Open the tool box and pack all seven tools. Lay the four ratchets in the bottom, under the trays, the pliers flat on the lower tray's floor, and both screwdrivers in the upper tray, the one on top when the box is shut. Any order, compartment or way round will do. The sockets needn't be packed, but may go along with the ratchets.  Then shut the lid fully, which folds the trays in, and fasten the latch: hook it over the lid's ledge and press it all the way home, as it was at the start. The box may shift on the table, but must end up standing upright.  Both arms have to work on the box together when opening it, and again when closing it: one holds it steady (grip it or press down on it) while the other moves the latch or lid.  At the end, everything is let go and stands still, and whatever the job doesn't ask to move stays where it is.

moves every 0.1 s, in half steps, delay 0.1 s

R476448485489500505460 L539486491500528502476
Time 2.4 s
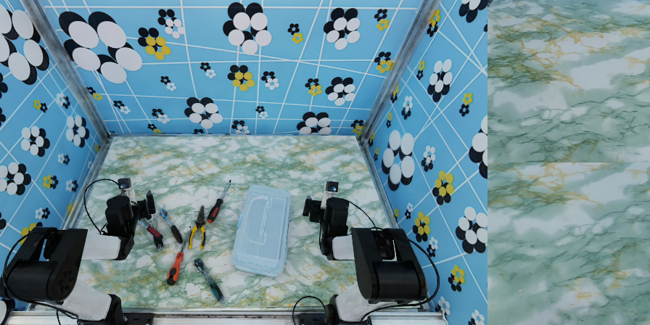C551 R573705375510545589599500489094 L410700376482537591598505517094

R450394472475500511460 L580472480498556502476
R433370462460500515460 L613468470497578504488
R431392450441504515476 L631470466495592505500
R440460421415508514485 L638492461489598507500
R444496400400508510500 L646504456485602508500
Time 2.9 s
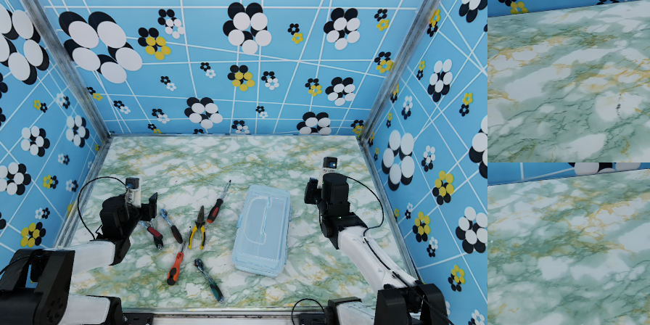C551 R560676375502551586599508493032 L424695372512538592599506484070

R445484394404508510500 L648498458489604507500
R445464396412508509500 L648484458495604505500
R439476393418508508500 L644490454496604502500
R432492389423508509500 L641506451494604503500
R421526383425506509500 L636520445492604503500
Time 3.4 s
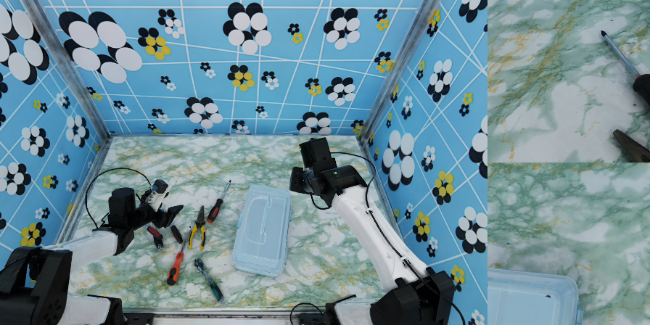C551 R545665364495583556599513490031 L449696366559546566572506431070

R415544383429508509500 L634522444492604503500
R408560386435508510500 L632522442494602501500
R403564395439508509500 L628526438494602499500
R437542425459510507500 L623530433492600499500
R470520455474510503500 L616532430490600497500
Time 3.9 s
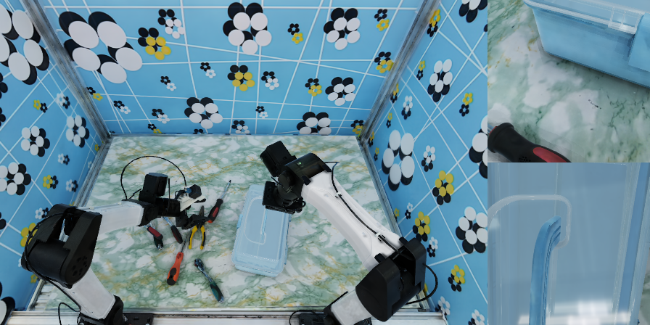C551 R525674346489597520598514486031 L475702361584552517518504402070

R497500476488510501500 L575518439489572495500
R504496483492506499500 L532504448489544495500
R507494487494504499500 L500494454489522495500
R507494487494504499500 L495488472491512493500
R505494491 L498484484493508493500
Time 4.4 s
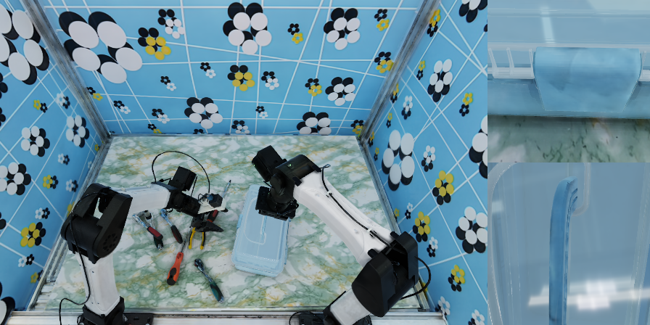C551 R522675343488598514597514482031 L487707354583554486483501401070

R503496494 L501484488493506491500
R502498496 L501484494495504493500
L502490496495502495500
L502494498
hold
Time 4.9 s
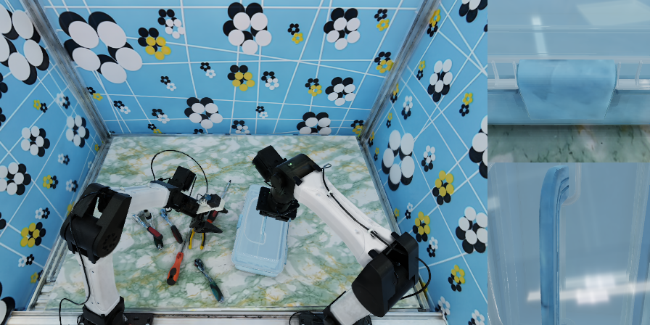C551 R523675342489599512597513480031 L487705352584551482480499402070

hold
hold
hold
R496518502500500498509 L524508499
R493538505500500496509 L548514494
R491548505499500494505 L560520493
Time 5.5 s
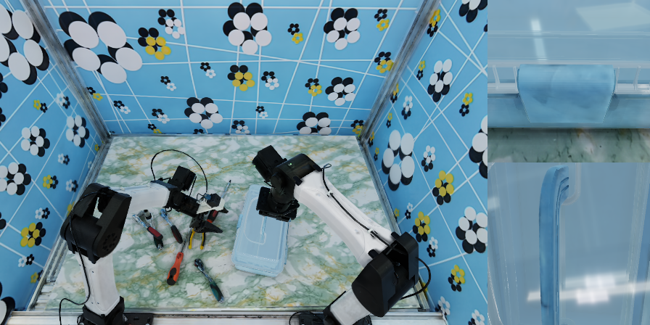C551 R523675342489599513597514480037 L488705352585550482480499402070

R490556503499500494500 L561524491
R491552505 L550526496502494504500
R495546507 L542526501503492506500
R497542508 L527524503503492506500
R497540506 L514526502501492508500
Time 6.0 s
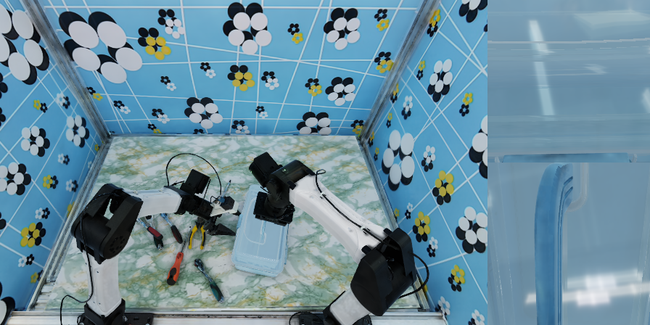C551 R521681342489599512597513480039 L499705350586548481478500402070

R497540506502498498500 L504522502501494506500
R497540504 L502520500503496506500
R498542504 L502520500503496506500
R498540502 L502520500503496506500
R496540502502498500500 L502518498501498506500
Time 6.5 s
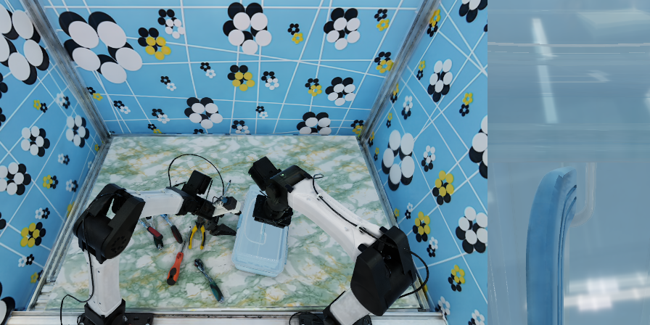C551 R521686342489599512597514480039 L500706351586548482480500402070

R496540502 L500516498
R496540502 L498510500500498504466
R496540502 L498504500500498502466
R496540502 L498500500500500500482
R496540500 L498500500500500500490
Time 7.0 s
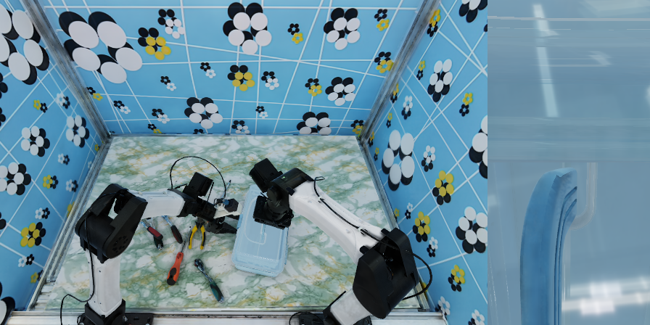C551 R521686342488598514597515480039 L501708350585550483481499402047

R496540500 L498500500500500500490
R498540500 L498500500500500500490
R496540502
R496540502
R496540500 L494498501503500512490
R496540500 L488498501505500522490
R498540500 L482496502506500534490
R496540502 L476496503507498541490
R498540500 L474494503507498543490
R498540500 L472492503507498543490
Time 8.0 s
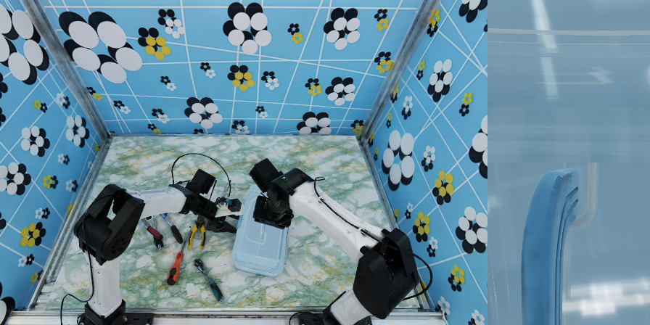C551 R521686343487598515597516480039 L500708351578560484480499402047

R498540500 L470490504507498541490
R498540500496498497500 L470486504507498539490
R498540500496498497500 L472484503506498534490
R498540500496498497500 L472482501505498528490
R498540500496498497500 L476478501502498520490
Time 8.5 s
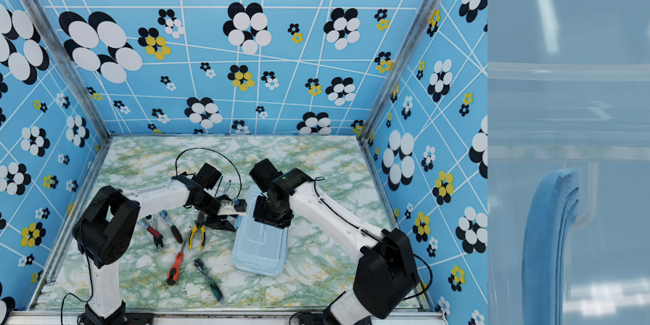C551 R521686343487598515597516480039 L497707351564575487480500402047

R498540500496498497500 L478474499502500514490
R502516500501500494489 L480474500501500510490
R506492499507500493489 L482478500501500508490
R508468499513502492494 L486480500499500488490
R512446499517502492500 L486480500494500470490
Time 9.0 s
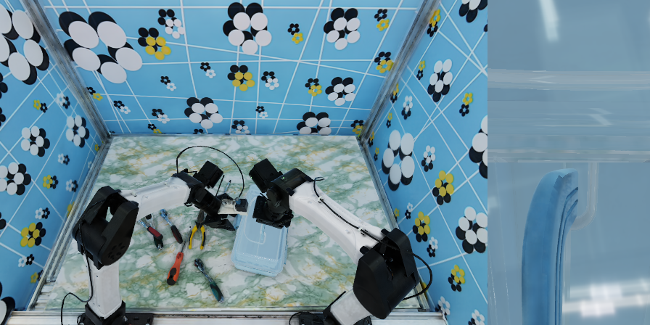C551 R521686343488598515597515480029 L496706352561578488480500402047

R512454501517502494500 L488482497491500455490
R512476501514502496500 L492480497490500447490
R512498499505502495500 L498476498489500443490
R510508497503502494500 L500476498489502441490
R508508497501502494500 L502476500489502439490
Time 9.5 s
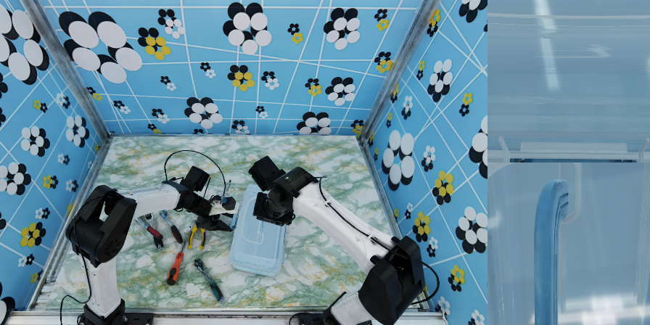C551 R521680343488597522597516481029 L494706351579559485481499402047

R508508497501500494500 L504478498488504437490
R508508497501500494478 L508478499492504453490
R508508497501500494478 L508476501494504468490
R508508497501500494490 L506474501498504480490
R510508497 L506474501498506486490
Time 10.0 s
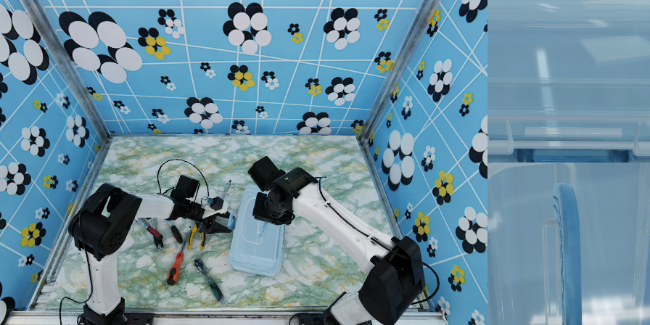C551 R521680343488597523597516481008 L494707351591537484483499402047

R512510497 L506476501499506488490
R512510497499502494500 L506476501499506488490
R512510497497502494500 L506478501499504490490
R510510497497502494500 L506480501499504492490
R510510497497502494500 L506484501499504494490
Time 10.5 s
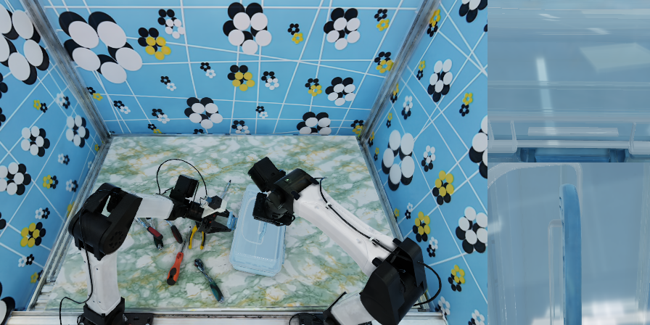C551 R521680343488596524597516481007 L494705351593533483482499402047

R508510497497500494500 L504490502
R507510495495500495500
R505510495495500495500 L498506498
R506510497 L498508498
R506510497 L498506498
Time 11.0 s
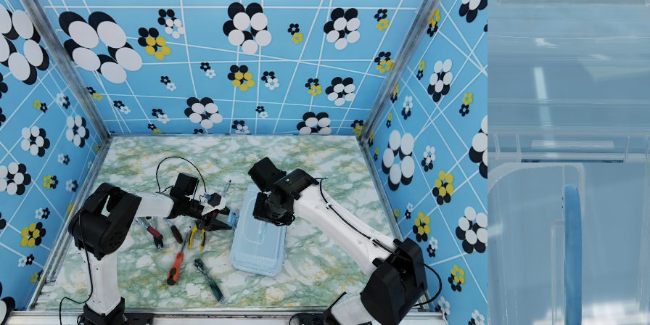C551 R521680343489596525597516480007 L495703352593530481481499402047

R506510497 L498506498
R506510497 L498506500
R506510497 L498506500
R506508497 L498506498
R506508497 L498506498
R506510497 L498506498
R505510495 L498506498
R506510497 L498506498
R506508497 L500504498
R506510497 L500504500
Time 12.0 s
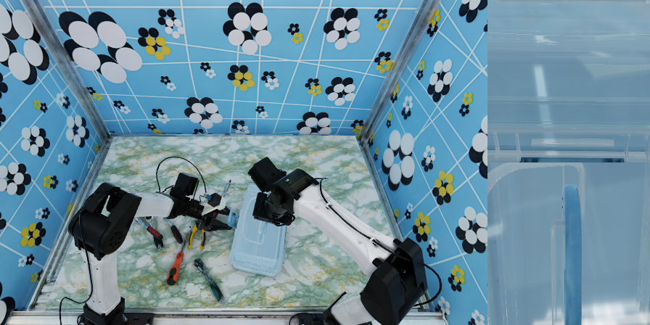C551 R521680343489596525597516480007 L495703352593531481481499402047

R506510497
R506510497
R506510497
R506510497
R506510497
R506510497
R506510497
R506510497
R506510497
R511502495498498496500 L500500498
R517496494 L500500498500498500490
R531484492498494498500 L500500496500494500490
R541472489498492498500 L501498494500492500490
R555464487498490500500 L501494494500492500490
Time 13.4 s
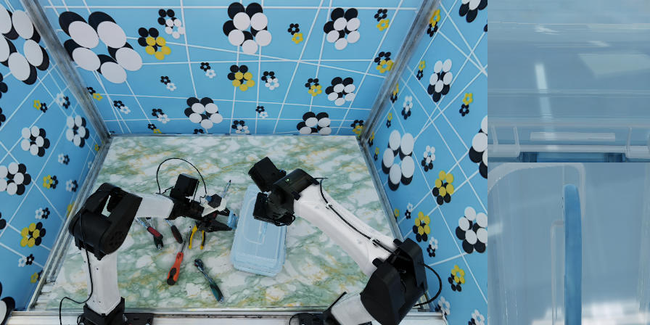C551 R521680343488596524597516481007 L495705351593532483482499402047

R567456486500490500500 L499486494500492498490
R577456487500490498500 L499482492500492498490
R579460486502490496500 L497482490500492498490
R583470490502490496500 L497484492500492498490
R586476492502488498500 L497486492500492498490
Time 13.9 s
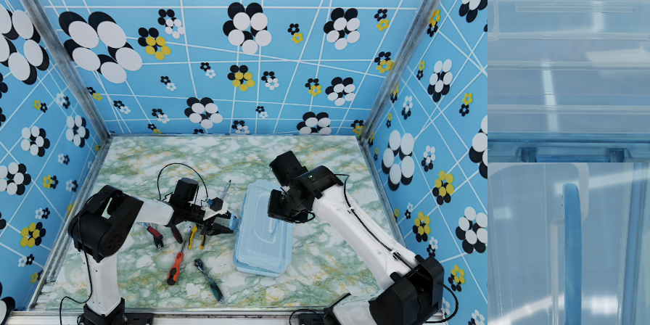C551 R529674342482596523596522485007 L496705349594532486486499401047

R590486493504488502500 L495486493500490498490
R586496498504488503500 L495484493500490498490
R579508501505488505500 L495484495500490500490
R571516504503488506500 L498484496500490500490
R553520506501488506500 L498484498500492500490
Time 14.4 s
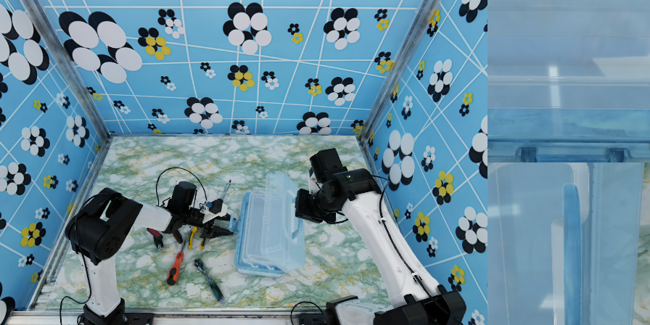C551 R545670340474594523595529489007 L495705348594531490490499401047

R537520508501488506500 L498484500500492500490
R519518510503488510506 L500484502500492500490
R510512513504490516500 L500482502500492500490
R502506514505492522500 L500480504500492498490
R502500514507494523500 L500478504500494498490
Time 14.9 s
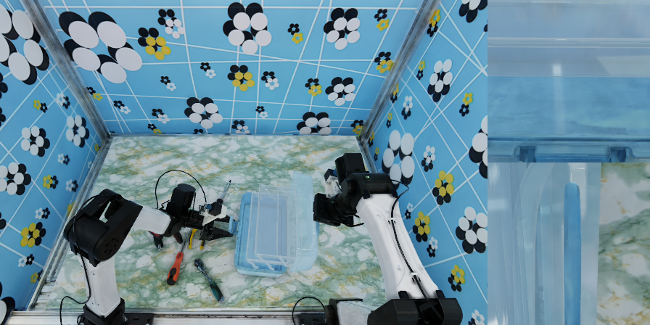C551 R555674339475594521596528491006 L495706347594532492492499400047

R495498513506494519500 L501478506
R490496513506494517500 L503480506
R485494512506496513514 L503486508
R485492512505498511514 L503490508
R484488514507498511509 L503494506
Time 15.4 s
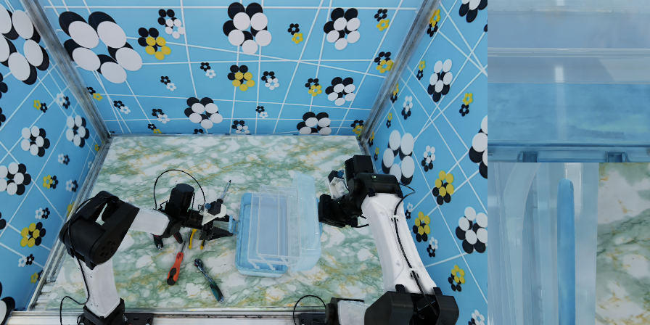C551 R557676339470593519594532491015 L495704347595531494493499400047

R484478518513498510500 L501498506
R484478518513498510500 L501500506
R486478518513498510500 L499502506
R500454514511498509500 L498502504
R513428510511498505500 L500502504
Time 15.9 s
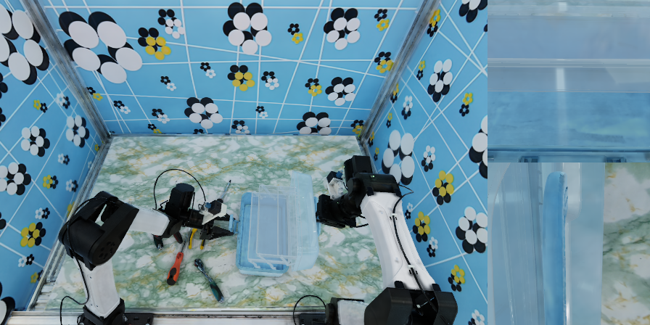C551 R556676339467592519593535492019 L495703347595531494494499400047

R513400507508498497533 L500504502500500496490
R505398495499498488533 L500504502499500492490
R451428494496498480517 L500506500501500488490
R407458495494500470500 L498512498501500488490
R377486501494506466500 L494514497501502488490
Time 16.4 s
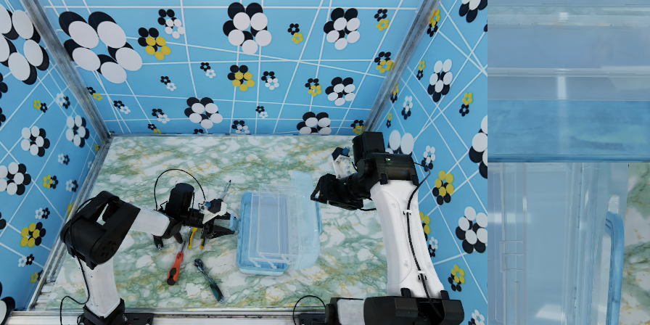C551 R552656343468590528594534500052 L496702348596528495495499400047

R384492520497518462500 L494514497500502486490
R402514538499526462500 L494512497500502486490
R415534545499528462500 L493512495500502486490
R433566544494528466500 L493510495500502486490
R439582546492524471500 L493510495500502484490
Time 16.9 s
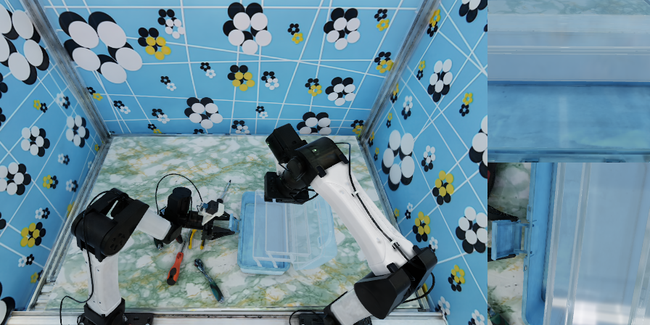C551 R523657345483596522598517504052 L496703348598520495495499400047

R453590544493518477500 L491512495500502484490
R457590543498514482500 L491510495500502484490
R474582535503510488500 L491508493501502490490
R491582525505508489500 L491506493501502494490
R502574518507506489500 L491504493
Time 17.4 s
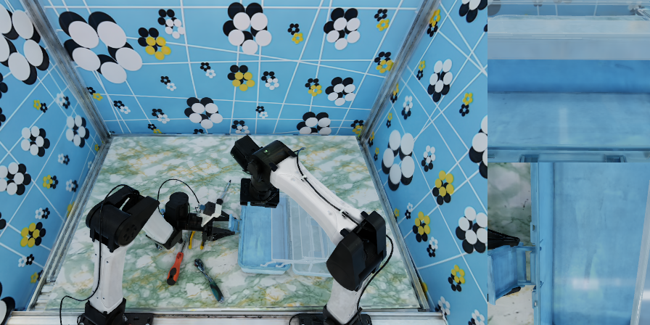C551 R513675350493599514600507497052 L496704348599512495495499400047

R504562518509506491500 L491510493
R502546518509504493500 L489512493
R504538518509504493500 L491512493
R504534516509502493500 L493510493
R507536511509502493500 L497506494
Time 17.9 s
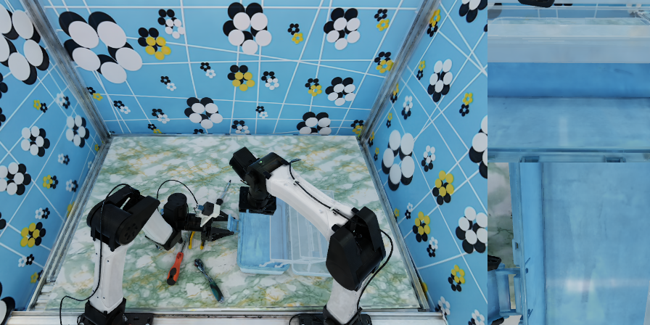C551 R512685351494599514600507496052 L496704348599511495496499400047

R509528509507502491500 L497506494
R509516509507502491500 L499504494
R507504511509502493460 L499502494
R509504509507502491460 L500500496
R511504507507502491476 L502500496
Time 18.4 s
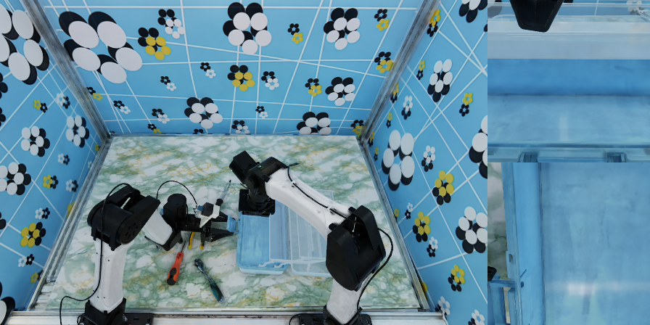C551 R512688351494599515600507496023 L495705348599511496496499400047

R511504505505502491500 L502500496
R510504503503502494500 L502500496
R506502501 L502500496
R504502500 L502500496
L502500496
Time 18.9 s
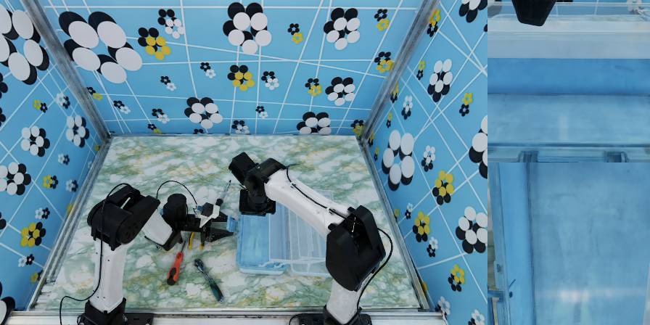C551 R513689352498598518600503495007 L495705348599511496496499400047

R512494499 L502500496
R524488497
R538482497
R546472496
R558468497
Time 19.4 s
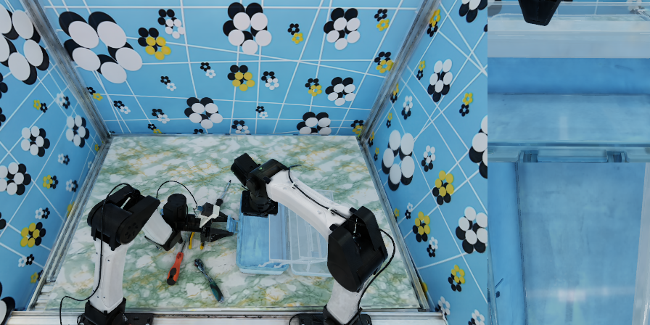C551 R516689352499598517600502494007 L495705348599511496496499400047

R564470492 L502498496
R569478488
R569484486496494500500
R567494484496494500500
R565502484494492503500
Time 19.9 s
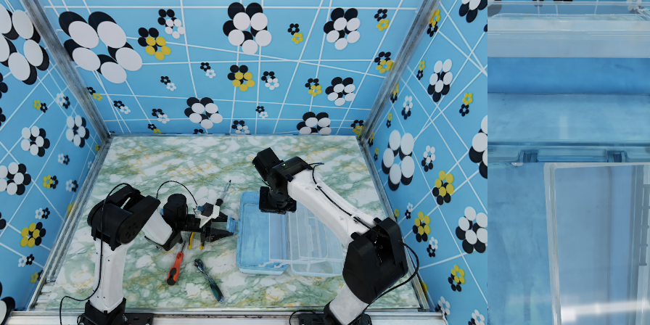C551 R529685352500598519600502492007 L495705348599511496496499400047

R559510487494492503500
R553514492497492504500
R542516495501490506500
R534514498501490508500
R526510501503490508500
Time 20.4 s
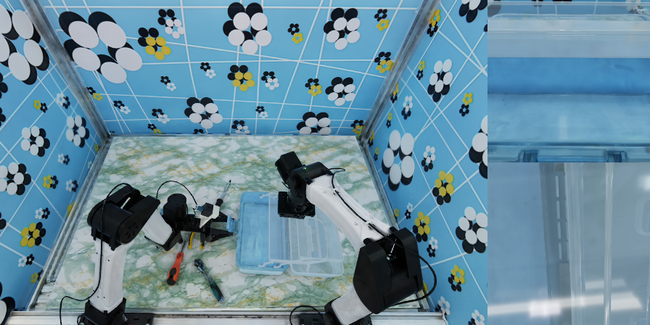C551 R542689350501599516600500491007 L495705348599511495495499400047

R525510503503492506500
R520508502502494504500
R520506500
R522506497
R522504497497500494500
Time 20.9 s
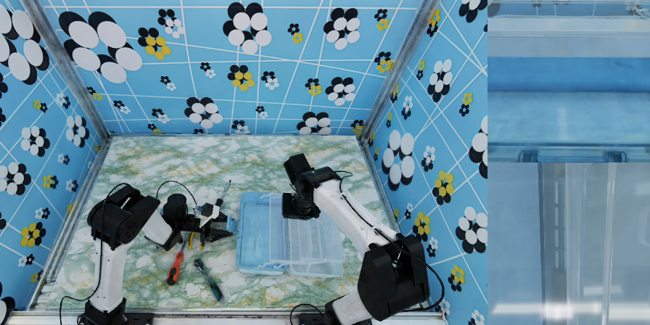C551 R542690350495598518600506495007 L495705347599511495495499400047

R522504497497500494500
R522504497497500492500
R522504497497500492500
R522504497497502492500
R522504497497502492500
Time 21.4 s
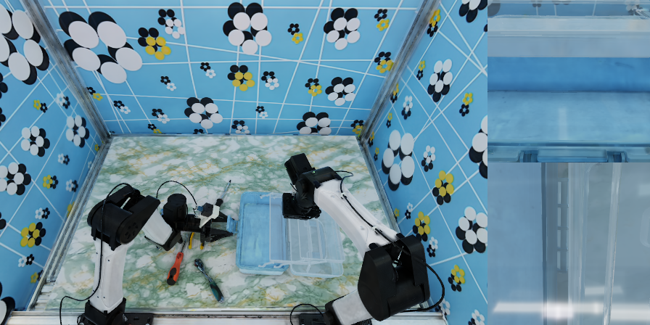C551 R542690350494598518600507496007 L495705347599511495495499400047

R522504497497502492500 L500498502500500500522
R522504497497502492500 L500498502500500500522
R520504496497502492500 L500500504500498500515
R509504495 L502502514498492502500
R499504494 L500502516498490502500
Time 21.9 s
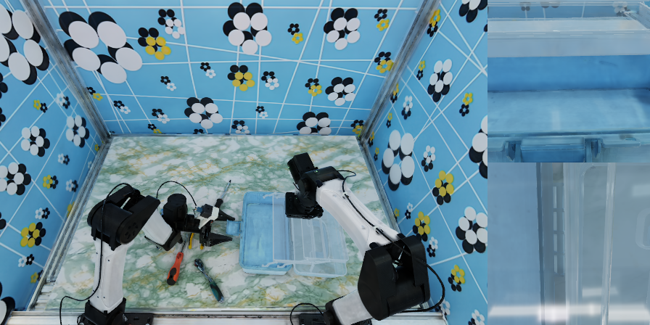C551 R545690351497598519600504495006 L495705346599510491491500400067

R497502494 L500502516498490502500
R497502494 L502502514498492502500
R497502494 L501502510498494502500
R497502494 L481470508502496500500
R497502494 L461440509
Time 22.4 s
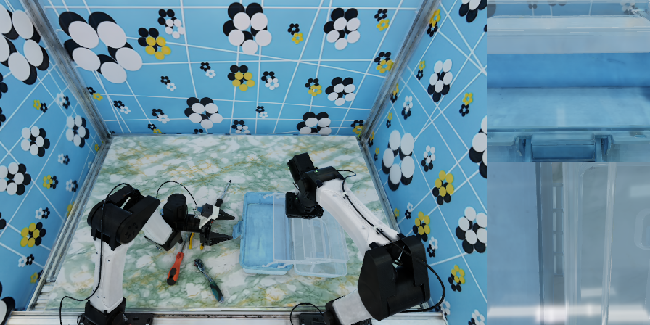C551 R546690351497598519600504495006 L495705347599511494494499400067

R498502496 L444418505
R498502498 L438412501506502497500
L438448489484486504500
L440482483463468511500
L438498485447452514500
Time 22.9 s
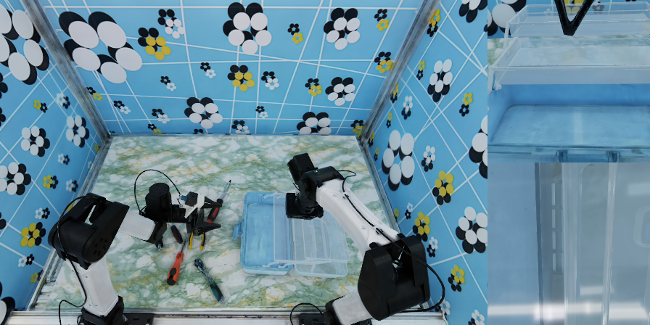C551 R546690350498598518600503495006 L484691349599511502502501400067

L440494501445442515500
L437492514443434515460
R496498500 L433502514439430515460
R496498502 L431514512434428518475
R496498500 L427524511430428519495
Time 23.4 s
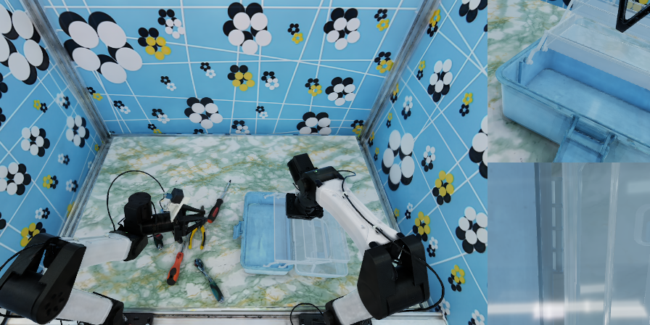C551 R546691350498598517600503495006 L473686348592523532537475411027

R496470500502500502524 L425536509426426519500
R496440500502500502524 L424544505424426521500
R500414502502502502513 L424540505424426521500
R501400506 L424530507428426523500
R452440516504508502500 L424520503432426522500
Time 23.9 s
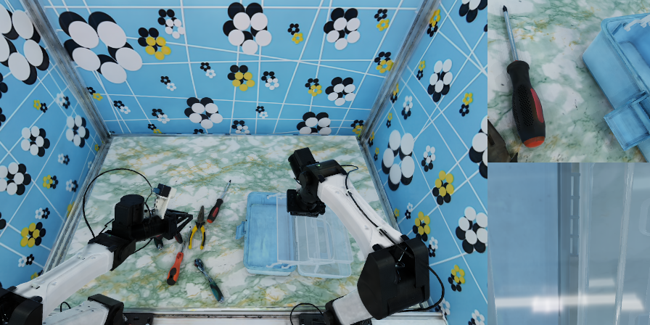C551 R546683350498599516600503495030 L461689349568550553573452451024

R402484524502514502500 L421516497434426522500
R363518531502520502500 L420510491438426522500
R352522540507528505500 L420506489440426521500
R353512552515536506513 L420510486438426522500
R352504560519538510513 L419512484436426522500
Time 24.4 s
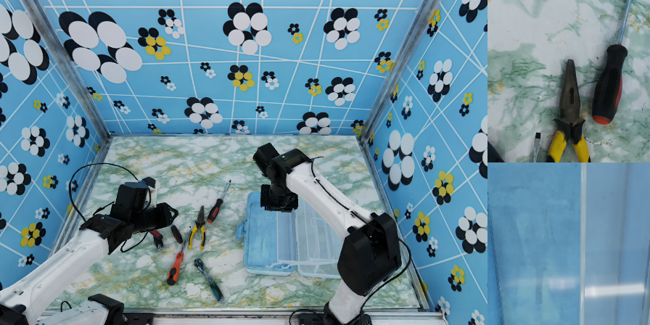C551 R526684352502599512600499491033 L449688350537576553589454505024

R348506563519538510506 L419510480438426524500
R348508559519538510500 L418506476438426524500
R349510554517536508500 L416508474440426523500
R355512548513536508500 L416510472440426523500
R378522543511532505500 L424520469444434521500
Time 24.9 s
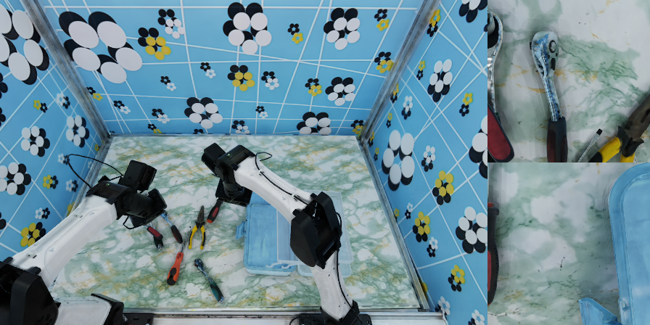C551 R495689363503598519597502475042 L437688351508594532580475555024

R404536536506530501500 L431528466448440520500
R449558528500522496500 L446556468461458515500
R481574526497516492500 L458578473473472511500
R504550514497510492500 L473562477485486508500
R499516512502506498500 L482540482489492505500
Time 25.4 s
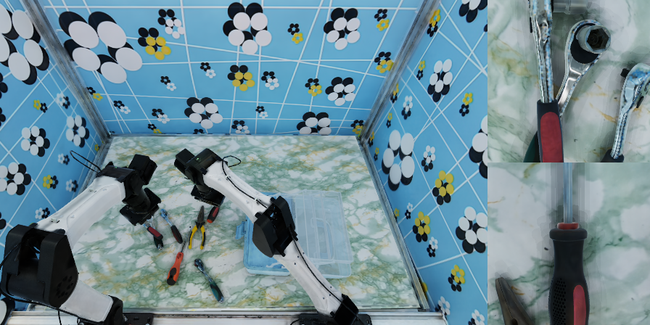C551 R479702369508598518593499464042 L428697350495599510562496579024

R493486513507504505500 L489512493495494505500
R492478515509504507500 L489506493495496505500
R493484513509504505500 L489506489493496505500
R493484513509504505500 L488506487493496505500
R493484513507504505500 L490504487493496505500
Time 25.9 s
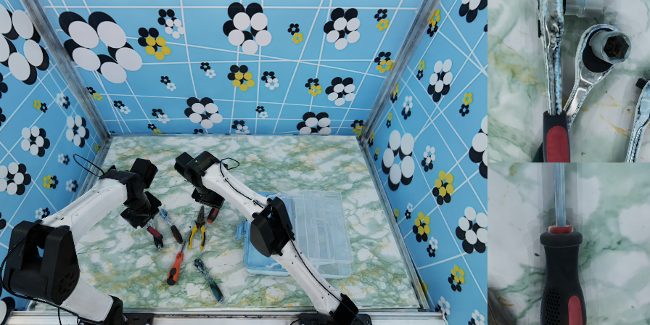C551 R479704369510598517593497464042 L428700350494599509560496580024

R493484511507502505500 L492502487494498503500
R493486509505502505500 L495502489
R498496504 L497500492
L500500496
hold
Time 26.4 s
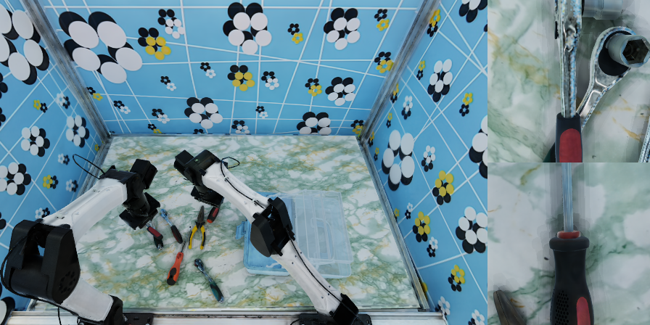C551 R478703370508598519593500462042 L426700349492599507559499581024

hold
hold
hold
hold
hold
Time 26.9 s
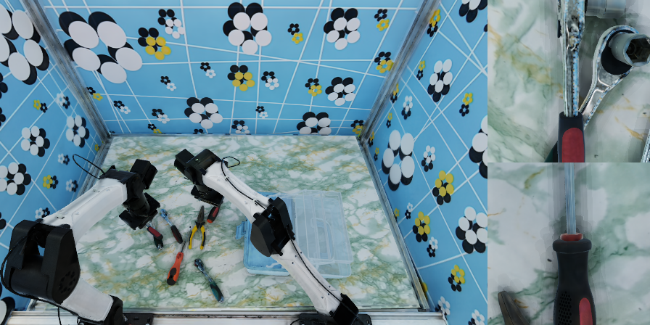C551 R478702370507598520592501462042 L426700349492599506559500581024

R500504498
R500504498
R500504498
R500504498
R500504496
R500504498
R500504498
R500504498
R502504496
R502506496
R502506496
R502504498
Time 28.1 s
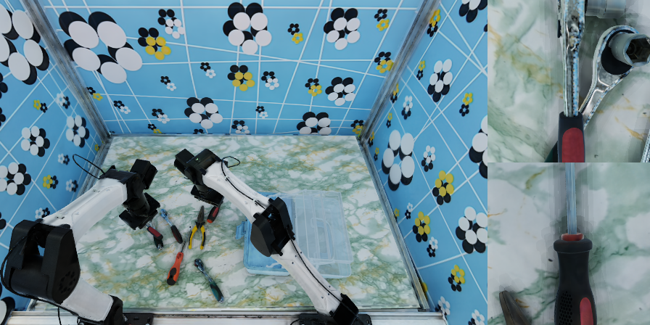C551 R478702370507598520592501462042 L426700349492599506559500581024

R502504498
hold
hold
R494492503
R496492502
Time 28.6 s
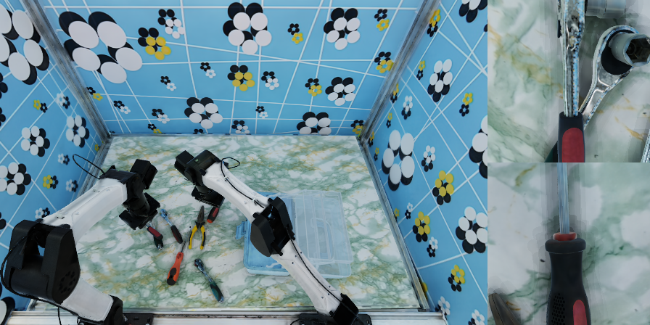C551 R479703370509598518592499462042 L426700349492599506559500581024

R496492502
R505518522501500506500 L476518517500498500500
R515542539497498510500 L452536534500496500500
R516556536495498509500 L452556534
R506544534497498508500 L467564526
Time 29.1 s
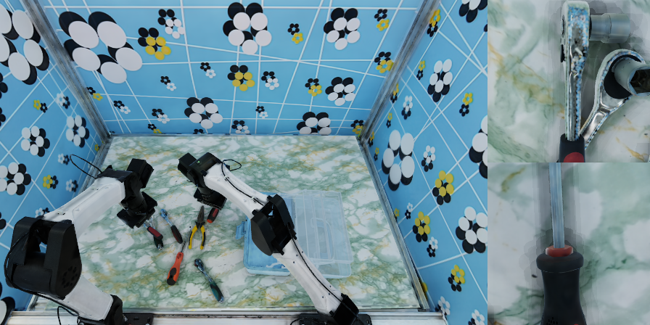C551 R481710371509598515592497461042 L422703351491599506557500582024

R487522522501496508500 L490554515
R483524508500494504500 L497544510
R484532500 L501534510
R487542495 L501532506
R493550493 L500532504
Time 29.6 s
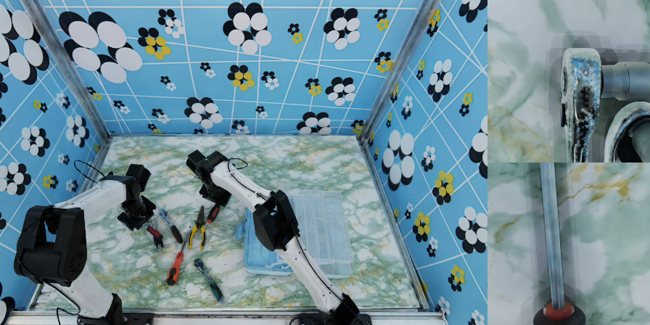C551 R482713376506599516592501460042 L419712353491599506557500582024

R493552491496496497500 L500532502
R493544491 L500524502
R493532493 L500514502
R495528491 L500508500
R497528488496496497500 L500508500
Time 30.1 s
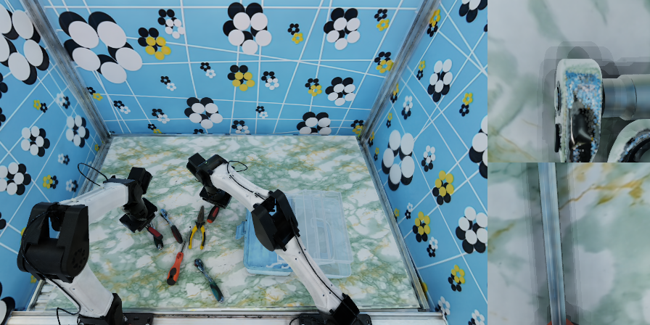C551 R482717377506599516592501460042 L419716354491599506557500582024

R497526488496496497460 L500508498500500500476
R497524488496496497460 L500508498500500500476
R497520490496496498476 L500506496498500500489
R497520490496496497476 L500506496498500500489
R499520490496498497476 L499506494498500500489
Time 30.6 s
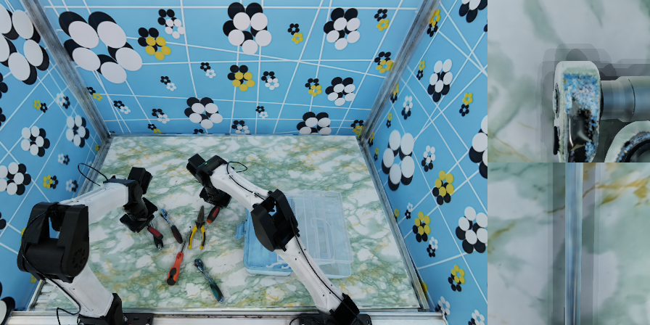C551 R482718376506599516592501461025 L419716354491599507557499582012

R499518490 L500506496
R497518492 L499506494
R497518492 L499506494
R497518492 L499506494
R497518492 L499506494
R497518492 L499506494
R497518492 L499506494
R497518492 L499506494
R507472487498498500490 L511458493
R516424484500498502490 L525412491
R528382481502498504490 L537370491
R538342477505498505490 L548340498504500500490
R556306477511498511490 L565350488506506497490
R572288477516498514490 L579376472502514498490
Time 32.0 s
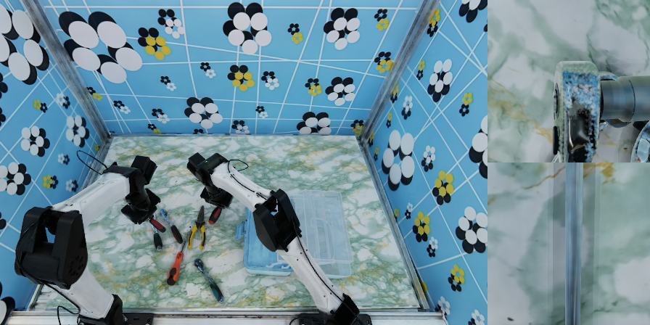C551 R484711373507599513593499463025 L426701356492599508560498580012

R607314465516494512490 L610420459498526498490
R630350458513490510490 L634444460502536498490
R652396454511486505490 L653460465506542497490
R646416460513482507490 L658468475509544495490
R640430461513480507490 L661474483509544495490
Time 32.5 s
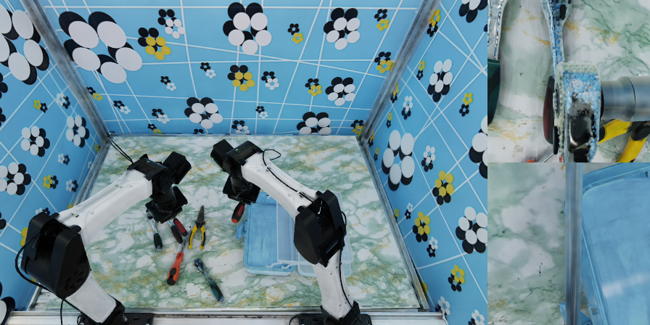C551 R507688361505599514595500468025 L452690349495599510580498560012

R638434461513478507490 L662476487511544495490
R638434459513476507490 L664474490513544492490
R640436455513476505490 L664472490513546492490
R641440451510474503490 L664470492513548492490
R643444447508472501490 L666470490513550492490
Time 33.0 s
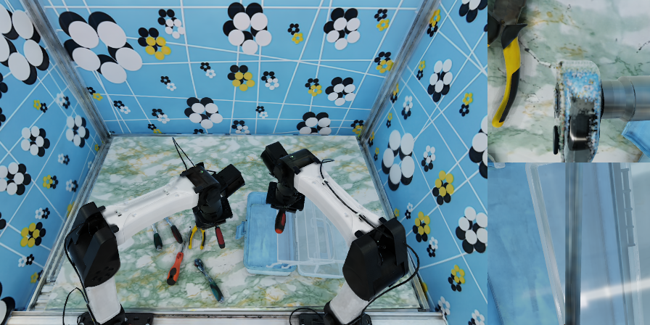C551 R536681351503599514598501478025 L486691343502599513595494529012

R642450441506472497490 L658474487513550494490
R641456435503470496490 L649478486514550496490
R622480439502474496490 L608504491512538497490
R604502445500478498490 L572530497510526499490
R568524460500482500490 L532554500506514501490
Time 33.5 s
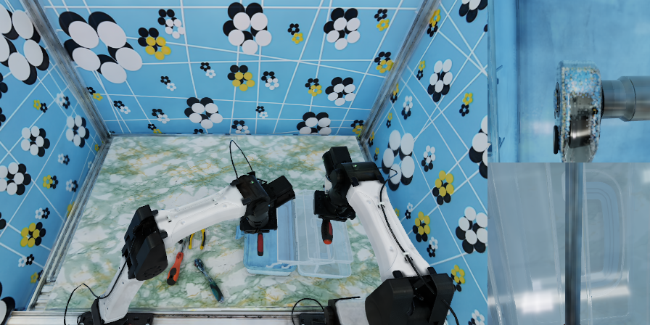C551 R565676340502599514599499487025 L517693339511598516599490498012

R543530475504484502490 L521568510508506499490
R519530494510488501490 L518568512508502497490
R509526505514492500490 L522558513509500493490
R506524513516496500490 L532536518510500485490
R506526515516500500490 L536520518510502479490
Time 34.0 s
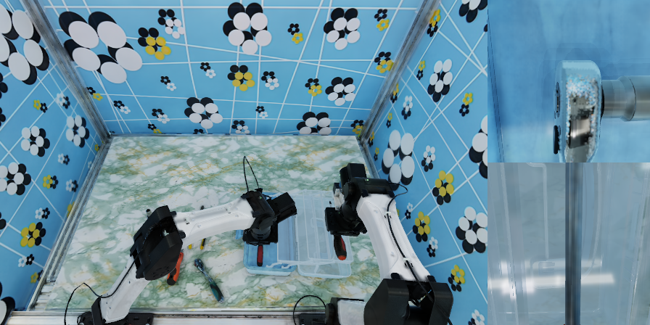C551 R572687334501600508600499495025 L518710338507599514600494494012

R506510515518502500490 L546510517508504469490
R505504511514502500490 L556502511507506459490
R505498505508502501490 L550488510506506463490
R506492499506504501490 L543486509505504473490
R506492497 L533482510506502481490
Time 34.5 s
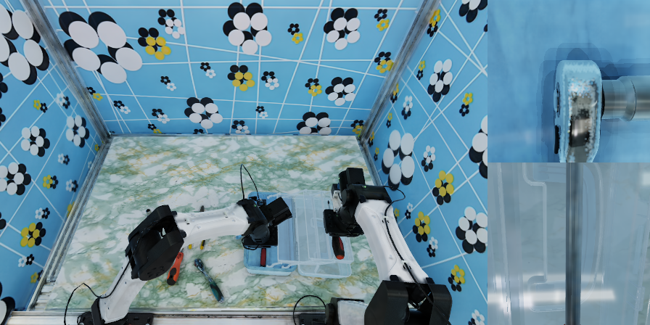C551 R572690336502599514600499496025 L522715338520597514598481492012

R503492496 L529482511506502485490
R503492496 L523482509505500487490
R503492496 L519482508505500491490
R504492500 L515484506503500494490
R502494500 L511484505503500496490
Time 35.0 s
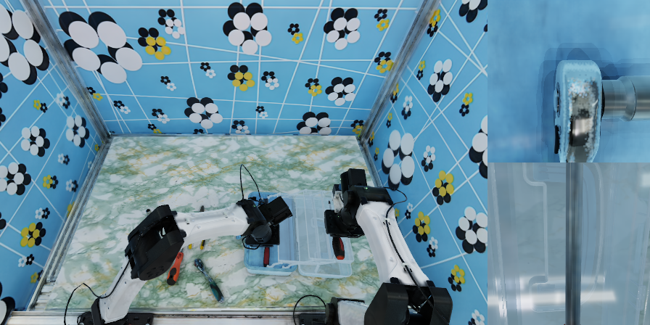C551 R572690336501599515600500495025 L524715339524596516597477491012

R500496500 L508486503
L508486503
L506486501
L506486501
L506486503
L504488503
L502490504
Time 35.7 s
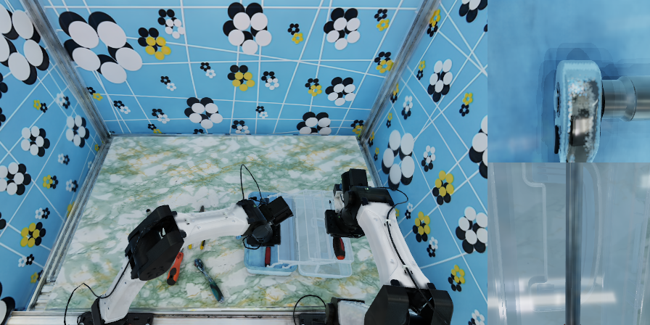C551 R572690336501599516600500495025 L525714340526595516597476491012

L498494502
L498496500
L498496500
L498496500
L498496500
L498496500
L498496500
L498496500
L500496500
hold
R500498502500500500514 L500496500500500498514
R500498502500500500512 L500496500500500498512
R500498502500500500511 L500496500500500498510
L500504500
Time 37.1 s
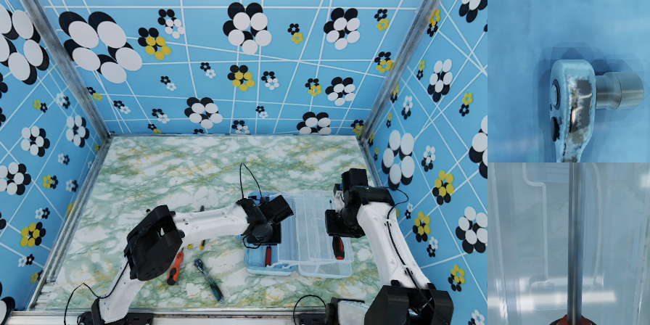C551 R572689336501599515600500495036 L526712340527595517596475491024

L498512498
L498514498
L498514498
L498514498
R500476498 L491478493
R500450496 L487442490
R499428494 L482408488
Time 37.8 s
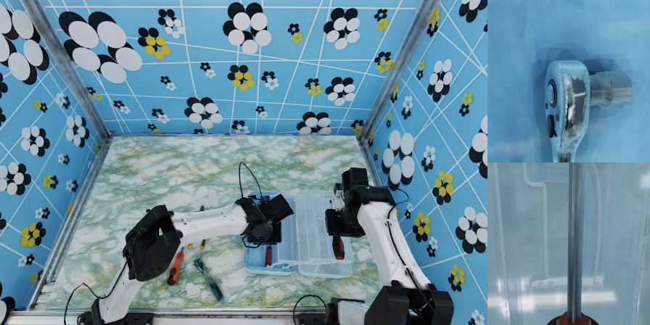C551 R572687336501599516600500495036 L525711340527595517596475491024

R500424486 L484374488
R463456511493498509500 L482360488
R428486541492496517500 L474366483
R399510569493496523500 L418406486495492507500
R389516584497498527500 L364444490493484511500
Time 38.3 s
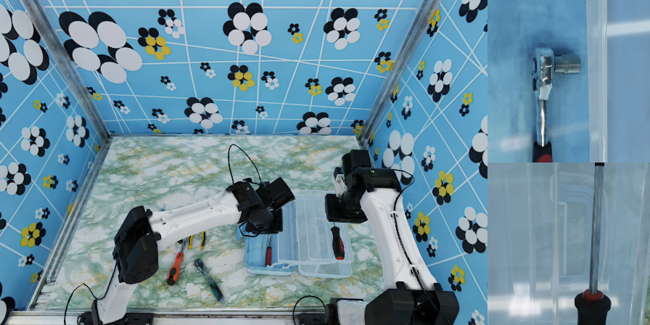C551 R567675341498598518600503497036 L524689340530594519595472490024

R425506563502502520500 L324482495490476515509
R459500541506506513500 L316502508490470517509
R484498518505506507500 L326516513490470517505
R491498511503502506500 L332526508488472518500
R493500509 L332526506488474520500
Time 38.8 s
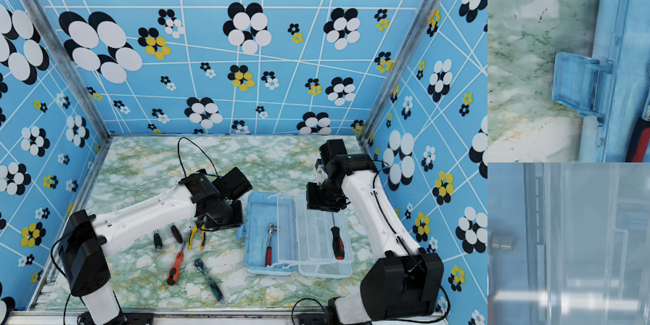C551 R556677349489598516599512496036 L492685340520596518597479508032

R495500509 L330520506488474520500
R497502508 L331518502488476520500
R499502506 L329520501488478520500
R498502504 L328522497486480520500
L326522497485482522500
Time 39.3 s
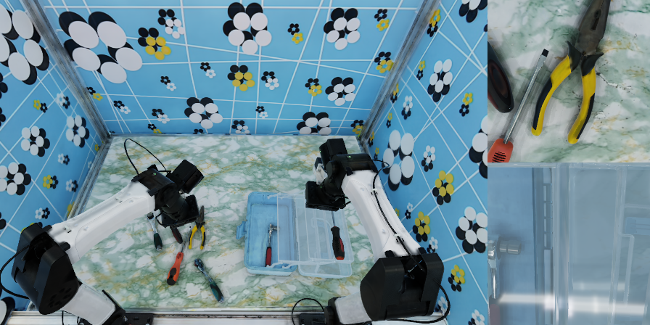C551 R555677350487598518599514496036 L459688344508598516594488531032

L346532496486486520500
L366544494486490518500
L412574492488498514500
L449594498493504509500
L480574500497506506500
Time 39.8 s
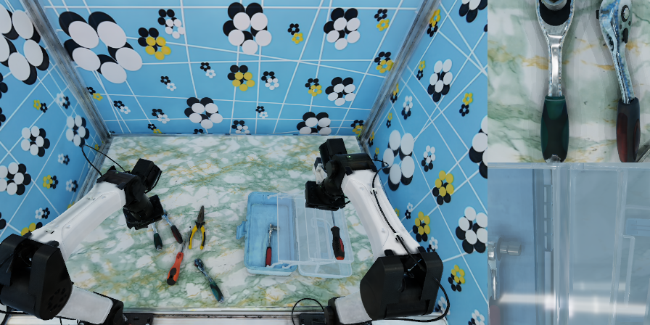C551 R555677351487598517599514496036 L432696345498599510589497545032

L491546505497506504500
L495518509
L494514503497504504500
L492514497495502505500
L491514493493502505500
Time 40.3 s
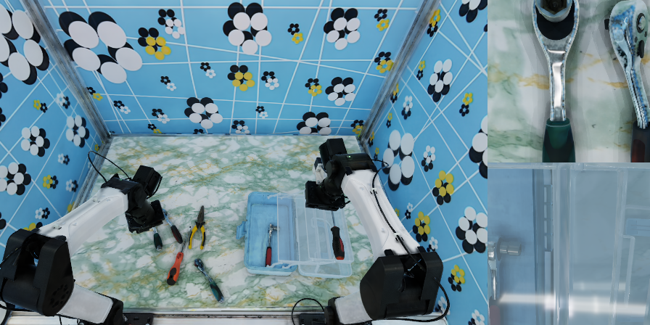C551 R555677351487598517599514496036 L432702346498599512590497542032

L491512493493500505500
L493508493495500505500
L495504495
L498500496
hold
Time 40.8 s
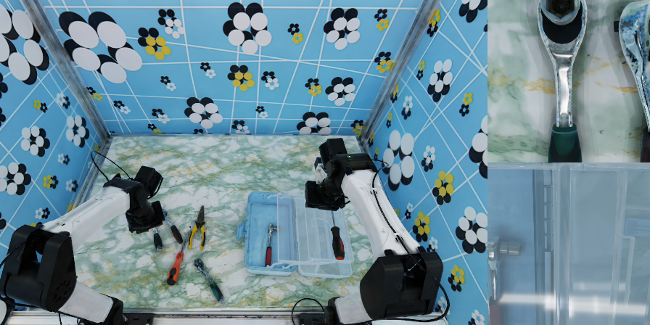C551 R555677351487598517599514496036 L431703346496599510591499542032

hold
hold
hold
hold
hold
hold
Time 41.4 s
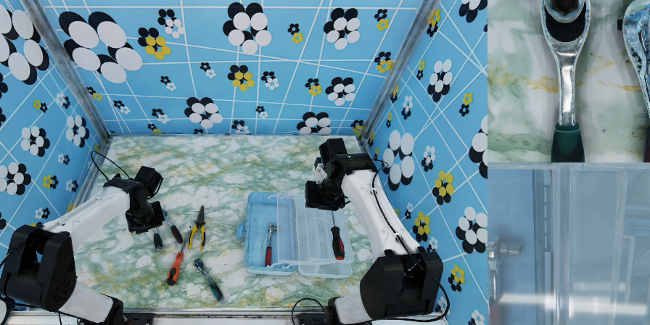C551 R555677351487598517599514496036 L431703346496599509591500542032

hold
L487518528502504500500
L473536558502506500500
L473554560502506498500
L487558556508508497500
L503542540511508495500
L507538525509506495500
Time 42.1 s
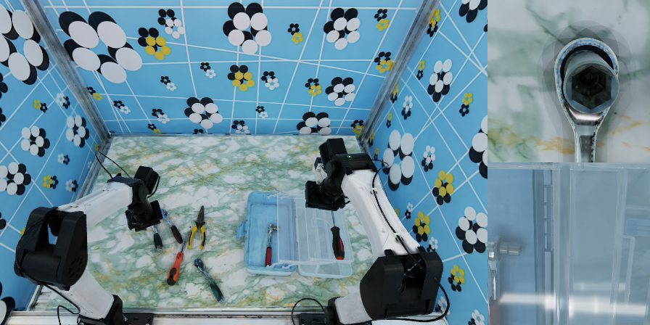C551 R555677351487598517599514496036 L426712351494600506591503541032

L504534514505504495500
L503534512505502495500
L503532510505502495500
L505530507
L505520507
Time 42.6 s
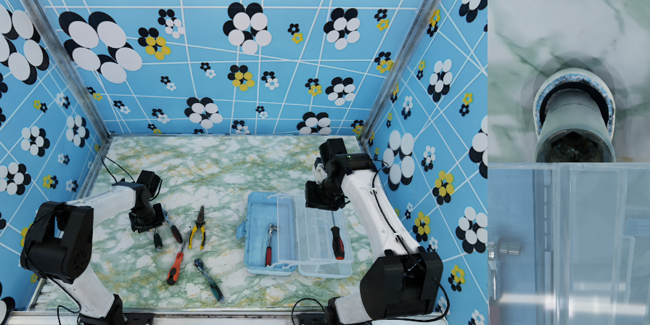C551 R555677351487598517599514496036 L426718353495600508592502539032

L505514507
L505514507
L505514507
L505514507503500496468
L505514507503500496468
L502512502500500498488
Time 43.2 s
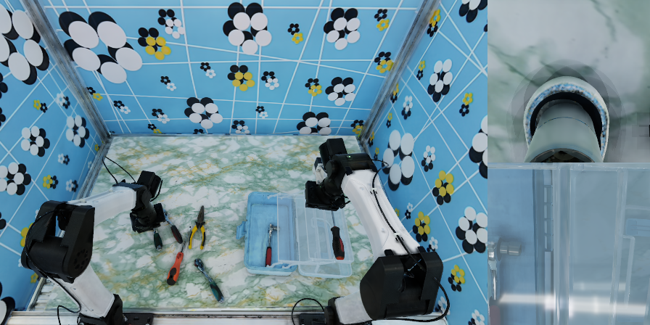C551 R555677351487598517599514496036 L426719354496599509592500539011

L500512498500500498490
L500512498500500498490
L500512498500500498490
L500512498
L500512498
L500512498
L500512498
L500512498
L500512498
L500512498
L500512498
L512468497
L522424497
L534382500
L541346507
L557352503506500497490
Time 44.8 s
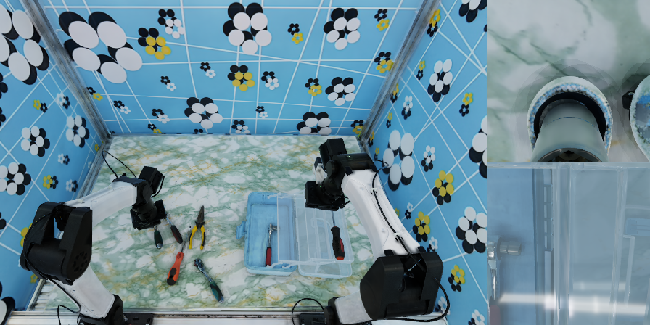C551 R555677351487598517599514496036 L429711354496600508593501537011

L567374490502502498490
L598416478498508498490
L620444477500512496490
L639466485502516496490
L648482494503516496490
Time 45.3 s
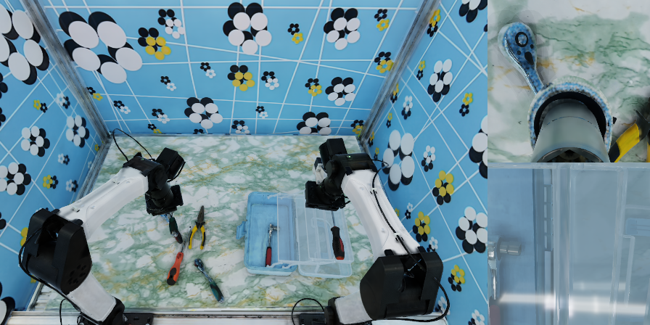C551 R555677351487598517599514496036 L449692355499599512596497528011

L653484502505516493490
L658480507509516493490
L658476509511516491490
L658474509511516491490
L656476507511516491490
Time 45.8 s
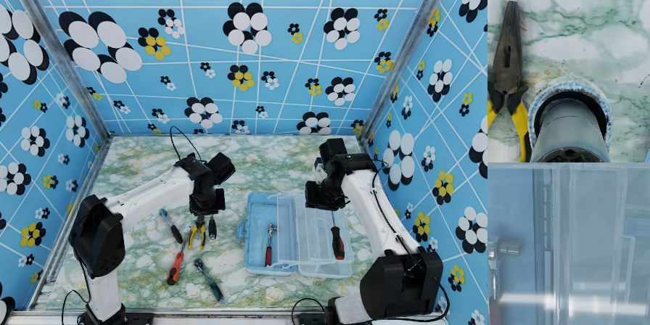C551 R555677351487598517599514496036 L482693354504599514599494510011

L654476506509518493490
L641486503509516493490
L627494501507516495490
L582524498506510497490
L550548500
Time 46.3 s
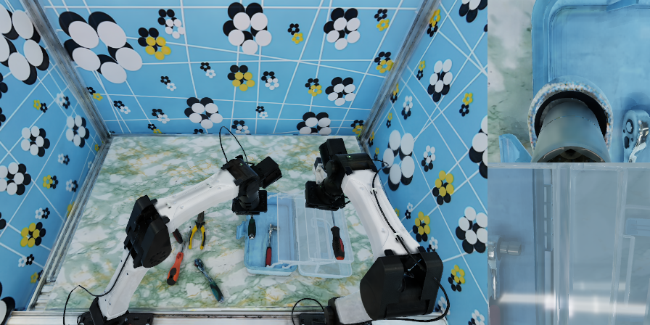C551 R555677351487598517599514496036 L513694355511598517599490494011

L522566499
L519574508503498496490
L519568510505496493490
L524556513507496491490
L532532514508498487490
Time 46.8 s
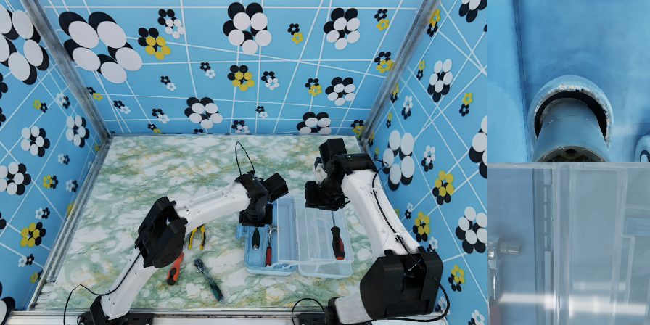C551 R555677351487598517599514496036 L515710352507599514600494492011

L536518514508498485490
L542504511506500479490
L551494506503500475490
L559488503502502469490
L563484501502504468490
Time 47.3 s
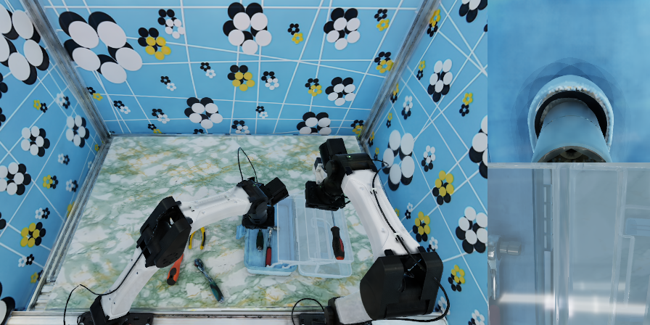C551 R555677351487598517599514496036 L519715354514598517599487492011

L550484498501504474490
L540478497502502480490
L538478499502502482490
L536478500502502482490
L536478500502502482490
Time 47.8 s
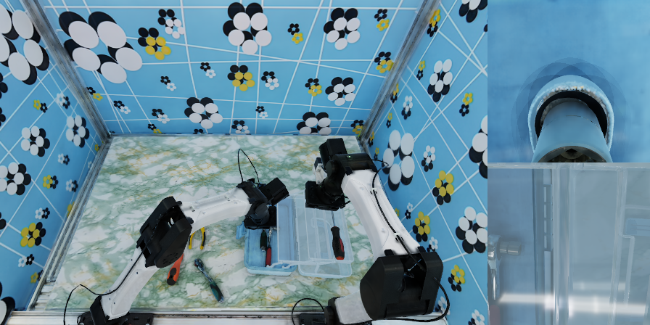C551 R555677351487598517599514496036 L522716354519597516598483492011

L534478500502502482490
L530480500502500486490
L526480499503500488490
L524482499503500488490
L524482499503500488490
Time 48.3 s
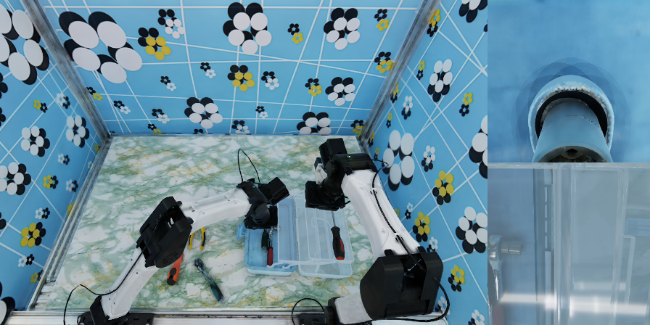C551 R555677351487598517599514496036 L523716354521596516598480491011

L520482500503500490490
L510480499
L502482500
L494484501
L487486506
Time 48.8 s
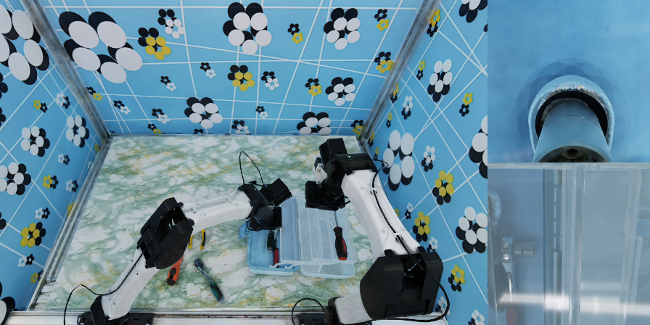C551 R555677351487598517599514496036 L528715353528595516596473491011

L483488508
L485492506
L486496504
L490500503
L493502505
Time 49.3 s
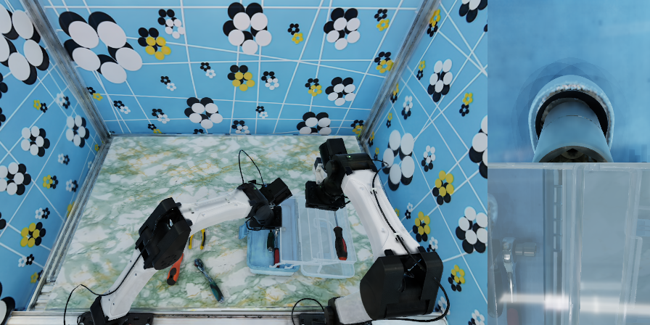C551 R555677351487598517599514496036 L527713353528595516596473490011

L495500507
L497500508
L499500508
L503500506
L504500502
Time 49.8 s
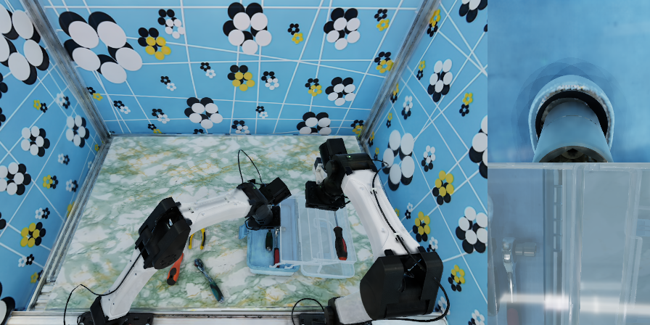C551 R555677351487598517599514496036 L526714353526595516596475491011

hold
hold
L502504498
L502504498500502500514
L502504498500502500512
L502504498500502500510
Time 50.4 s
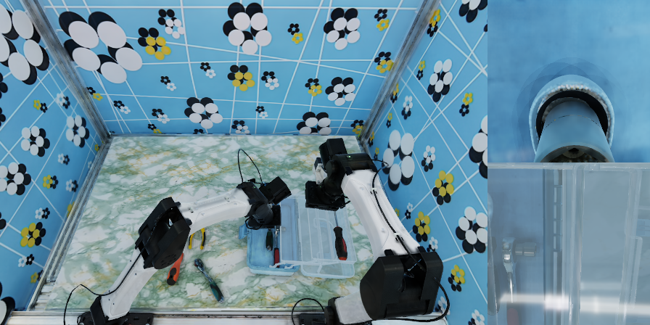C551 R555677351487598517599514496036 L527713354527595517596474491017

L500504498
L500504498
L498504498
L498504498
L498504498
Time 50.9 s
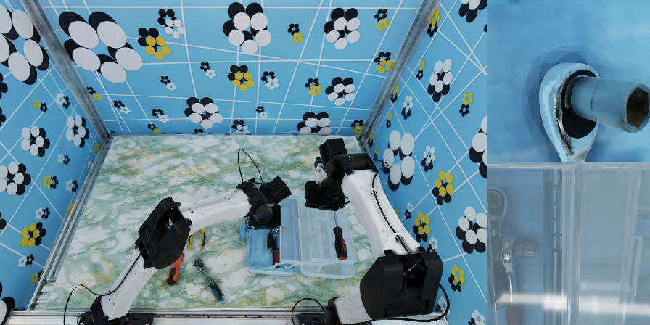C551 R555677351487598517599514496036 L527713354527595517596474491022

L493468495
L489434491
L484400488
L480376486
L476372483
L469384480495500505500
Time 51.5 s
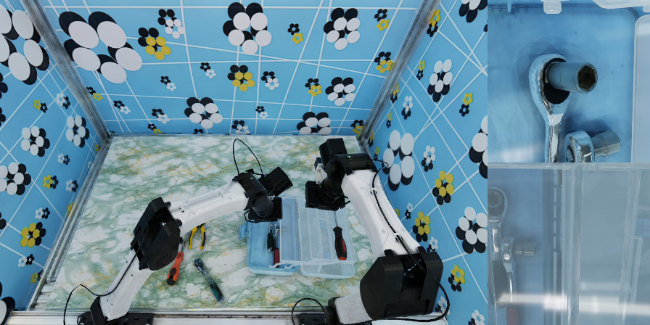C551 R555677351487598517599514496036 L527698354530594519595472490022

L432420440489480511500
L399452399486462514500
L372496370480444521511
L379516366480436521511
L387534379480430521506
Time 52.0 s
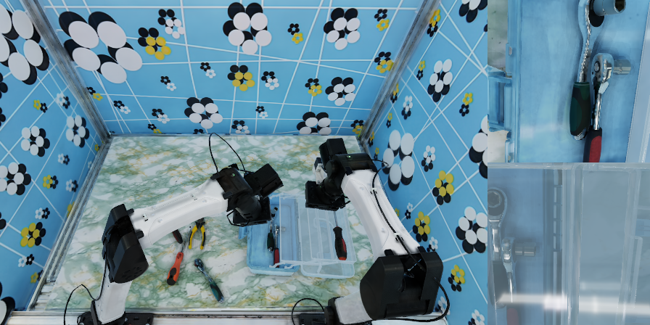C551 R555677351487598517599514496036 L513682339523595519597475505030

L383550385479424525500
L377548386479422527500
L375540382481422526500
L385548397485428526500
L392562410485436528500
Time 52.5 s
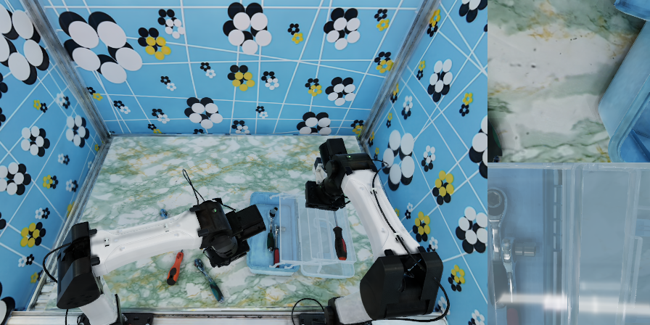C551 R555677351487598517599514496036 L494687315508599513589487543033

L419592447489452524500
L442612473492466521500
L467586492495478513500
L486552498499486508500
L490530499499490508500
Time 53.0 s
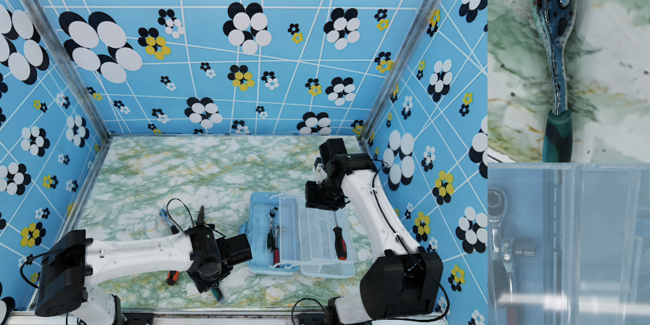C551 R555677351487598517599514496036 L483700307498600509579496561033

L483528496497492512500
L475528495496494515500
L473528493496494517500
L473524493496496515500
L479516494497496512500
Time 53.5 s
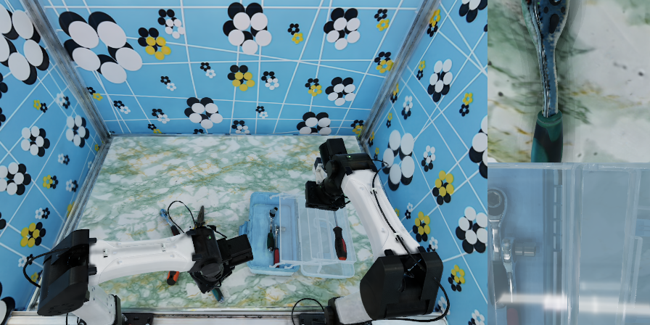C551 R555677351487598517599514496036 L484702307498600509577496563033

L485506496497498508500
L490502499
L494500499
hold
hold
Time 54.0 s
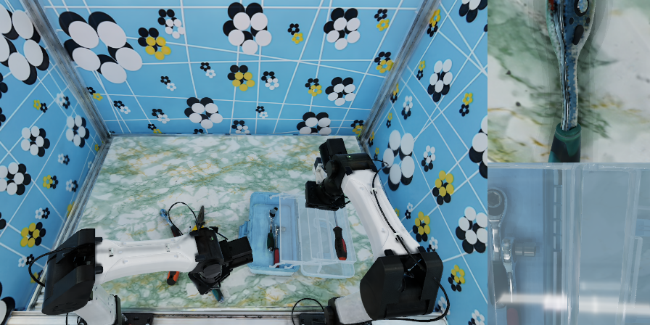C551 R555677351487598517599514496036 L482704306493599508577500564033

hold
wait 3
L485518524
L467538546
L467558544
L485564528502506496500
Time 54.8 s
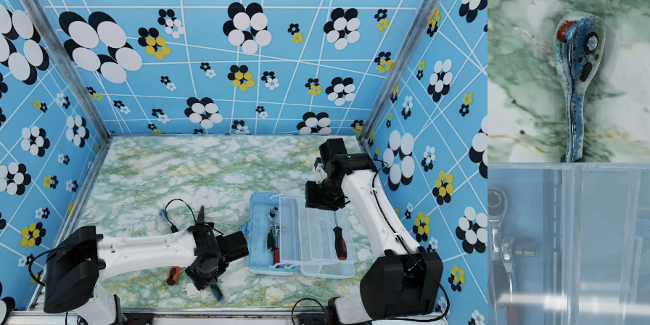C551 R555677351487598517599514496036 L477707310491599506574503567033

L510554513503508492500
L517548508503508492500
L519536506503506492500
L517532504503506494500
L512530503503504494500
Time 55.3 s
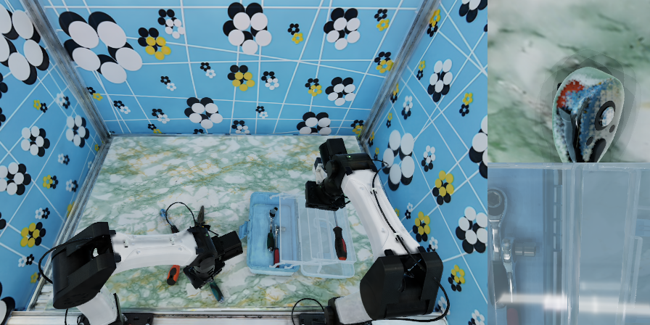C551 R555677351487598517599514496036 L475716313491599506575503566033

L510530503502504496500
L508522501
L508514501
L508514501
L508514501
L508514501502504496467
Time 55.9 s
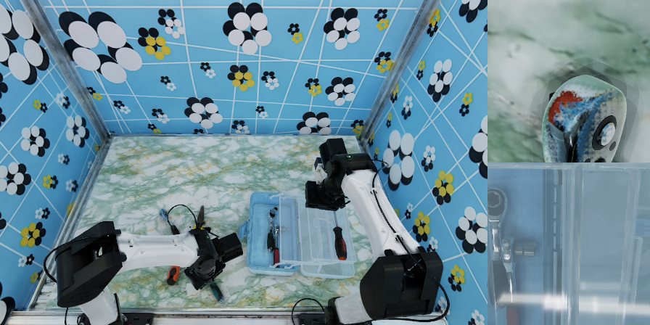C551 R555677351487598517599514496036 L475719313492599507576502565033

L508514501502504496467
L502514498500504500487
L500514496500502500490
L500514496500502500490
L500514496500502500490
L500514496
L500514496
L500514496
L500514496
L500514496
L500514496
L500514496
L500514496
L504470500
L508424503
L515382506
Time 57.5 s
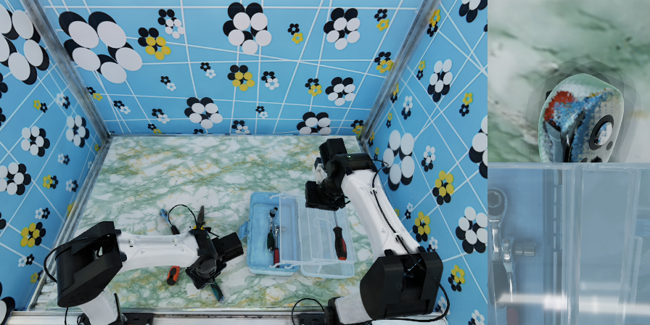C551 R555677351487598517599514496036 L476718313493599507576501565011

L524352511
L530356518503512496490
L531374520502522500490
L553412538504542500490
L575444555506558501490
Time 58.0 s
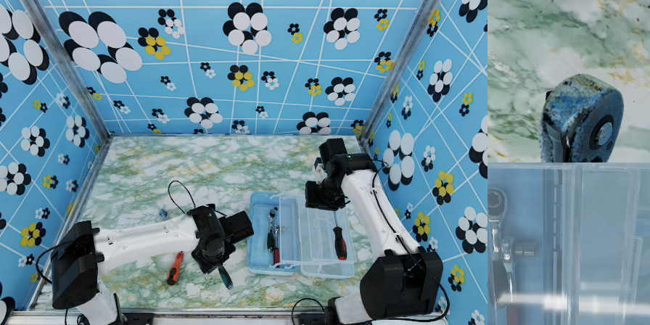C551 R555677351487598517599514496036 L485695318498599510580496560011

L597476573510574501490
L615484585514584498490
L623484588515586494490
L626482590517588490490
L599504567515570490490
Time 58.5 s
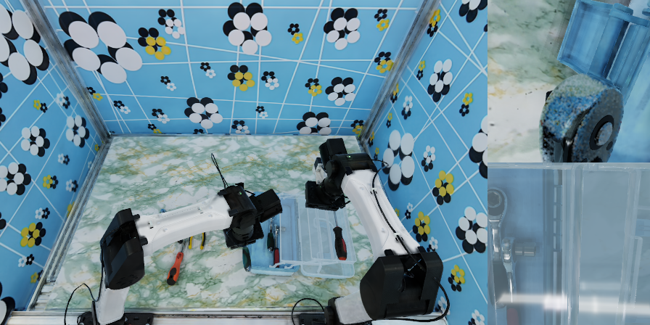C551 R555677351487598517599514496036 L507693333503599514597494522011

L572528546511554493490
L545554523507534493490
L540566515507522491490
L536566512507512487490
L535562510507508487490
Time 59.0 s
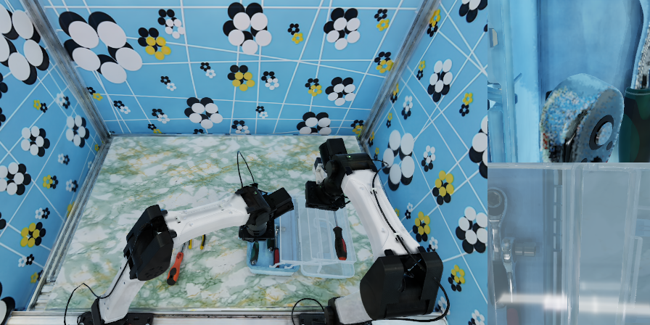C551 R555677351487598517599514496036 L515705339505599515600495495011

L537546510506504485490
L537534510506504485490
L543514507506504479490
L551502504505506473490
L557492501502508468490
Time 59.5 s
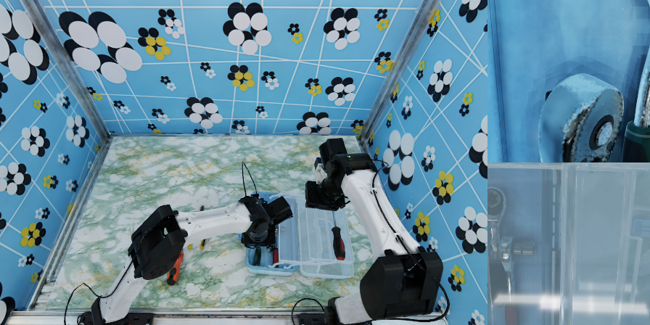C551 R555677351487598517599514496036 L518715339510598516599491494011

L563482502502508464490
L557474503504508467490
L553474506505506471490
L551474506505504475490
L547476508507502475490
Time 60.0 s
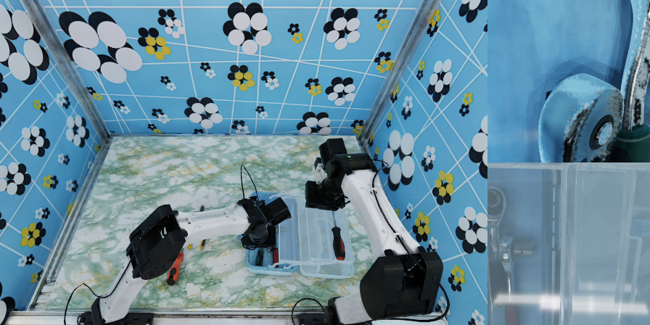C551 R555677351487598517599514496036 L520717339516598514599485492011

L548476510507502477490
L548476510507502477490
L546476511507502477490
L546476511507502477490
L546476511507502477514
L544476511508502479512
L539478509506502481510
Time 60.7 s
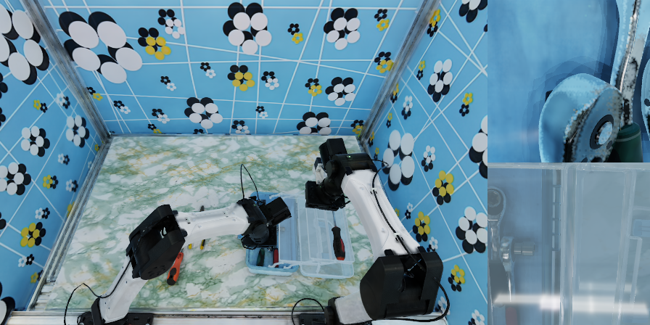C551 R555677351487598517599514496036 L521716339519597514598482491017

L529480507504500485500
L516484502503500492500
L514484502503500492500
L514484502503500494500
L512486503503500494500
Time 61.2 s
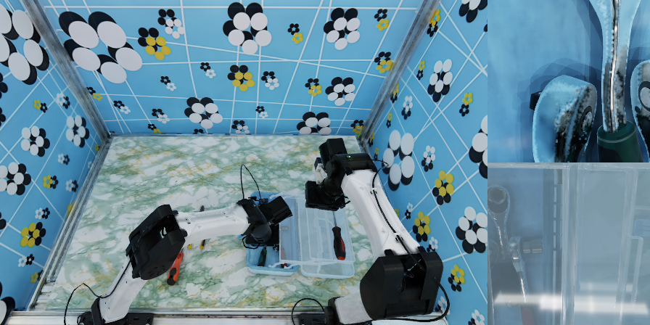C551 R555677351487598517599514496036 L524716340524596515597478491022

L504450498
L497414494
L491382491
L479366490
L462376488497498508500
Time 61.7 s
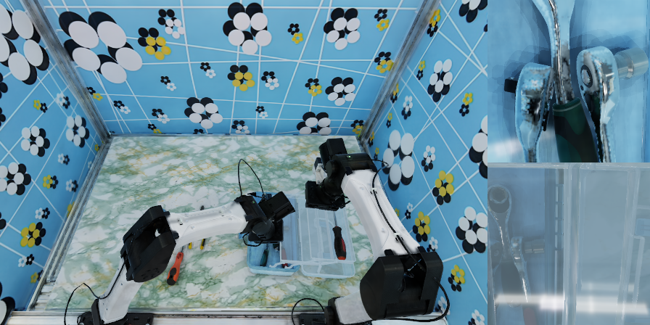C551 R555677351487598517599514496036 L528704339531593518595470489022

L448394484494498515500
L392436491488482522500
L339468499485466526500
L298502508482454530511
L287520524480446533511
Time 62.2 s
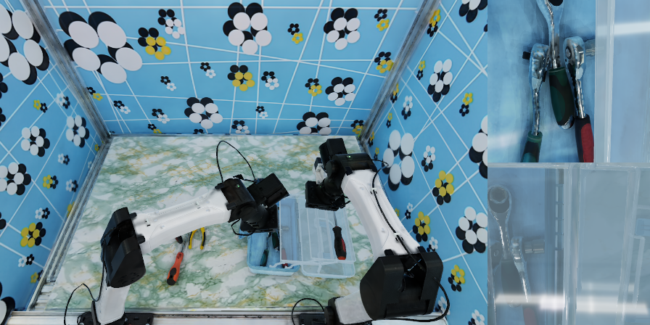C551 R555677351487598517599514496036 L518684339532593519595468496024

L294534527480444533506
L299542520480444535500
L298540514478446535500
L298534512478446533500
L298528508478446533500
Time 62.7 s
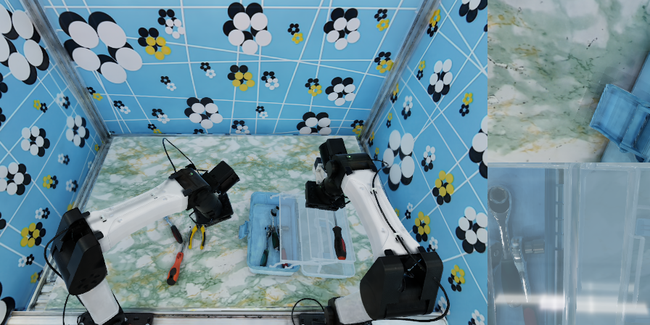C551 R555677351487598517599514496036 L484687346516597518592479532032

L299528502476446533500
L318540496476454531500
L336552490475460529500
L381580482479476525500
L419600482482488520500
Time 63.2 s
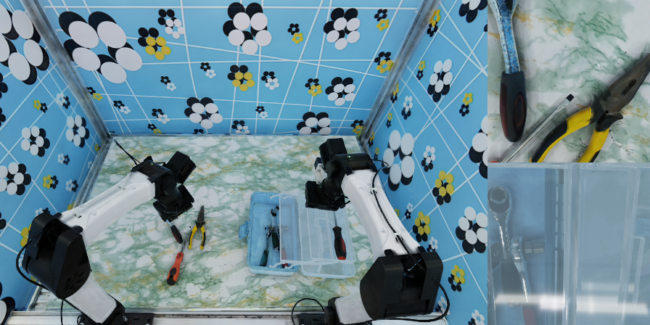C551 R555677351487598517599514496036 L453693352502599514577490562032

L451578482486496516500
L468546488488500514500
L473526489488500514500
L468524482486500516500
L465524476482500516500
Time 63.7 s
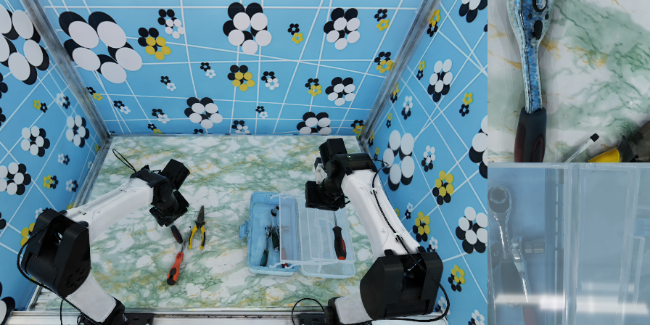C551 R555677351487598517599514496036 L449700353501599515575489565032

L464524472482500518500
L469522474482500516500
L475512475485500512500
L481506480489500507500
L490502485495500505500
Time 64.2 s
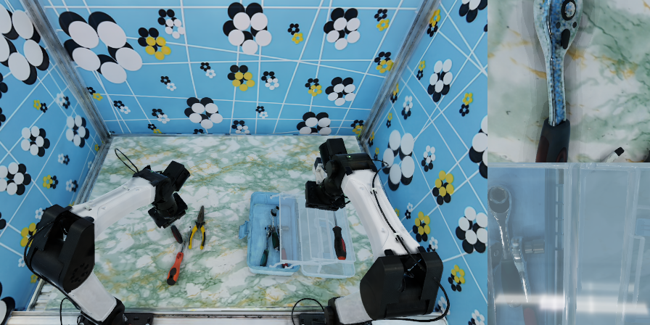C551 R555677351487598517599514496036 L446703352495599510575497566032

L497500492
L500500496
hold
hold
hold
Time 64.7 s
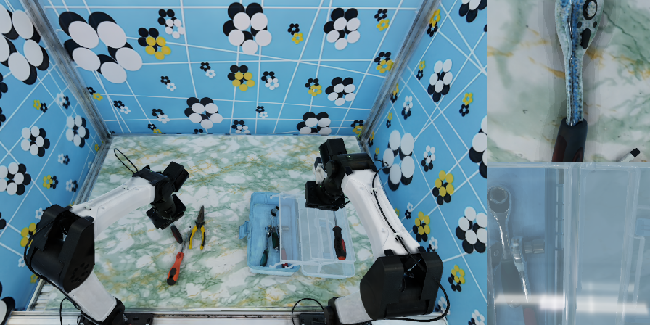C551 R555677351487598517599514496036 L445704350493599508575500566032

L483518524
L464536551
L466556552
L479566545
L500552530505506495500
L507542521505504495500
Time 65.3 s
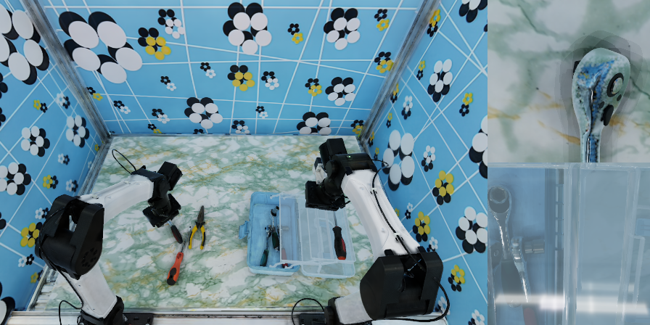C551 R555677351487598517599514496036 L439712355492600505574503567032

L508534519507504495500
L508530517505502495500
L508530513505500495500
L508530513
L505522511
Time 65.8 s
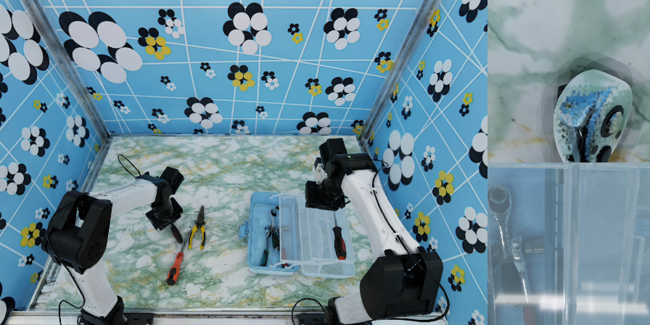C551 R555677351487598517599514496036 L439718356492599506576502565032

L505514511
L505514507
L505514507
L505514507502500498468
L505514507502500498468
L502514502500500498487
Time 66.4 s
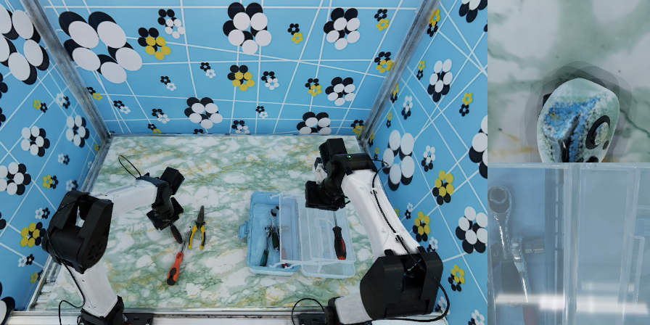C551 R555677351487598517599514496036 L439719357493599508576500565013

L502514502498500498488
L502514500498500498488
L502514500
L502514500
L502514500
L502514500
L502514500
L502514500
L502514500
L502514500
L512468499
L520422498
L532378502
L543346507
L563350501505506495490
L573370487503512496490
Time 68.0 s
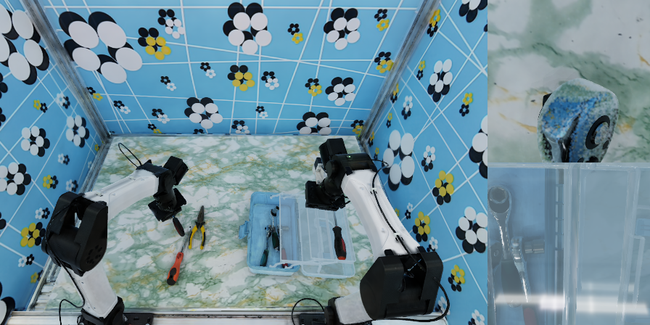C551 R555677351487598517599514496036 L444705359493599508577500564013

L604412477502526496490
L628442476503534496490
L651468484505542495490
L660484491505544495490
L663486498507546493490
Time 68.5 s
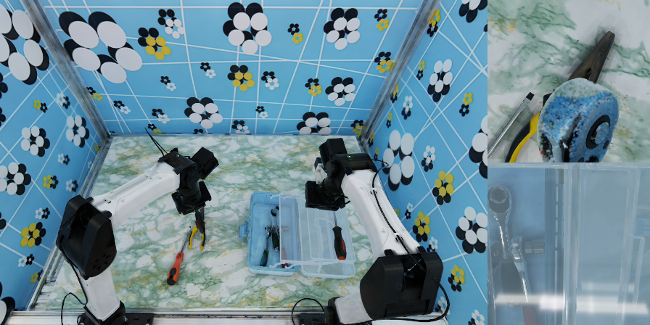C551 R555677351487598517599514496036 L469692356497599512590497543013

L665480502509548491490
L665476502511552491490
L667476500511554491490
L651488498509550491490
L634500496507544493490
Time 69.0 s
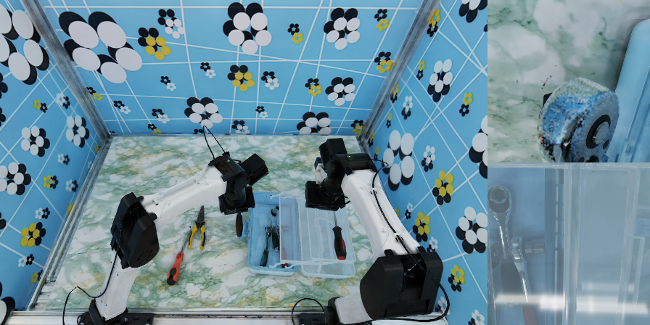C551 R555677351487598517599514496036 L503692356506598517599492511013

L590530495505530495490
L558554497503520496490
L528570499502510496490
L527576507503506494490
L532566512505504489490
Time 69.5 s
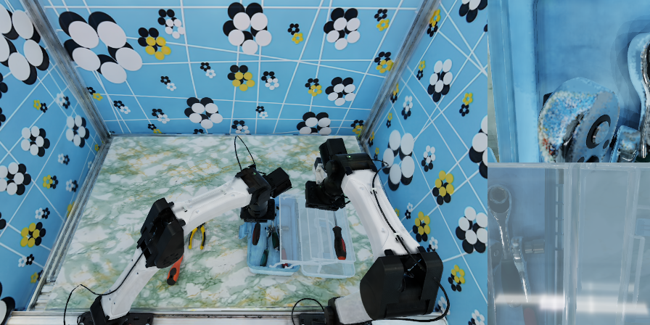C551 R555677351487598517599514496036 L516704353506599515600495494013

L534554514507502487490
L530542515507502489490
L524540511505500491490
L515526508503500494490
L509516507
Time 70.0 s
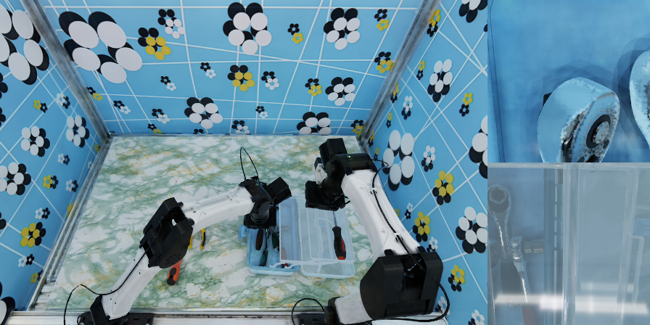C551 R555677351487598517599514496036 L520715354511598517599490493013

L505506505
L502504504
L500504502
L500504502
L500504502
L500504502
L500504502
L500504502
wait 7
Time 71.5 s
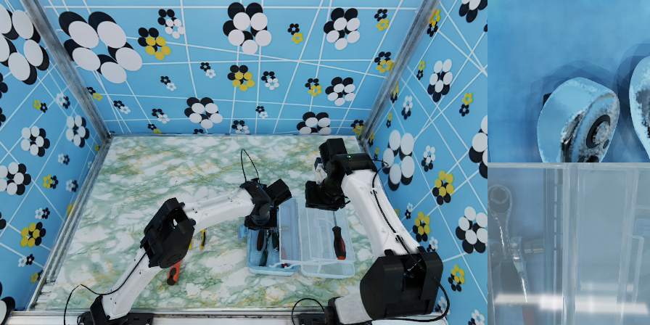C551 R555677351487598517599514496036 L520716354512598518599490493013

hold
L500496498
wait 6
L500496500500500500514
L500496500500500500512
L500496500500500500510
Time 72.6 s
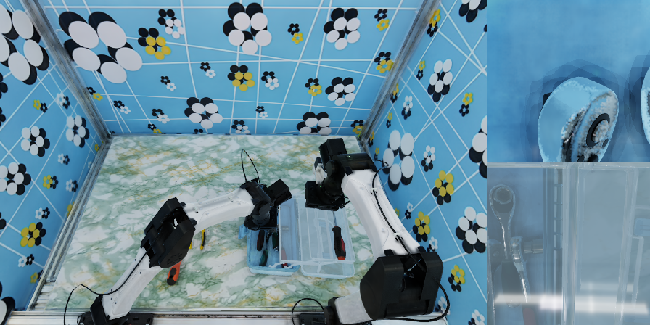C551 R555677351487598517599514496036 L521717354512598518599489493019

L492498499
L492498499
L492498499
L492498499
L494498499
L492468497
L489438493
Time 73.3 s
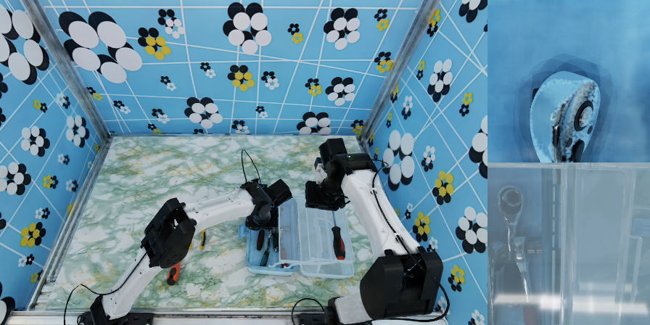C551 R555677351487598517599514496036 L521716354513598518599488493024

L491412493
L497394494
L504380498507500493500
L510372497509500489500
L510366497508500487500
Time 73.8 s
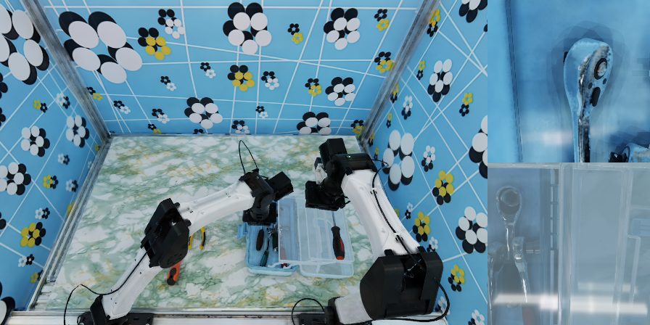C551 R555677351487598517599514496036 L518705352506599514600495493024

L511364495508502487500
R447508482500504498508 L462378499518516482540
R395514464498506498508 L410408503526530479540
R353520449498508500505 L370446508530540478527
R351516448500516500500 L392438541542546463507
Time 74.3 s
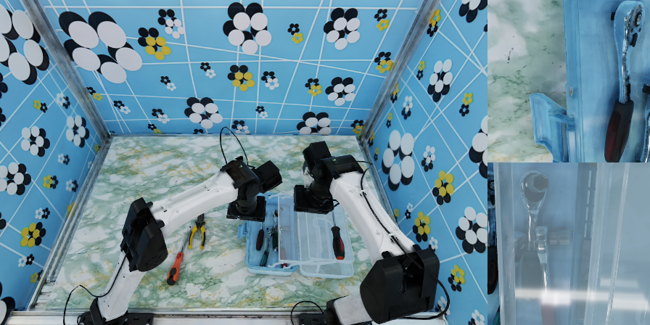C551 R544679347487598514599513500044 L502690348504599513599498487065

R358514455502526500500 L420448558547554456500
R358516461502530500500 L426468553546560462500
R357522465502530498500 L423480550544562466500
R351518470504530500500 L419482546545564468500
R347512470506530501500 L415476547545566470500
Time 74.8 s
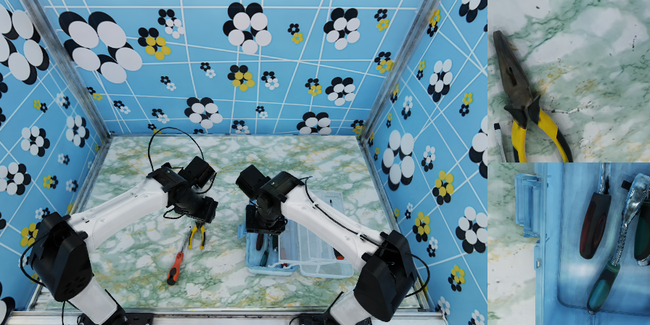C551 R512684334490599511599511499044 L469690351518596523593491463069

R347512470504528502500 L413474547545570470500
R349512470504528502500 L411474545545572472500
R351514466504526500500 L408478541547574472500
R354516461502524498500 L408474537549574474500
R358516457502524496500 L406470536551576474500
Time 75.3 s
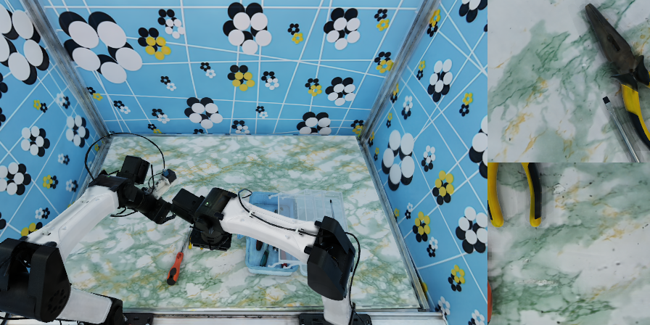C551 R477687325488599513599513491044 L440693355534590525579487439069

R379530464499522490500 L401470532551576476500
R400544470498520486500 L399476530550578478500
R444574491497516476500 L445470531544562483500
R478596505496512466500 L493466525540548485500
R511574509496510468500 L530466518533534488500
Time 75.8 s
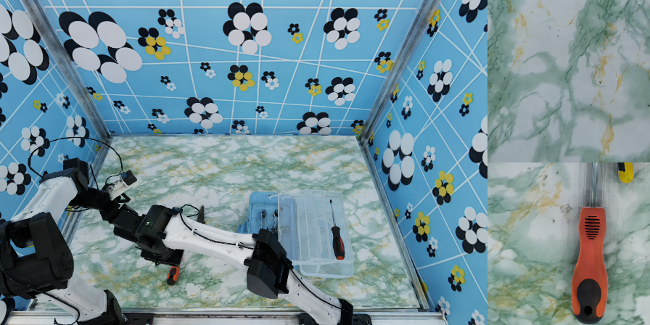C551 R449695319490599511598512484044 L414693358550583525556491418069

R525540507499506476500 L531468522527522489500
R537506504500506482500 L523470527523514491500
R527488507503504492500 L522472530523510491500
R519488508505504495500 L516476528519506494500
R517492508505504495500 L511482521513502494500
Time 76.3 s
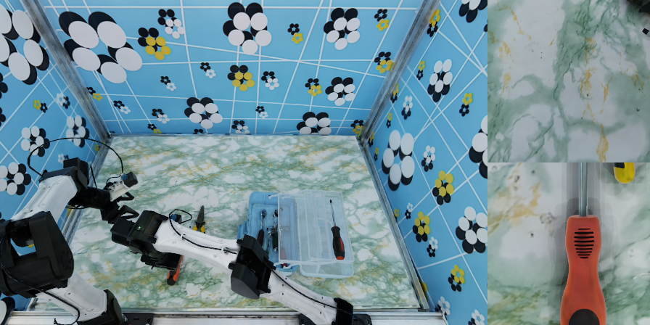C551 R450704318501600508598501482044 L417691359556579525546496411069

R507482509506502499500 L504486514510500497500
R501474510504502503500 L501490510506500499500
R501476506 L500494504
R502486502 L498496500
R504494500
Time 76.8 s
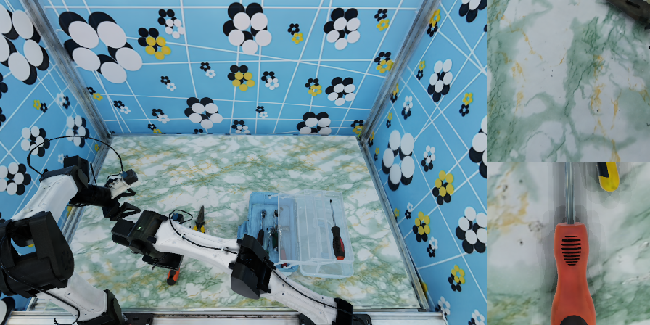C551 R451703319502599510598500481044 L418689361558576529545500411069

hold
hold
hold
R500504500
R500504500
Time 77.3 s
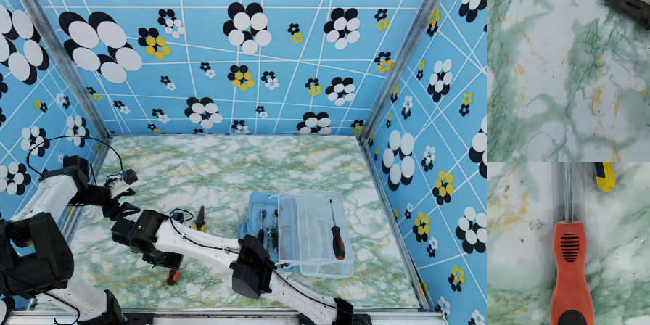C551 R451702319502599510598500481044 L418689361558576529545500411069

R500504500
R500506500
R500508500
R498508500
R498508498
R498506498
R498506498
R500506498
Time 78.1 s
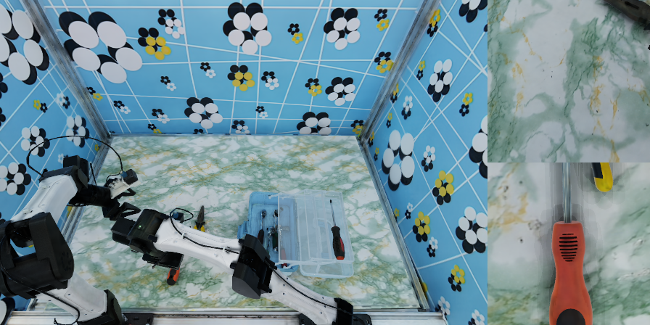C551 R451702319502599510598500481044 L418689361558576529545500411069

R500508498
R502510498
R500510498
R504536516500498498500
R508560535500496500500
R506570536
R488542532503496512500
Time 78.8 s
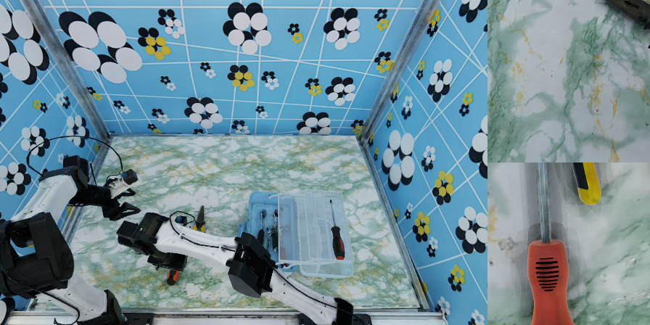C551 R455711320509599508598493480044 L418689361558577529545500411069

R500500500500500500500
R500500500500500500500
R504494498
R504500498
R504500498
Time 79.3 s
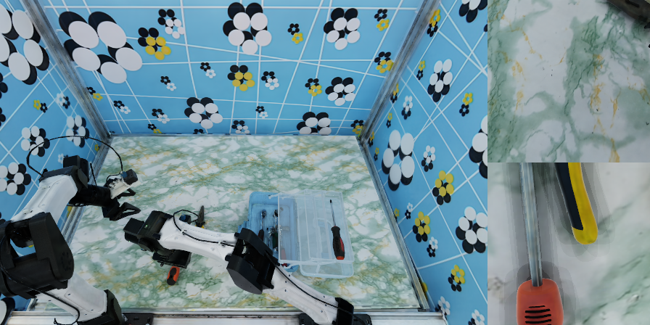C551 R455713323508599508598494479044 L418689361557577529545500411069

R502500498500500500500
R500500500
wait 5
R494500503502500504500
R487498506503498506500
R483496508503498510500
R477490511505498511500
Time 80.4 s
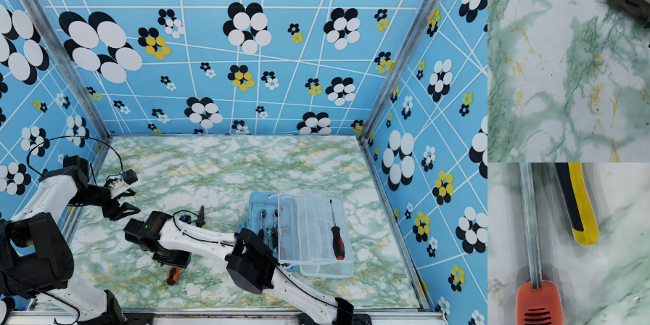C551 R455714323508599508598494479044 L418689361557577529545500411069

R477492511505498511500
R481494508505498509500
R487500508503498508500
R491506507503498506500
R493512505
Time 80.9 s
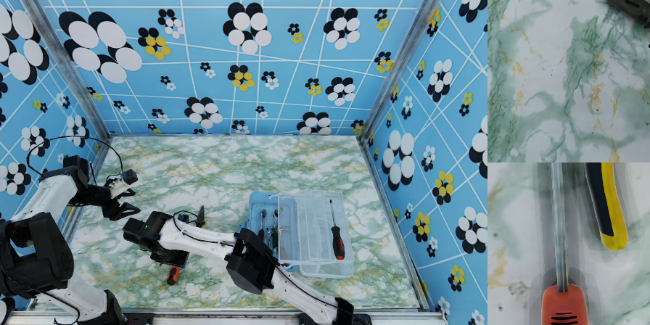C551 R453715324504599509598498479044 L418689361557577529545500411069

R491508505503498506500
R491508505503498506500
R493510505503498506500
R493508505503498506500
R491506505503498506500
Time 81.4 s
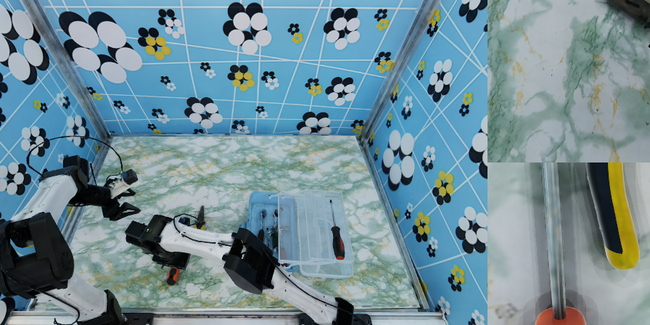C551 R453719324505599509598497479044 L418689361557577529545500411069

R491502505503498506500
R491502505
R493502505
R495502505
R494502503502498504460
R492502503502498504460
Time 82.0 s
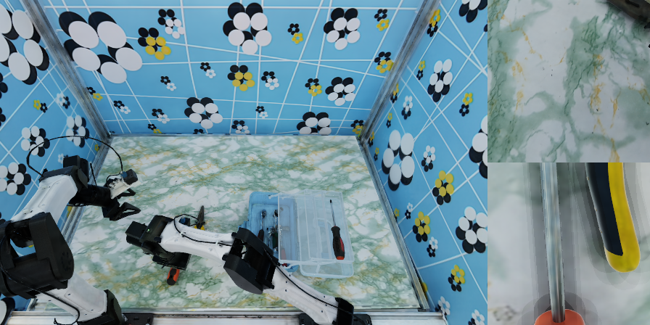C551 R452719324503599510598499479033 L418689361557577529545500411069

R500502502500498500478
R502502502500498500480
R502502502500498500480
R500502500500498500480
hold
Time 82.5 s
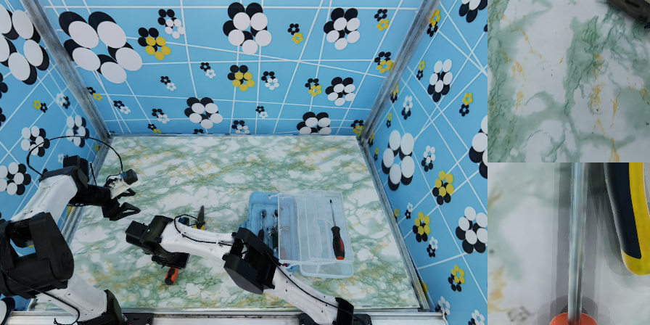C551 R451719324502599510598500479021 L418689361557577529545500411069

hold
hold
hold
R508456501
R516410502
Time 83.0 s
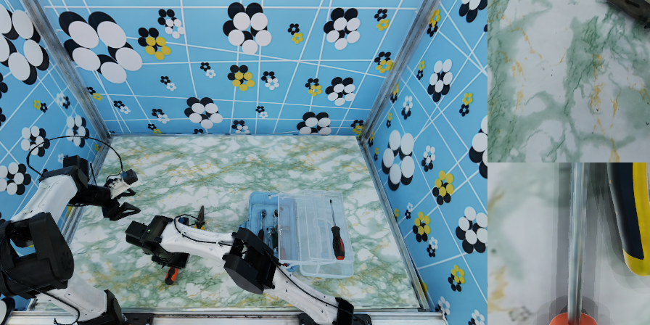C551 R451719324502599510598500480021 L418689361557577529545500411069

R537368504502500502490
R551338508503500508490
R596340513505500507490
R627350519505498511490
R650384522505496509490
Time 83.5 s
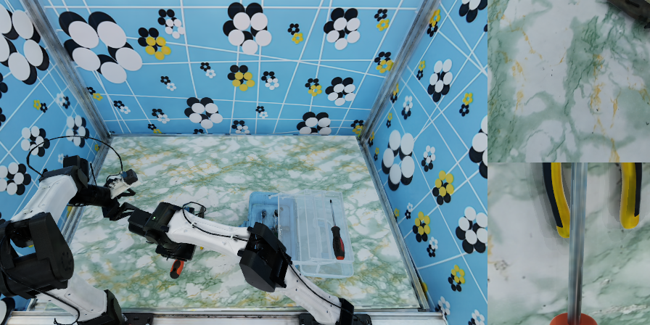C551 R462702325503600509598499481021 L418689361557577529545500411069

R641410529508496513490
R633436530507494511490
R630448529507492509490
R632450526507490509490
R636446526507488509490
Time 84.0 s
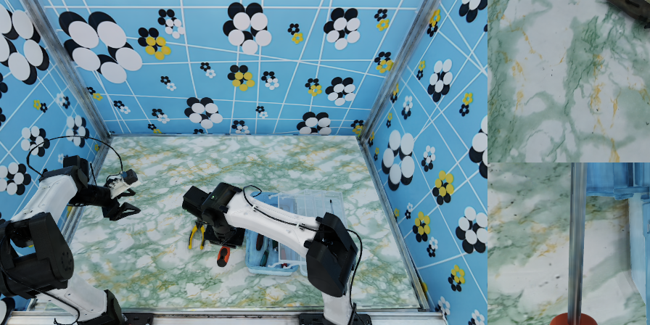C551 R496689329504600509598498481021 L418689361557577529545500411069

R638444526507488507490
R638446524507488505490
R641450519502486504490
R647454513500484500490
R646456511498482500490
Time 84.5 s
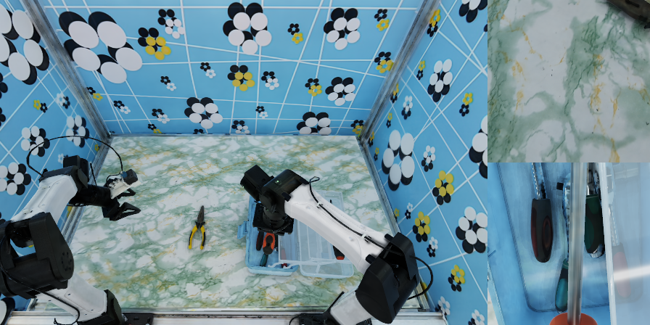C551 R527681335502599513598500481021 L418689361557577529545500411069

R642460507496480500490
R623482503496480500490
R603502502496480502490
R566524498496480502490
R539532503501482506490
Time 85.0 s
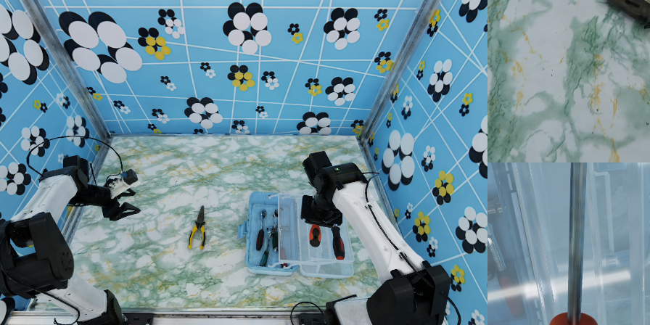C551 R557679337505600509598497481021 L418689361557577529545500411069

R511536509507486507490
R496534515511490509490
R488532520513494508490
R487532522513496508490
R487516522513498508490
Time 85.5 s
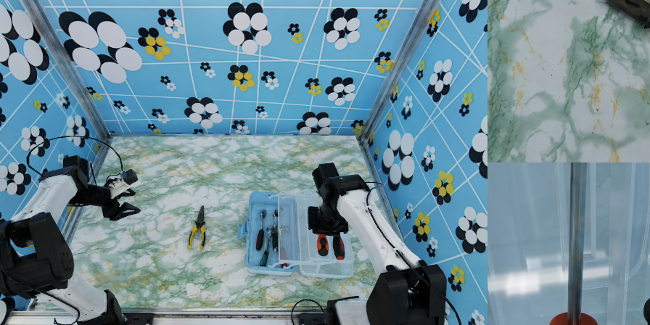C551 R561690335505600505599496489021 L418689361557577529545500411070

R488500522513500507490
R488494516509500507490
R489492511507500507490
R491492509505500507490
R491492507505500505490
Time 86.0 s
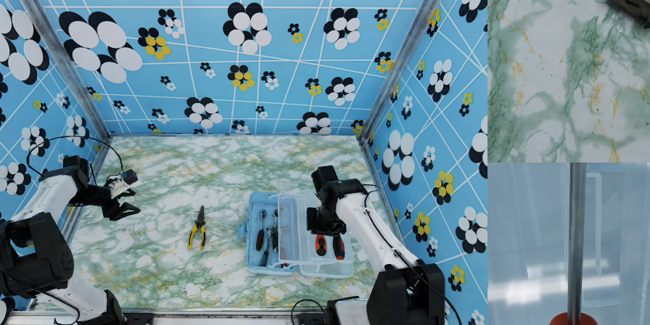C551 R561692337504600508599497489021 L418689361557577529545500411070

R491492507505500505490
R493492505
R497492504
R498492504
R498494504
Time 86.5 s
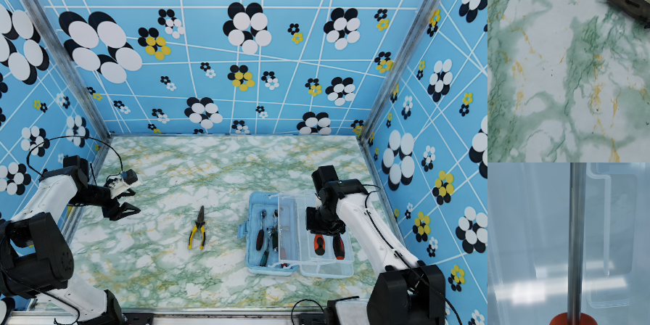C551 R560691337501600509599500489021 L418689361557577529545500411070

R500496504
R500496504
R500496504
R500496504
R500496504
R500496504
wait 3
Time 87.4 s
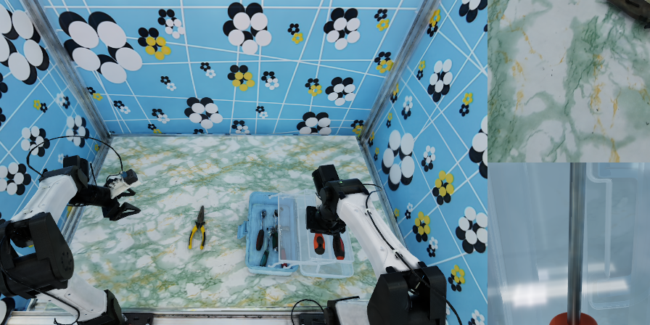C551 R560691338501599510599500489021 L418689361557577529545500411070

hold
R500500500500500500514
R500500500500500500512
R500500500500500500511
hold
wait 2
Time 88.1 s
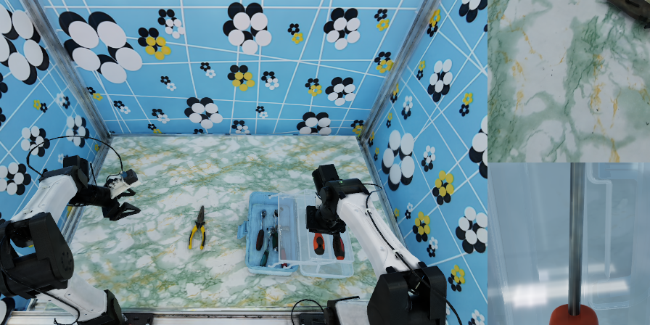C551 R559691338501599511599500489033 L418689361557577529545500411070

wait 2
R500472498
R499442494
R501418492
R502412484
R453456479490500499500
R403496483488500499500
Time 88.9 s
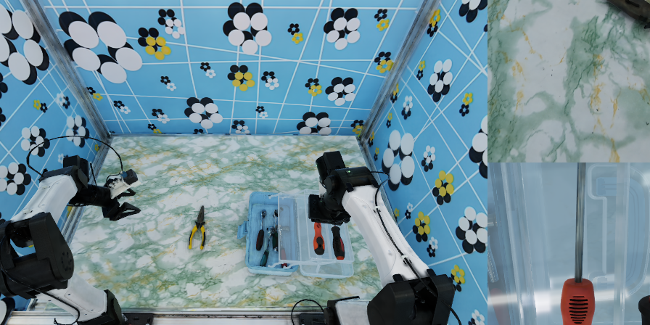C551 R559677341500599517599502489033 L418689361557577529545500411070

R366530490486500500500
R359540503488506499500
R363534517496512498525
R360528527502514500525
R358528529504514500513
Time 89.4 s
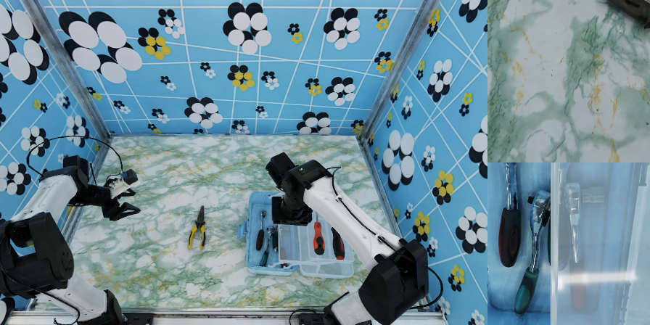C551 R531680339498600510600502497050 L418689361557577529545500411070

R358530529504512500500
R360530527504512500500
R360532527504510500500
R360532525504508500500
R360534523504508498500
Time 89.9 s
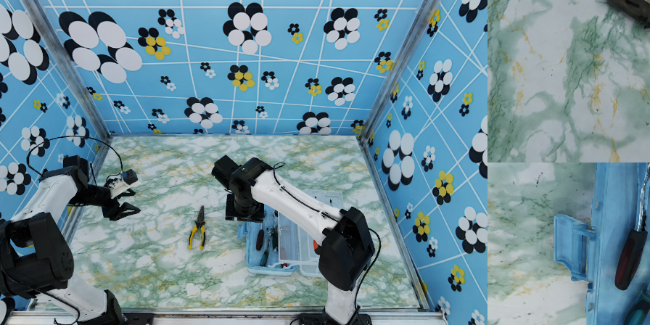C551 R501684344496599511600505496057 L418689361557577529545500411070

R363536521502506496500
R369538516499506494500
R395552511497506490500
R418566506494506487500
R460592503491504479500
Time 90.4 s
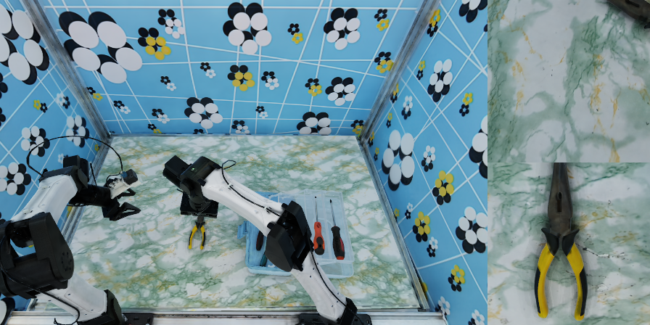C551 R469689351490598515599511496057 L418689361557577529545500411070

R489610505489504475500
R514588498491504477500
R518554498494504483500
R516524498499502488500
R514516500501502490500
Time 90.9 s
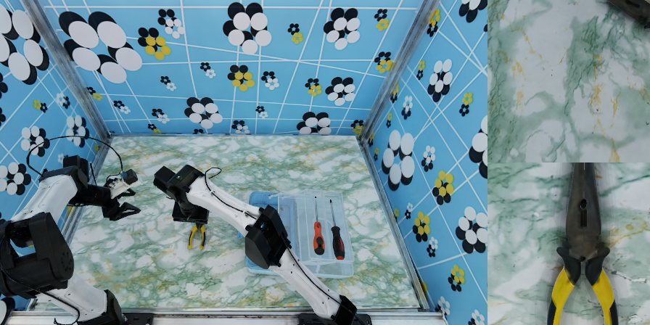C551 R464702352496599510600504495057 L418689361557577529545500411070

R514516500501502490500
R514516500501502490500
R512516499499502492500
R510516497499502494500
R506516497
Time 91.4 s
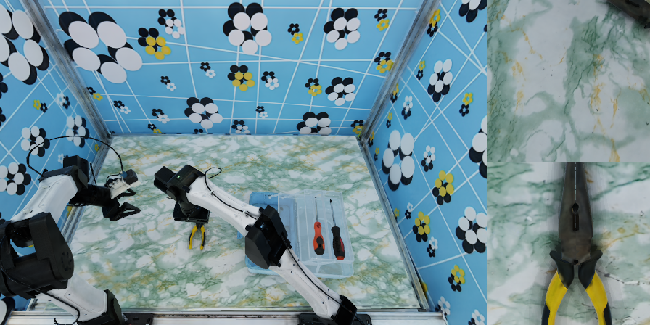C551 R465702352498599512600502494057 L418689361557577529545500411070

R503514496
R498504500
hold
hold
R496496500
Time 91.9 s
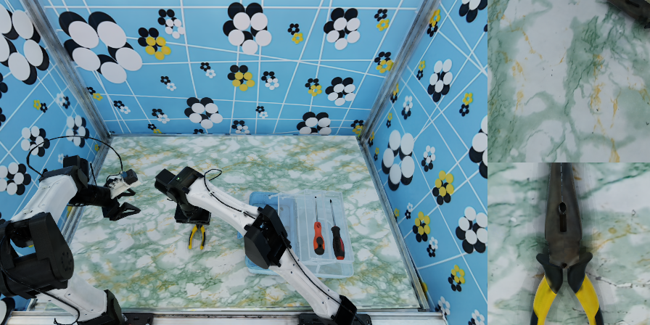C551 R466704352501599511600499493057 L418689361557577529545500411070

R496494500
R498494498
R498494498
R498494498
R498494498
R498494498
R498494498
R498494498
R498496500
R500496500
R500496500
R499508510500498500508
R500520520500498500508
R501532524500498500505
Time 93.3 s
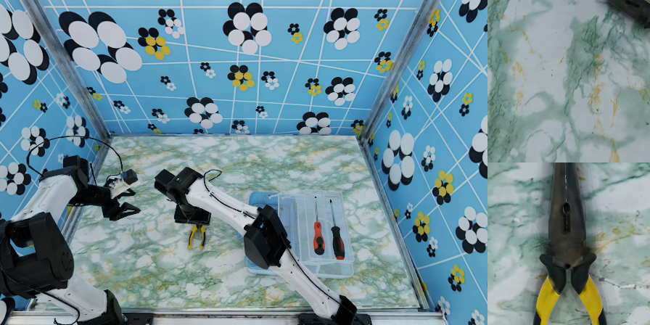C551 R465704352500599511600500494062 L418689361557577529545500411070

R501550526
R502562520
R506570517
R507568511495498495500
R503560510
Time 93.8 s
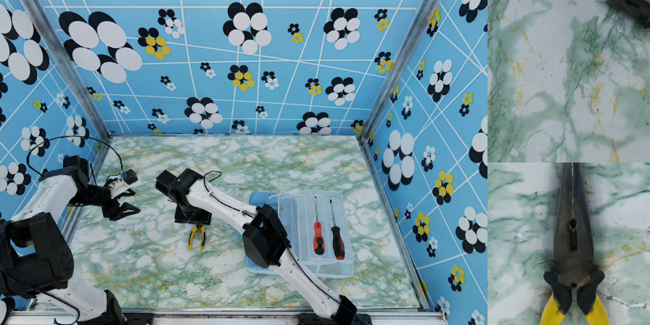C551 R465708353500599511600501494065 L418689361557577529545500411070

R503556510
R505556509
R505552509
R503546510
R505546509
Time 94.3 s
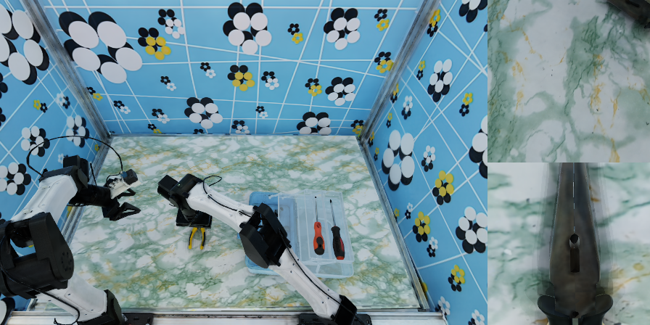C551 R465714354500599511600500494065 L418689361557577529545500411070

R507548507
R507540507
R507534507
R507528507
R511530505
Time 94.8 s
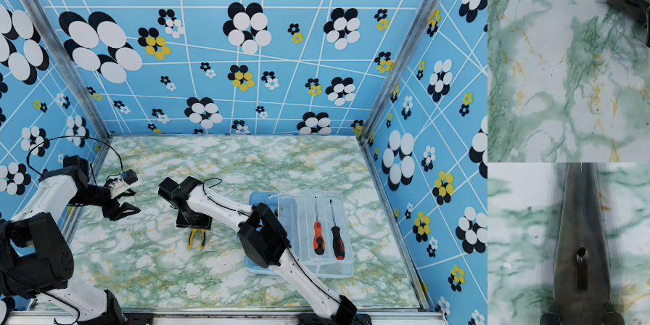C551 R464717354500599512600501494065 L418689361557577529545500411070

R511530505496498497460
R510530503496498497460
R508524503498500496460
R506522503498500498465
R506522503498500498465
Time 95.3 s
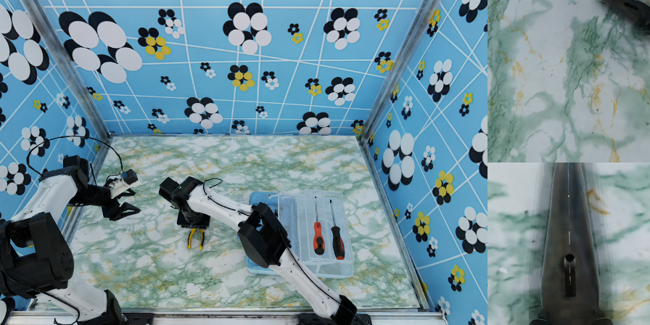C551 R464718354500599512600501495036 L418689361557577529545500411070

R506522501498500498465
R506522503
R506522501
R506522501
R508522503
R506522501
R506522501
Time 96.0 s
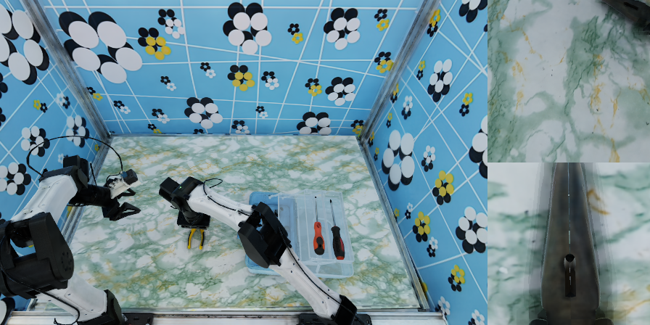C551 R464718354499599512600501495036 L418689361557577529545500411070

R506522501
R506522501
R518476500
R530430498
R548388496
R562346495
R585316490507500507490
R605302485512500513490
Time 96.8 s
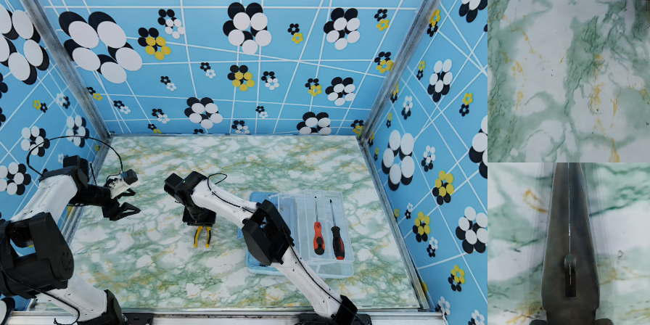C551 R471712355504600508600496494036 L418689361557577529545500411070

R638334475511498509490 L553508492501510492500
R651376480511498505490 L605516483502520486500
R659424479506498497490 L648522474504526479500
R655446483505496495490 L658518475505526475500
R651446486507496495490 L653514484507524473500
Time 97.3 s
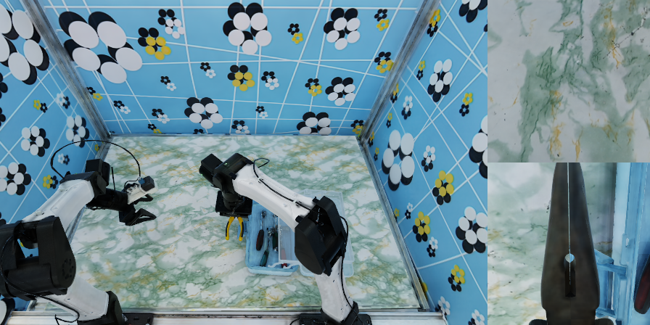C551 R501689349505600508600496491036 L434693356564574520533497406070

R653440486510494497490 L654510489509522473500
R647442486512494497490 L654510491509522471500
R645452484509492495490 L656512491509522471500
R617480486505490493490 L657514495508522469500
R593504487501490494490 L656520493505524471500
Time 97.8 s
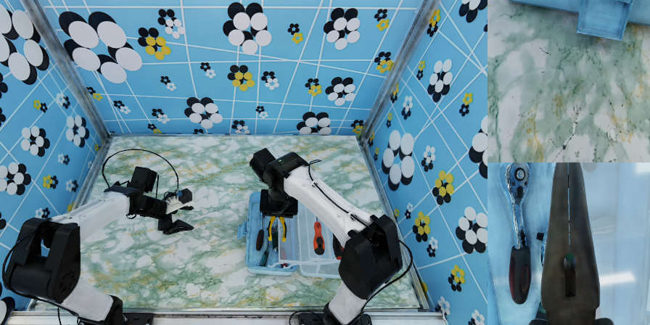C551 R532683346507599509599494489036 L465697350576564507512497401070

R553526492502490496490 L658520493505524471500
R522532499506490499490 L658516493506524469500
R503532508510492501490 L609502505507514475500
R497528512512494503490 L561488519508504481500
R495528513512498503490 L524476529508498485500
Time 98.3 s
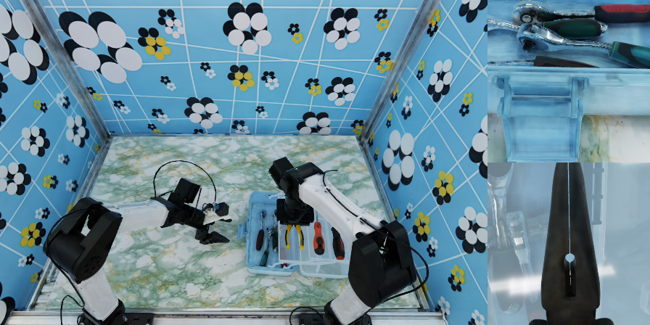C551 R542693344511599505599490492036 L493704344583555492493495400070

R495532513512498503490 L513478527507498489500
R495516513512498503490 L510484519505498491500
R495500513510498503490 L508488515503500494500
R497492512510498503490 L506492513503500494500
R497490510508500501490 L503496510
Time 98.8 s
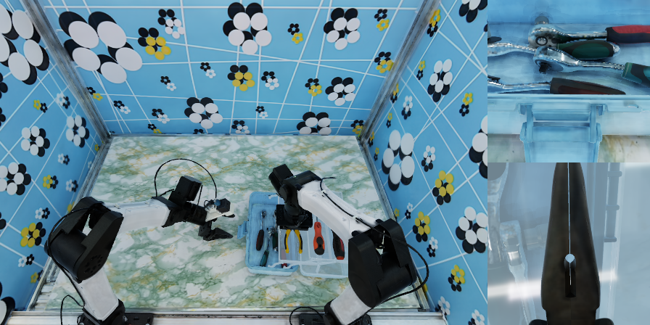C551 R542699343510599506599490493036 L495701347586551494494499400070

R497490510508500501490
R495490511508500501490
R497492510508500501490
R498492504
R502492498
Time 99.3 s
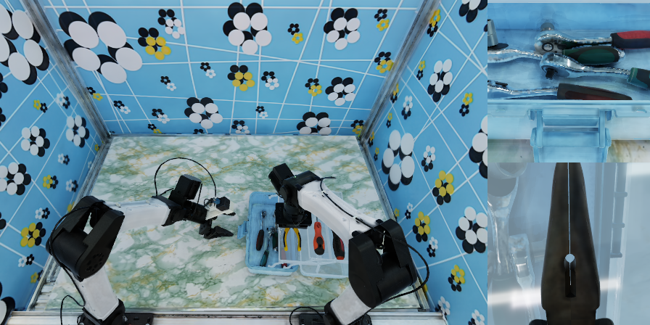C551 R542699346509599509599491493036 L495701348587550495494499400070

R501492494
R501494494
R501496494
R501500494
R502500496
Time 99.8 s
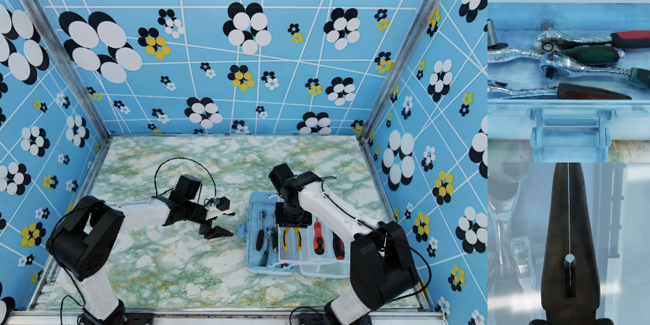C551 R542698346509599511599491493036 L495701348587550495494499400070

hold
hold
hold
hold
hold
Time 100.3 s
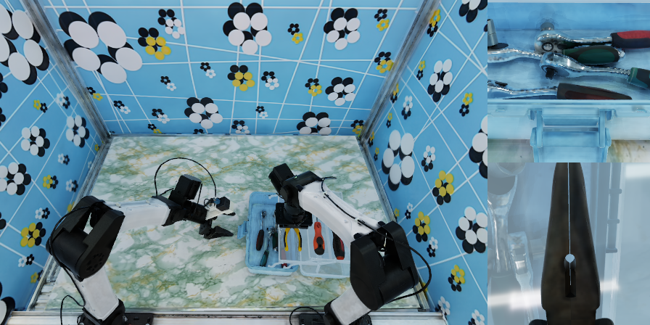C551 R542698345510599510599491493036 L495701348587550495494499400070

hold
R500498500500500502514 L518510498
R500500500500500502512 L536520496
R500500500500500502511 L544524499
R500500500 L544520501
R498472498 L540514511506494499500
R498440496 L536512516506492499500
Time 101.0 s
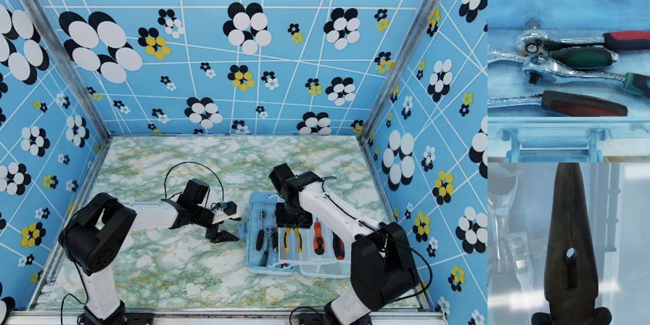C551 R542697345510599510599491493048 L500706346586550491492496400070

R496412497 L538514514506494501500
R493400493 L538516514506494501500
R520428502500500502500 L528510513506494501500
R544458511500498504500 L518504512506494499500
R561480523501498508500 L508498513506494499500
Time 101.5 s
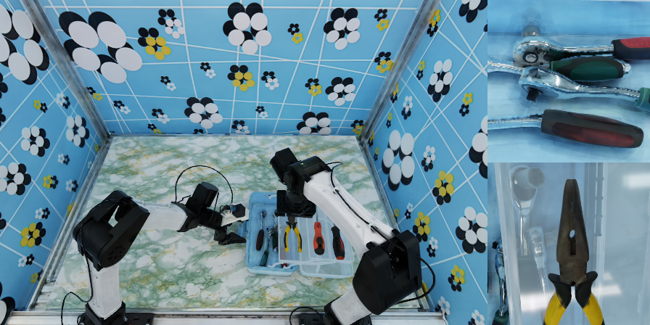C551 R542682347508599514600493493048 L506709346586550492493496400070

R563482537505496511500 L506496513508494499500
R540496533508490513489 L505498509506496501500
R520508530507488511489 L503500510506496501500
R501522522507488509494 L503500506
R492536515505490507500 L502500504
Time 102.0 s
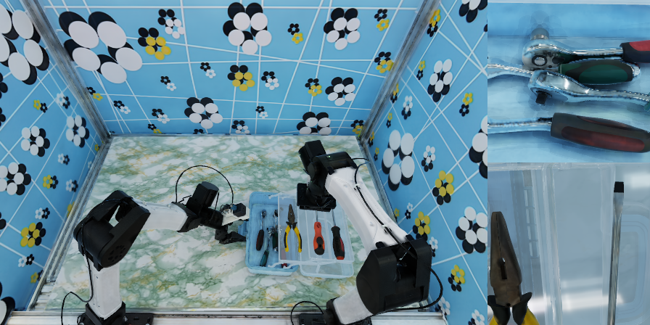C551 R554681351505599515599496490037 L507709347586550494494498400070

R489538511503492508500
R490532513505494507500
R490528513507496507500
R492528513505498505500
R491526511505498505500
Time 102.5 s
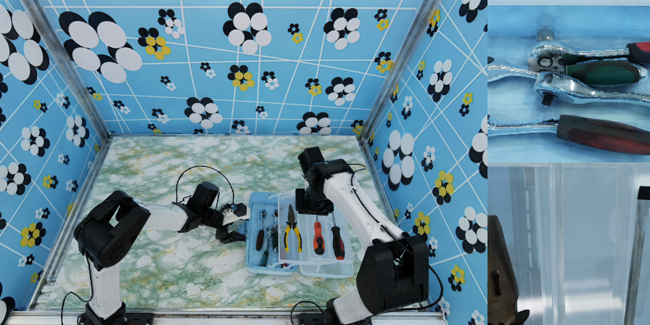C551 R554687351504599515600497493037 L507709348586550496495500400070

R492526513505498505500
R493522511505498505500
R493514511505498505500
R493506511505498505500
R493504509503498506500
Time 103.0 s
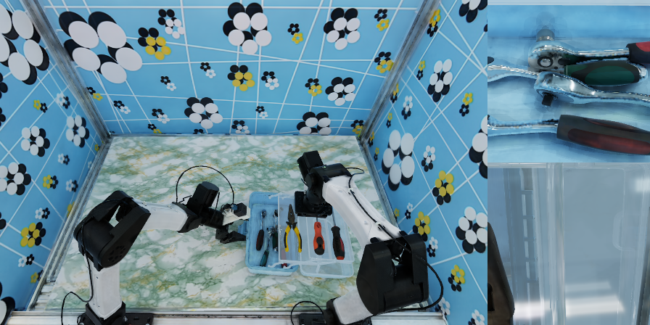C551 R554691352504599516600497493037 L507709348586550496495500400070

R493504507503498506463 L500500498498500500468
R495504505500498504463 L500500498498500500468
R496504502500498502486 L500500498498500500483
L500500500500500500492
L500500500500500500492
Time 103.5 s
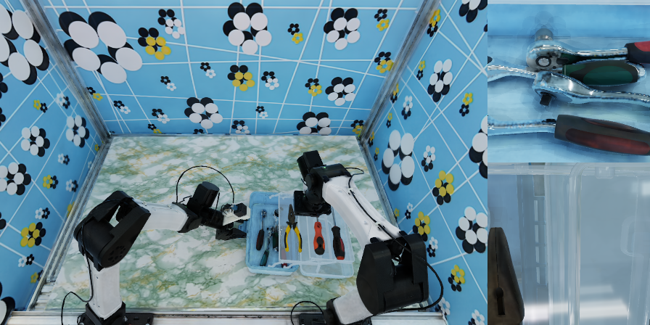C551 R553691352502599517600500494003 L507709348586550495495500400047

L500500500500500500492
R489492505
R479480509
R467470510
R457460513
R439454513
R427454511503500506499
R421464510503500506499
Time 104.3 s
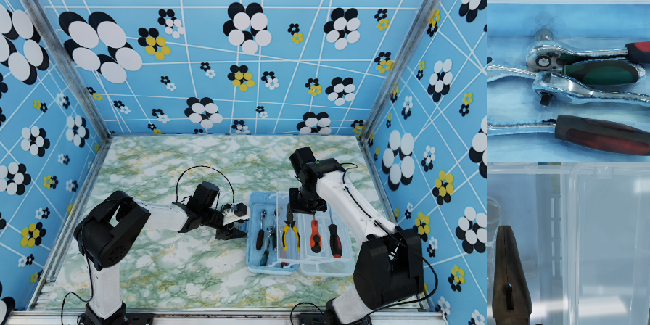C551 R549687353504599516600497494003 L507709348586550496495500400047

R416472508503500506499
R412482507503500508499
R408492505503500508499
R406502505503500508499
R406510505501500508499
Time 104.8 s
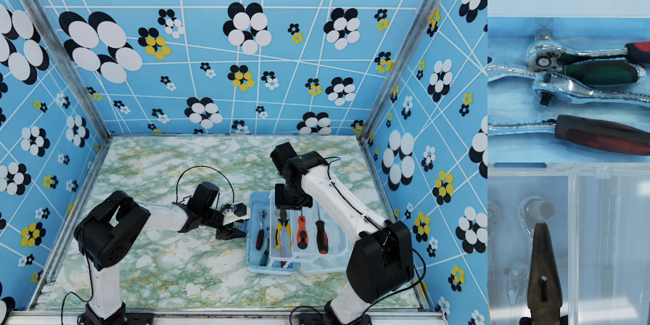C551 R538683354505598517600496493003 L507709348586550496495500400047

R410518505499500508499
R414524506499500508499
R422530505497500508499
R428534505497500508499
R444530503497500508499
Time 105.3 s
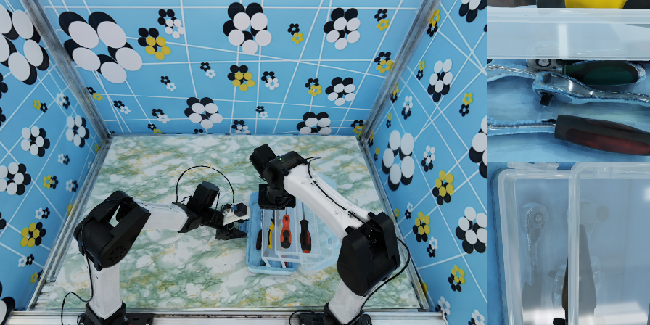C551 R527684355505598519600496494003 L507709348586550496495500400047

R460524503497500506499
R472520501495500507498
R478518501495500505498
R478516501495500505498
R478516501495500505498
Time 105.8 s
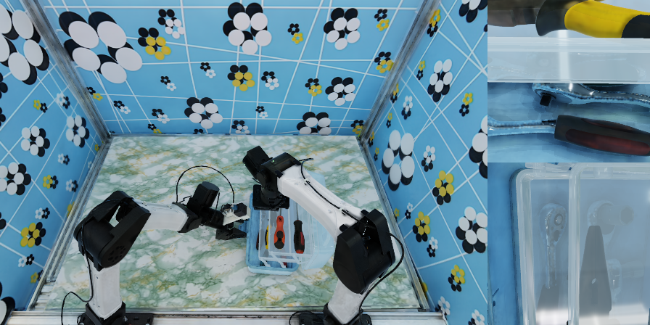C551 R524686355504598520600497494003 L507709348586550496495500400047

R482514500495500505498
R486512500497500504498
R488510499
R490510499
R490510499
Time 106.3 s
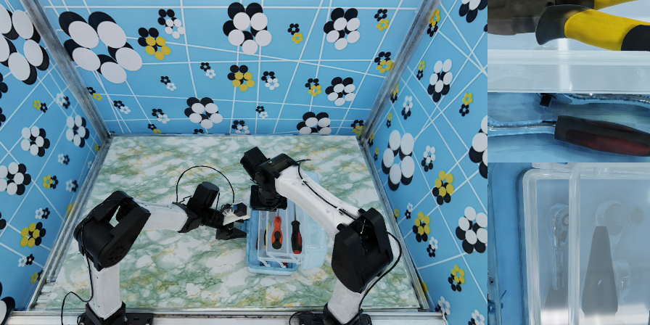C551 R522686355503598520600498494003 L507709348587550496495500400047

R492508499
R494506497
R496504497
R496504498
R496504498
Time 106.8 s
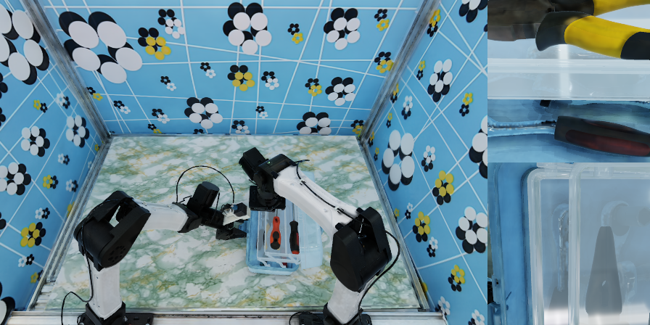C551 R521687355503598519600498494003 L507709348587550496495500400047

R498504496
R498504496
R500502498
hold
hold
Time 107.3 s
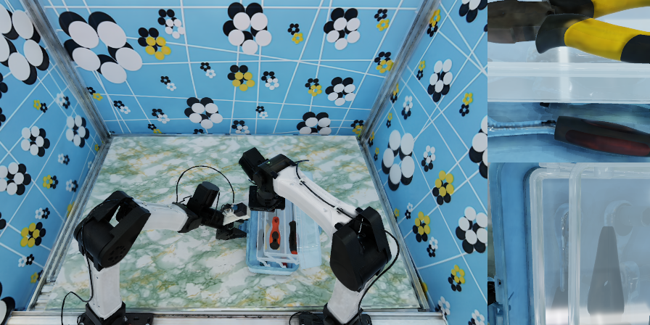C551 R521687355502598519600499494003 L507709348587550496495500400047

hold
hold
hold
hold
L498502498498500502520
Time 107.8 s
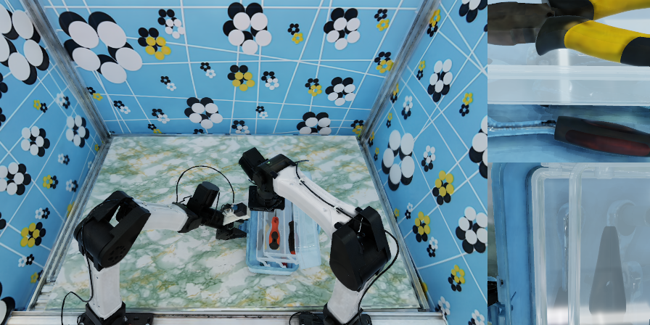C551 R520688355501598519600500494003 L507709348587550496495500400047

L498502498498500502520
L500500500500500500514
R504500498 L505492505
R504498498 L505492507
R504498498 L505492507
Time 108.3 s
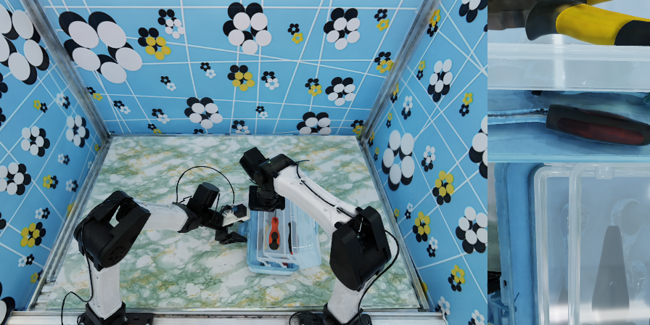C551 R520688355500598518600501495003 L507710347585552494495497400066

R504498498 L473450511507500495500
R504498498 L443412513509502495500
R504498498 L442380489535504492500
R504498498 L457366461561506489500
R506498499 L488390421586508492500
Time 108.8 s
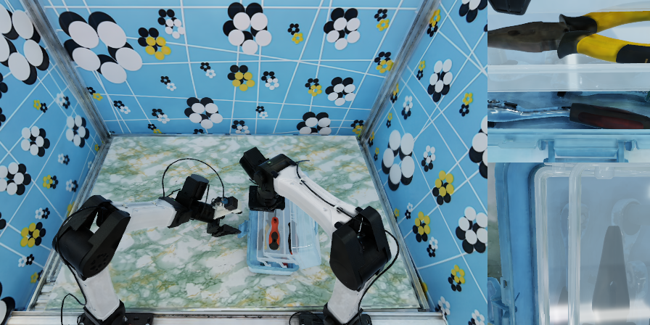C551 R520688355500598518600501495003 L500697348587548500495508400066

R506498501 L510412414602504494500
R504498502 L519424425614498494500
L520420445620492492500
L528428468616488492460
R504498502 L538438483608488493460
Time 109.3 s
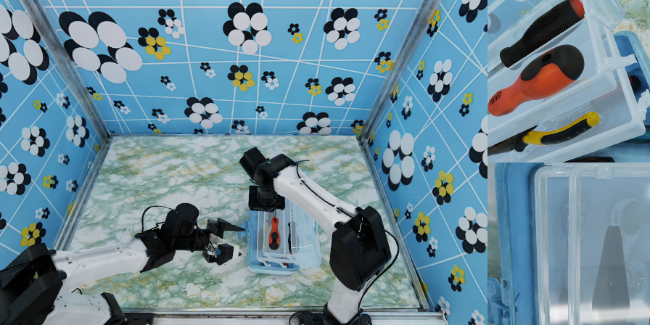C551 R520688355500598518600501495003 L503682325591539515485564424057

R504498502 L553450504594486495460
R504498502 L564454516584486496473
R500500502 L580464529568488498484
R496504500 L597458537560490497500
R494506503 L608446541556492493500
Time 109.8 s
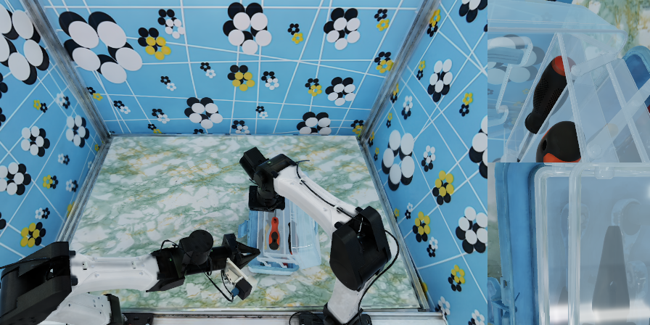C551 R520688355500598518600501495003 L516681319591531527479591465000

R490508503 L611448537552496494500
R488510503 L572456530537494493500
R484512502 L535460524523492491500
R488510503500502498516 L508464519513490490500
R492508503500502498516 L504464518509490489500
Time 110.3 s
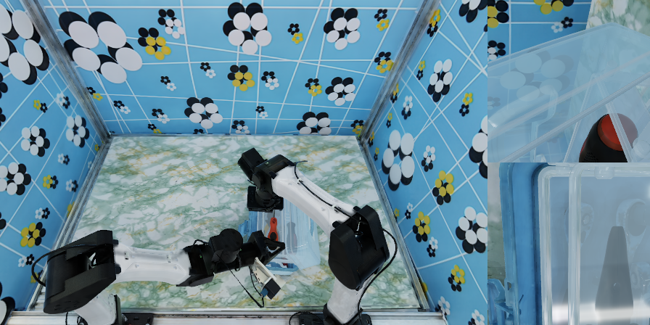C551 R519689355500598518600501495004 L531679322591527531476596486000

R496504502500502498512 L504466516507492489500
R497500504 L506466513507492489500
R497500504 L505470511505494489500
R498500504 L505474507503496492500
R498480504 L502484504501498494500
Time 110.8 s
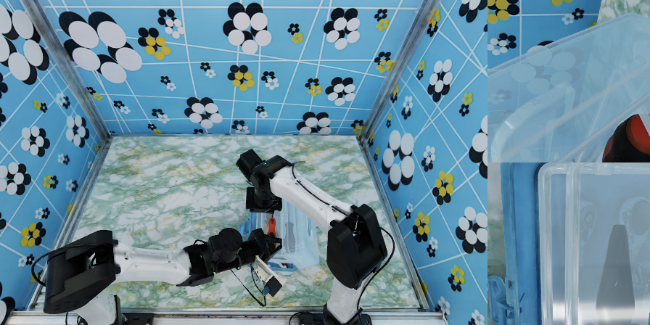C551 R518690355501599517600500495017 L532676324591523535480597489000

R500458504 L500494502
R502440504
R506434499
R508432483
R507430471
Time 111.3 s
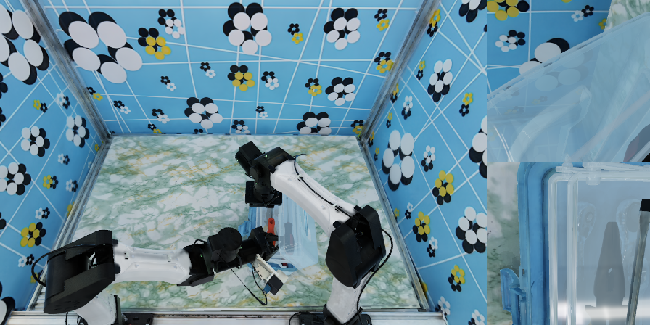C551 R518682355500598517600501495017 L532674324591521536482598490000

R503426461 L482512504471494491500
R501418456 L463520509444488483500
R513422460500504504483 L451530510421484477500
R530430464501506506483 L443528513408480473500
R543446469499508506495 L449520514405478467500
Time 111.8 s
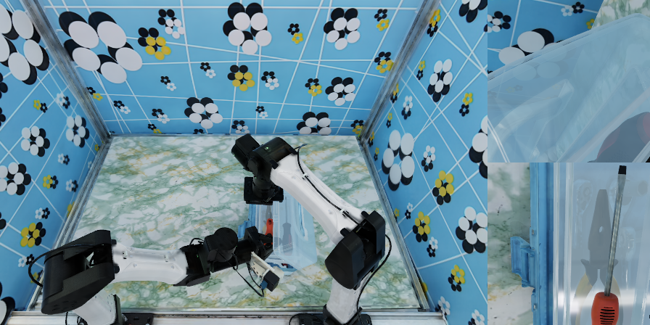C551 R517670350501599516600499496003 L528679326590524536489593465000

R541454471499506508500 L453520510403478465500
R540466477499504508500 L455524508401478466500
R534474480499502508500 L457522507401476464500
R534484480497500506500 L457518507405476465500
R534494480497498504500 L457516507409476465500
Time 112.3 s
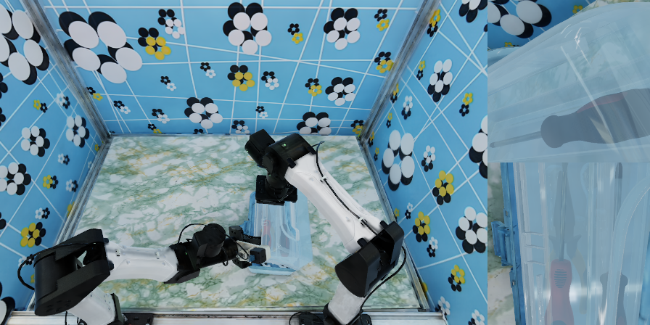C551 R525664346501599514600500493000 L519685329588530536513559420000

R534500482 L459516507418480468500
R532502482497498504500 L460516505426482469500
R527502487 L466514502443486475500
R523506489 L472510499457490479500
R519512490501498506500 L475508497472496485500
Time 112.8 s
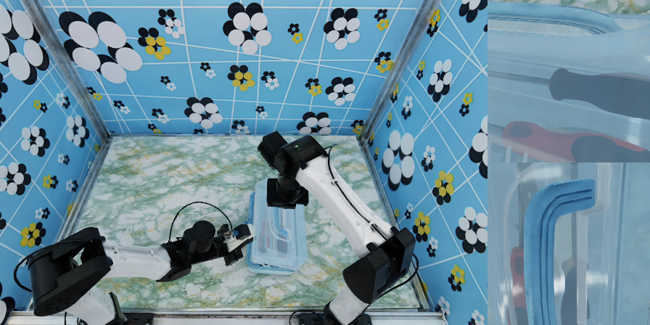C551 R532666344503599510600498492000 L512690332587533536533514407000

R517514492503498506500 L475512497481498490500
R510516499505498507500 L479516494487500492500
R506520501505498507500 L483516494493500491500
R502524504507498507500 L487522495495502493500
R500528504507498509500 L491532495497502494500
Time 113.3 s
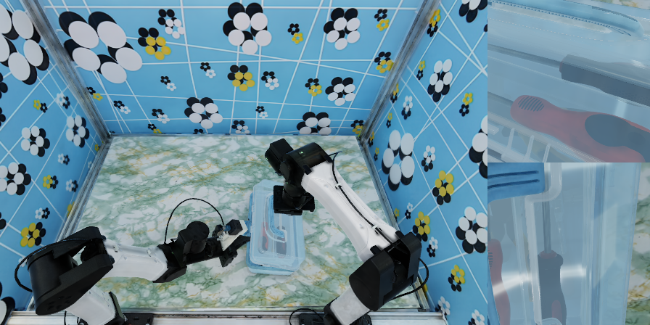C551 R537671341505600507600495493000 L508693332588533536537501407000

R499530506507500509500 L495540495
R499530508509500509500 L497540494
R497530510509500509500 L499524494502504496500
R495530511509500511500 L499506494503504496500
R495524513509500511500 L475496495503504496500
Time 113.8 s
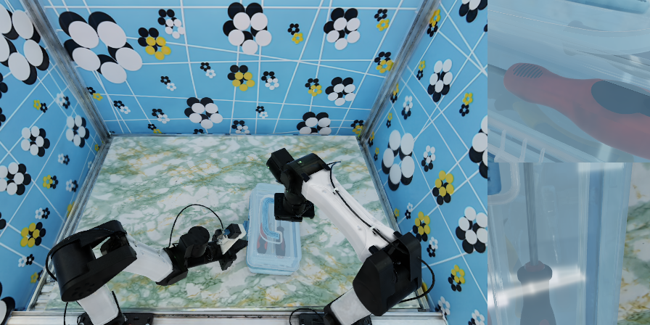C551 R538679340505600506600495493000 L508701332587534536538499408000

R493520511509500511500 L453498494
R491518511509500509500 L434506506498488504540
R491516509509500509500 L427512515495476511540
R491518507509500509500 L427530531488454522540
R491518507507500509500 L417562546480436533531
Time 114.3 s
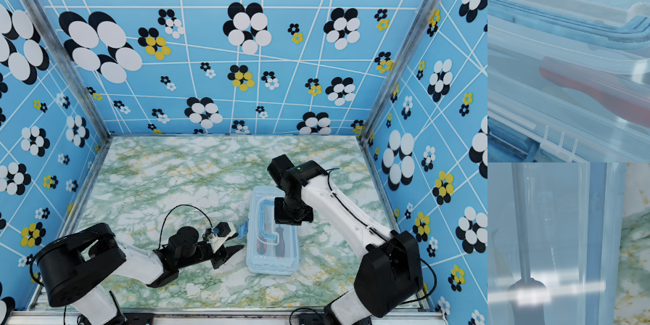C551 R538685341505600507600496493000 L500699334585532542544499410043

R493518507507500509500 L430568535480446533523
R491516509507500509500 L446558519485464526508
R491522507507500509500 L466536506492482517500
R491530507505500507500 L478522503495490511500
R491530507503500506500 L484516498497496508500
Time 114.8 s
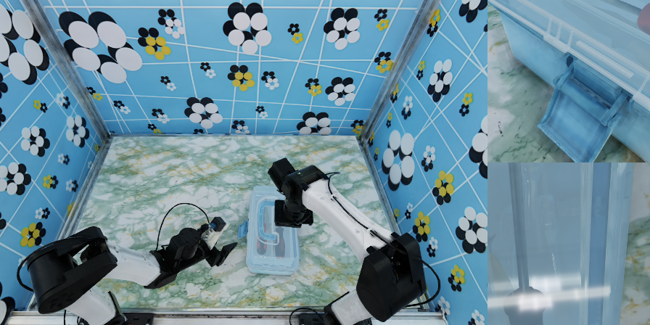C551 R538687341504599509600497493000 L492705340569544558565499424069

R491530507 L485514496497498506500
R491530507 L489512495497498506500
R493530507 L491510495
R493530507 L493510495
R493530507 L496508497
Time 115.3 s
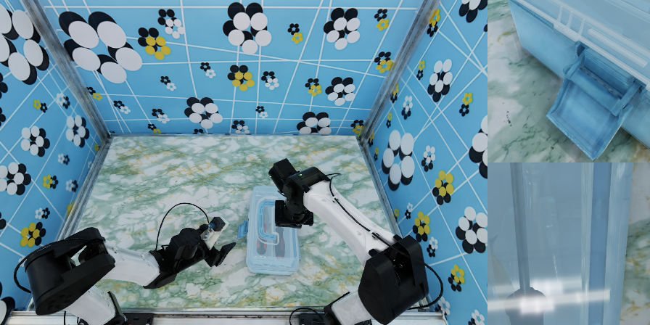C551 R538687341503599511600498493000 L491706340566547558566500425069

R493530507 L498504496
R493530507 L498502498
R493530507
R491530507
R491530507
R493530507 L516516502500494498500
R493530509 L533532506500486498500
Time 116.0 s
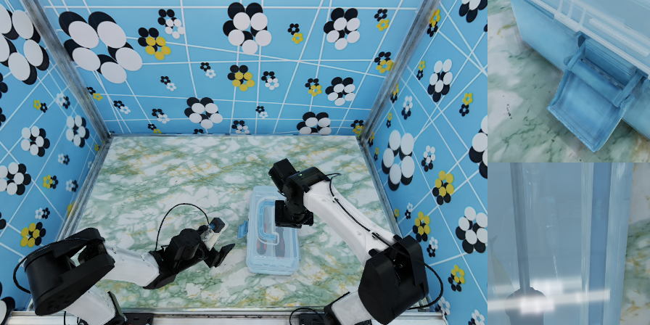C551 R538687341503599511600498493000 L490707339566548558566500425069

R493530507 L546548511500480498500
R491530507 L553542524503474496500
R491530507 L545514539507476491500
R493530507 L536498548509478489500
R493530507 L520488550507484489500
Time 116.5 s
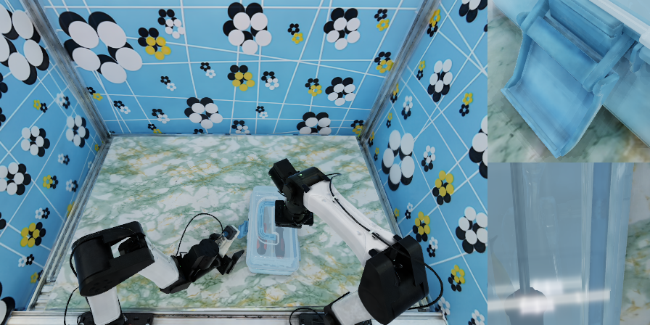C551 R538687341503599511600498493000 L497717339559552562572501430069

R493530507 L514492549505490491500
R491530507 L508496549503492496500
R491530507 L508498547503496496500
R493530507 L511500543
R493530509 L511502541
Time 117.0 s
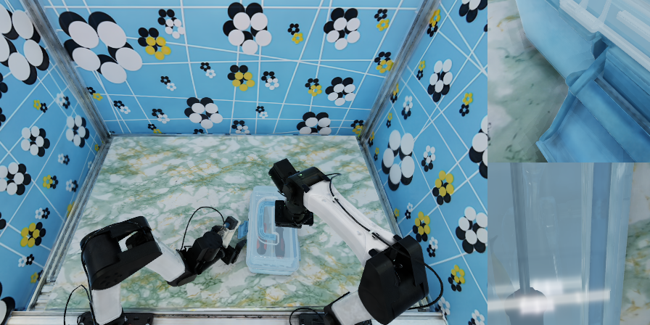C551 R538687341503599511600498493000 L499716346557548567577499436069

R493530507 L514502529
R491530507 L514500518
R491530507 L498500516
R493530507 L484500516
R493530507 L474498515
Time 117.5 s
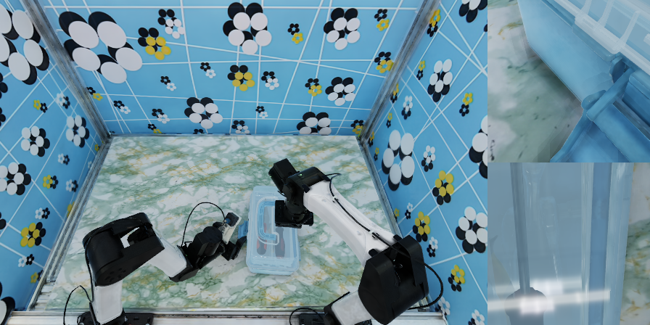C551 R538687341503599511600498493000 L499716349558548565575498434069

R493530507 L463496514
R493530507 L465484514
R493530507 L473470511506500497500
R491530507 L479460513508502497500
R491530507 L481458512506500497500
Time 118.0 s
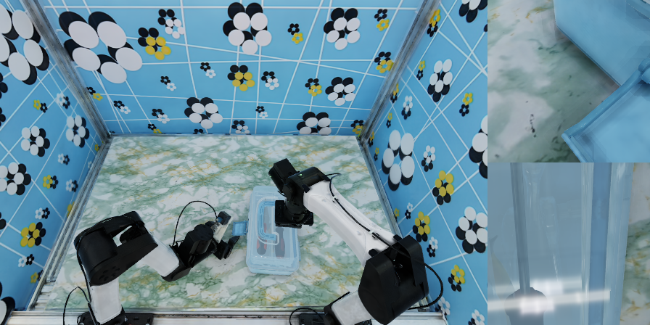C551 R538687341503599511600498493000 L492716350557549565576498435069

R491530507 L485458512
R493530507 L487460510
R493530507 L489464509
R493530507 L491468509
R493530507 L499476506500504504500
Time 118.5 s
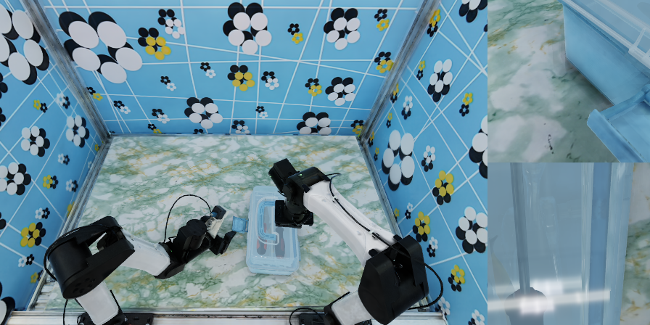C551 R538687341503599511600498493000 L490707350559546567576498435069

R493530507 L505478507501506506500
R493530507 L514478512500514504500
R493530507 L524476517502520502500
R493530507 L528478517504524500500
R491530507 L534482512504528500500
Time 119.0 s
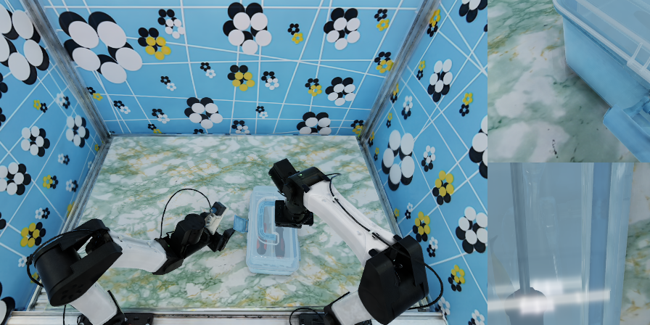C551 R538687341503599511600498493000 L490705351560548564573499432069

R491530507 L537486508502528500500
R493530507 L539492507502528502500
R493530507 L539500505502526502500
R493530507 L537506504500524502500
R491530507 L532508502500522502500
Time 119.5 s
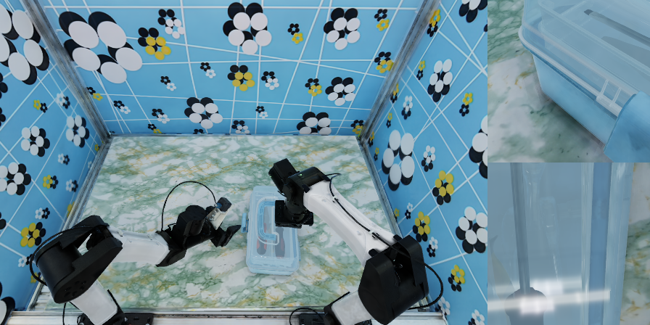C551 R538687341503599511600498493000 L495702353568547556564499423069

R491530507 L536506502500522500500
R493530507 L537506504502522498500
R493530507 L529508505502522498500
R493530507 L524514501502518500500
R493530507 L526516501504514498500
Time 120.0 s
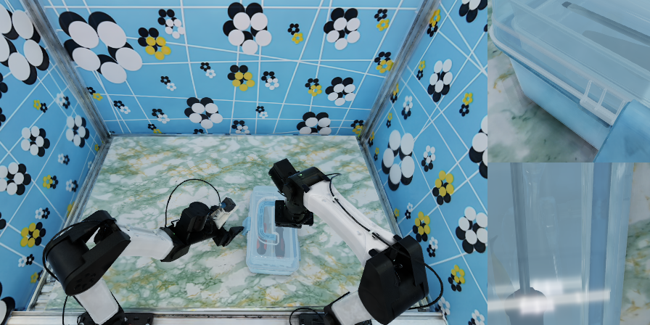C551 R538687341503599511600498493000 L498704353572549549557499418069

R493530507 L532516498504512498500
R493530507 L534514498504510498500
R491530507 L540508495502508498500
R491530507 L545504492502508498500
R493530507 L541500493502508498500
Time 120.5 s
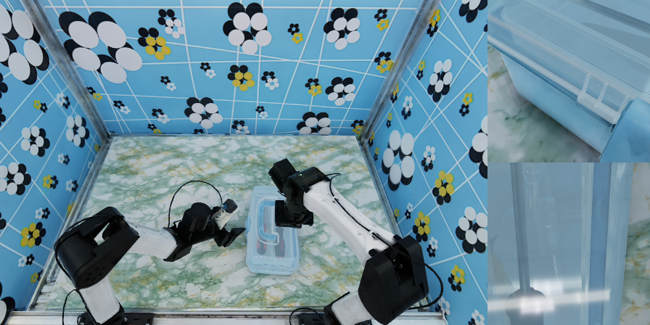C551 R538687341503599511600498493000 L500707353573549548556499417069

R493530507 L534496496504508498500
R493530507 L534494496502508496500
R491530507 L534494496502510496500
R491530507 L534492496502510496500
R491530507 L534494496502510496500
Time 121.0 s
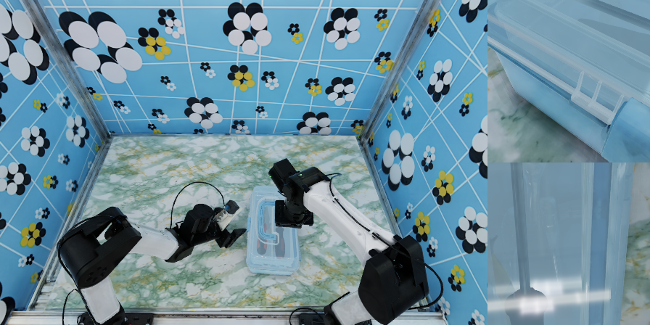C551 R539687341503599511600498493000 L500708353572549549556500417069

R491530507 L511486495501510494500
R491530507 L489480495503510494500
R493488509 L468472482503516494524
R493446509 L450464468505522493524
R498418500505500505540 L439456447507532493513
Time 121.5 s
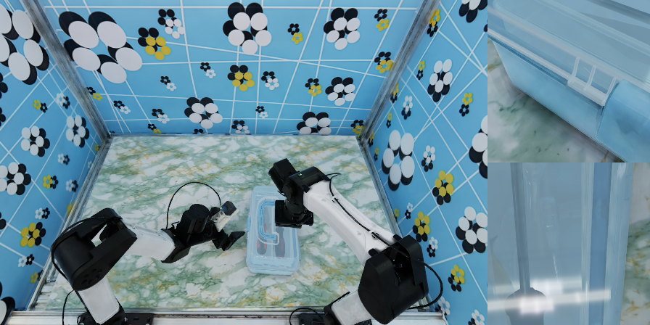C551 R538687341503599510600497493000 L497707351574549547554499416086

R506400485513498507540 L439458425507544495500
R526414447525498505540 L462486434502540500500
R541420425537498504540 L486512453497530504500
R546444416542498499540 L505526471495520505500
R547472422540500495527 L504526479493514505500
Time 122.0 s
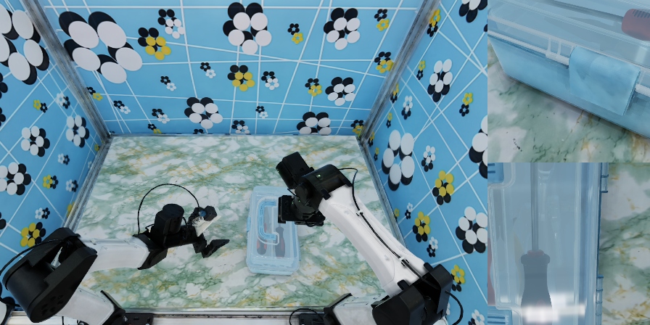C551 R541671335499597524600502495074 L487700343581545537541501409093

R531498458525504493511 L502520486494510503500
R519504490513506494500 L503516490496508502500
R507502511508508497500 L501516492496506502500
R501502512506506499500 L501516492496506502500
R499500510506506501500 L501512494
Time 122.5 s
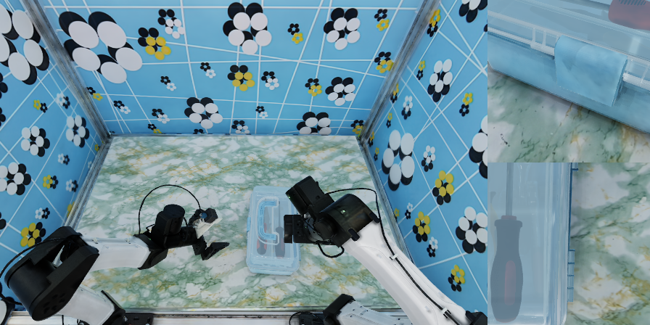C551 R546669327502594535600499497093 L487702342582546534538500408093

R499498508506504503500 L500508496
R497498508506504503500
R497498506504502503500
R497496504
R498496502
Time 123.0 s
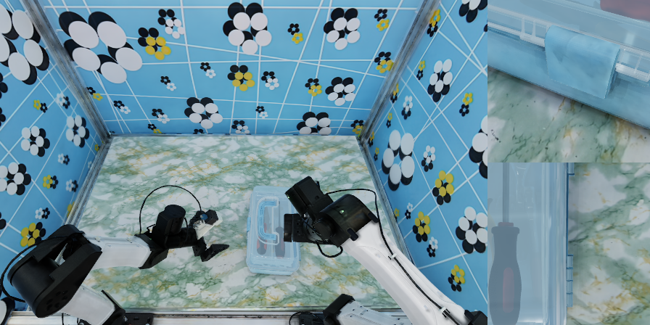C551 R546669327503593536600499495093 L487703341582547531536499407093

hold
hold
hold
hold
hold
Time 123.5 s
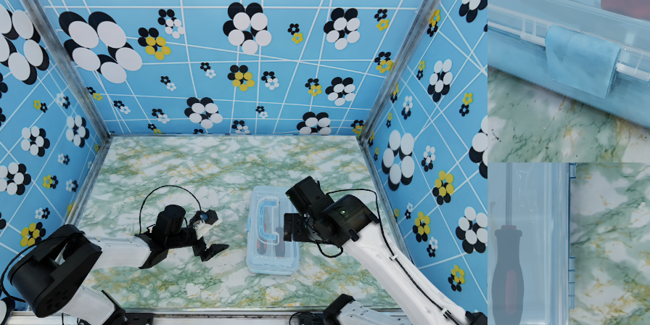C551 R546669328503593537600499495093 L487703341582547532536499407093

hold
hold
hold
hold
hold
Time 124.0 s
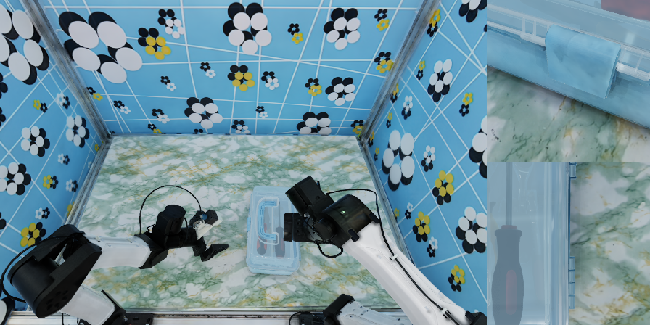C551 R546669328503593537600499495093 L487703341582547532536499407093

hold
hold
hold
hold
hold
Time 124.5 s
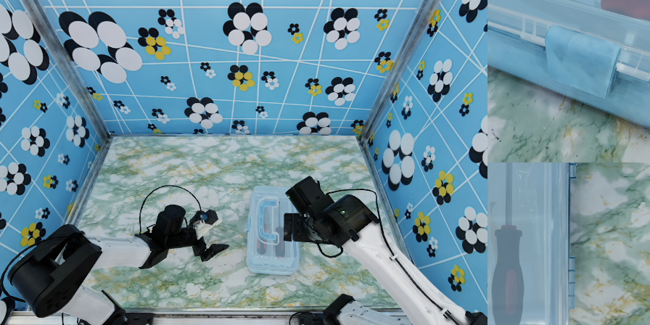C551 R546669328503593537600499495093 L487703341582547532536499407093

done
